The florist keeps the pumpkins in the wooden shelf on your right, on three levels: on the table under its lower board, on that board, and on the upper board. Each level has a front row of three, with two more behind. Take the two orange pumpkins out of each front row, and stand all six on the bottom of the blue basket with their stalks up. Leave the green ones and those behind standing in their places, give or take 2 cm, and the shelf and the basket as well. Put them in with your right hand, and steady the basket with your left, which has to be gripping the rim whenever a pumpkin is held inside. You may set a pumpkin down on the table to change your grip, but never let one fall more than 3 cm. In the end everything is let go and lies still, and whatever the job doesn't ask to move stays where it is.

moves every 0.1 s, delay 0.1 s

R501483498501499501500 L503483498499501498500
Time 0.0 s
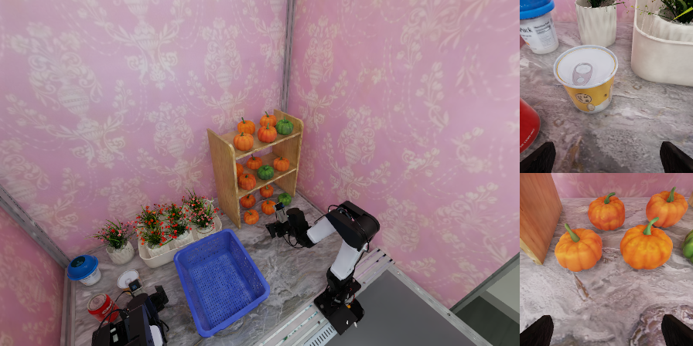C537 R518705429447547570581504559092 L391713345444545570579502562093

R502466497502498501500 L507467495497501496500
R502444496503496502500 L510444494496502494500
R500429498504495503500 L512434494495503492500
R498427498503494502500 L520444491489504485468
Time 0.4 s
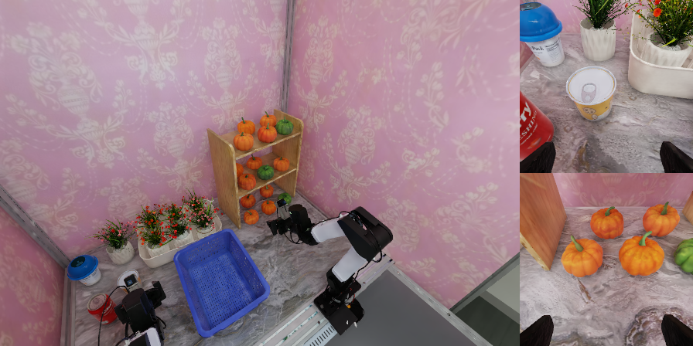C537 R519695429445544571580504560092 L392697344444543571579502561093

R497435495501493500500 L529460486483505479468
R497442493499493499500 L539482485478506474483
R495442494498493498500 L545494485477507472500
R493439495499493499500 L549508486476507471500
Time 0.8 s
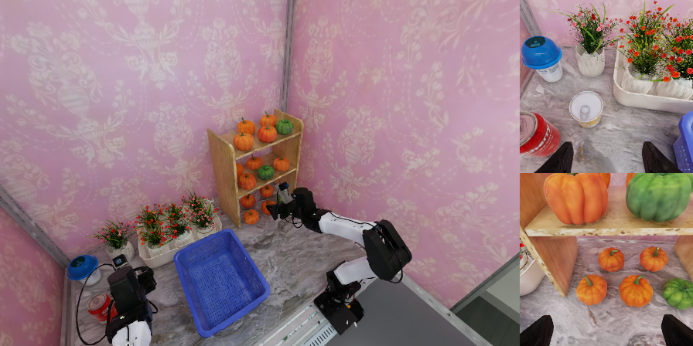C537 R517668429439538570576503565092 L399676344456558569582495557062

R492435497500493500500 L548514488478507472500
R491434497501493500500 L548516490479506473500
R491435498501493500500 L547514491480506474500
R489438500500493500500 L546507493482505474500
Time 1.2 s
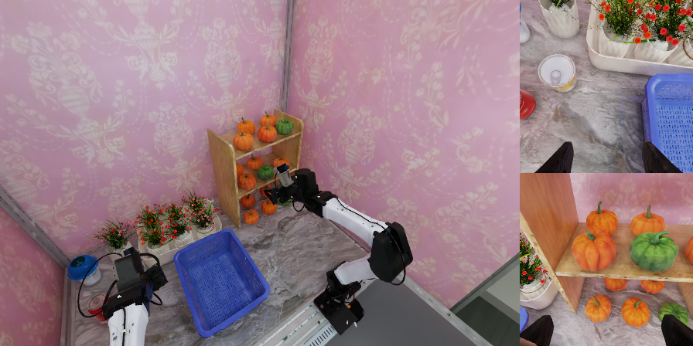C537 R514647430435534568573502568092 L410678343475577559584487552062

R489441500500493500500 L544502494484505475500
R486443503500494500500 L547506494484505475500
R484442505500494500500 L550509493484505476500
R478444510499495499500 L547518491487503481500
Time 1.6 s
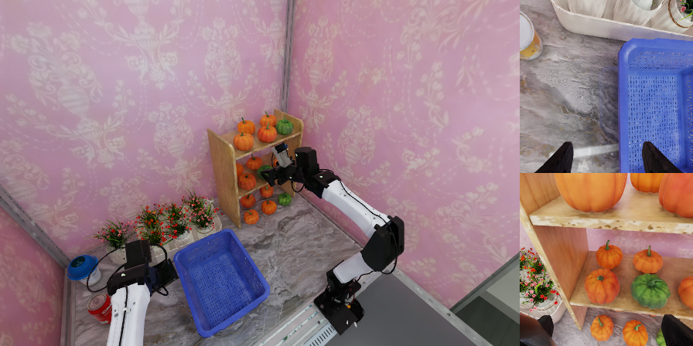C537 R509625433431530566569501572092 L423680344497588547583476550062

R474447513499496499500 L541524490492501487500
R474460513498497498500 L526518491496499492500
R475472511497498498500 L513510493498498495500
R486489505496499497500 L503496501502497498500
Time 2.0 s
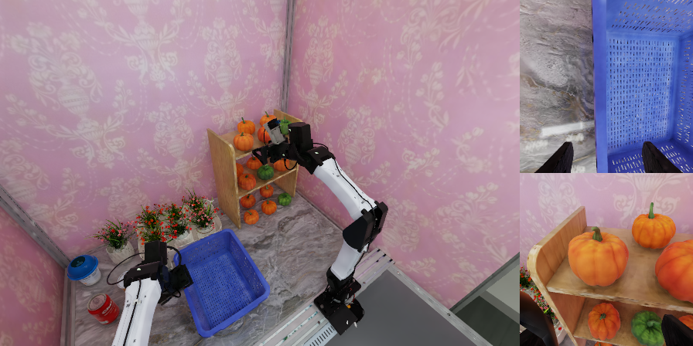C537 R501606440428527564567500575092 L435688341510593536582472550062

R494499500496500497500 L501493502503498499500
R501505497497500498500 L501493501502499499500
R501500497 L501494501
R500497497 L501494500
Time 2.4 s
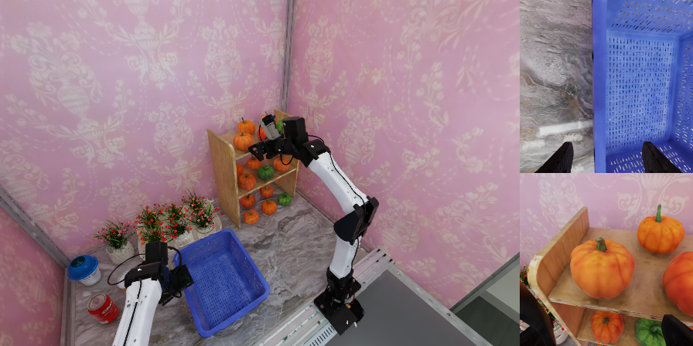C537 R498605441428531562566501575092 L435688341510593536581471551062

R500497497 L501494500
R500497498 L501494500
R500497498 L501494501
R500497497 L501494500
R500497498 L501494500
R500497498 L501494500
R500497497 L501494500
R500497497 L501494500
R500497497 L501495501
R500497498 L501496501
R500497498 L501496501
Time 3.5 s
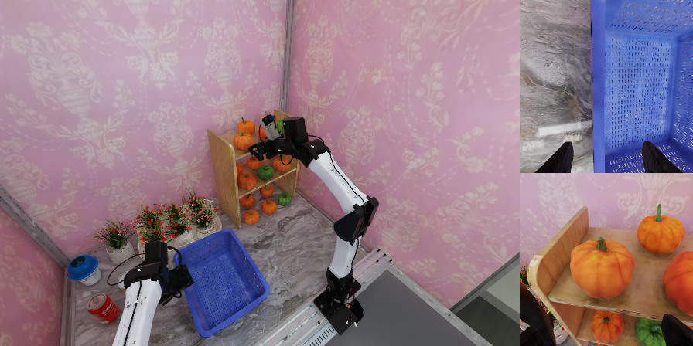C537 R498605441428531562566501575092 L435687341511592537581471550062

R500497498 L501496500
R500497497 L501496500
R500497498 L501496501
R500497498 L500496501
R500497498 L500496500
R500497498 L500496500
R500497498 L500496500
R500497498 L500496500
R500497498 L500496500
R500496498 L500497500
R501497499 L500497501
R501496499
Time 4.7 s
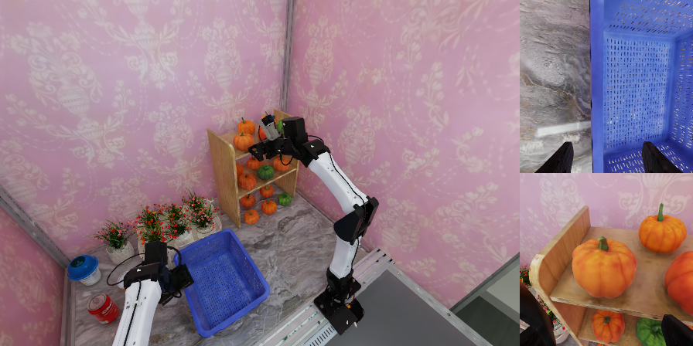C537 R498606441428531562566501576092 L435687341511592538581470550062

R502496500
R502496499
R502496499
R502496500
R502496500
R502496499
R502496499
R491500506 L500510501503500496500
R481504513 L499518503505500491500
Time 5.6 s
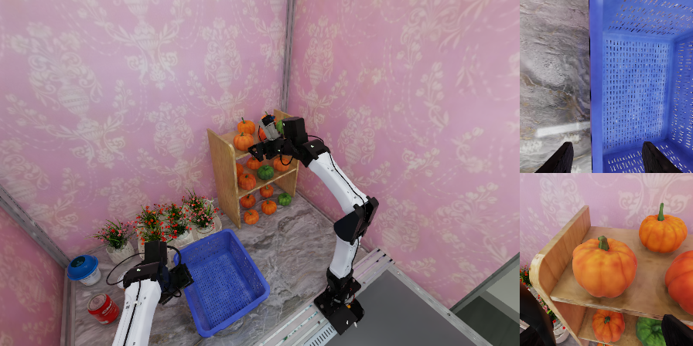C537 R498606440428531562565501576092 L436686342511592538581469550062

R474505520 L499528504508500488483
R471508526 L501531506509501487483
R481506522 L504521508509502491491
R484501519 L505513511510503493500
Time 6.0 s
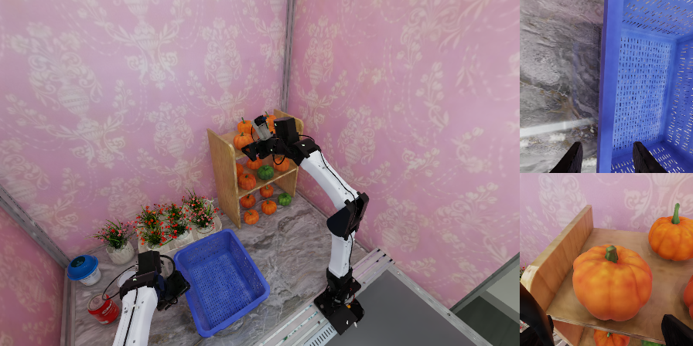C537 R490609445428533561565501576092 L435694341520589542574458552046

R487496516501502502500 L505511511509503494500
R486493516502502502500 L504514508507503494500
R488500514 L503513506505502496500
R490508512 L504512505504502496500
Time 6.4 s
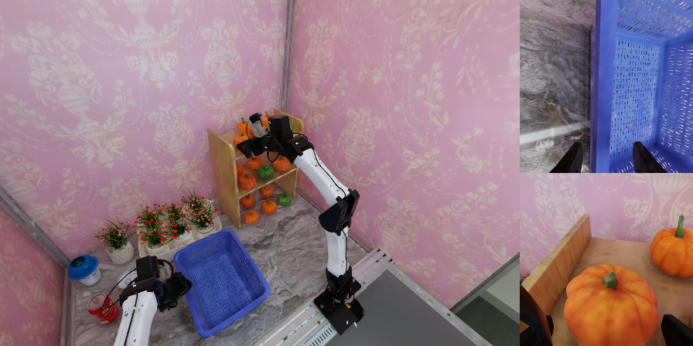C537 R486606449428530562565500576092 L436696343526584548572450548046

R491510512 L504513504503502497500
R491508511 L503514503502502496500
R491507511 L503515502501501496500
R492507510 L502515501501501496500
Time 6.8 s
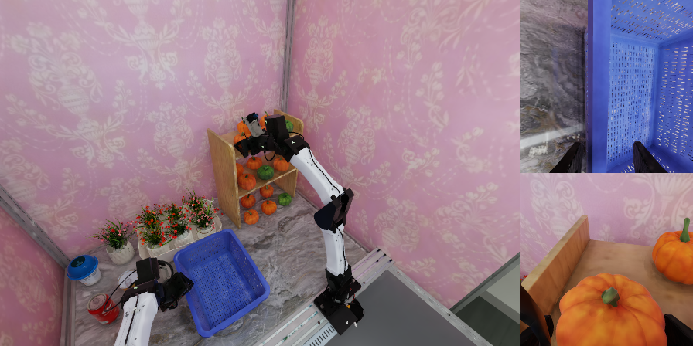C537 R484607451428530563565499576092 L436698344529581551571446546046

R492507510 L503514501502501497500
R494507509 L502513501501501497500
R495508507 L502511500
R497509505 L502509500
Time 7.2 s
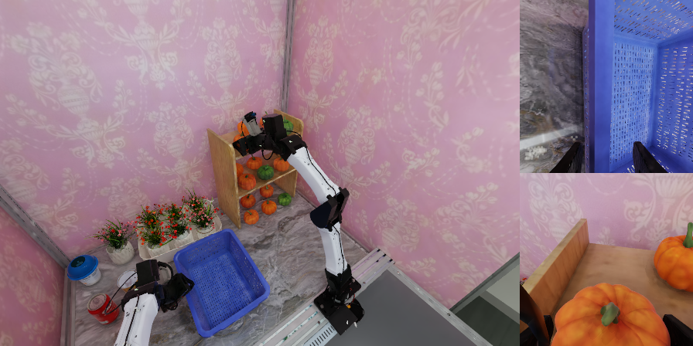C537 R482607453428530563565499576092 L437699345531580552570444545046

R497507505 L502509499
R497507505 L502509498
R498507505 L502509498
R498507505 L502509498
R498507505 L502509498
R497507505 L502509498
R498507505 L502509498
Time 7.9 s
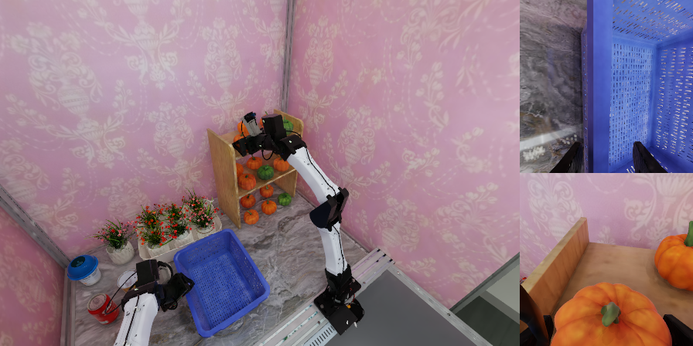C537 R482607453428530563565499576092 L437699345531579552570443544046

R498507505 L501509498
R498507505 L501506498
R498507505 L500502499
R498507505
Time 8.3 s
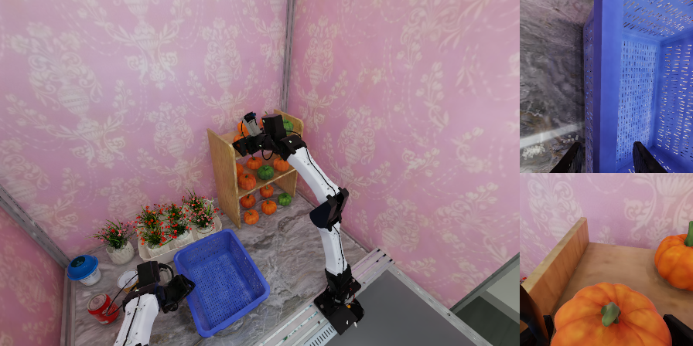C537 R482607453428530563566499576092 L437702345532580551569443545046

R498507505
R498506505
R498504504
R499501502
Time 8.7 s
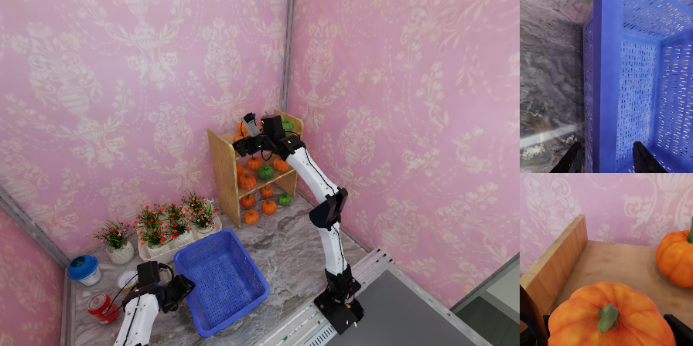C537 R481609454429531563566500575092 L437702345532579551569443545046

R501498500
R502495499
R502495498
R502495498
R502495498
R502495498
R502495498
R502495498
R504496496 L500499501501500500495
R507497493 L501498501501500500495
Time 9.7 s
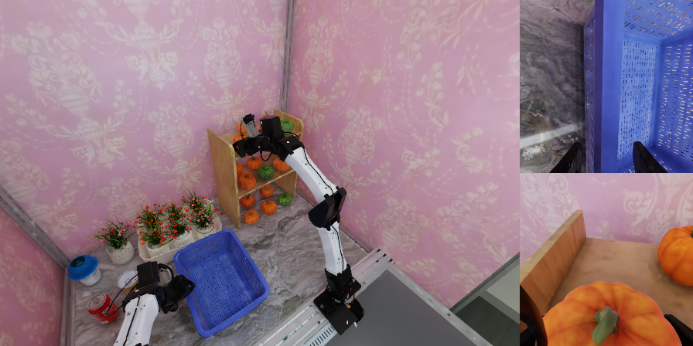C537 R481611455429533562566501575092 L437702345532579551569443545043

R507495493 L501499501500500500491
R507486493503500503500 L501498500500500500491
R505487495502500503500 L501498500500500500491
R504489497502500503500 L501498500500500500491
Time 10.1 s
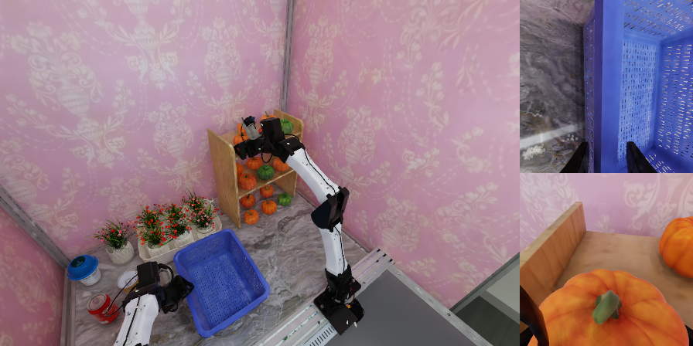C537 R482613454429534562566501575092 L437702345532579552569443544033

R504489497502500502500 L501498500500500500491
R504488496503500502500 L501498500500500500491
R505487496503500502500 L501498500500500500491
R504487496503499502500 L500498501500500500491
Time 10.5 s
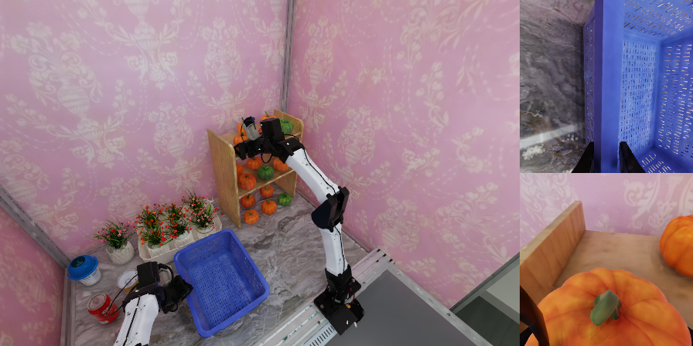C537 R481613454429534562566501575092 L437702345532579552569443544020

R505487496502500502500 L500498500500500500492
R505487496502500502500 L500499500500500500493
R505487496503500502500 L501498501500500500493
R505487496503499502500 L500499500500500500495
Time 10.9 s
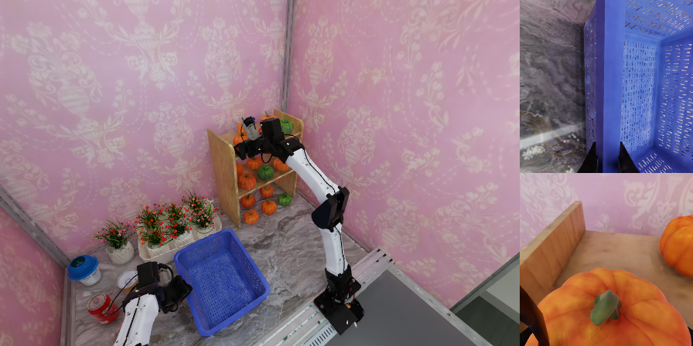C537 R481613454429534562566501575092 L437702345532579552569443544015

R504487496502499502500 L500499500500499500506
R504487496502499502500
R504487496503499502500
R505487496503500502495
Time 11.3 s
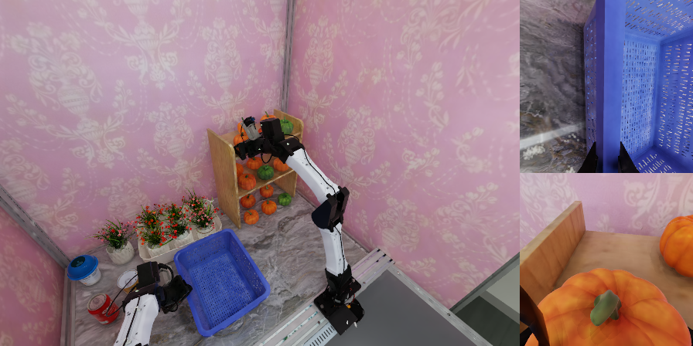C537 R481613454429534562566501575092 L437702345532579552569443544015

R504487496502500502495
R504487496502499502491
R505487496502499502491
R505487496503500502491
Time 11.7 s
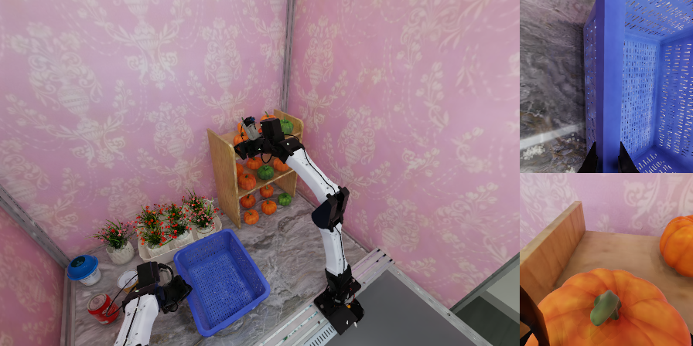C537 R481613454429534562566501575082 L437702345532579552569443544015

R504487496503500502491
R504487496502499502491
R505488496502499502491
R505487496502500502491
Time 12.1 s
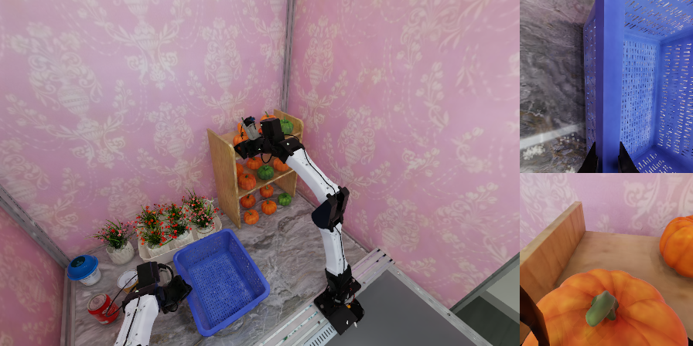C537 R481613454429534562566501575075 L437702345532579552569443545015

R504488495502500502495
R504487495502500502495
R509482492502499502495
R513476488502499502506
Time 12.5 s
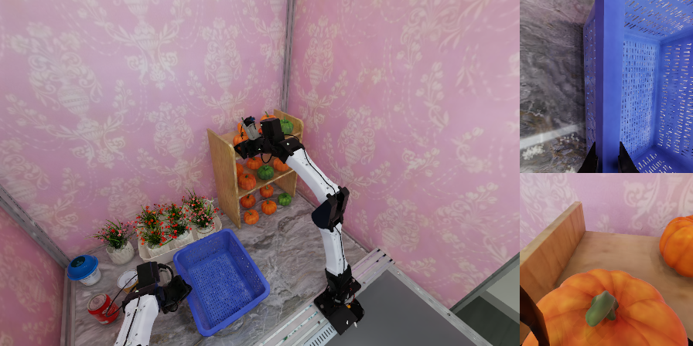C537 R481613454429534562566501575075 L437702345532579552569443545015

R526474477503499502500
R536473466503499502500
R548476456503499502500
R552473452504499503500
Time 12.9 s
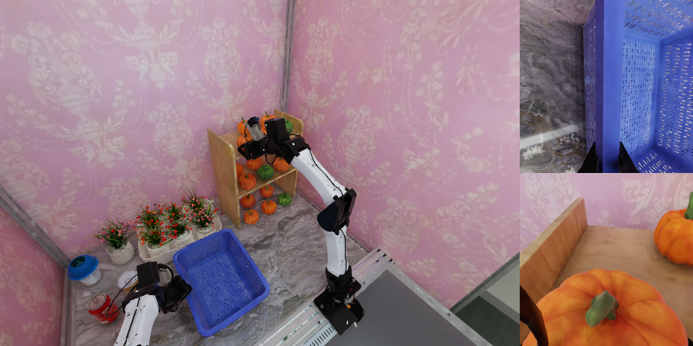C537 R488611448430536562567502574075 L437702345532579552569443545015

R543485448504497502500
R531497446503496501500
R505518450500494498500
R484529455499493497500
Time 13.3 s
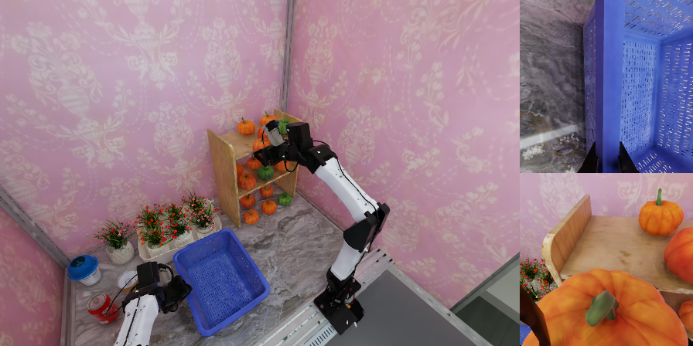C537 R503610429429535562566502575075 L437702345532579552569443545015

R470537460499493496500
R469540466499495495500
R472535468499497496500
R474529468500498498500
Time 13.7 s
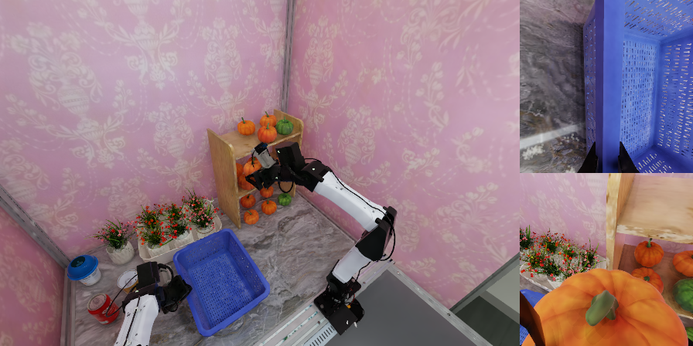C537 R492625415427544552558501581075 L437702345532579552569443545015

R474526467501499499500
R474527467501499500500
R473528468500499500500
R473529469499500500500
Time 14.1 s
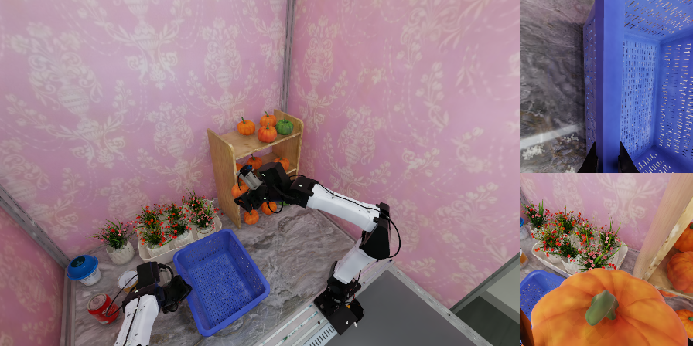C537 R482640401427551545552499585075 L437702345532579552569443545015

R471530470499500500500
R468534470498499499500
R467541470497499497500
R467542469497499496500
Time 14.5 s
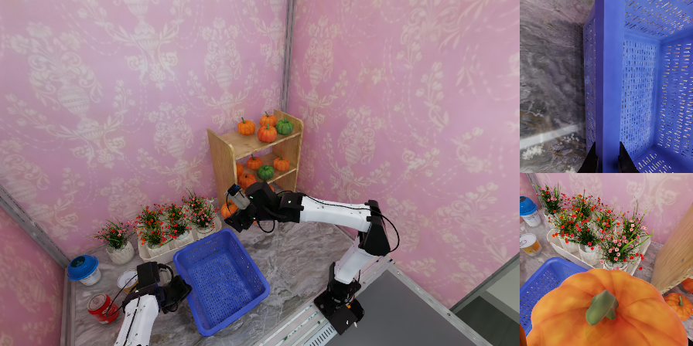C537 R473652388427555540548499588075 L437702345532579552569443545015

R471535474498499497500
R475528479498500499500
R485515490
R492505498
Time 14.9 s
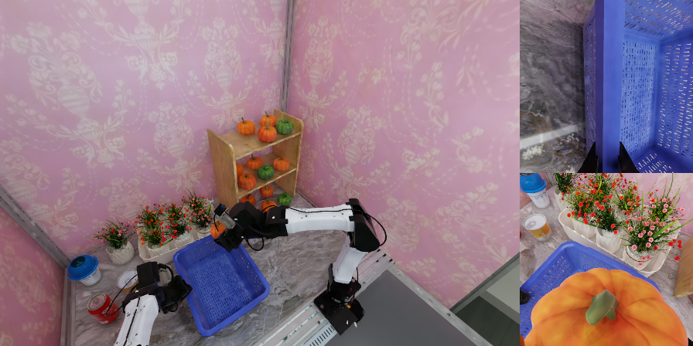C537 R464664378428560536544500590075 L437702345532579552569443545015

R496499502
R497499503
R497500502
R498500502
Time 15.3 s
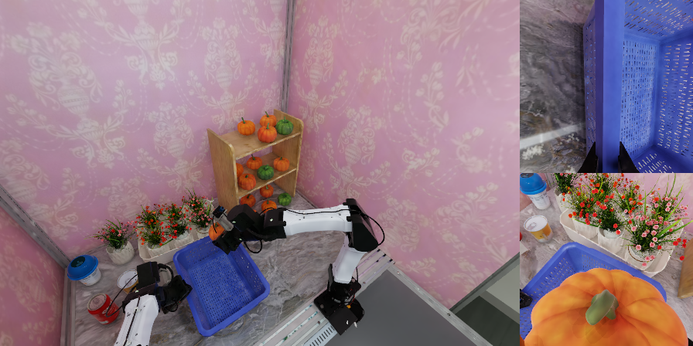C537 R464665378428559536545501589075 L437702345532579552569443545015

R498501502
R498501502
R498501502
R498501502
R498501502
R498501502
R498501502
R499502501
hold
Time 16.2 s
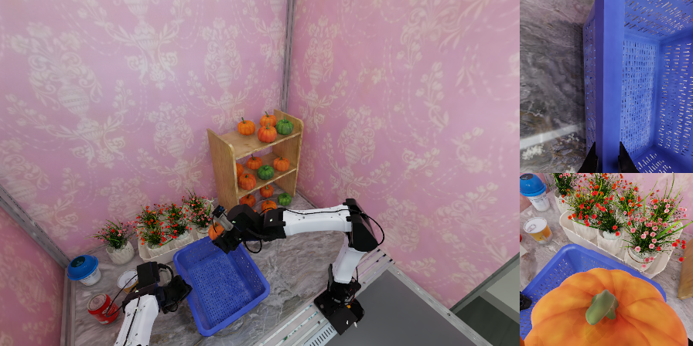C537 R463665378428559537546500589075 L437702345532579552569443545015

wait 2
R486512501501495501500
R473523501501490502500
R459538499502485503500
R451545497502481504500
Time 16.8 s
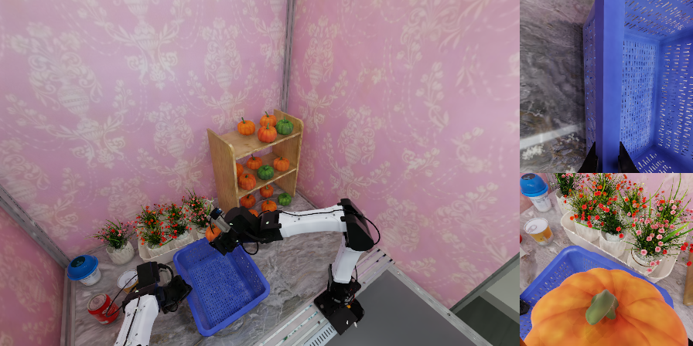C537 R459669379426558535543500590075 L437702345532579552569443545015

R453540494502483506500
R457531492502485508500
R464524490502488508500
R468523490502491508500
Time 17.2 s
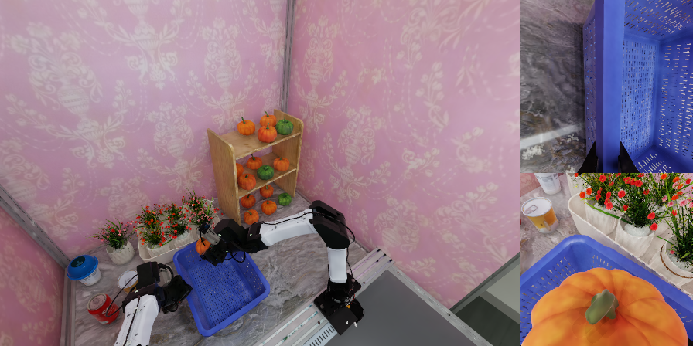C537 R445688378422558525531500595075 L437702345532579552569443545015

R472527489501493506500
R475532488501495504500
R478533486500495503500
R481530487500496503500
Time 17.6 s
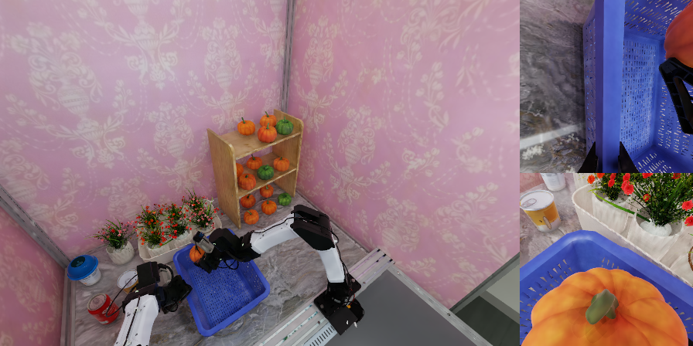C537 R438701376421556523528500596075 L437702345532579552569443545015

R485521491500496504500
R487515493500497504500
R490512494500497504500
R491513494500497503500
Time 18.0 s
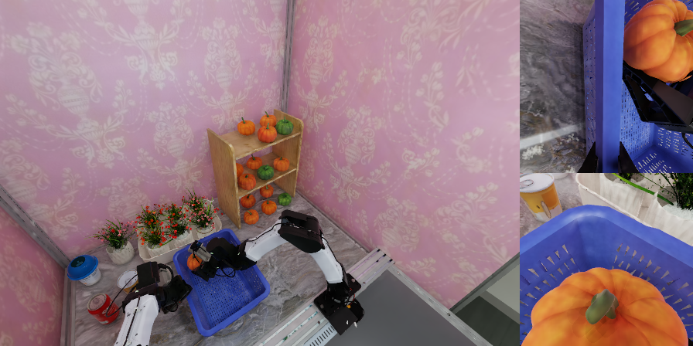C537 R436708375420555523527500596075 L437702345532579552569443545015

R493516494500497502500
R494519494
R495520494
R496520494
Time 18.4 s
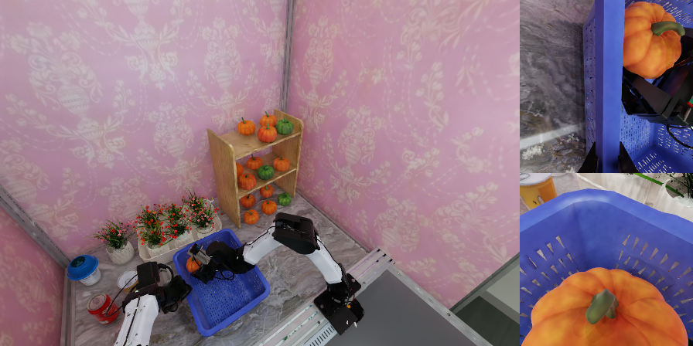C537 R434713375419554523527500596075 L437702345532579552569443545015

R497514494
R497507494
R497502494
R498501495
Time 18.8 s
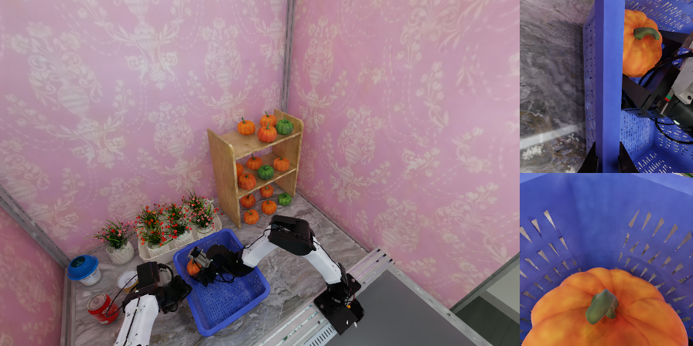C537 R434717375419554523527500596075 L437702345532579552569443545015

R498502495
R499503495
R499503495
R499503495
R499503495
R499503495
R499503495
R499503495
R499503495
R499503495
R499503496
R500503497
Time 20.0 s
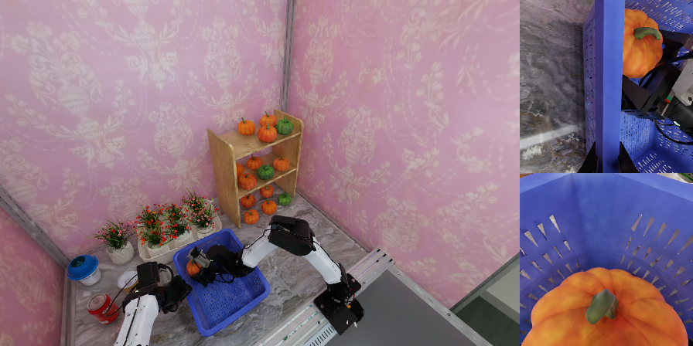C537 R433717374418553522526501596075 L437702345532579552569443545015

R500501498
hold
hold
R500500499500499500517
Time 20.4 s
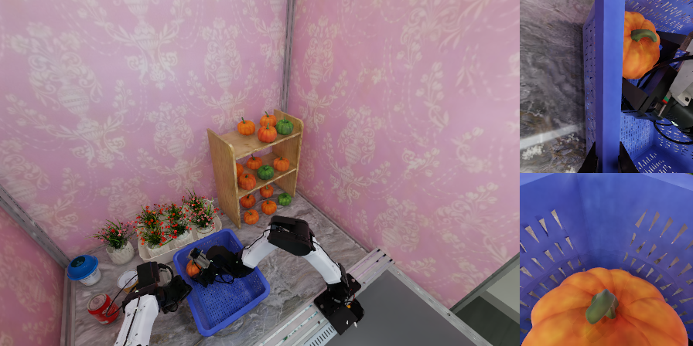C537 R433717374418553522526501597075 L437702345532579552569443545015

R500500499500499500517
R500500499500500500510
hold
hold
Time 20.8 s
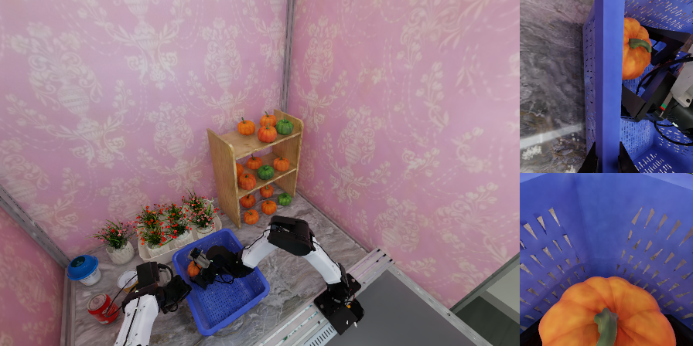C537 R433717374418553522526501596091 L437702345531579552569443545015

hold
R502486499
R504471499
R508456501
R510440503
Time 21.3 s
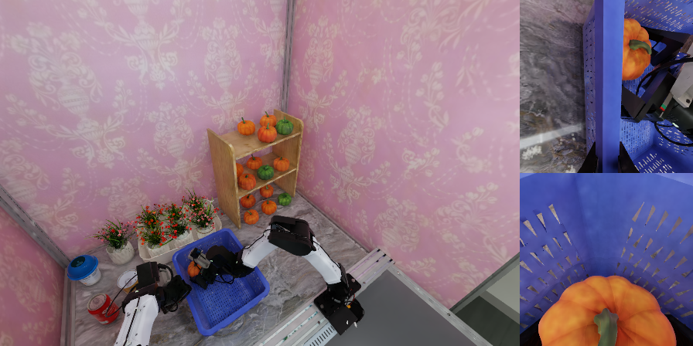C537 R434716374419555522526500597091 L437702345531579552569443545015

R517427507
R524425512
R532430518
R537436522501502498500
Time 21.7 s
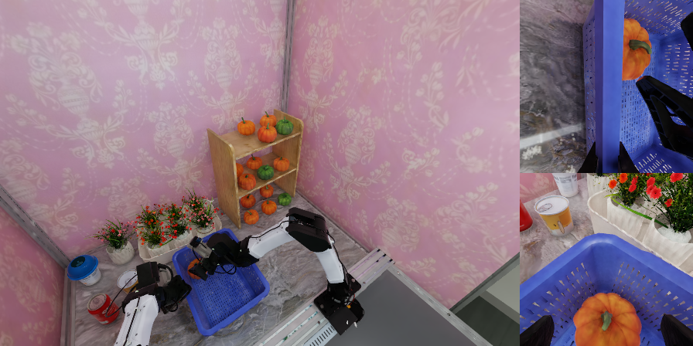C537 R437695374417551521525502597091 L437702345531579552569443545015

R543444527501505497500
R546449528502507497500
R549454532502510498500
R552458536502512499500
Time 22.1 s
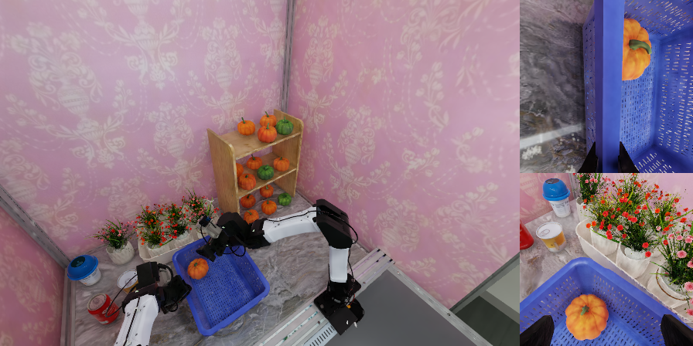C537 R448673382417548526530501595091 L437702345531579552569443545015

R554460539502514500500
R555460540503515500500
R555459540503516501500
R555459540503516501500
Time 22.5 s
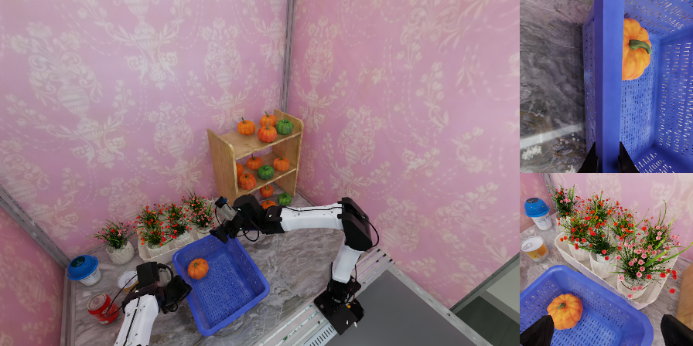C537 R461662393419546536541500591091 L437702345532579552569443545015

R555459540503516501500
R555458540503516501500
R554453539504516502500
R554447538505516504500
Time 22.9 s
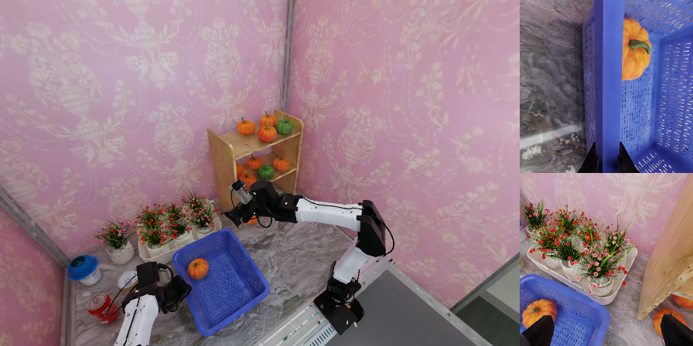C537 R475652405424543549554500584091 L437702345532579552569443545015

R554444536505516504500
R555445535505516504500
R555447534504515504500
R555449533504515504500
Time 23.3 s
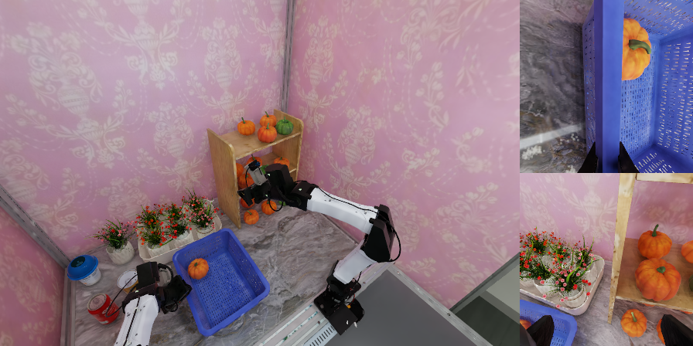C537 R490637419431537562567499574091 L437702345532579552569443545015

R553450533504513503500
R550450531503511503500
R545451534503509503500
R540457537501507501500
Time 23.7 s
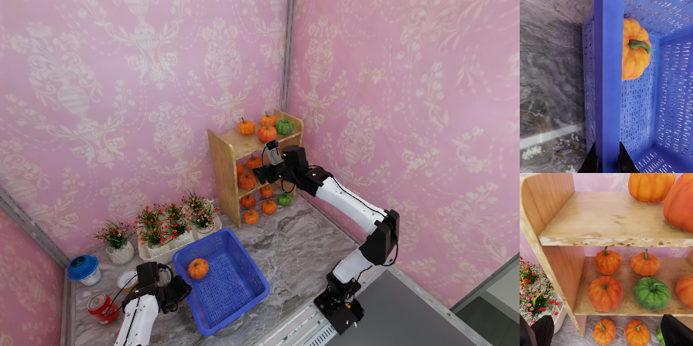C537 R506621432441530575579500562091 L437702345532579552569443545015

R532465542499504500500
R528469543498502499500
R522474537
R517478529498498498500
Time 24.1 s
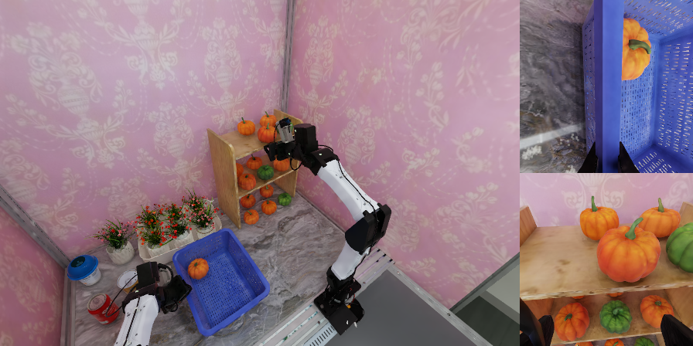C537 R517608450447527581584501555091 L437702345532579552569443545015

R510488512498497498500
R506495500498497498500
R505500492497498498500
R505497493
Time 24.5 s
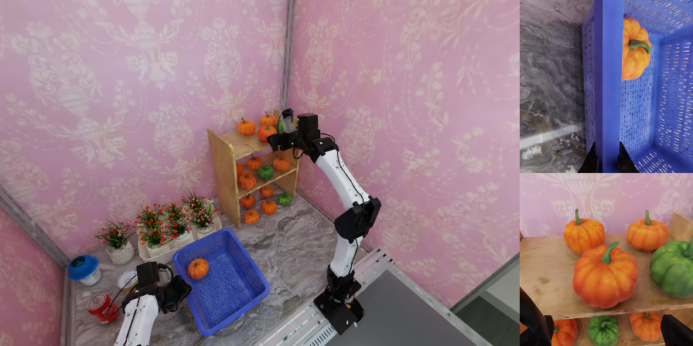C537 R519605457446528579583501556091 L437702345532579552569443545015

R505495494
R506495495
R506496496
R506496496
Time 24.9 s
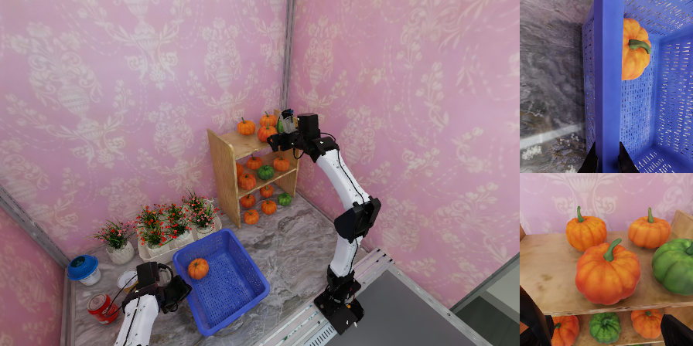C537 R519605456446529579583501556091 L437702345532579552569443545015

R505495496
R505495496
R506495496
R506495496
R506495496
R506495496
R506495497
R506495497
R505494496
R505495496
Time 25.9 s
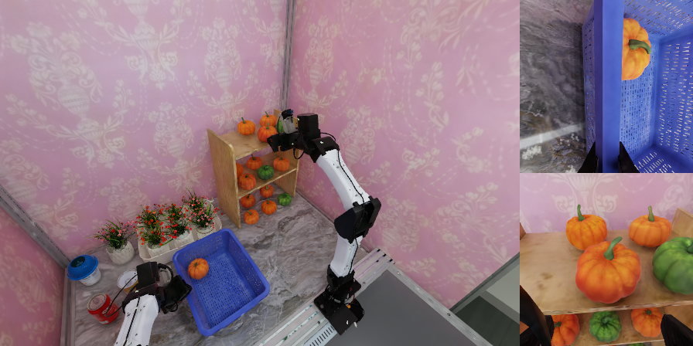C537 R519605456446530579583501556091 L437702345532579552569443545015

R505495497
R504495497
R505495497
R505495497
R505495497
R505495497
R505495497
R498499506
R490504516500500500500
R484508525
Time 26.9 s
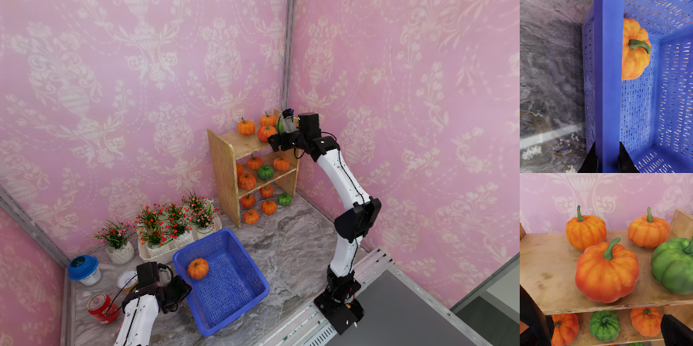C537 R519604456446530579583501556091 L437702345532579552569443545015

R481512530
R486509522
R487502517
R488496513
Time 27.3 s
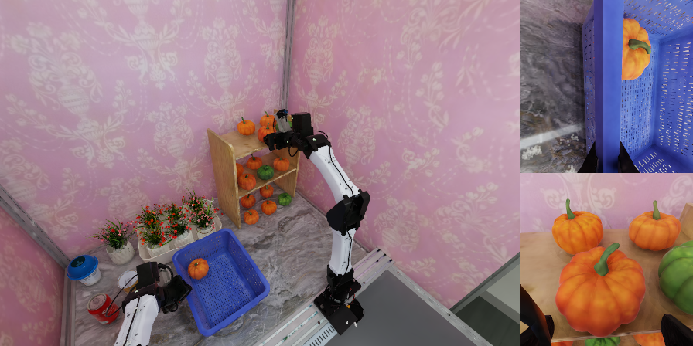C537 R515609465446533578582501557091 L437702345532579552569443545015

R487495513
R489500511
R490505511
R492505510
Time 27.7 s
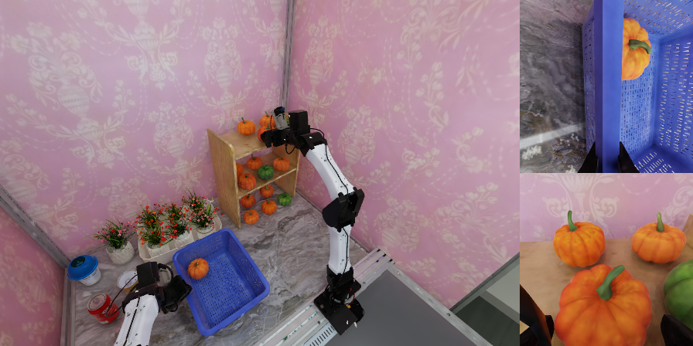C537 R512607468445530578582501557091 L437702345532579552569443545015

R492504509
R492505509
R492506509
R493507509
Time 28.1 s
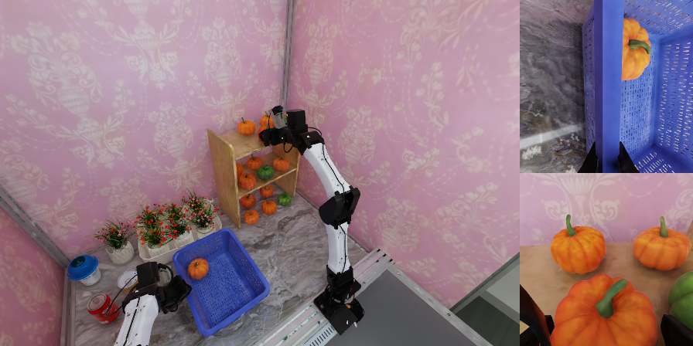C537 R510607471444529578582501558091 L437702345532579552569443545015

R494507507498502499500
R496507505498502499500
R497506502498502499500
R498506502
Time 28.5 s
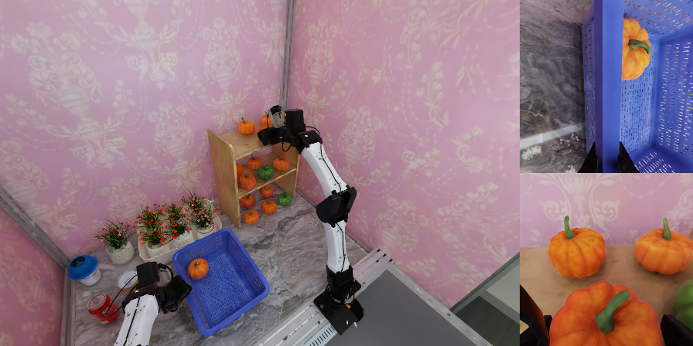C537 R509607472445529578582501558091 L437702345532579552569443545015

R498505502
R497505502
R497506503
R497506503
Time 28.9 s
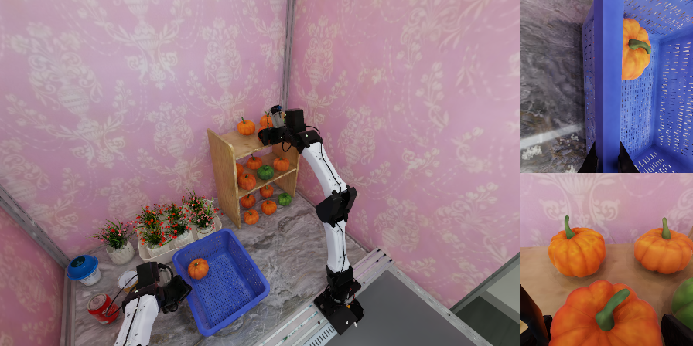C537 R509607472445530578582501558091 L437702345532579552569443545015

R497506503
R497506503
R497506503
R497506503
R497506503
R497506503
R497506503
R497506503
R497506503
R497506503
R497506503
R497506503
R497506503
R497506503
R498505503
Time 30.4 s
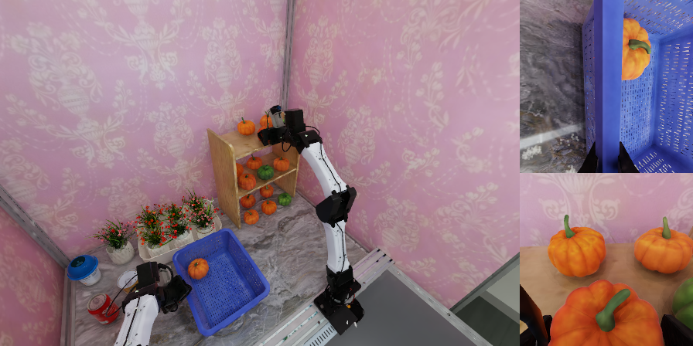C537 R509607472445530578582501557091 L437702345532579552569443545015

R499504502
hold
hold
hold
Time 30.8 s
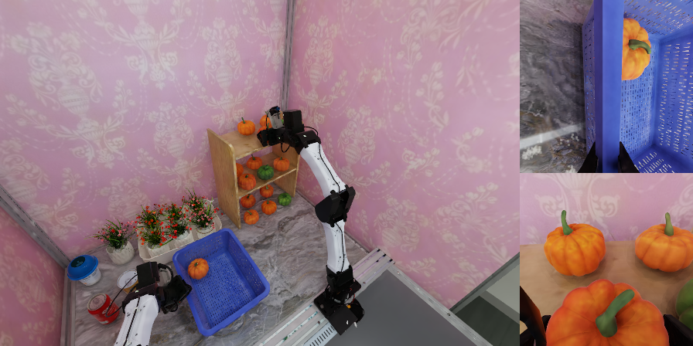C537 R509609473446531578582500557091 L437702345532579552569443545015

hold
R500500500500500500495
R500500500500500500495
R500500500500500500491
R500500500500500500491
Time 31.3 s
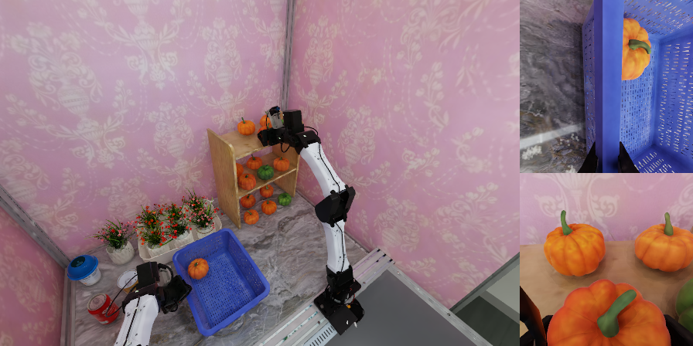C537 R509609473446531578583500556085 L437702345532579552569443545015

R500500500500500500491
R500500500500500500491
R500500500500500500491
R500500500500500500491
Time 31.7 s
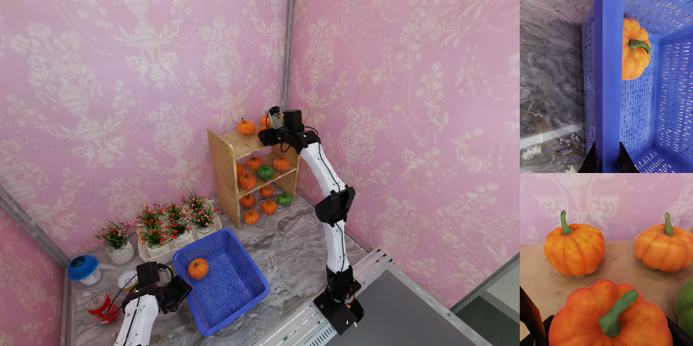C537 R509609473446531578583500556080 L437702345532579552569443545015

R500500500500500500495
R500500500500500500495
R503494495500500500495
R507488490500500500506
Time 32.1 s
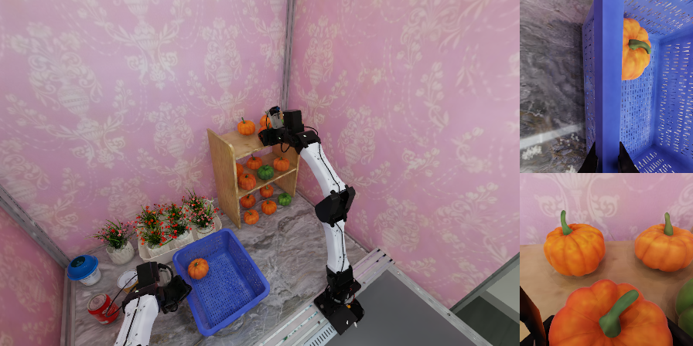C537 R509609473446531578583500556080 L437702345532579552569443545015

R517486475
R525487463
R535489448
R541482438
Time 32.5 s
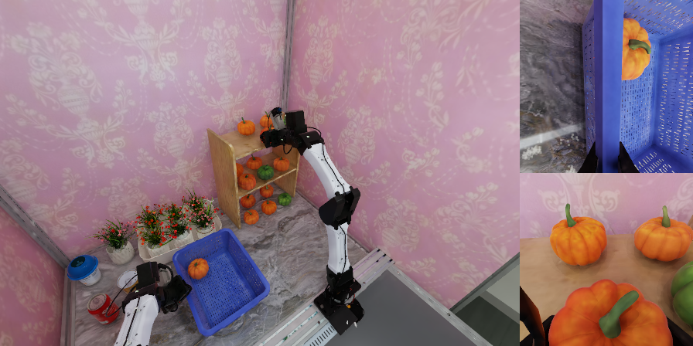C537 R512609466447534578583501556080 L437702345532579552569443545015

R532490436503500501500
R518499437503500502500
R493515446502501501500
R474525457502503501500
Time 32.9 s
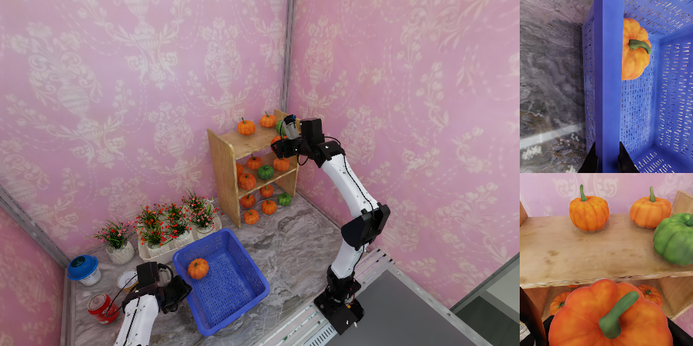C537 R520611442447536577583501556080 L437702345532579552569443545015

R466530467501505501500
R468533474501509501500
R472529475502511502500
R474524474503512503500
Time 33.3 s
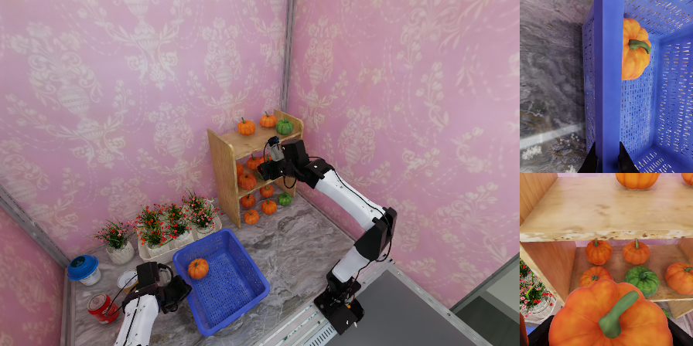C537 R506626430447543574581500558080 L437702345532579552569443545015

R476521474504512504500
R476520475504513505500
R475524475503513505500
R472529476502513505500
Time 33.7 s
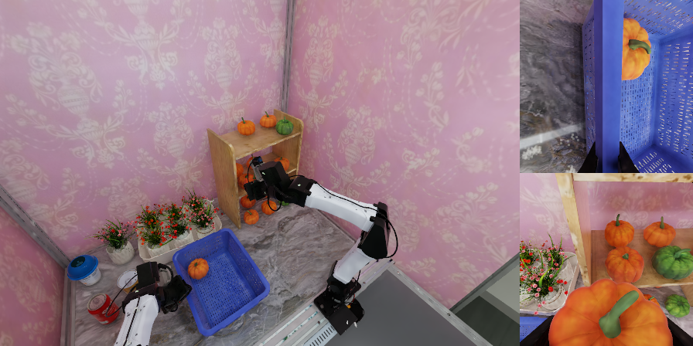C537 R492639416452544576584498554080 L437702345532579552569443545015

R470536477500512503500
R469539477499512502500
R469538477499512503500
R469538475499512503500
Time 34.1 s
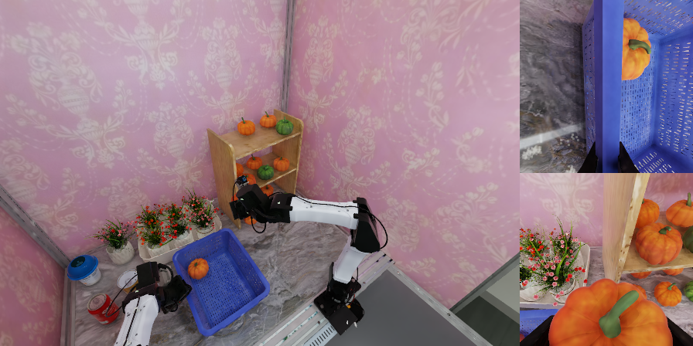C537 R481652407456546577586497551080 L437702345532579552569443545015

R469536475500511503500
R468534475500511504500
R467530475500511504500
R467530475499511504500
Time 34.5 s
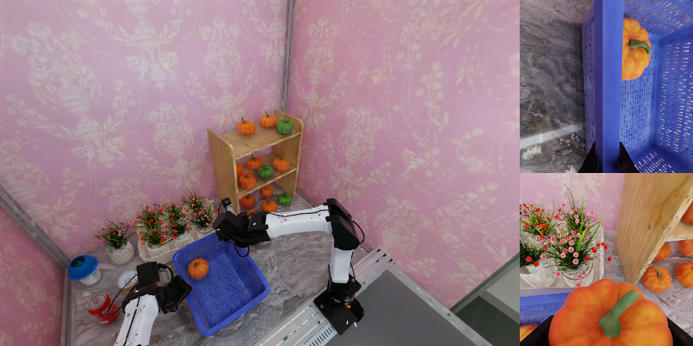C537 R468668396462549578589496546080 L437702345532579552569443545015

R474535480499510503500
R483540485500509501500
R494541495501508501500
R498539501502506501500
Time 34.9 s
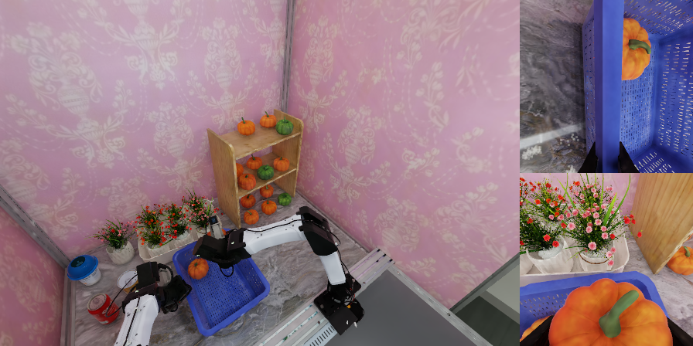C537 R458682387466551579591498541080 L437702345532579552569443545015

R501538506502505502500
R504541508502504502500
R505542509502503501500
R504539510503503501500
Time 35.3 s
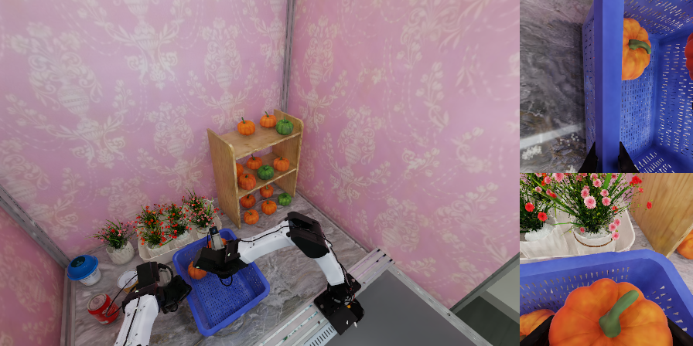C537 R457696387467552579592498539080 L437702345532579552569443545015

R502529510503503502500
R501522509503502502500
R503518509503502501500
R504518509503502500500
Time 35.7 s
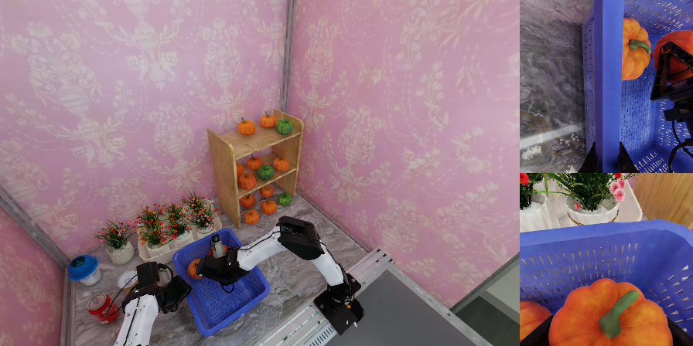C537 R457706387466551579592500539080 L437702345532579552569443545015

R504520509502502499500
R505522509502502498500
R506523509502502497500
R506523509502502497500
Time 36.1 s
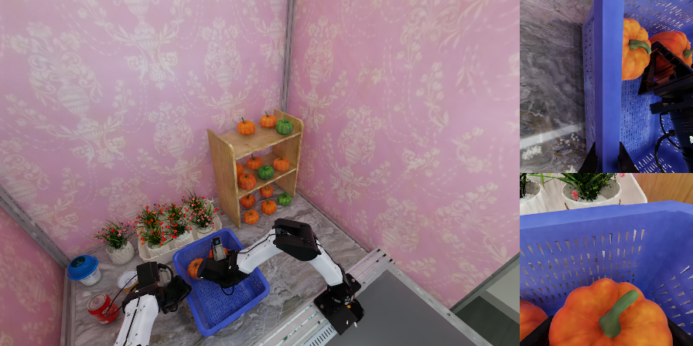C537 R456711387466550579592502538080 L437702345532579552569443545015

R506517508502502497500
R507511508502502497500
R507506507502501497500
R508506507502501497500
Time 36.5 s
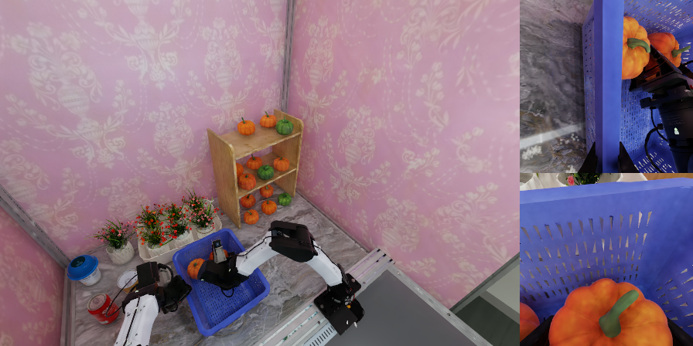C537 R456715388466550580592502538080 L437702345532579552569443545015

R508506507502501496500
R508506507502501496500
R508506507502501496500
R508506507502502496500
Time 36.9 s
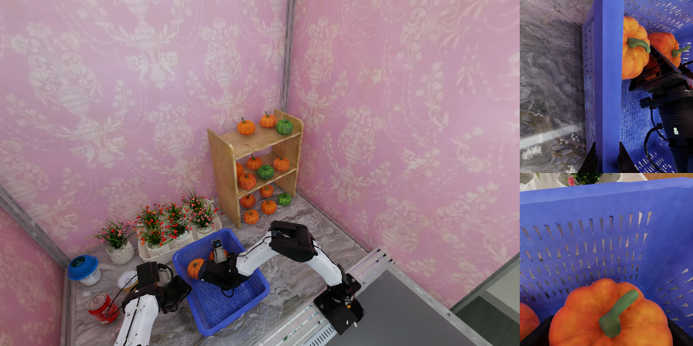C537 R456715388465549580592503538080 L437702345532579552569443545015

R508506507502502496500
R508506507502502495500
R508506507502501495500
R508506507502502495500
R508506507502502496500
R508506507502502496500
R508506507502502495500
R508506507502502495500
R508506507502502495500
R508506507502502495500
R508506507502501495500
R508506507502501496500
R507506505501501496500
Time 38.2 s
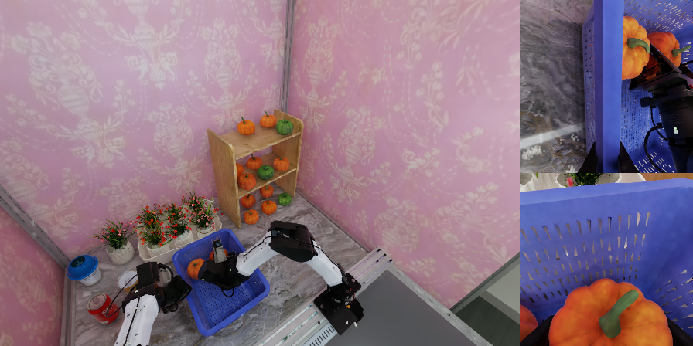C537 R456715388466549580593502538080 L437702345532579552569443545015

R507505504501501496500
R506505502501501496500
R506505502501500496500
R506505502501500496500
R506505502501500497514
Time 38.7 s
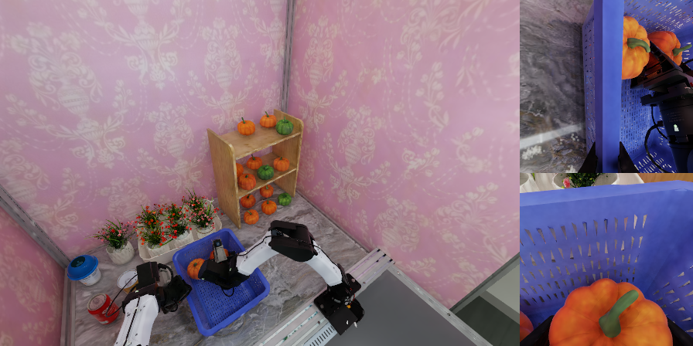C537 R457715389467549581593502537080 L437702345532579552569443545015

R506506502501500497512
R506505502501500497508
R505505502501501497500
R505504502
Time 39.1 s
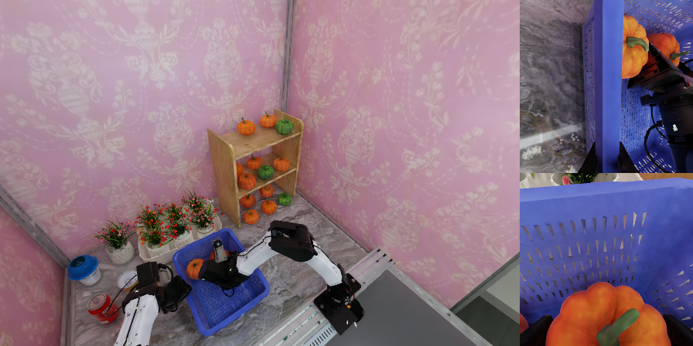C537 R457715389467549581593501538091 L437702345532579552569443545015

R504504502
R503488501
R502472500
R501456498
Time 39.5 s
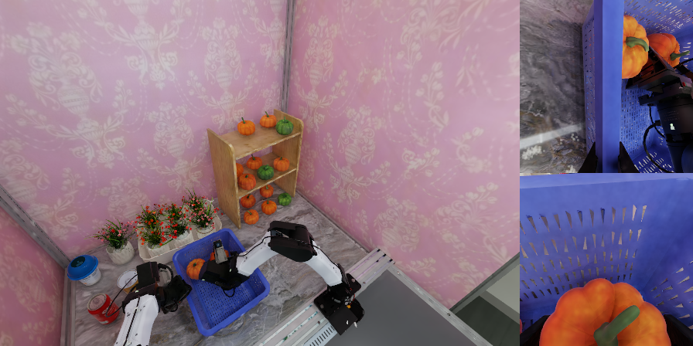C537 R458716389468550580593498538091 L437702345532579552569443545015

R499440498
R498423497501501504500
R499414495501501504500
R507415498501499503500
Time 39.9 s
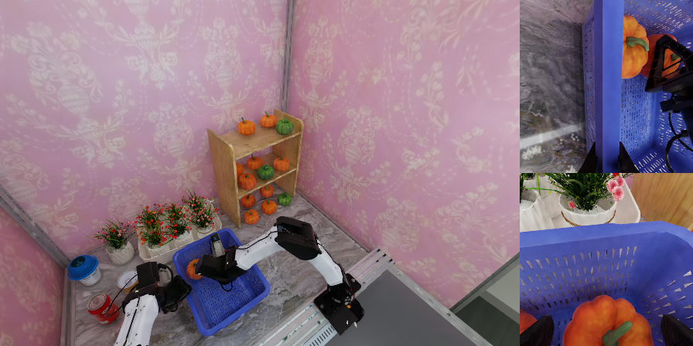C537 R456703389469551581593497537091 L437702345532579552569443545015

R517420502501496501500
R534435515501492499500
R543447526501488499500
R550462535501484499500
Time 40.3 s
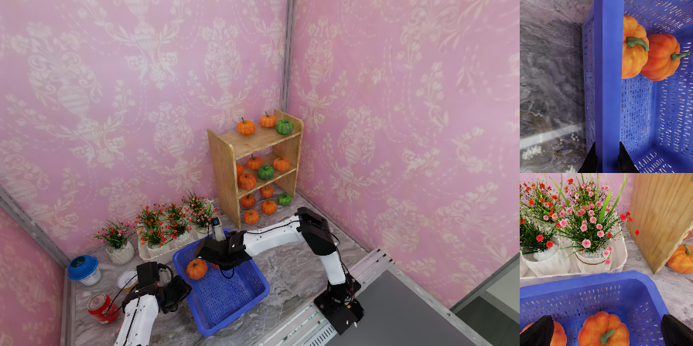C537 R461681390465549580592499540091 L437702345532579552569443545015

R546468537501481501500
R538468533501478503500
R533466530501476504500
R531465529501474505500
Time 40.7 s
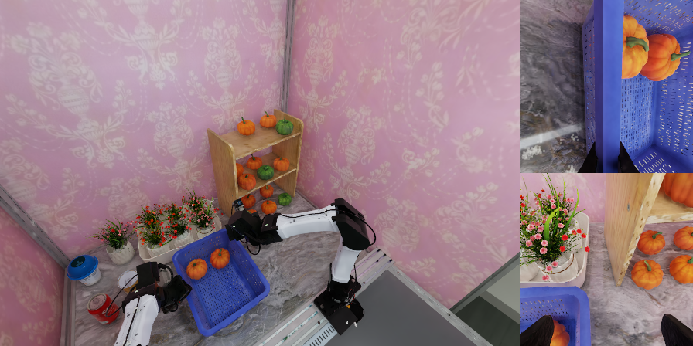C537 R483673407458551575586497550091 L437702345532579552569443545015

R532467527502473505500
R530469527502472505500
R528470526503472504500
R517471531503473504500
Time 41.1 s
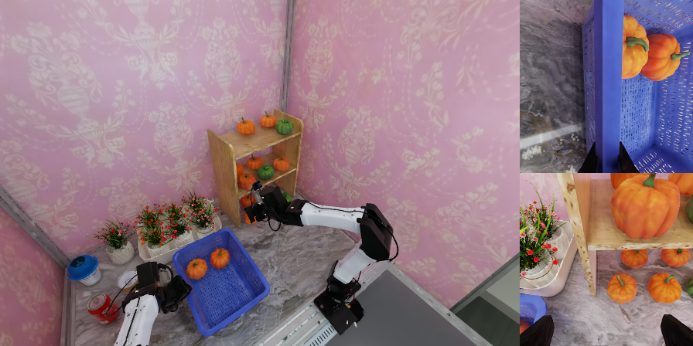C537 R499666423447550568579500561091 L437702345532579552569443545015

R509471534503475504500
R495470531503478504500
R486472528503481504500
R485481511502485503500
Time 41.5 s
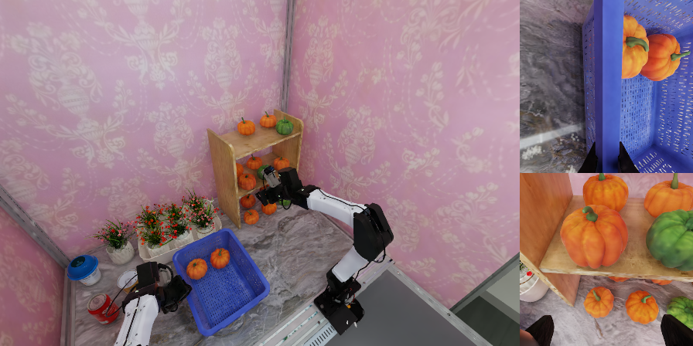C537 R505661438440550563573500568091 L437702345532579552569443545015

R486486498502488503500
R491487491502490503500
R492486492503492503500
R493485493503494503500
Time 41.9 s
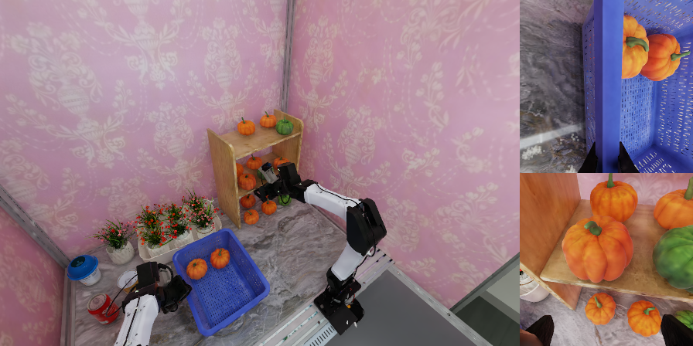C537 R502661440436550557567501574091 L437702345532579552569443545015

R494485495503495503500
R495485495503495504500
R495485496503495504500
R494484495503495504500
R495484496503496504500
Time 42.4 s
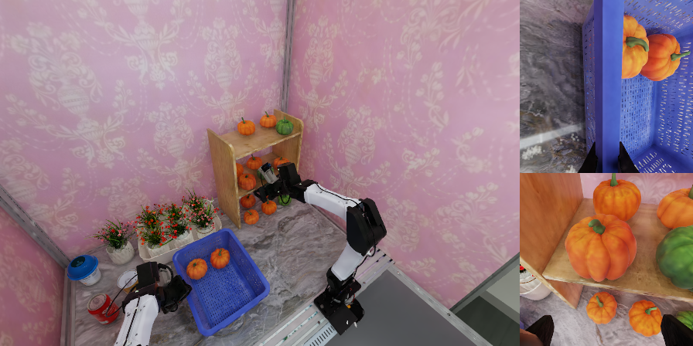C537 R502661440435551557567501575091 L437702345532579552569443545015

R495484496503496504500
R495484496503496504500
R495484496503496504500
R495485496503496504500
R495485496503496503500
R497486497503497503500
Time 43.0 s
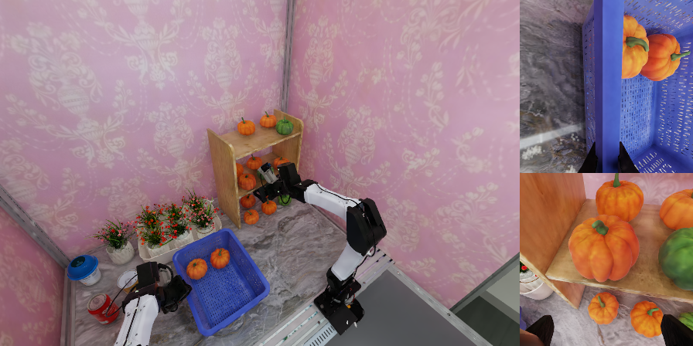C537 R502661439434550556566502576091 L437702345532579552569443545015

R497487498503498503500
R498488498503498502500
R498489498503498502500
R498489498503498502500
R498489498503498502500
R498489498503498502500
R498489498503498502500
R499489499503498502500
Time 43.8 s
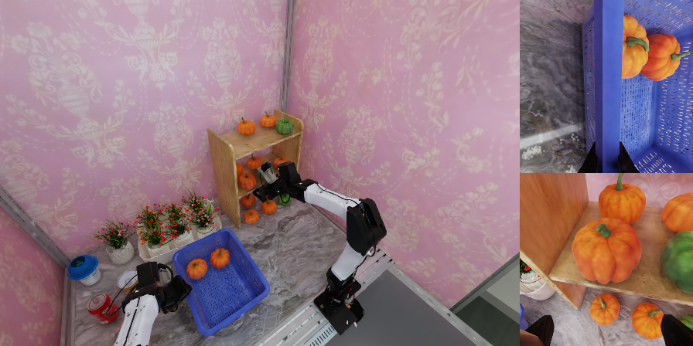C537 R501660439433550555564502577091 L437702345532579552569443545015

R499490499503499502500
R500491499502500502500
R501492500
R500492500
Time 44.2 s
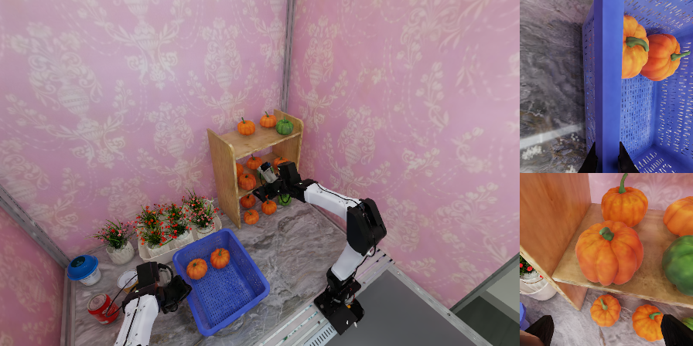C537 R501659439432549555564502577091 L437702345532579552569443545015

R500492500
R491498508501502500500
R482503516500503499500
R476508524499504498500
R474516526498504498500
R483516519497504498500
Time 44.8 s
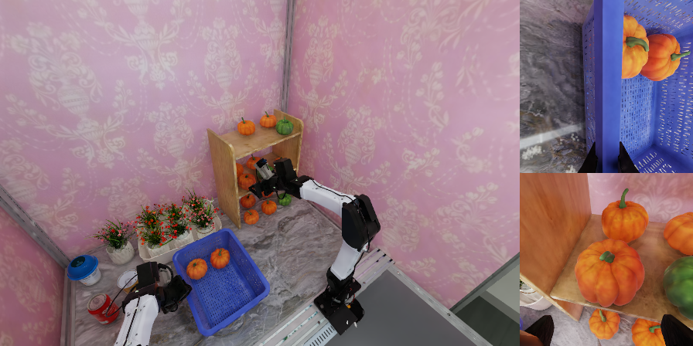C537 R495657443432548555563501577091 L437702345532579552569443545015

R486511517498504499500
R486506516499504500500
R484506516499503500500
R488510512498503499500
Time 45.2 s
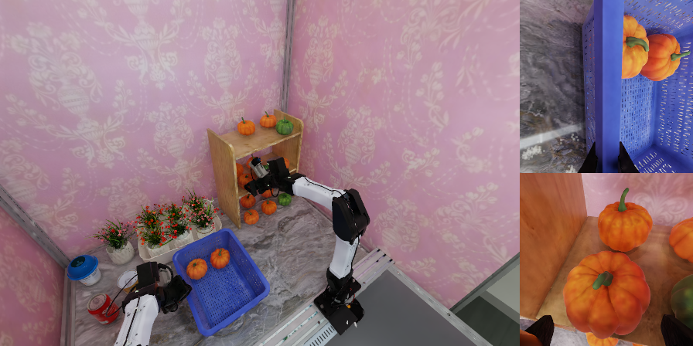C537 R490659449433549556564500577091 L437702345532579552569443545015

R490512511498503499500
R492511509498503499500
R491510509498503499500
R491510509498503499500
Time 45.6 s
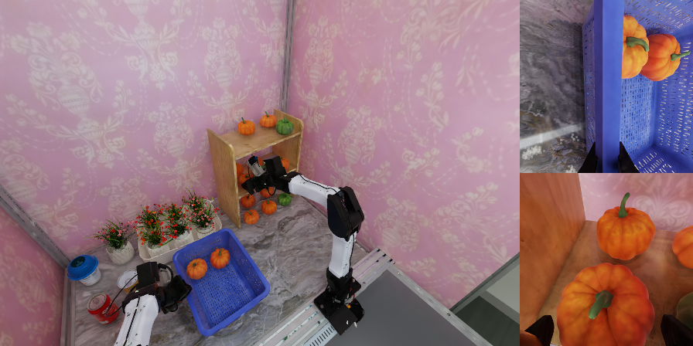C537 R488659451433549556564500577091 L437702345532579552569443545015

R491511509498503499500
R491512509498503499500
R493513507498503499500
R495512505498503499500
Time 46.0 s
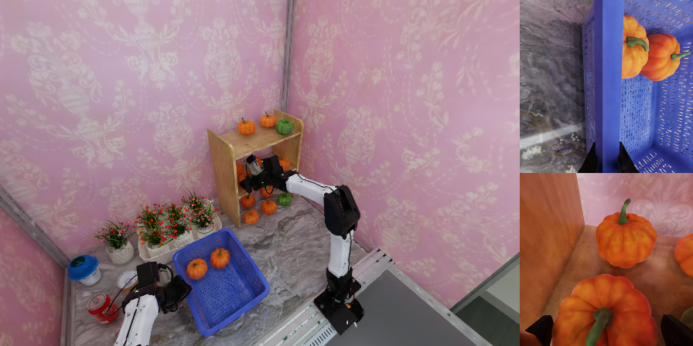C537 R485660453433549556565500576091 L437702345532579552569443545015

R497511504498503499500
R497510504498503500500
R497510504498502500500
R497510503498502500500
R497510503498502499500
R497510504498502499500
R497510504498502499500
R497510503498502499500
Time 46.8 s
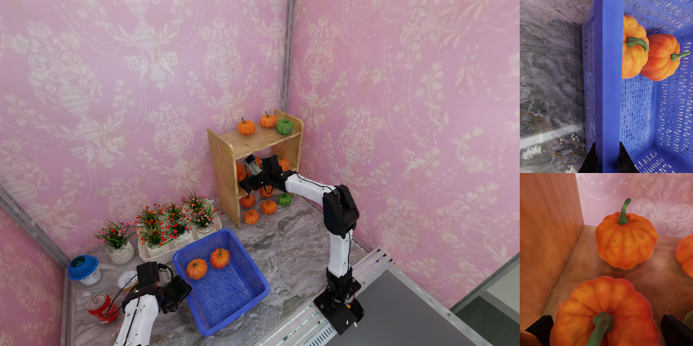C537 R485659454433549557565500576091 L437702345532579552569443545015

R498512503498502499500
R498512503498502499500
R498512502498502499500
R498512502498502499500
R498512503498502499500
R498512502498502499500
R498512502498502499500
R498512502498502499500
R498512502498502499500
R498512503498502499500
R498511502498502499500
R499510502
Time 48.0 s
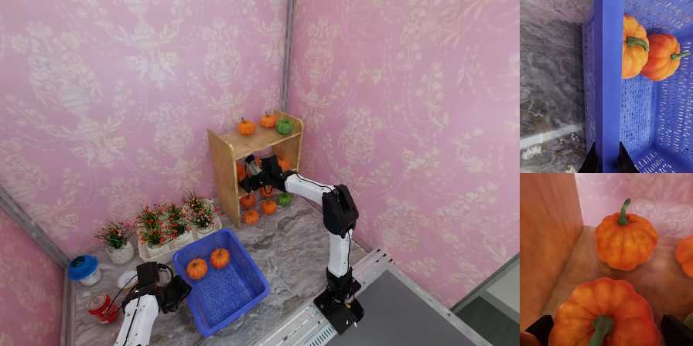C537 R485660454434549557565500576091 L437702345532579552569443545015

R499507501
R500506501
R500506501
R499506501
R499506501499501500495
R499506501499501500495
R500506501499501500491
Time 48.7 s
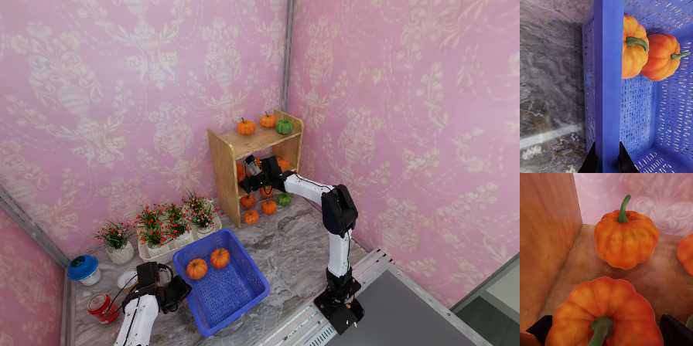C537 R485661454434549557565500576088 L437702345532579552569443545015

R500507500498501499491
R500507500498501499491
R500507500498501499491
R500507500498501499491
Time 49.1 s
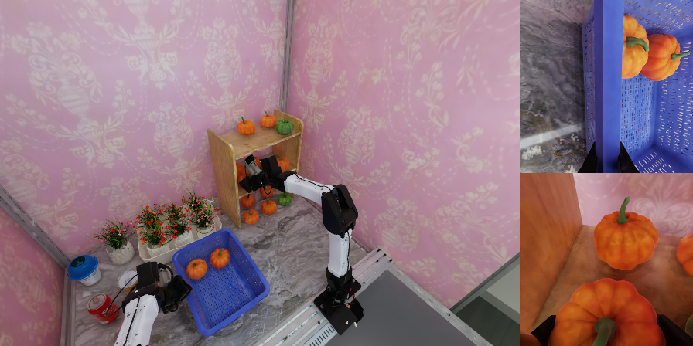C537 R485661454434549557565500576079 L437702345532579552569443545015

R500507500498501499491
R500507500498501499495
R500507500498501499495
R505501496499501499495
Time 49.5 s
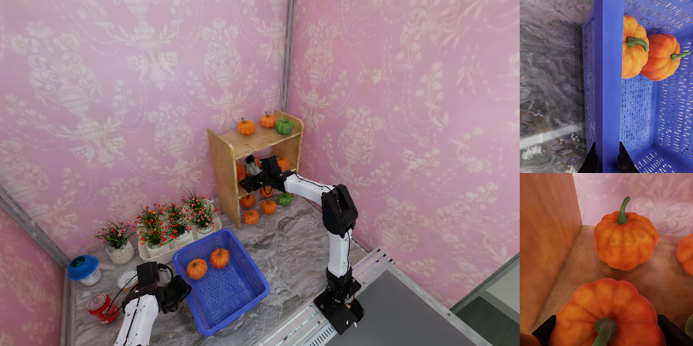C537 R485661454434549557566501575078 L437702345532579552569443545015

R509495492499501499506
R523493479
R537491467
R552490454
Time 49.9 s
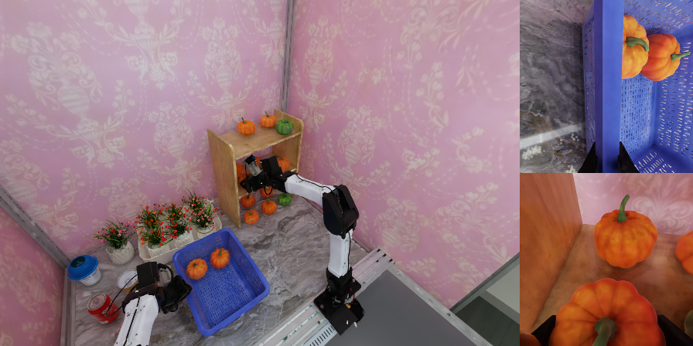C537 R486660452434549557566501575078 L437702345532579552569443545015

R557489449
R545492445500497500500
R530495438501493500500
R500504435500488499500
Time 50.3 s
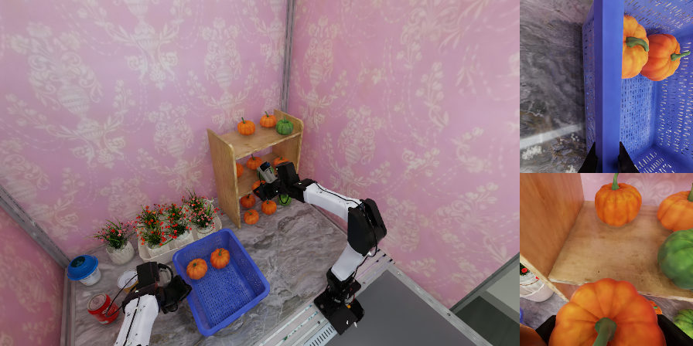C537 R502659436436551558568501573078 L437702345532579552569443545015

R478512433500484497500
R465516436499483497500
R466519441499485496500
R469516445500488497500
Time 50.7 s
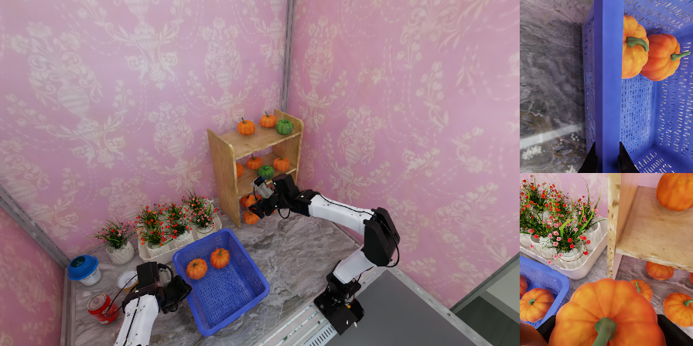C537 R493663414428554544553502585078 L437702345532579552569443545015

R469513447501489498500
R468513449501489499500
R466515451501489499500
R465516452500489499500
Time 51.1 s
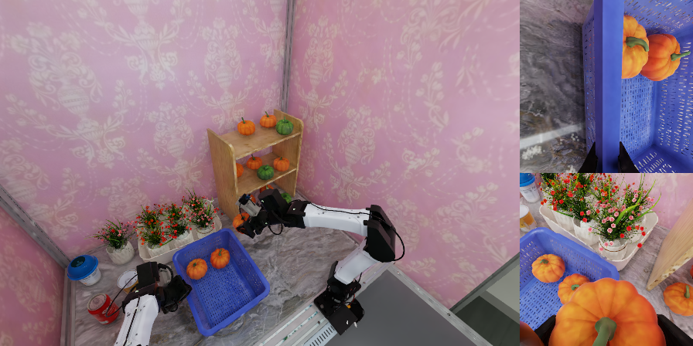C537 R481669394424557530537501593078 L437702345532579552569443545015

R464516451500489499500
R464514451500489500500
R462510451500489501500
R460508457501491503500
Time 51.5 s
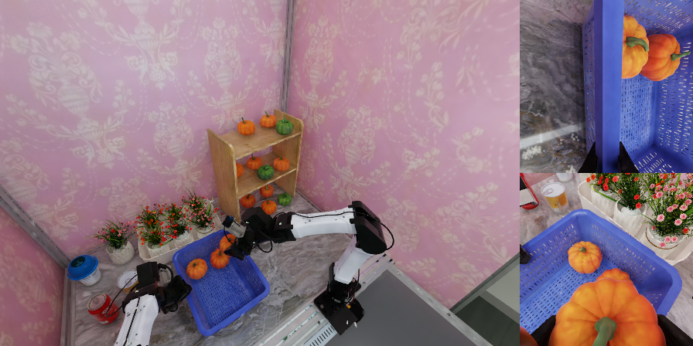C537 R468680373425564515520501598078 L437702345532579552569443545015

R459507462501492505500
R463512473501495505500
R467516481500497505500
R470519489501500506500
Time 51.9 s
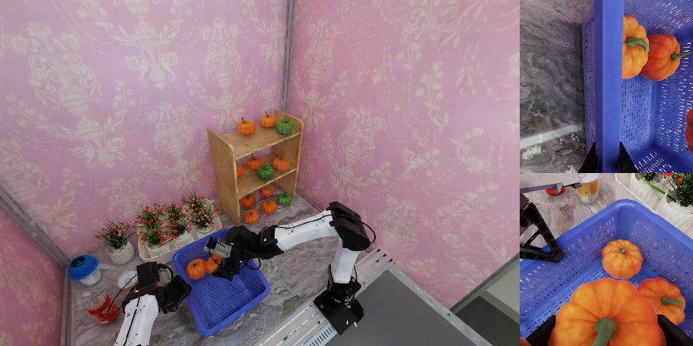C537 R458689361425566508511501599078 L437702345532579552569443545015

R471519492501501507500
R473520494501501508500
R474522494501501508500
R480517497501501507500
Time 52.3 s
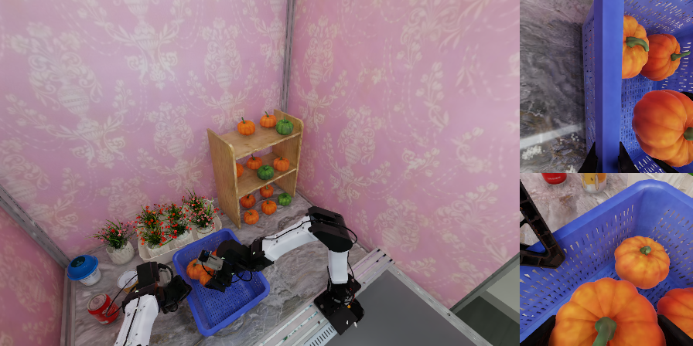C537 R451701357425566508511501599078 L437702345532579552569443545015

R485513498500501506500
R490508500500501506500
R492508501500501506500
R495512501501500504500
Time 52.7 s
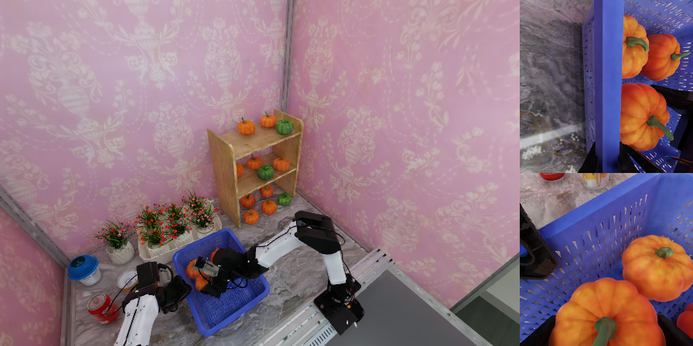C537 R447707356423564508511501599078 L437702345532579552569443545015

R497516500
R497517500
R497517500
R498510500
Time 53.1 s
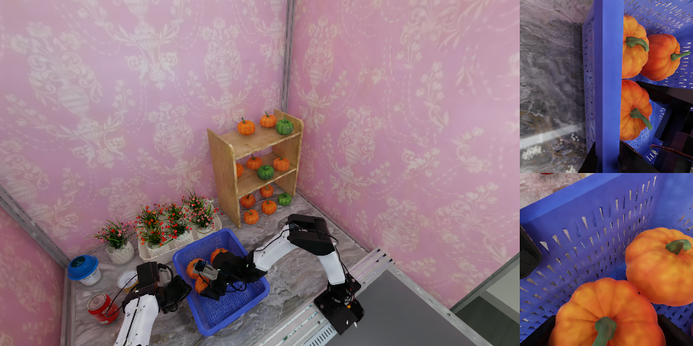C537 R445713356423563508511501599078 L437702345532579552569443545015

R500506500
R504505500
R505506501
R505505501
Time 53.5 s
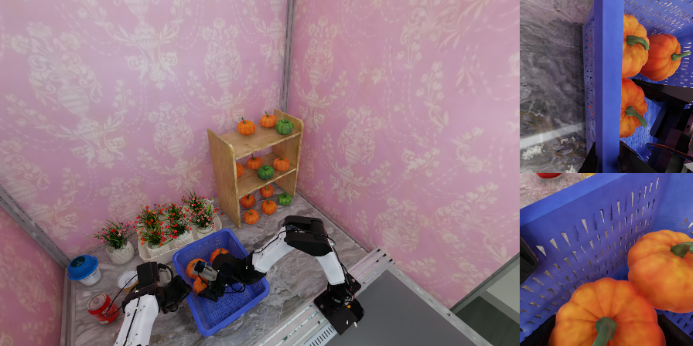C537 R444713356421561508511501599078 L437702345532579552569443545015

R505506500
R505506500
R505506501
R505506500
R505505500
R505506500
R505506500
R505506501
R505506500
R505506500
R505506500
R505506500
R505506500
R504505501
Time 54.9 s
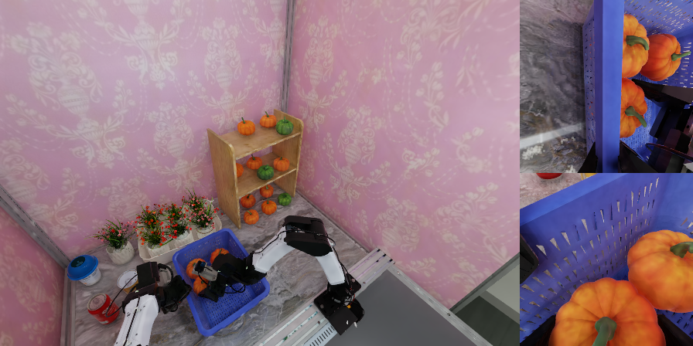C537 R444713356421560508511501599078 L437702345532579552569443545015

R504505501
R504505500
R504505500
R504505501
R504505501
R504505500
R504505500500500498514
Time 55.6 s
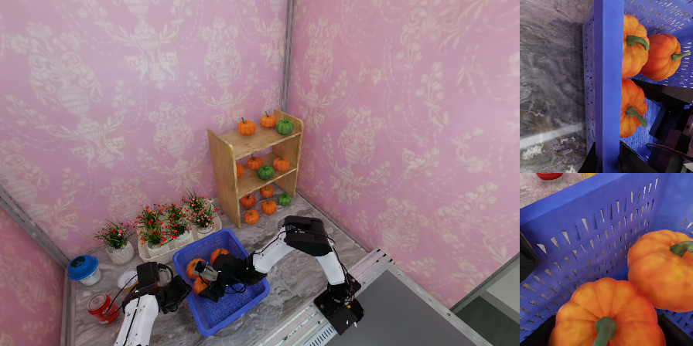C537 R444713356420560508511501599078 L437702345532579552569443545015

R504505500500500498514
R503505500500500498509
R501502501
hold
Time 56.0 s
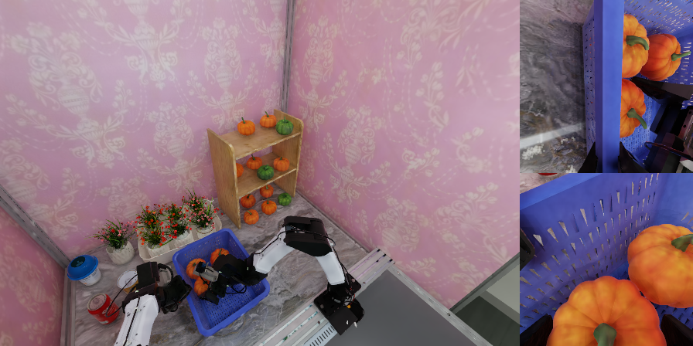C537 R445715356421561508511501599091 L437702345532579552569443545015

hold
R503485501
R505471501
R509454503
R509434505501500503500
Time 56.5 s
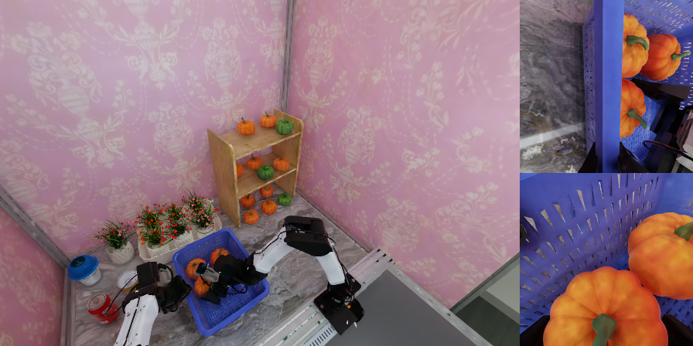C537 R448714356424565508511501599091 L437702345532579552569443545015

R514420509501500505500
R520418514500500504500
R529425522501502502500
R536433528500504501500
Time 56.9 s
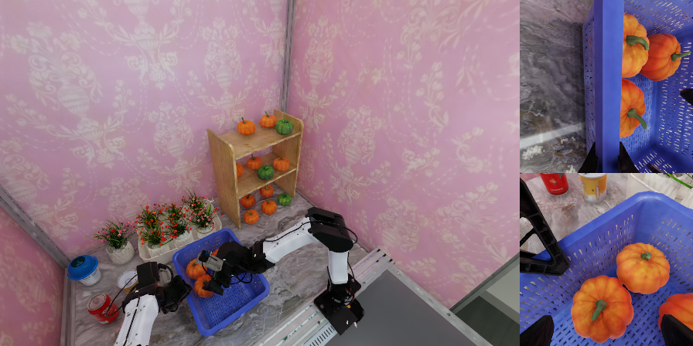C537 R453692359422561510513501599091 L437702345532579552569443545015

R542449537501507501500
R545460542501510501500
R548473547501512501500
R551483549500514500500
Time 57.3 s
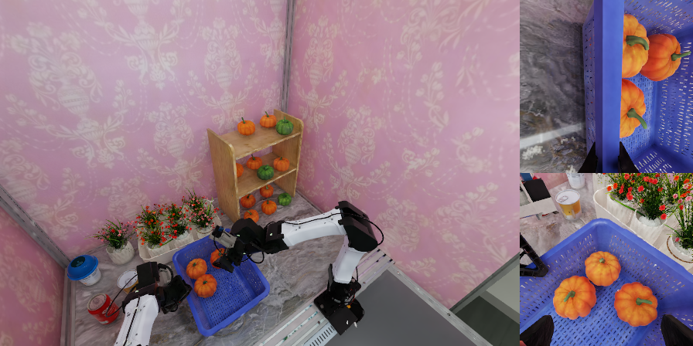C537 R465678373422559520525500597091 L437702345532579552569443545015

R550485550501514500500
R548483550501515501500
R547481549502515502500
R548481548502514503500
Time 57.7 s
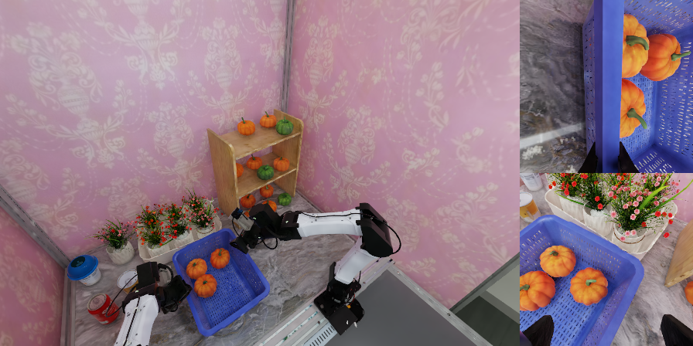C537 R479676389427559534542499591091 L437702345532579552569443545015

R548482548502514503500
R547481547501513503500
R545481545501513503500
R544481544502512503500
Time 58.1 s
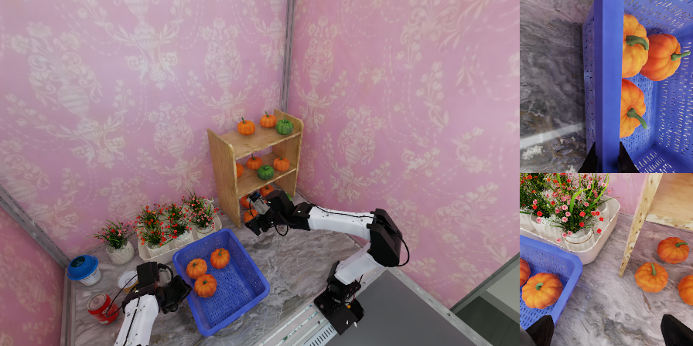C537 R495672408435558549560499580091 L437702345532579552569443545015

R543479544502512504500
R543476544503512504500
R542472545504512505500
R539468546505512505500
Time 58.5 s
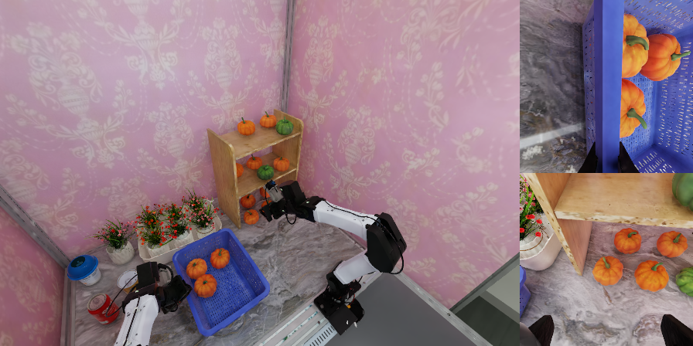C537 R514671426447558562576499565091 L437702345532579552569443545015

R536469549505510505500
R534473551504509504500
R532474554504507504500
R530473555505505504500
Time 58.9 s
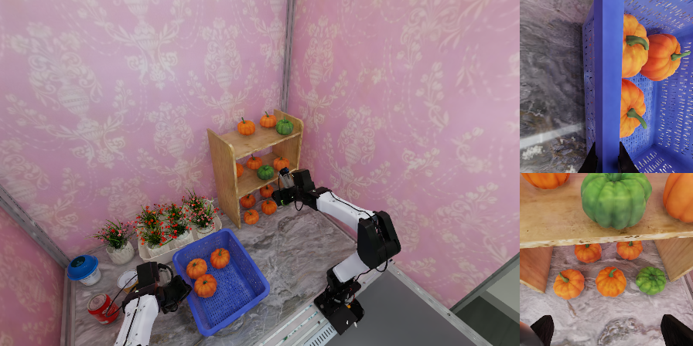C537 R526667442456556570585500553091 L437702345532579552569443545015

R526471557505502504500
R524470558506500503500
R517471552506498503500
R513474543505496502500
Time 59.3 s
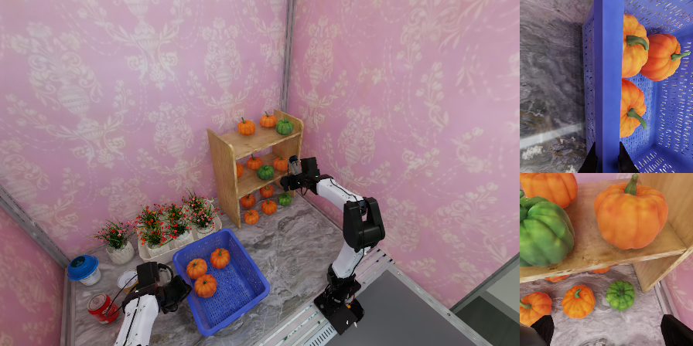C537 R539664464462555574590501545091 L437702345532579552569443545015

R504478523504495502500
R500481509504495501500
R497485499503496501500
R497485498503496501500
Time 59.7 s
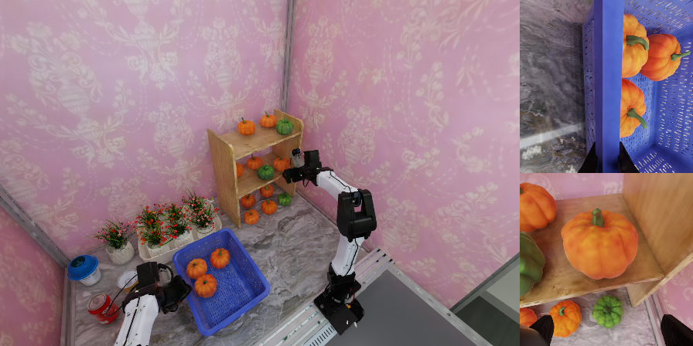C537 R540662471461554575589501546091 L437702345532579552569443545015

R498485499503497501500
R499485499503497502500
R498485499503497502500
R498485499503497502500
R499485499503497501500
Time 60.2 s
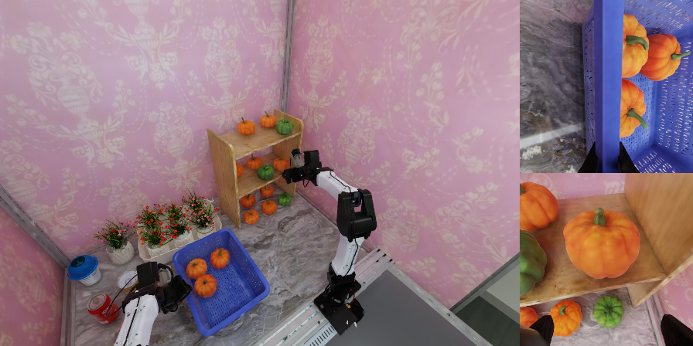C537 R540662470460554574589501546091 L437702345532579552569443545015

R499485499503497501500
R499485499503497501500
R499484499503498501500
R499484500503498502500
R500485500503498501500
R500486500503498501500
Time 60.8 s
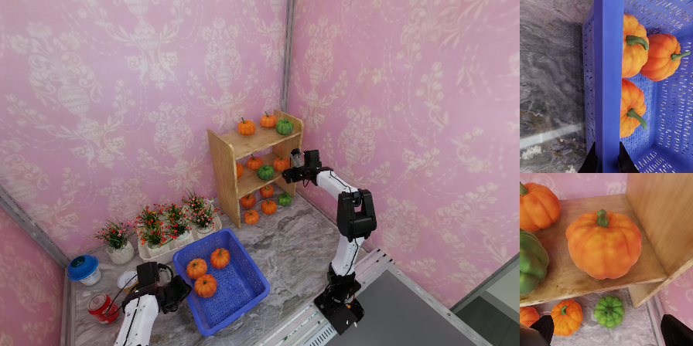C537 R540662470460554574588501547091 L437702345532579552569443545015

R500487500503498501500
R500487500503499501500
R501487500503499501500
R501487500503499501500
R501487500503499501500
R501487500503499501500
R501487500503499501500
R501487500503499501500
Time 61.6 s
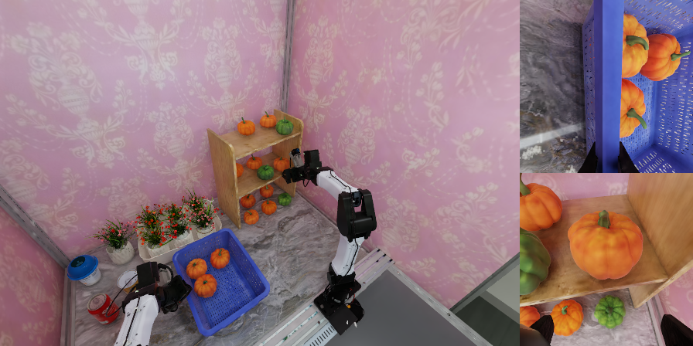C537 R539661470459554574588502548091 L437702345532579552569443545015

R500489500
R499492499
R499494499
R500494499
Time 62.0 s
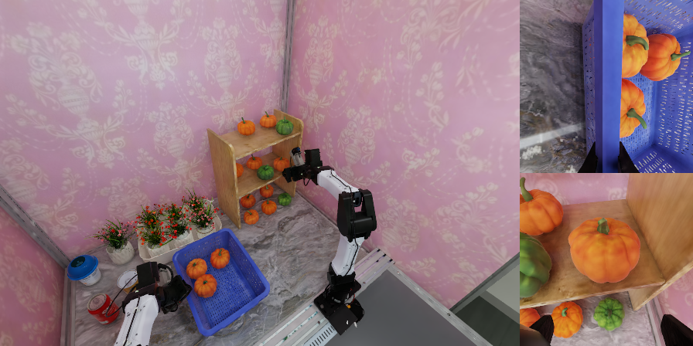C537 R540660471458553574588501548091 L437702345532579552569443545015

R493497510
R487501521
R482504530
R481512532
R485511522
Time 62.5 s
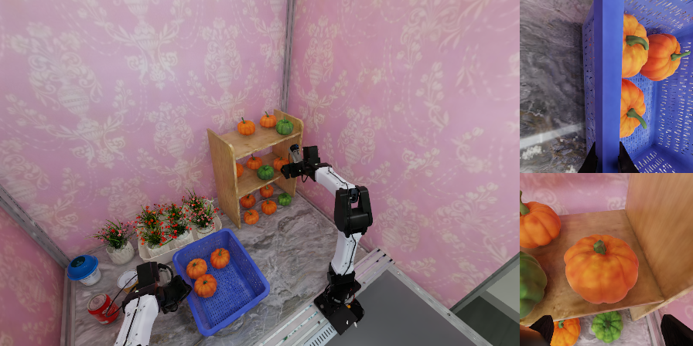C537 R537659477457551575587501549091 L437702345532579552569443545015

R487506519
R490501519
R489501521
R491505516
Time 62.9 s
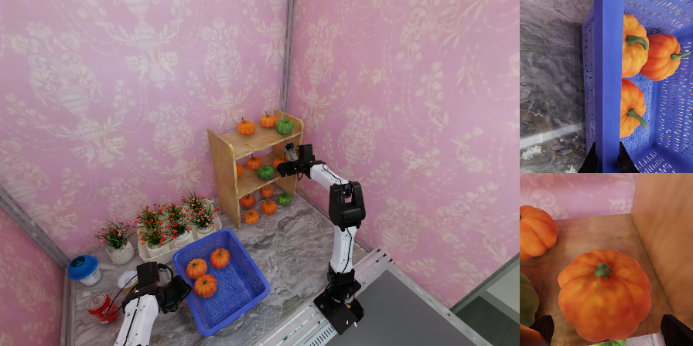C537 R533660484456551574586500550091 L437702345532579552569443545015

R492508513
R493508511
R493506511
R493508510498502500500
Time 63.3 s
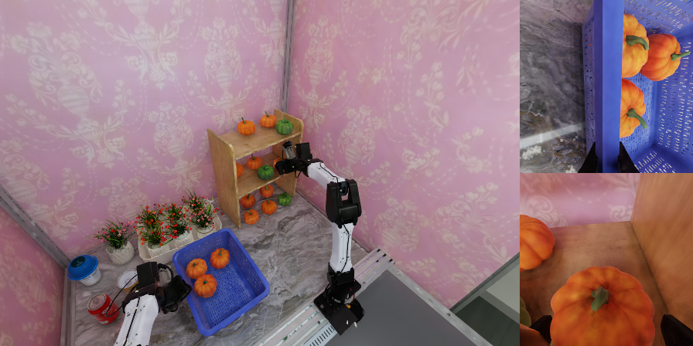C537 R531660487456550575586500550091 L437702345532579552569443545015

R493509510498502500500
R493510510497502500500
R494511507497503500500
R495511505497503500500
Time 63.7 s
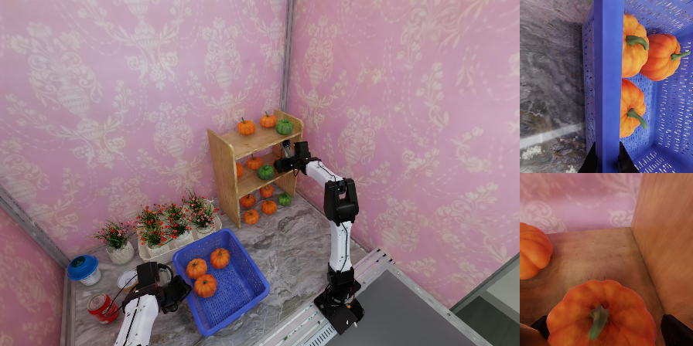C537 R530660490456550575586500550091 L437702345532579552569443545015

R497511502497503500500
R498510502497502500500
R498510502498502500500
R498510502498502500500
R498510502498502500500
R498510502498502500500
R498510502498502500500
R498509502
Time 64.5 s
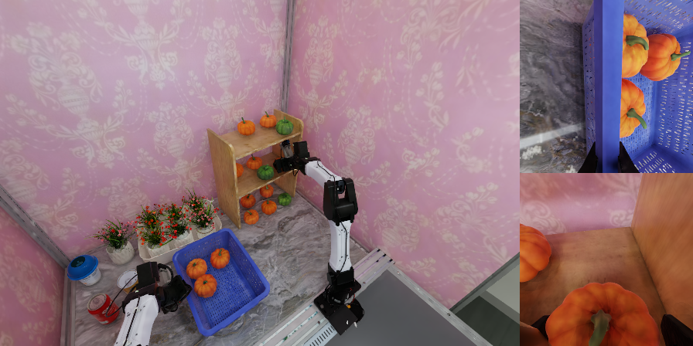C537 R529660490457550575587501550091 L437702345532579552569443545015

R498508502
R499504501
hold
hold
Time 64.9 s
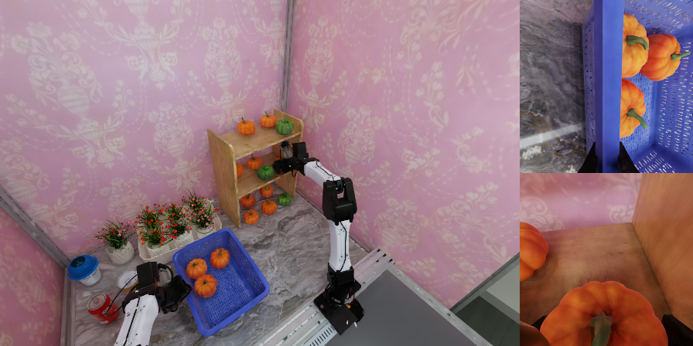C537 R529662490458552575587501549091 L437702345532579552569443545015

hold
R500501500500500500495
R500501500500500500495
R500501500500500500491
R500501500500500500491
R500501500500500500491
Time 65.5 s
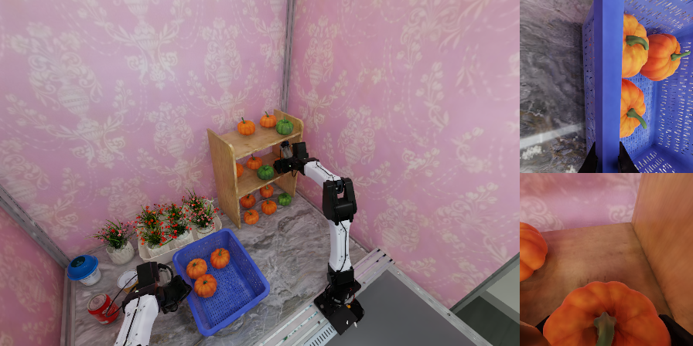C537 R529662490458552575587501548083 L437702345532579552569443545015

R500501500500500500491
R500501500500500500491
R500501500500500500491
R500501500500500500495
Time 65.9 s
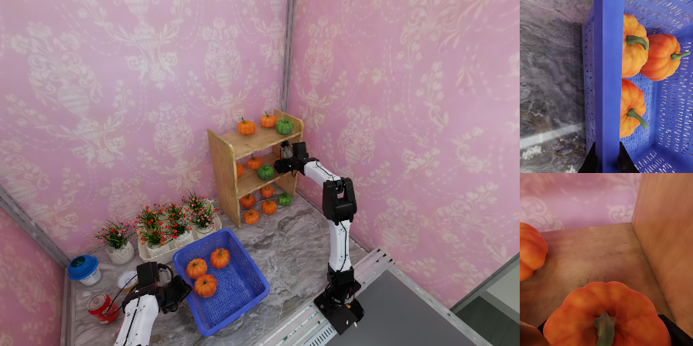C537 R529662490458551575587501548079 L437702345532579552569443545015

R500501500500500500495
R502495495500500500495
R505489489500500500506
R514487473
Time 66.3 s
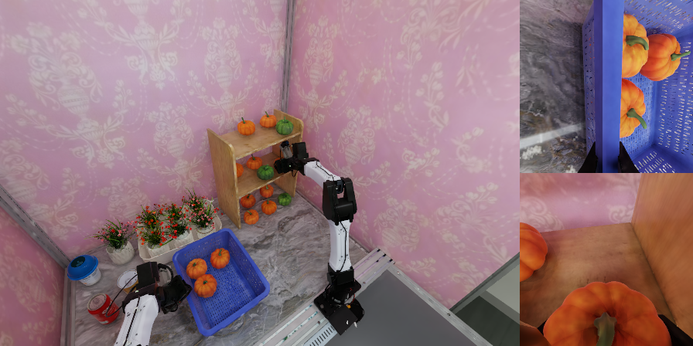C537 R529662490458551575587501548079 L437702345532579552569443545015

R523485457
R531485442
R536483438
R529484434
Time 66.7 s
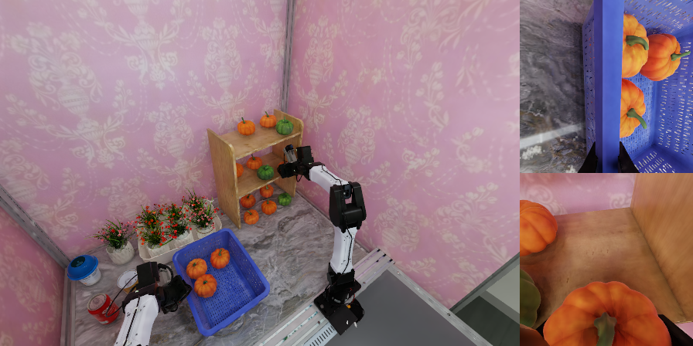C537 R535662478459553574588502547079 L437702345532579552569443545015

R518485431502498500500
R494490432501498499500
R476495436
R462502439498499499500
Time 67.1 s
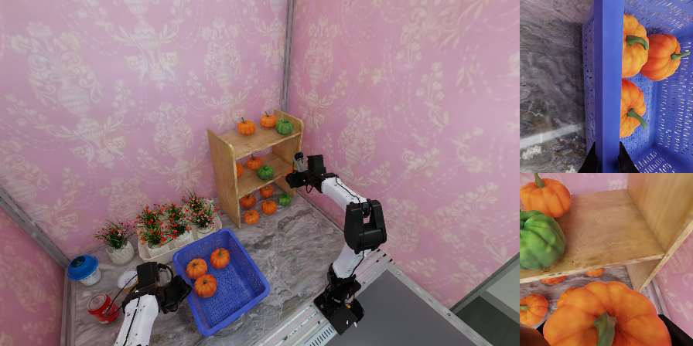C537 R539660457460553575588501547079 L437702345532579552569443545015

R463508443497502498500
R468508447497506498500
R472508449497508498500
R474508449497510498500
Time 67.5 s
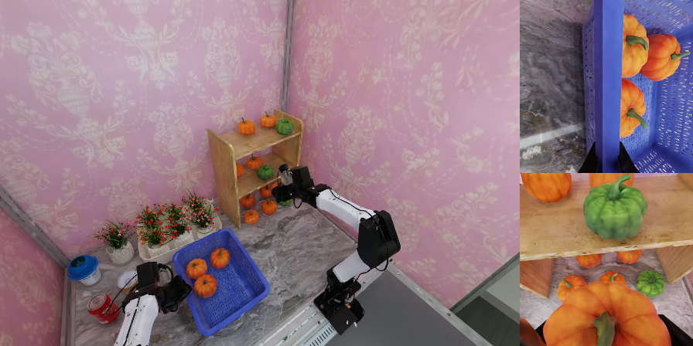C537 R519664435456556570585501553079 L437702345532579552569443545015

R476508451498511498500
R476509452498511498500
R478509453498512498500
R478509455498512498500
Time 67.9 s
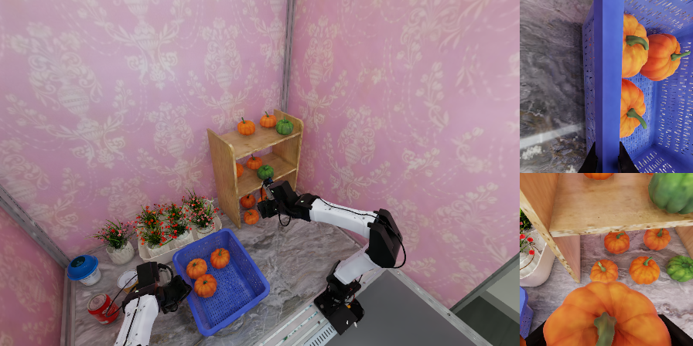C537 R506667419457559569585501553079 L437702345532579552569443545015

R477511457498512497500
R474507458498512498500
R473501459499512500500
R472500459500512500500
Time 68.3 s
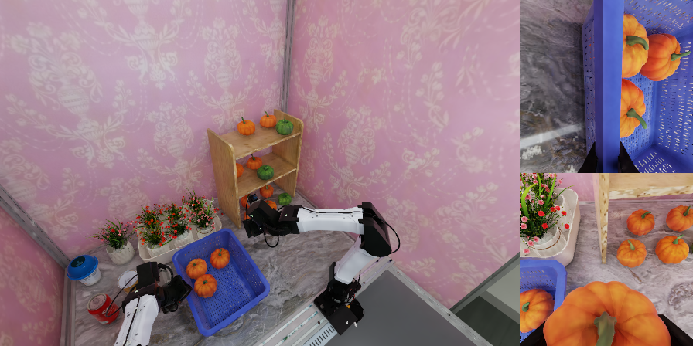C537 R493674400461563567586500551079 L437702345532579552569443545015

R473502459500512499500
R473504459500511499500
R474504459500511498500
R476508461500510498500
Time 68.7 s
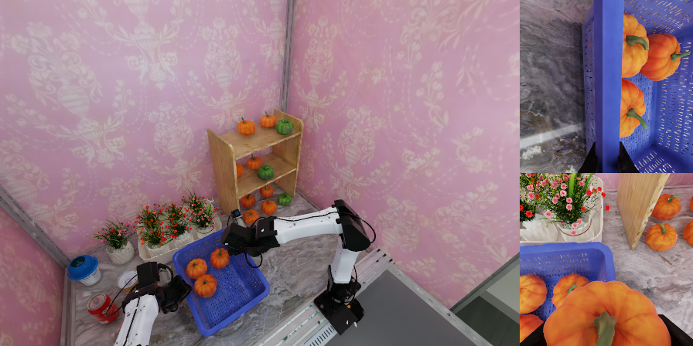C537 R478678383463566566588501548079 L437702345532579552569443545015

R477512464501510498500
R489523477502508497500
R497530489502507497500
R507534503503506497500
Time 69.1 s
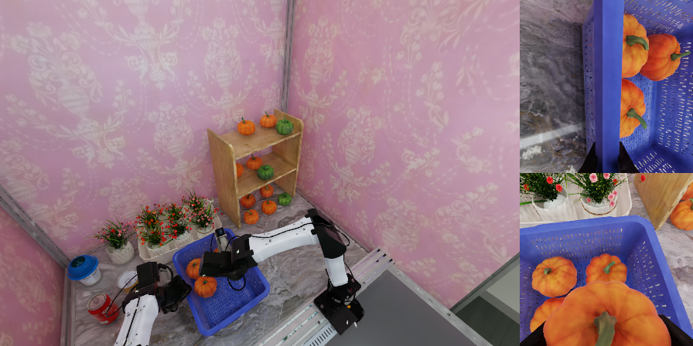C537 R467685369467568565590502544079 L437702345532579552569443545015

R509537509504505498500
R508540511504503498500
R505539511504503499500
R502529511504502500500
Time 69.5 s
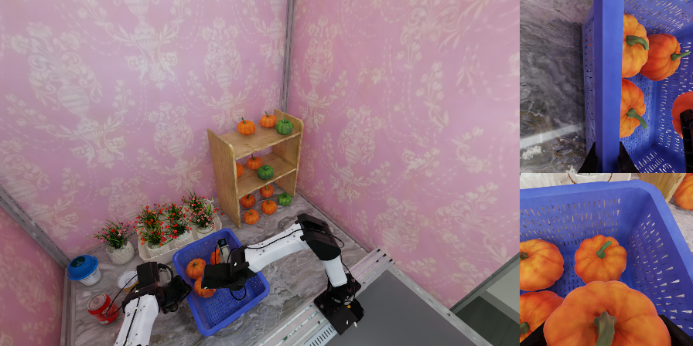C537 R469701369470569566591500541079 L437702345532579552569443545015

R501520510504502501500
R502514510504502501500
R502513511504502500500
R504516511504502498500
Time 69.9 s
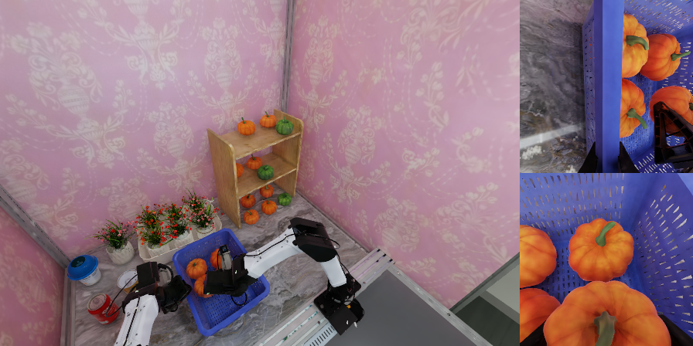C537 R468708369468568566591503541079 L437702345532579552569443545015

R505518511504502497500
R506518510504501496500
R506517510504501497500
R506510510504501497500
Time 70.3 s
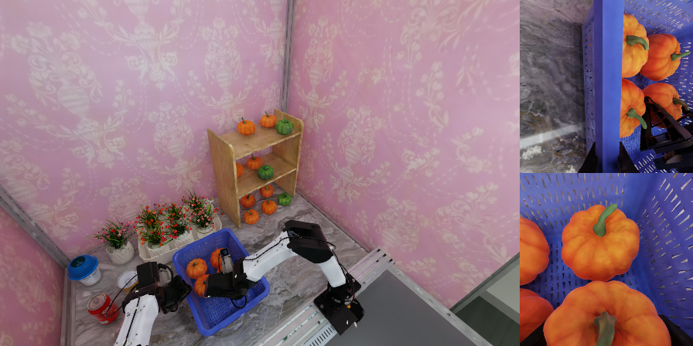C537 R468714369468568566591503541079 L437702345532579552569443545015

R506505510504501496500
R506500509504501496500
R507501509504501495500
R507501509504501495500
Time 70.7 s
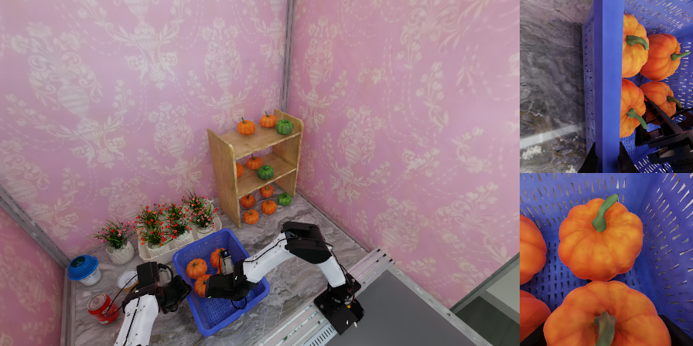C537 R467716369467568566591505540079 L437702345532579552569443545015

R508500509504501495500
R508501509504501495500
R508501509504501494500
R508501509504501494500
R509500509504501494500
R508501509504501494500
R509501509504501494500
R509501509504501494500
R509501509504501494500
R508500509504501494500
R509501509504501494500
R508501508504501495500
R508500507504501495500
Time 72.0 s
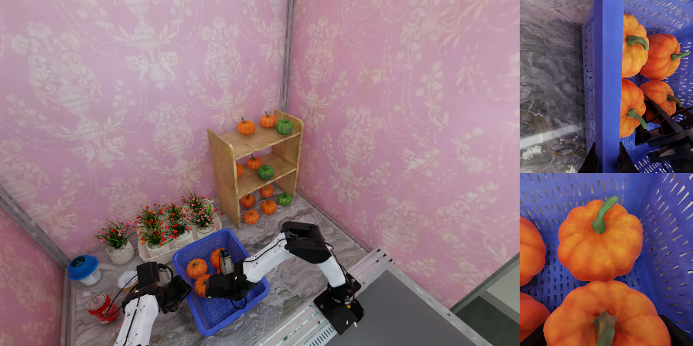C537 R467716370467567567592505540079 L437702345532579552569443545015

R508500507504501495500
R508501507503501495500
R507501506503501495500
R508501506503501495500
R508500506503501495500
R507500506503500495500
R507500506503501495500
R507501506503501495514
R508501506503501495513
R507500506503501495508
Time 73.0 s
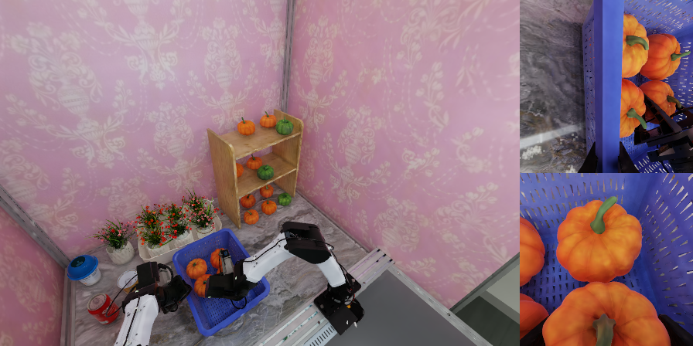C537 R467716370468567567592504540087 L437702345532579552569443545015

R507499506503501496500
R506499506503501496500
R506499506503501496500
R506485505503501496500
R505471503503501496500
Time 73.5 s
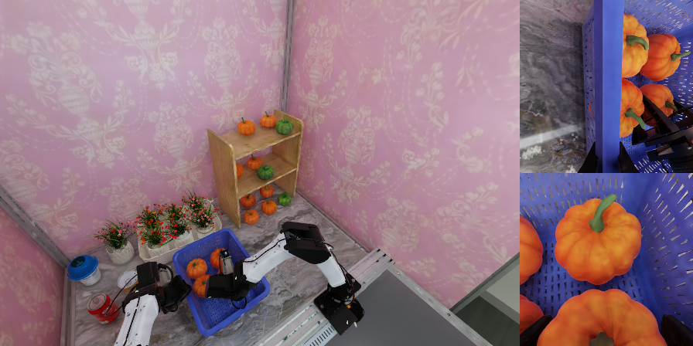C537 R468716370468567567592503540091 L437702345532579552569443545015

R504454502503501497500
R501440501503501499500
R503425500
R505417499
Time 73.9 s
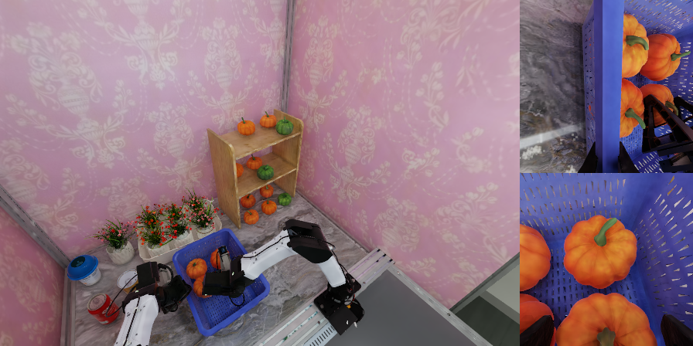C537 R467708370471568567592500540091 L437702345532579552569443545015

R516420507502498498500
R527426517502496496500
R542449534502492494500
R548469546501489494500
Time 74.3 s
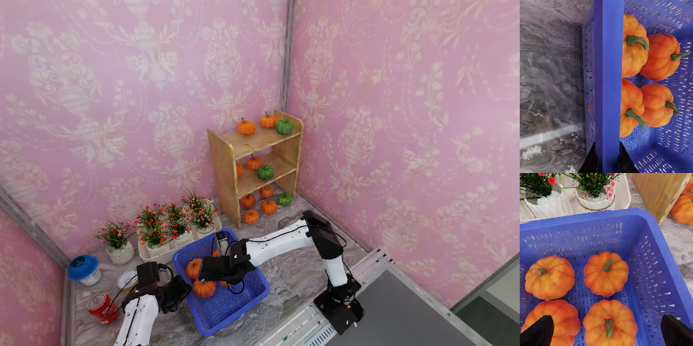C537 R468686371467566567591503542091 L437702345532579552569443545015

R551488553500486494500
R543495550499482496500
R533495545498479499500
R528495542498477500500
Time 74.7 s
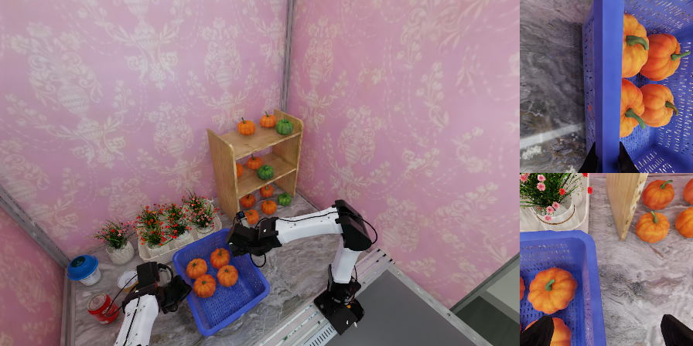C537 R487684390468569564588497547091 L437702345532579552569443545015

R523501540498476501500
R521508539498475502500
R516520536498474502500
R511526533499473503500
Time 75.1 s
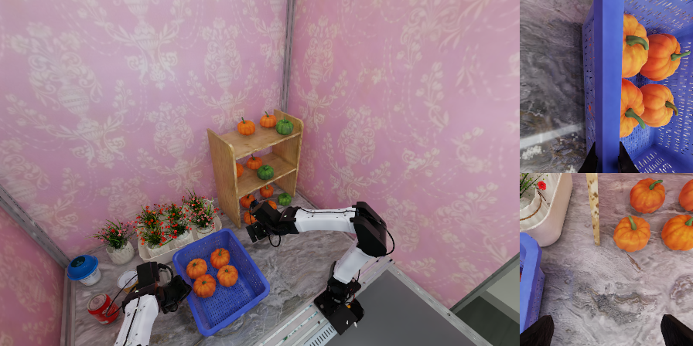C537 R500689408462573557582498558091 L437702345532579552569443545015

R504529531500474504500
R499532532501475505500
R494534536501478505500
R493533539502480505500
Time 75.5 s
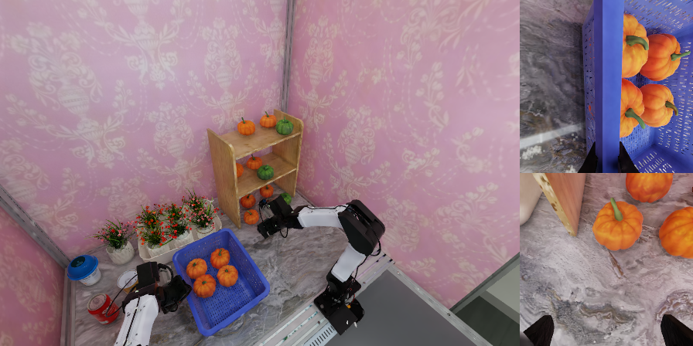C537 R509705422456577545572500570091 L437702345532579552569443545015

R489523536504484506500
R486513533505487507500
R482495524507490508500
R482484517507492508500
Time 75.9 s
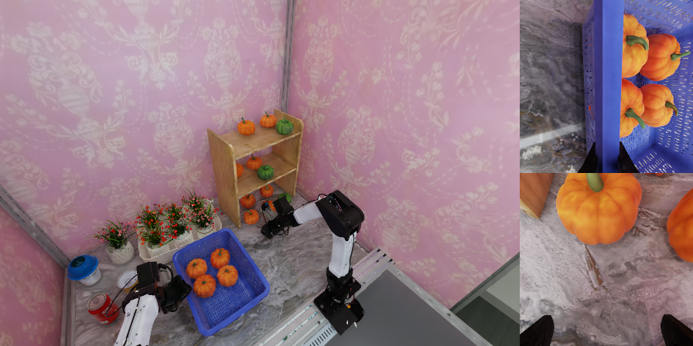C537 R511718431453579540566501575091 L437702345532579552569443545015

R484480509506493507500
R488483506504495506500
R490485505503496505500
R492487504503496504500
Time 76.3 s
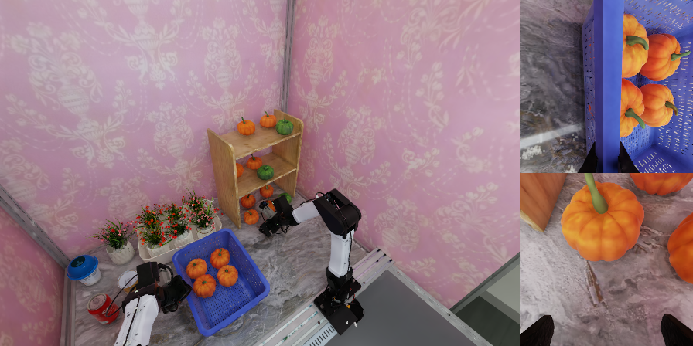C537 R508717433449576541564501577091 L437702345532579552569443545015

R492487504502496504500
R492487504502496504500
R492487504502497504500
R493488504502497504500
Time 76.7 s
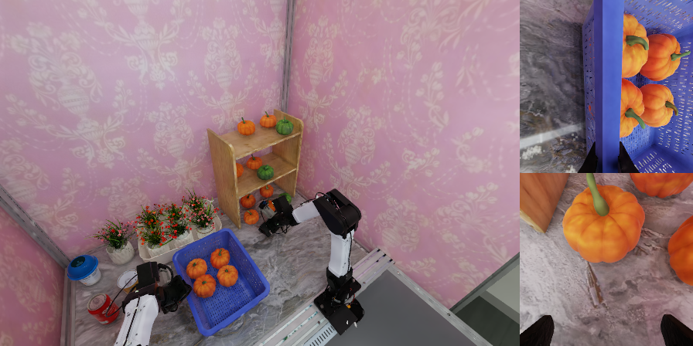C537 R508717433449576541563500578091 L437702345532579552569443545015

R493488504502497504500
R493488503502497504500
R493488503502497504500
R493488503502497504500
R493488503502497504500
R493488503502497504500
R494489503502497503500
R495490503502498503500
R497492503
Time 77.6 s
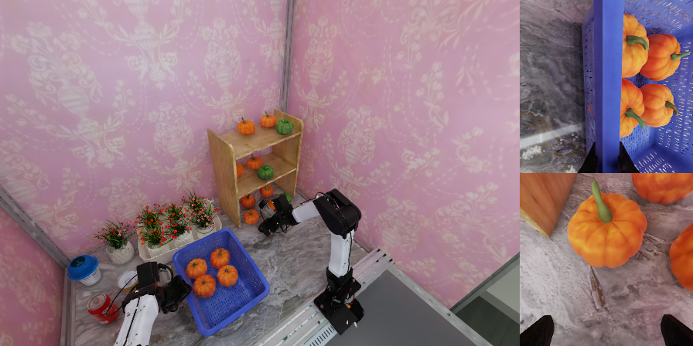C537 R507715433447574540562501579091 L437702345532579552569443545015

R498494502
R499495501
R499495501
R499495501
R499495501
R499495501
R489500508500502499500
R479505516499503498500
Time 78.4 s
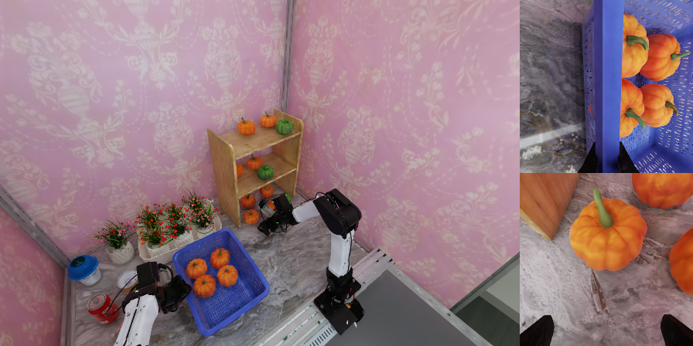C537 R506714434445573541561501579091 L437702345532579552569443545015

R473509522498504497500
R475516518496504496500
R488517508495504496500
R491515507495504496500
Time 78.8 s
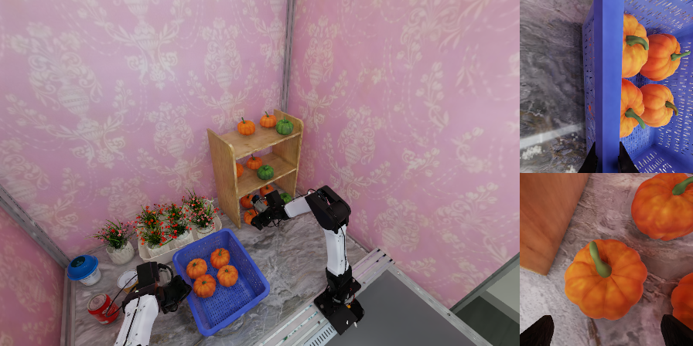C537 R497714442445572542561501579091 L437702345532579552569443545015

R492513507496504496500
R489513508497503496500
R492513504497502496500
R494514501496502496500
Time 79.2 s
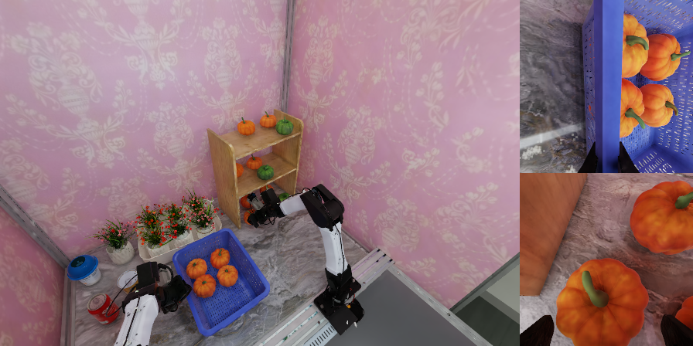C537 R493715446446572542562501578091 L437702345532579552569443545015

R496513501496503497500
R495513502496503497500
R495513501497502497500
R495513501497502496500
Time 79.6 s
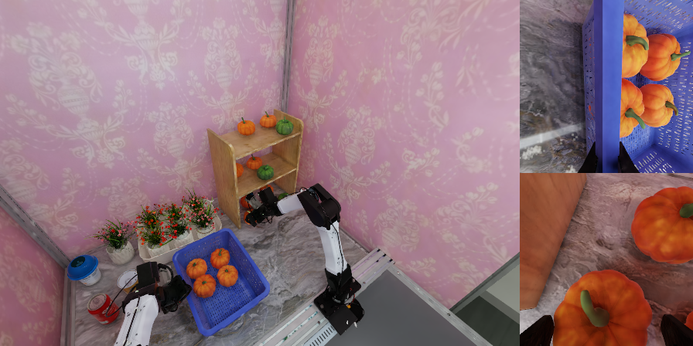C537 R490715447446573542562501578091 L437702345532579552569443545015

R496513501497502496500
R497512500497502496500
R499512498497502497500
R501512496497502497500
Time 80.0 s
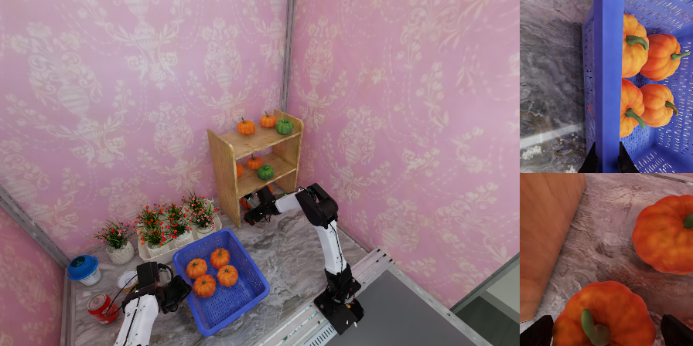C537 R488715449446573542562501578091 L437702345532579552569443545015

R502513496497502497500
R502513496497502497500
R502513496497502497500
R502513496497502497500
R502513496497502496500
R502511496497502497500
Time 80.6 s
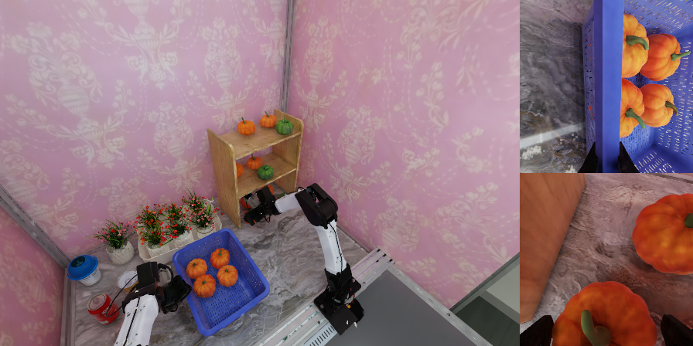C537 R489717449447574542563501578091 L437702345532579552569443545015

R501507497498502498500
R501502499
R501502499
R500502499
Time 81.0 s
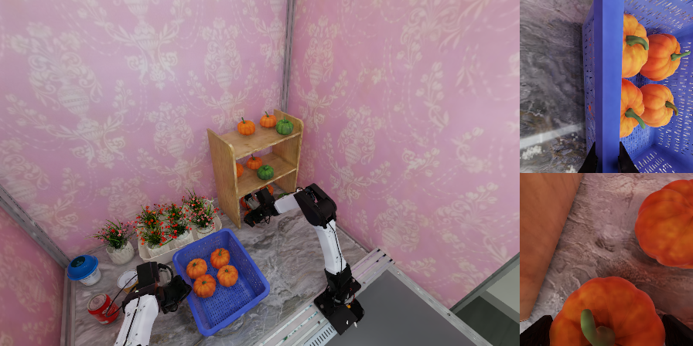C537 R489718448448575541563502577091 L437702345532579552569443545015

R500502499
R500502499
R500502499
R500502499
R500502499
R501502499
hold
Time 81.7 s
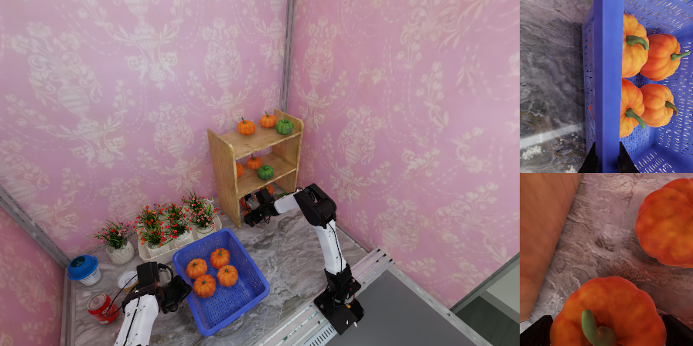C537 R489718448448575541564501577091 L437702345532579552569443545015

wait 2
R500500500499500499495
R500500500499500500495
R500500500500500500491
R500500500500500500491
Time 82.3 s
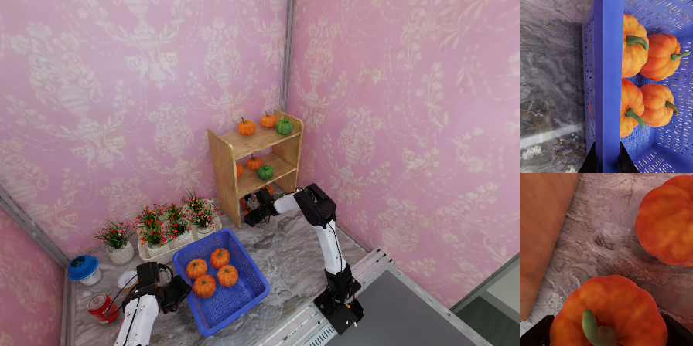C537 R489719448449576541564502577084 L437702345532579552569443545015

R500500500500500500491
R500500500500500500491
R500500500500500500491
R500500500500500500495
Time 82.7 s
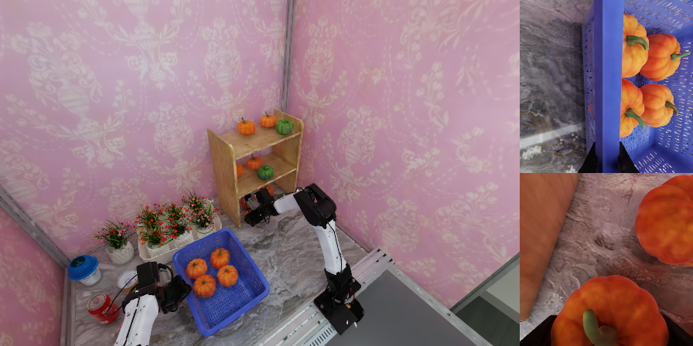C537 R489719448449576541564502577081 L437702345532579552569443545015

R500500500500500500495
R505494496500500500495
R510488491500500500506
R524486479
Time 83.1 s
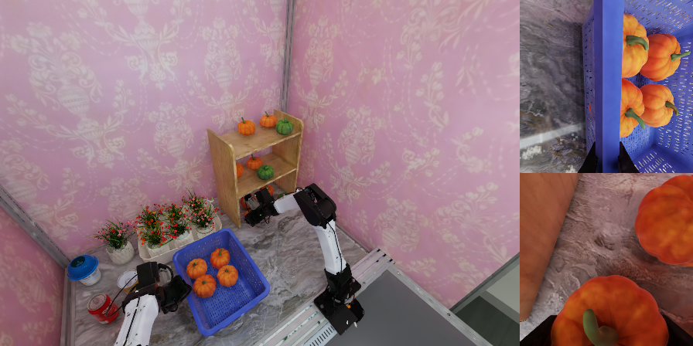C537 R489719448449576541564502577081 L437702345532579552569443545015

R538484468
R548481459
R550478458
R531464457503500502500
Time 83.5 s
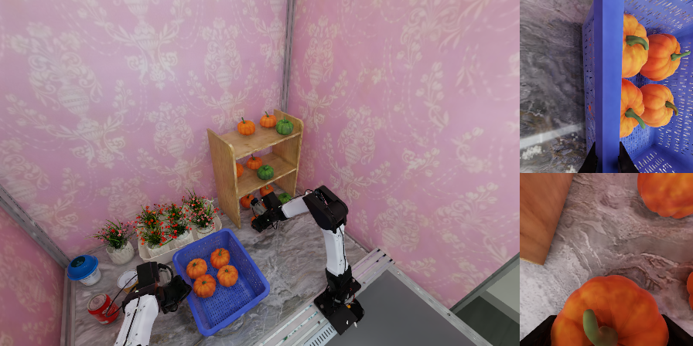C537 R501718436452579539565502576081 L437702345532579552569443545015

R510452455502499501500
R492443455501500500500
R487445450498502498500
R489450450496505496500
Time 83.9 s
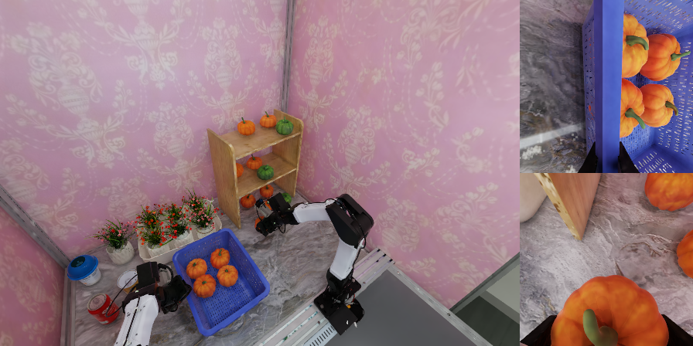C537 R502703422450577539563502577081 L437702345532579552569443545015

R491453451496507495500
R493460447495508494500
R494465444495509494500
R494473442495510493500
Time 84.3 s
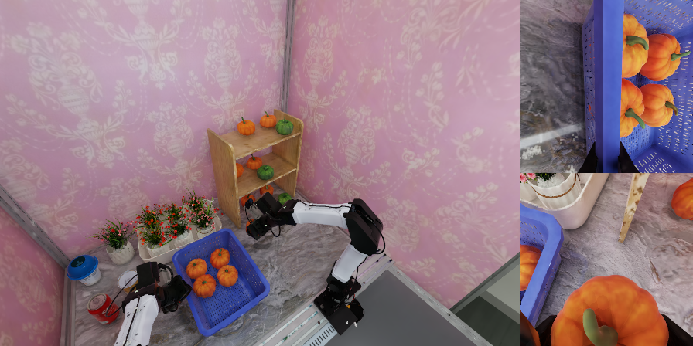C537 R493689404452580537563502578081 L437702345532579552569443545015

R494478442495511493500
R493485442496512493500
R492494444496513493500
R492501444496513492500
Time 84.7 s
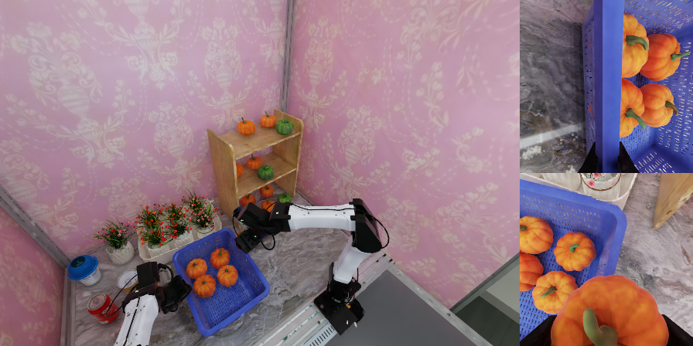C537 R484681379457584533565503576081 L437702345532579552569443545015

R491501446496514492500
R489498446497513493500
R488497447498513494500
R488504451498512494500
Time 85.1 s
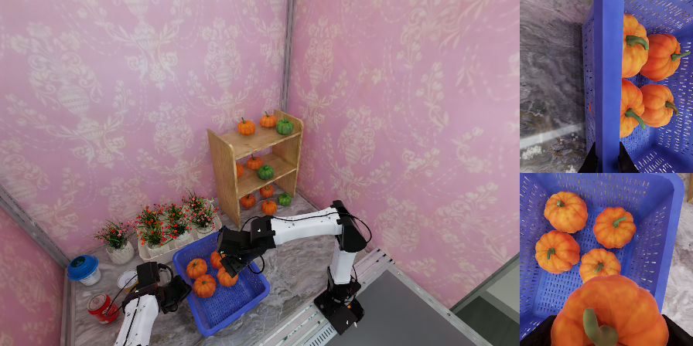C537 R477681359464588530569503573081 L437702345532579552569443545015

R488511456499511494500
R489522470500510494500
R490529481501508495500
R490534492502507497500
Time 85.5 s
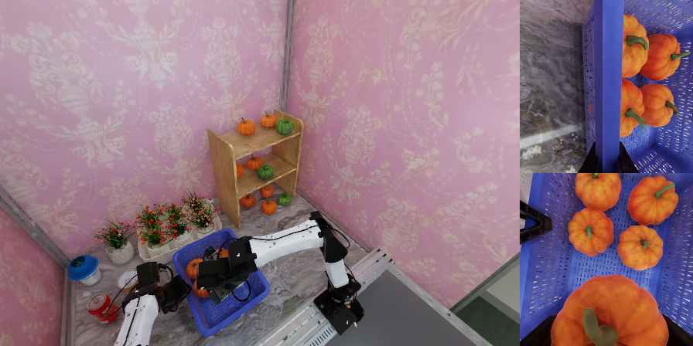C537 R470687342470591529573502568081 L437702345532579552569443545015

R486535496503505499500
R483535497503503502500
R482537497503502502500
R487532499503501502500
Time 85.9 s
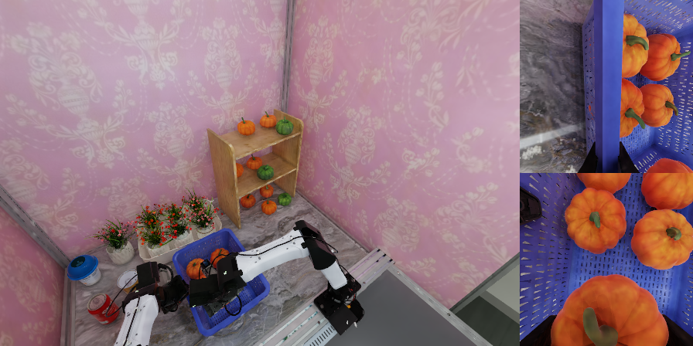C537 R465699339474592530576500565081 L437702345532579552569443545015

R491528501
R496523503
R497520503
R499521504
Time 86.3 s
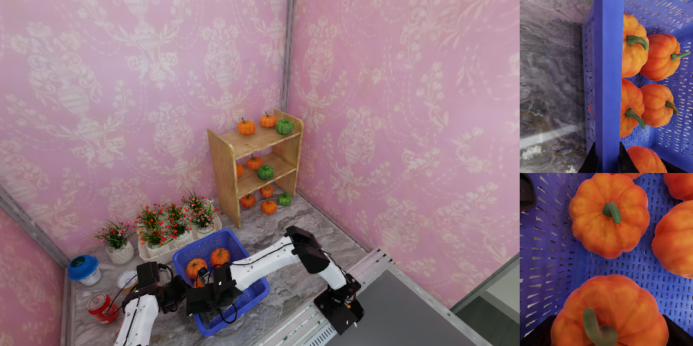C537 R462708337473592530576501565081 L437702345532579552569443545015

R500522505503501499500
R501523505503501499500
R501523505503501499500
R501518504
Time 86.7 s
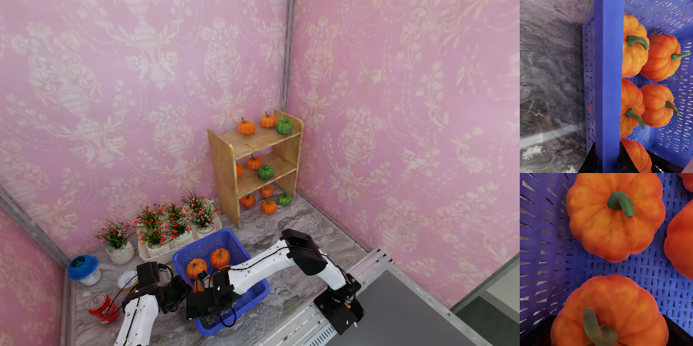C537 R461713338473591530576501565081 L437702345532580552569443545015

R502514504
R502510503
R503509503 L501499501
R503508503 L501499501
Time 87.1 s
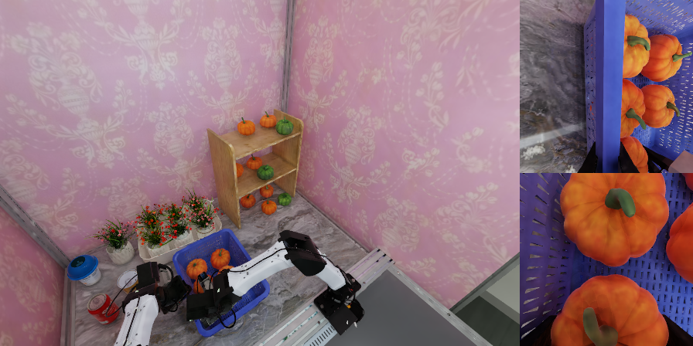C537 R460714338473591531577501564081 L437702344531580551569444545015

R503508503
R503508503 L501499501
R503508503 L501499501
R503508503 L501499501
R503507502
R502505501
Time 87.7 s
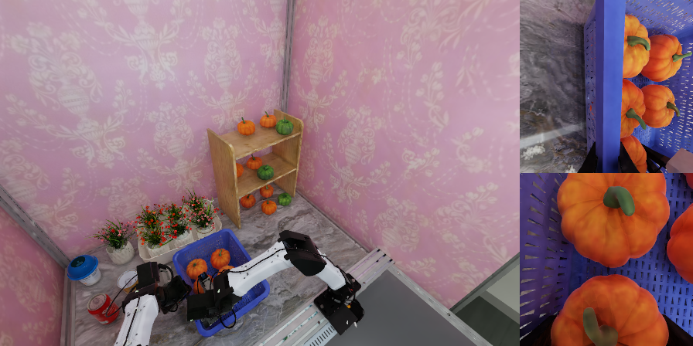C537 R461715338473591532577500564081 L437702344531580551569444545015

R502503501
hold
hold
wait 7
R501500500500499499514
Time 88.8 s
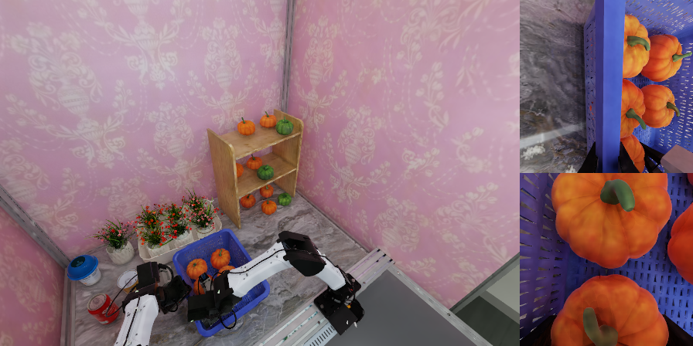C537 R461716338473591532577500564081 L437702344531580551569444545015

R501500500500499500511
R500500499500499500507
R497499496
R497498496
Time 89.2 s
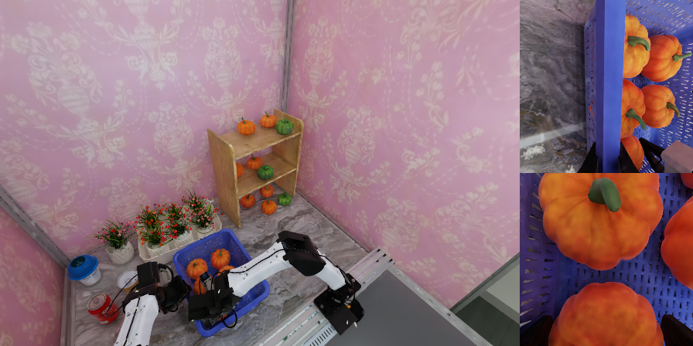C537 R462717340475591533577498564091 L437702344531580551569444545015

R497498496
R499484496
R501469496
R505453498
R508438499498499503500
R515423503498499504500
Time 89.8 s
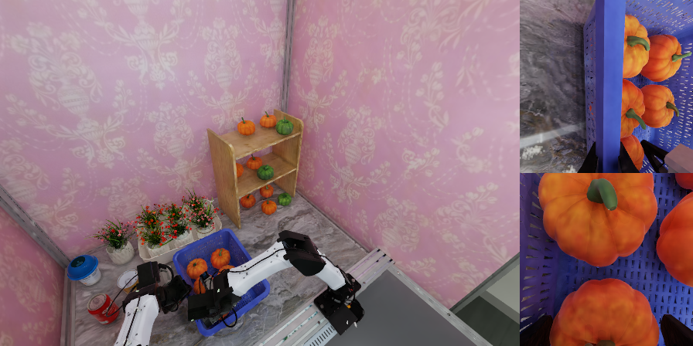C537 R463714340477591534577496564091 L437702345532579552568443545015

R523413508498499504500
R531416517499500504500
R538424526
R543444540502501502500
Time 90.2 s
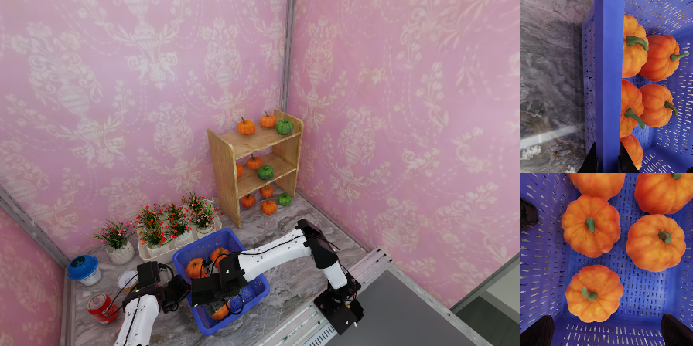C537 R468694341473590533576500564091 L437701345532579552568443545015

R546461552503501502500
R547479560505501501500
R542486561505500503500
R535486559506499507500
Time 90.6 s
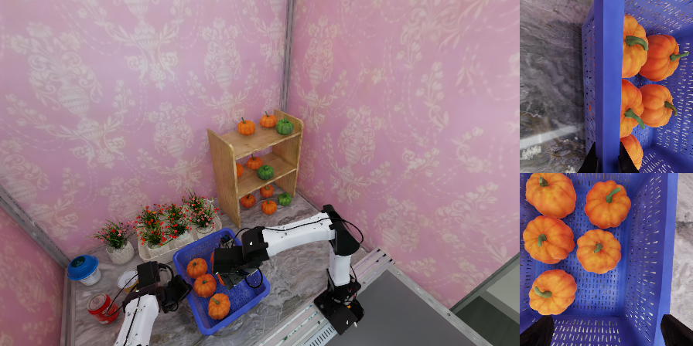C537 R483685357475590536579497562091 L437701345532579552568442545015

R530485558506499509500
R527485557506498510500
R525487557507498511500
R523492556507497510500
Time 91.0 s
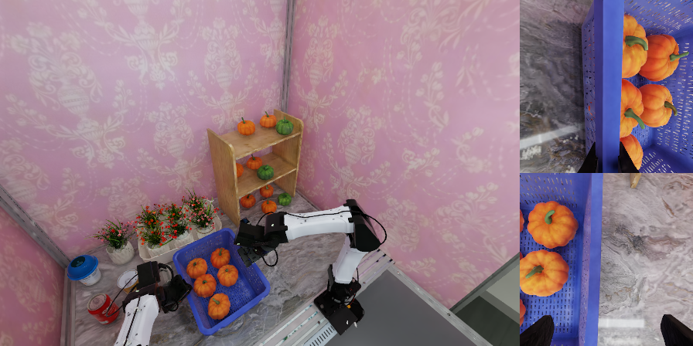C537 R497685378475587542581496558091 L437701345532579552568442545015

R521496555507496510500
R517500555507496511500
R514503555508495512500
R510506555509494512500
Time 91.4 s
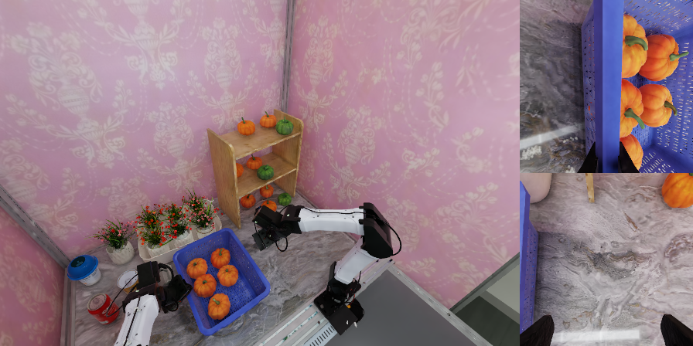C537 R509691397475585547584495554091 L437701345532579552569442545015

R506506555510494513500
R503506556511494514500
R501507558511494514500
R501510560511493512500
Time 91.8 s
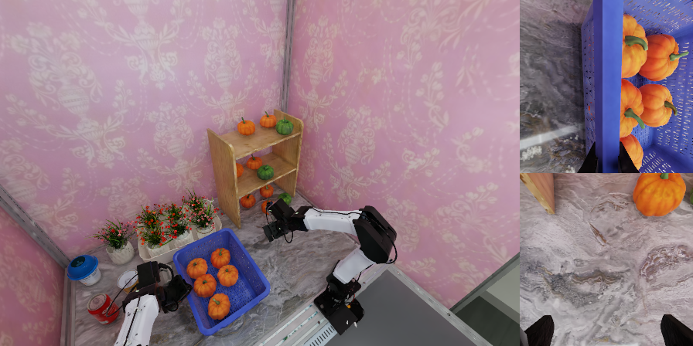C537 R518700414472582551585497552091 L437701345532579552569442544015

R501511561511493511500
R501510562511493511500
R501509563511493510500
R499504556510493509500
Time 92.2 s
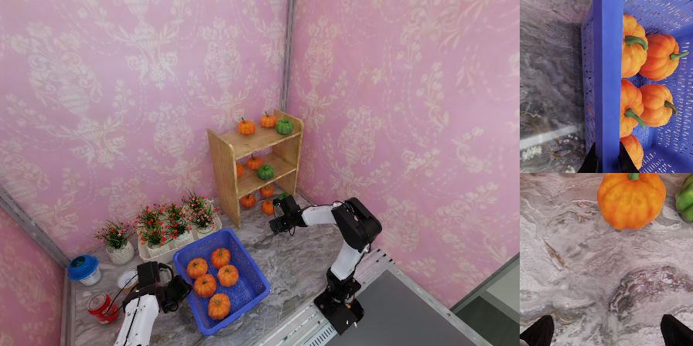C537 R526712431470580553586499550091 L437701345532579552569443544015

R496498551511493509500
R489483539512493509500
R485474529512493509500
R485472519510494507500
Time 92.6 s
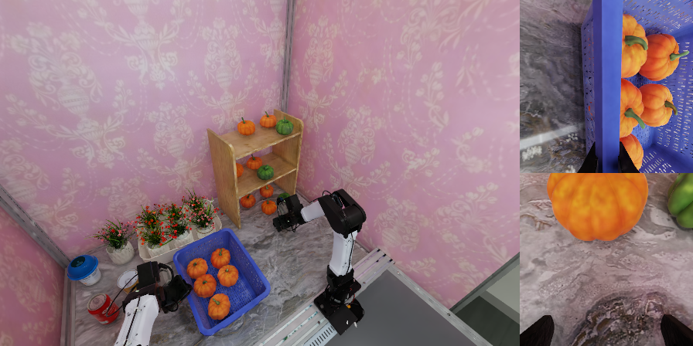C537 R529719442467578553585500552091 L437701345532579552569443544015

R487475515508495506500
R489477514507497505500
R490479512506497505500
R491479512506498505500
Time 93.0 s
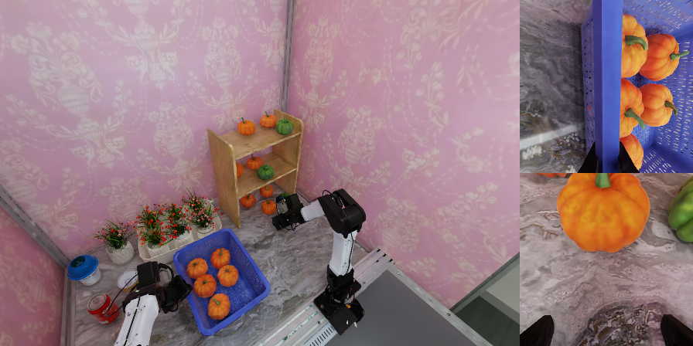C537 R528718443465577554584500554091 L437701345532579552569443544015

R491479512506498505500
R491479512506498505500
R491480512506498505500
R491479512506498505500
R491479512506498505500
R491479512506498505500
R491480512506498505500
R491480512506498505500
R492481511506498505500
R494484508505498504500
R494485508504498504500
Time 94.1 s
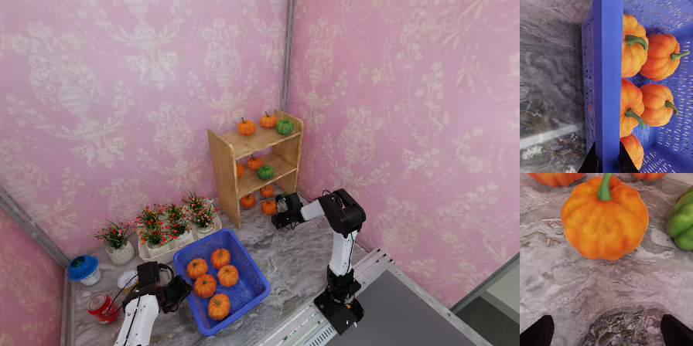C537 R527717444464575555584500555091 L437701345532579552569443545015

R495485508504498504500
R495485508504498503500
R495485508504499503500
R495485508504499503500
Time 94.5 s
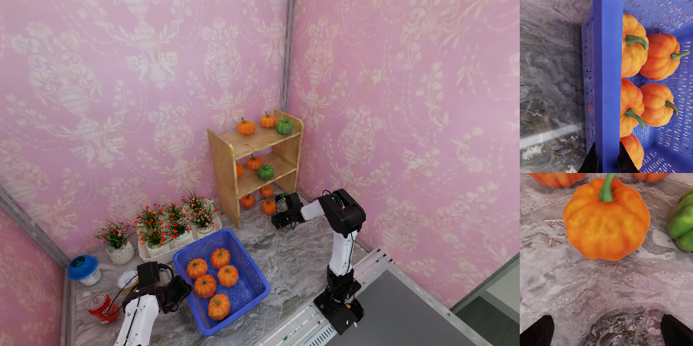C537 R526717444463575555583501555091 L437702345532579552569443545015

R496486507504499503500
R496486507504499503500
R496487507504499503500
R489491518503499502500
R482495528501499501500
R478498535
R480500533
R486499519
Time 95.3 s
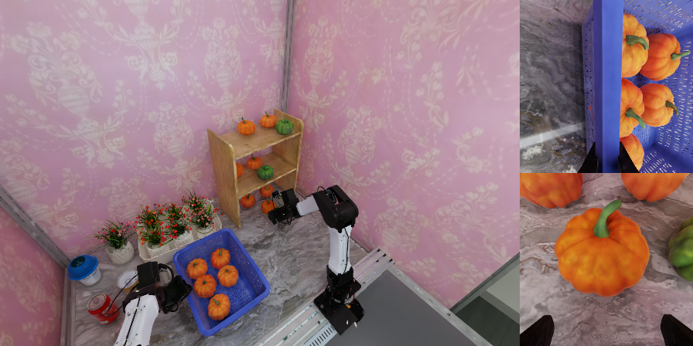C537 R522717454463574555583501555091 L437702345532579552569443545015

R487498516
R487496515
R486496518
R488497514
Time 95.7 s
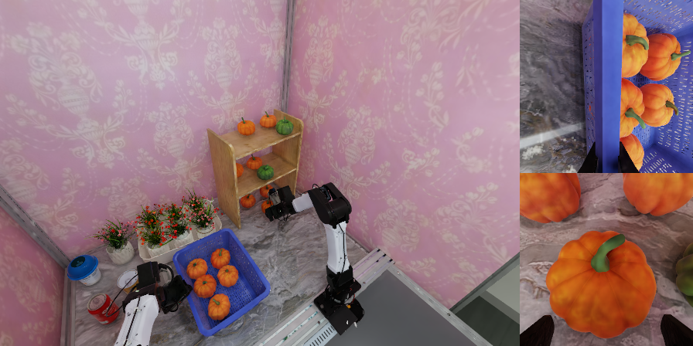C537 R519718458463575555583501556091 L437702345532579552569443545015

R490497511
R492497509
R492496510
R492496510
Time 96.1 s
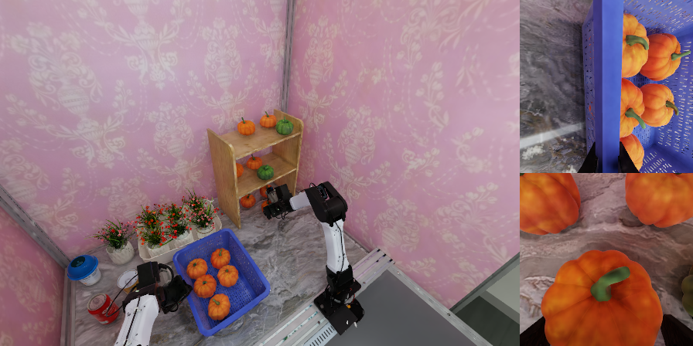C537 R516719461462575555583501556091 L437702345532579552569443545015

R491496510
R491496510
R492496508
R495495506
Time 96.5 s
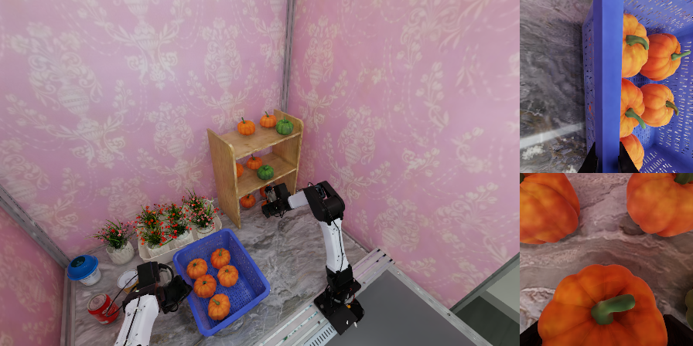C537 R514719464462575555583501556091 L437702345532579552569443545015

R497496503
R497495503
R497495503
R497495503
R497495503
R497495504
R497495504
R497495503
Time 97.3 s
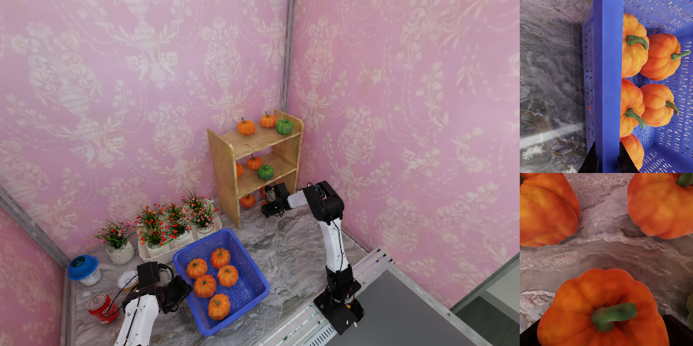C537 R514719464462575554583501556091 L437702345532579552569443545015

R497496502
R498497502
R498497502
R498497502
R498497502
R498497502
R498497503
R498497502
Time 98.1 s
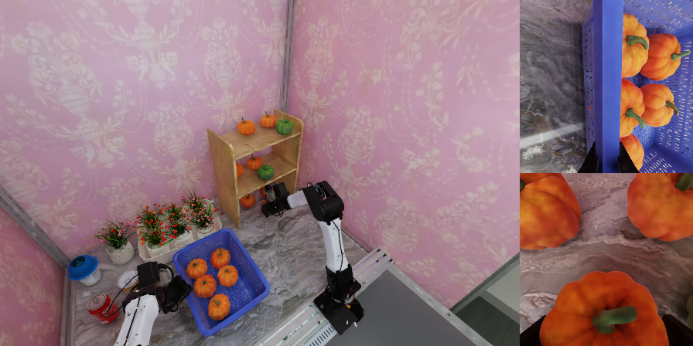C537 R514718465462574555583501556091 L437702345532579552569443545015

hold
hold
hold
R501500500499500500495
R500500500500500500495
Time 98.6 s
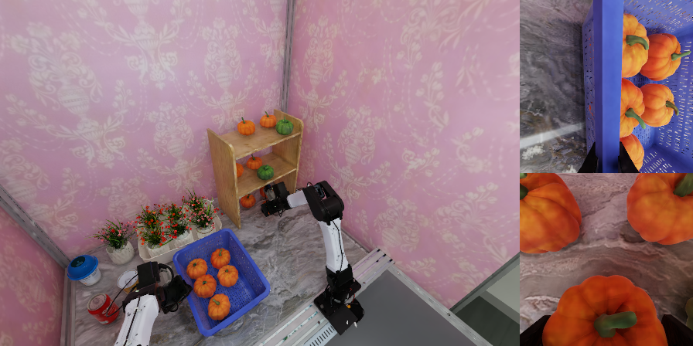C537 R513718465462574555583501556089 L437702345532579552569443545015

R500500500500500500491
R500500500500500500491
R500500500500500500491
R500500501500500500491
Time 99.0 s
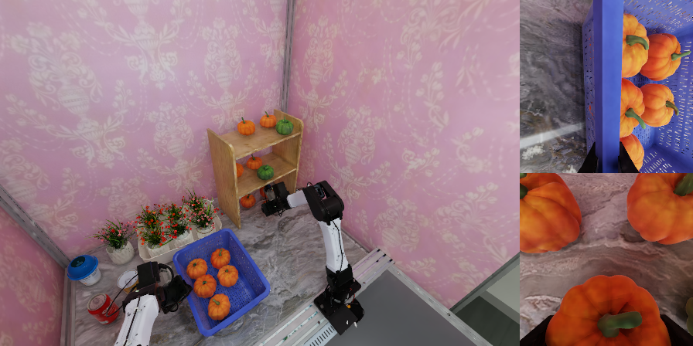C537 R513718465462574555583501556082 L437702345532579552569443545015

R500500500500500500491
R500500500500500500491
R501500500500500500495
R500500500500500500495
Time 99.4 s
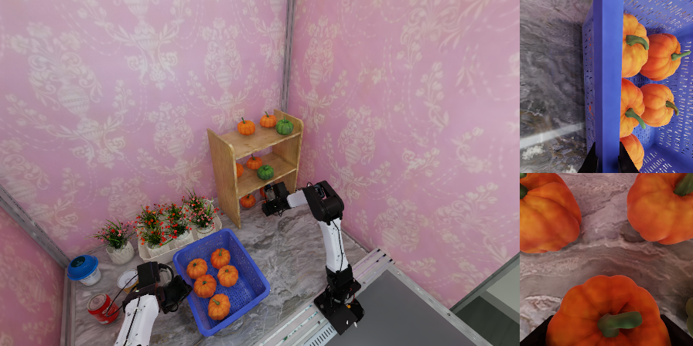C537 R513718465462574555583501556080 L437702345532579552569443545015

R504494495500500500495
R508488490500500500506
R518486474
R528484459
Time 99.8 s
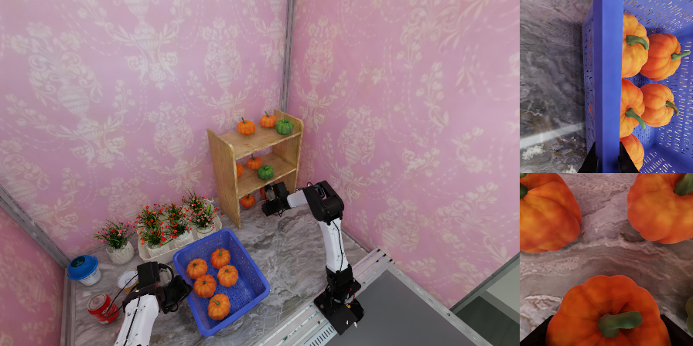C537 R514718464462575555583501556080 L437702345532579552569443545015

R533481446
R531477444
R514468445502500500500
R496461446500501500500
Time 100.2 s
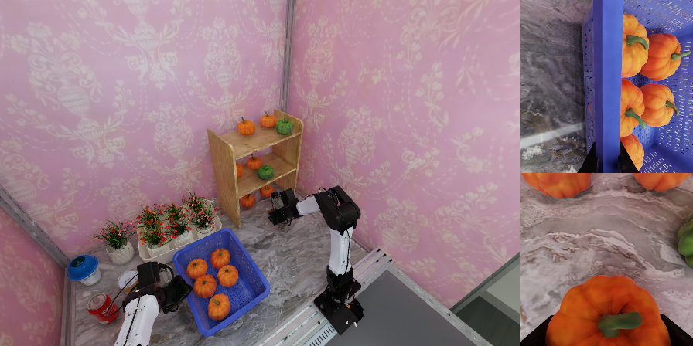C537 R524714443464577552583502555080 L437702345532579552569443545015

R481458445498502499500
R480464439495503497500
R486470438492505495500
R490470442492508494500
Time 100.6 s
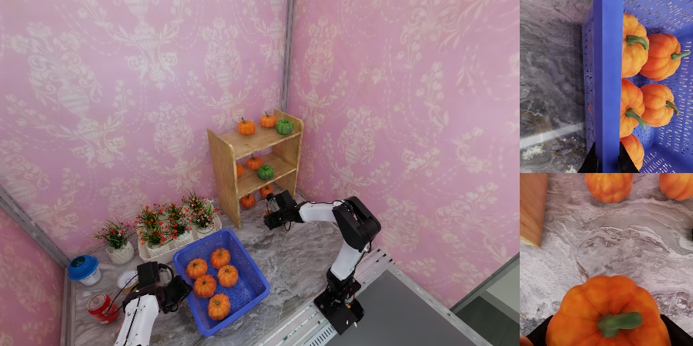C537 R514702427462577551581502559080 L437702345532579552569443545015

R490466444493509494500
R491464444493509495500
R492468443493509494500
R494471442493510494500
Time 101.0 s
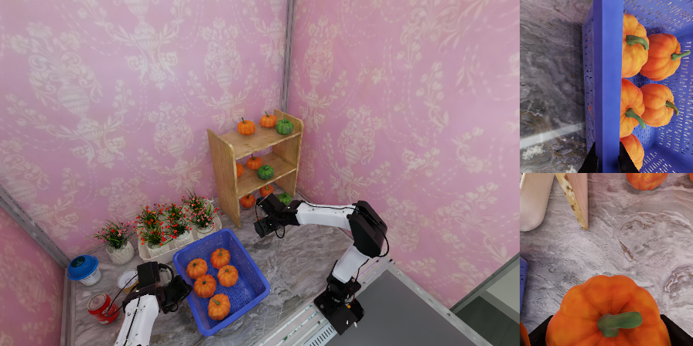C537 R504691408465582545581503558080 L437702345532579552569443545015

R494477440493510493500
R494483441493511492500
R493492442493511491500
R493496443494511490500
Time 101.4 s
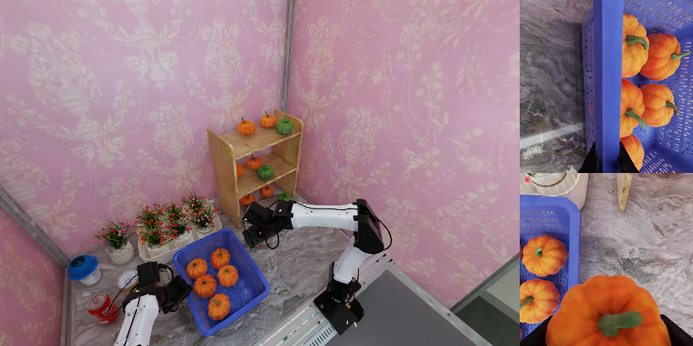C537 R495682387468586539582505557080 L437702345532579552569443545015

R493498443495511491500
R491497444495511492500
R490500445495511492500
R489501446495510492500
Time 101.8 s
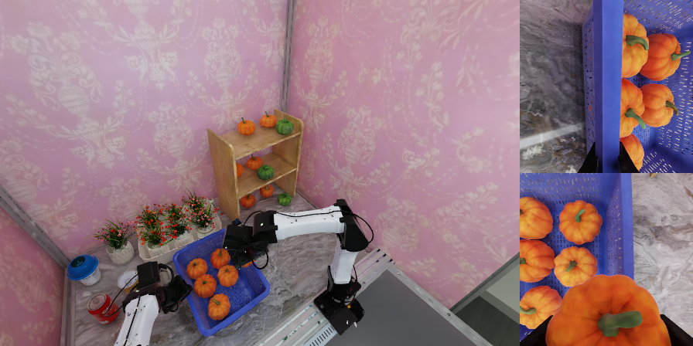C537 R486681364475591533584504554080 L437702345532579552569443545015

R495514458497509493500
R500527470498508493500
R509539489499507494500
R510546501499505495500
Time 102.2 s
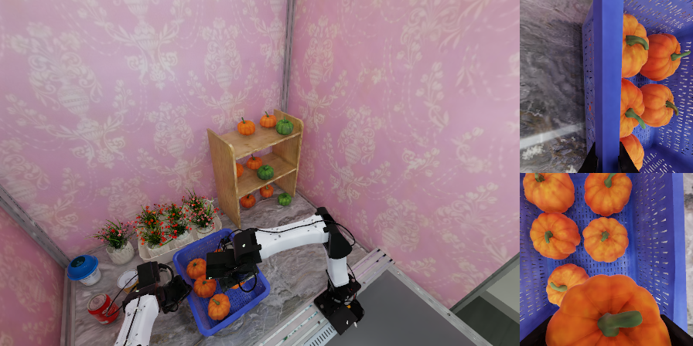C537 R480686349480593530587503549080 L437702345532579552569443545015

R510550506500503497500
R505548507
R500538506
R498530506
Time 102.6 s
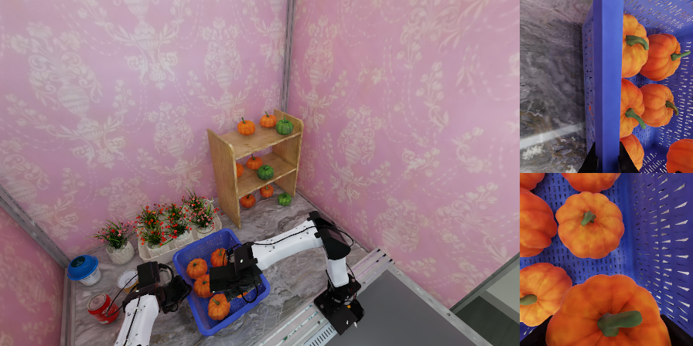C537 R483701349485594531588498547080 L437702345532579552569443545015

R498524506
R501523506
R503524505
R505525505
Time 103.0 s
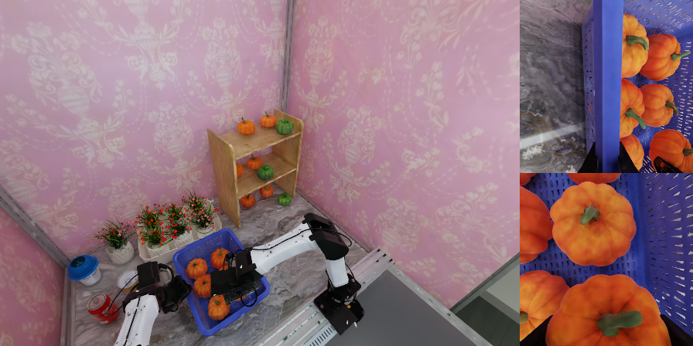C537 R481708349482594531589502546080 L437702345532579552569443545015

R506525506
R506525506
R506518506
R506512505
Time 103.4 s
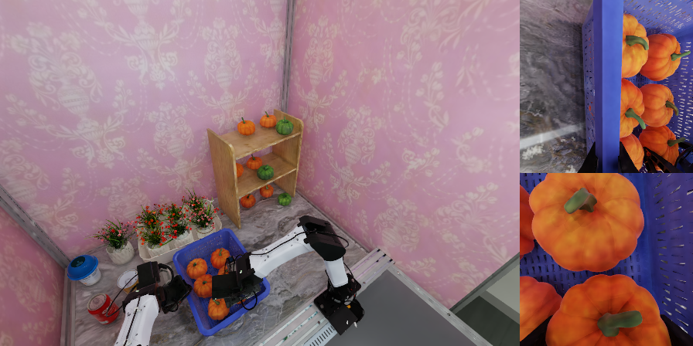C537 R481714350482594531589501546080 L437702345532579552569443545015

R506507505
R507505505500500497500
R508505504500500496500
R508504503500500497500
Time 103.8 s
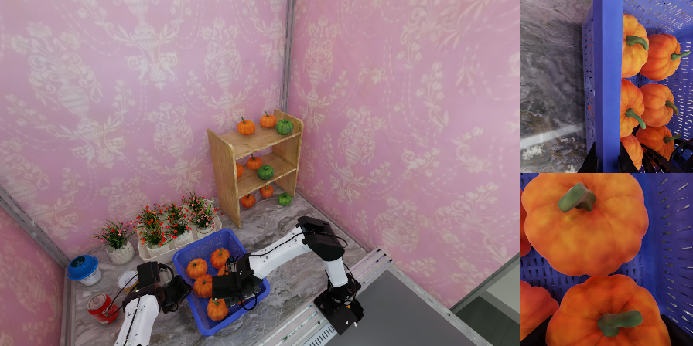C537 R481715350482593531589502546080 L437702345532579552569443545015

R508504503500499497500
R507504503500499497500
R508504503500500496500
R507503504501500497500
R507503504501500497500
R507503504501500497500
R507503504501500497500
R507503504501500497500
R507503504501500497500
R507503504501500497500
R507503504501500497500
R506503503
R506502503
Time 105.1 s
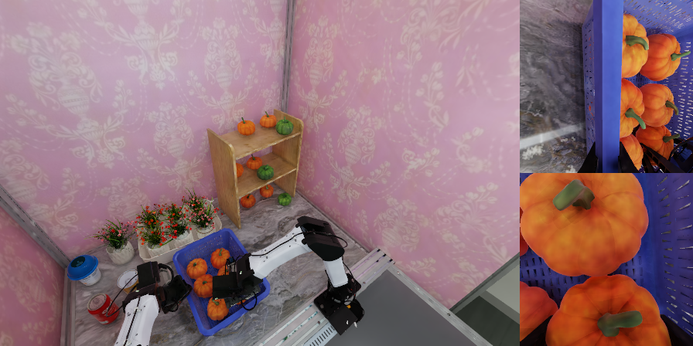C537 R482716350483594530589502546080 L437702345532579552569443545015

R505501502
R504501502
R504501502
R504501502
R504501501
R504501501
R504501502500499498514
R504501501500499498512
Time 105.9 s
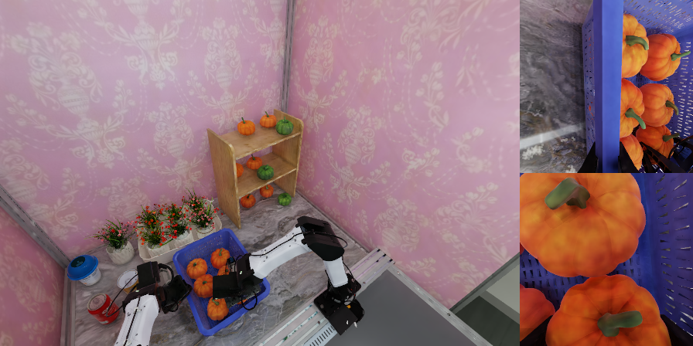C537 R482716350483594530589502546082 L437702345532579552569443545015

R504501501500499498508
R504501501
R504501500
R504501500
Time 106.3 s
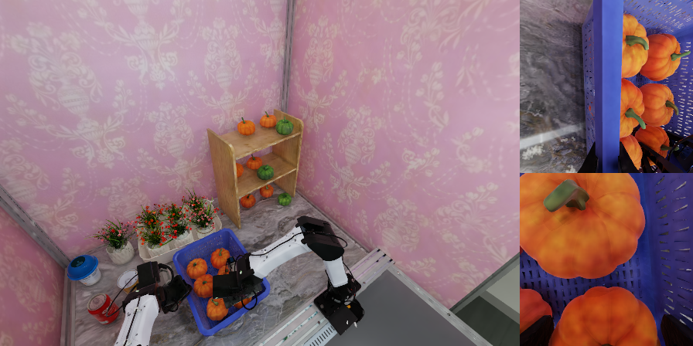C537 R482716351483594530589501546091 L437702345532579552569443545015

R503486498
R503471496
R502471496
R499460495
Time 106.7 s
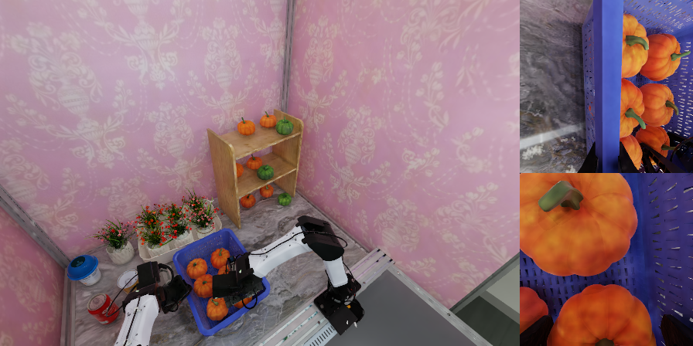C537 R482714351485594531589499546091 L437702345532579552569443545015

R502454494
R502452493
R502446492
R505444493
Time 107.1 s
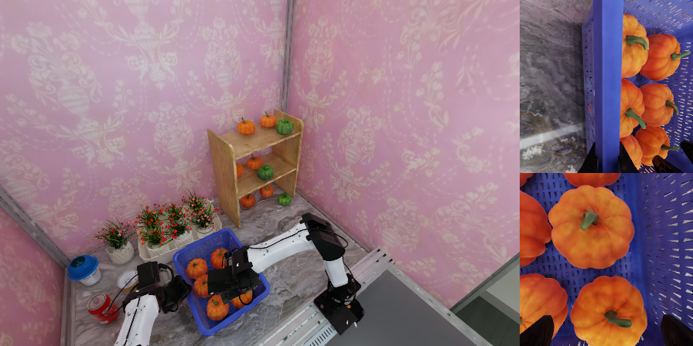C537 R481705350486594531589498546091 L437702345532579552569443545015

R505442494
R507453495
R511454502 L500500500500500500540
R516454508 L500500500500500500540
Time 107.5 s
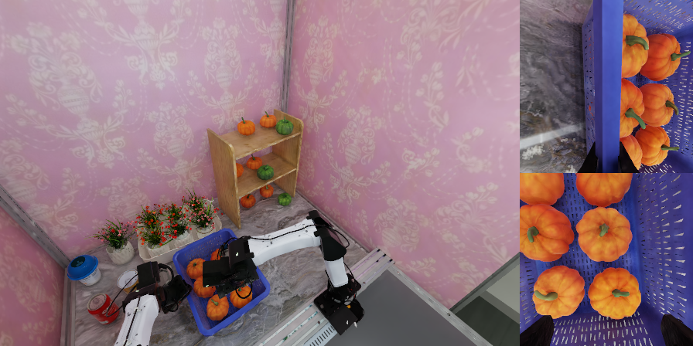C537 R479692349484594530589500546091 L437702345532579552569443545023

R515447512 L500500500500500500525
R512454510
R516457517
R520461523
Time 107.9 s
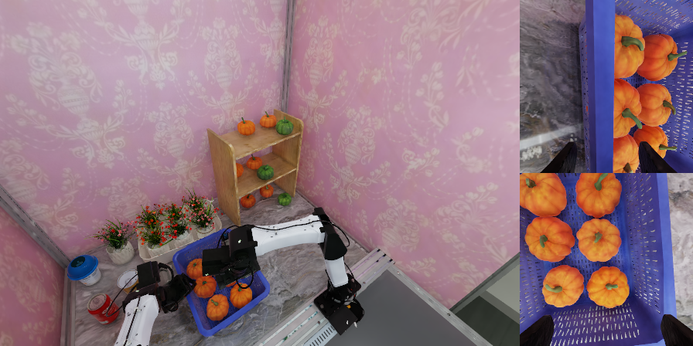C537 R481680352485594531589499546091 L437701345533579552569442544056

R517468519 L499501499
R512474510 L494493494497500504500
R508481501 L490485490495499508500
R506485497499498502500 L488475487492499512500
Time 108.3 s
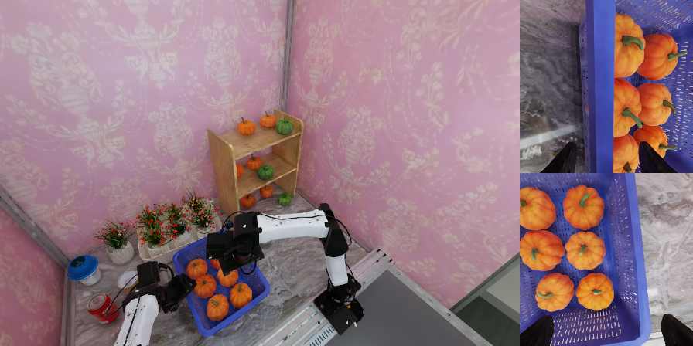C537 R484675358487594532590497544091 L437700345532580551569443545056

R504486496499498503500 L486470484490499515500
R503486496499498503500 L488468481487499517500
R503486496499498503500 L490469477484500519500
R503486496499499503500 L483474472485500515500
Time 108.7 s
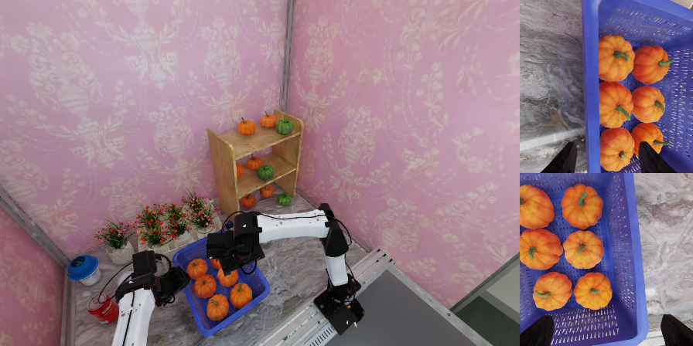C537 R484675358488594532589497544091 L434688344521584549575454547056

R503486496499499504500 L476482468487499511500
R502486496499499504500 L473490467489499506500
R502486496499499504500 L477494470491500504500
R502486496499499504500 L485494478493502503500
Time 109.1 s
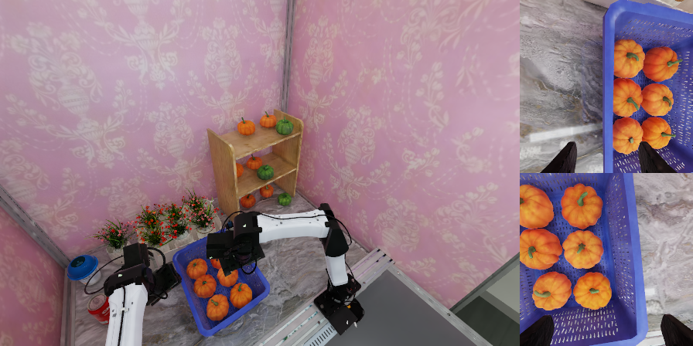C537 R485675358488594532589496545091 L426680338512590543578465552056

R502486496499499504500 L490494483495503503500
R502486496499499504500 L491495486496503502500
R502487497499499503500 L491496487496502501500
R502489498499499503500 L492496488497501501500
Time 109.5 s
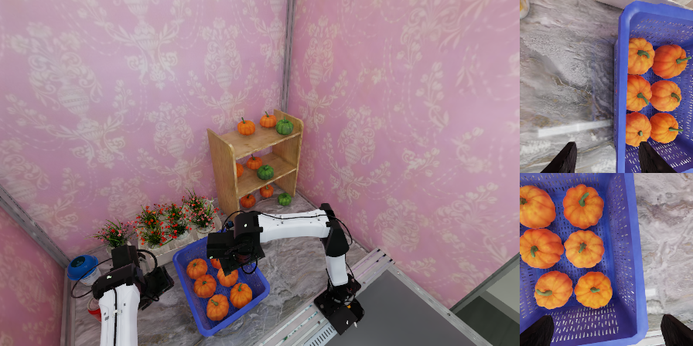C537 R485674357486594531589498545091 L424678335511591541579467552056

R502494499 L493496490497502501500
R502499499 L494497490497502500500
L493496491
L495497492497502500500
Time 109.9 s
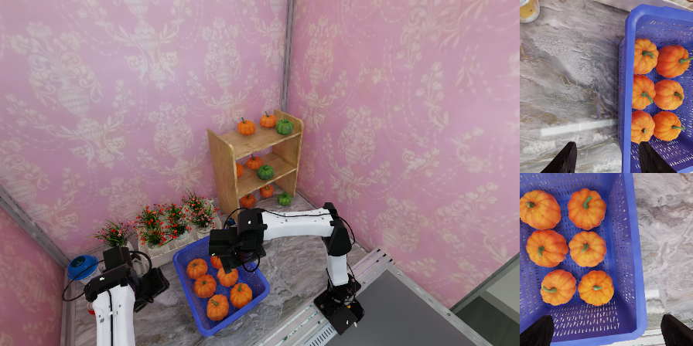C537 R485671357484594531589500545091 L421677333510591541579468552056

L498499494497502500500
L499501495497502500500
L499503495497501499500
L499503496497501499500
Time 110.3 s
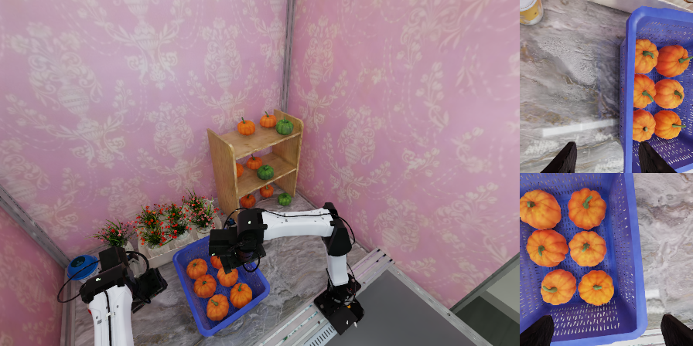C537 R485671357484594531589501545091 L420676332510591541580468551056

L499503496497500499500
R501502500 L499503496497501499500
R501502500 L499503496497501499500
L499503496497500500500
L499503496497500500500
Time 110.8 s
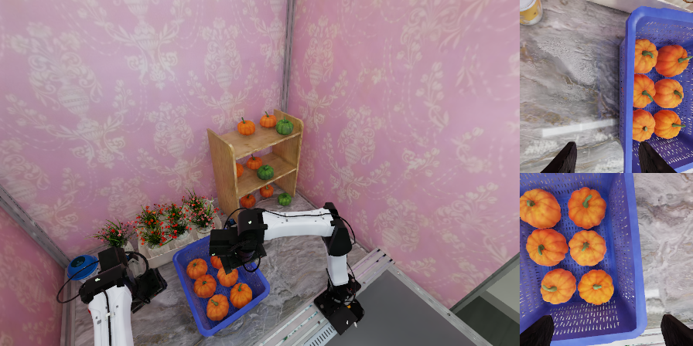C537 R485671357484594531589500545091 L420676332510591541580468551056

L499503496497500500500
L499503496497500500500
L499503496497500500500
L499503496497500500500
L499503496497500500500
L499503497
L498502498
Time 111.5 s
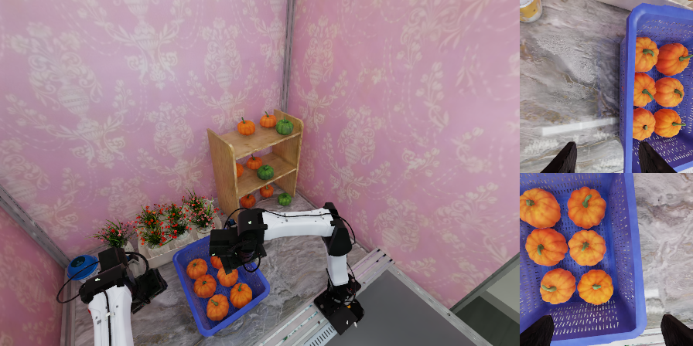C537 R485672357484594531589500546091 L421676332511591540579468551056

L498501499
hold
hold
hold
hold
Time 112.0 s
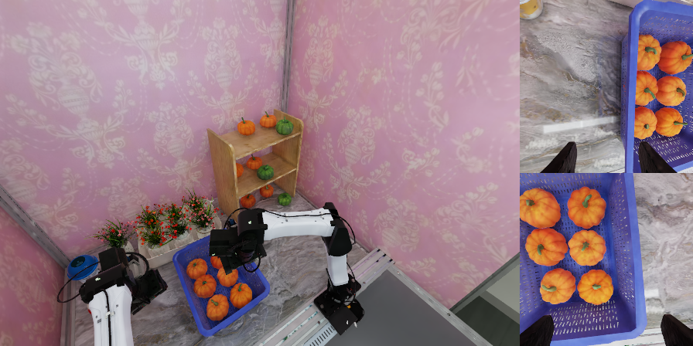C537 R485672357484594531589500546091 L420677331511591539579468552056

hold
hold
hold
hold
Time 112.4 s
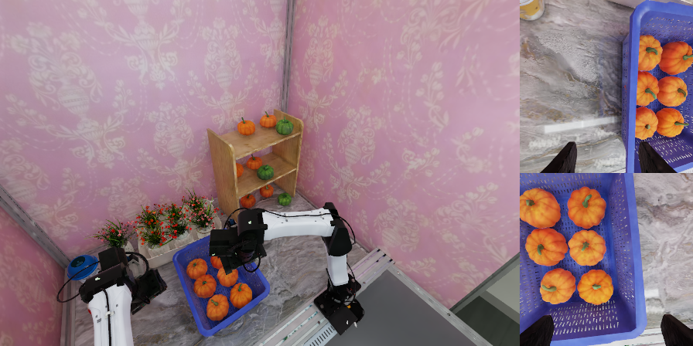C537 R485672357484594531589500546091 L420676331510592539580469552056

hold
hold
hold
hold
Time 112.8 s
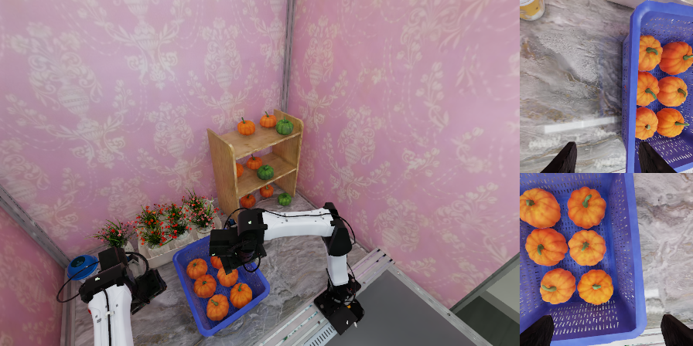C537 R485672357484594531589500546091 L420676331510592539580469552056

hold
hold
hold
hold
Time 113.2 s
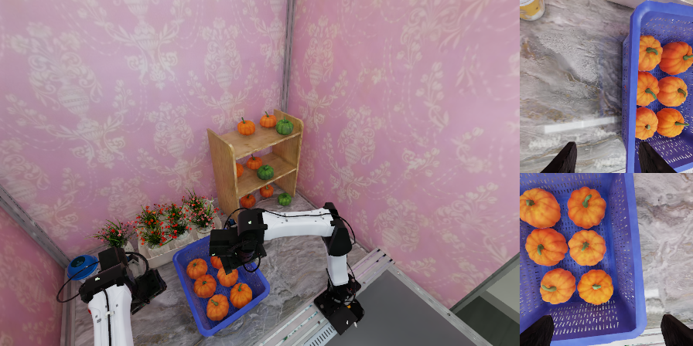C537 R485672357484594531589500546091 L420676331510592539580469552056

done
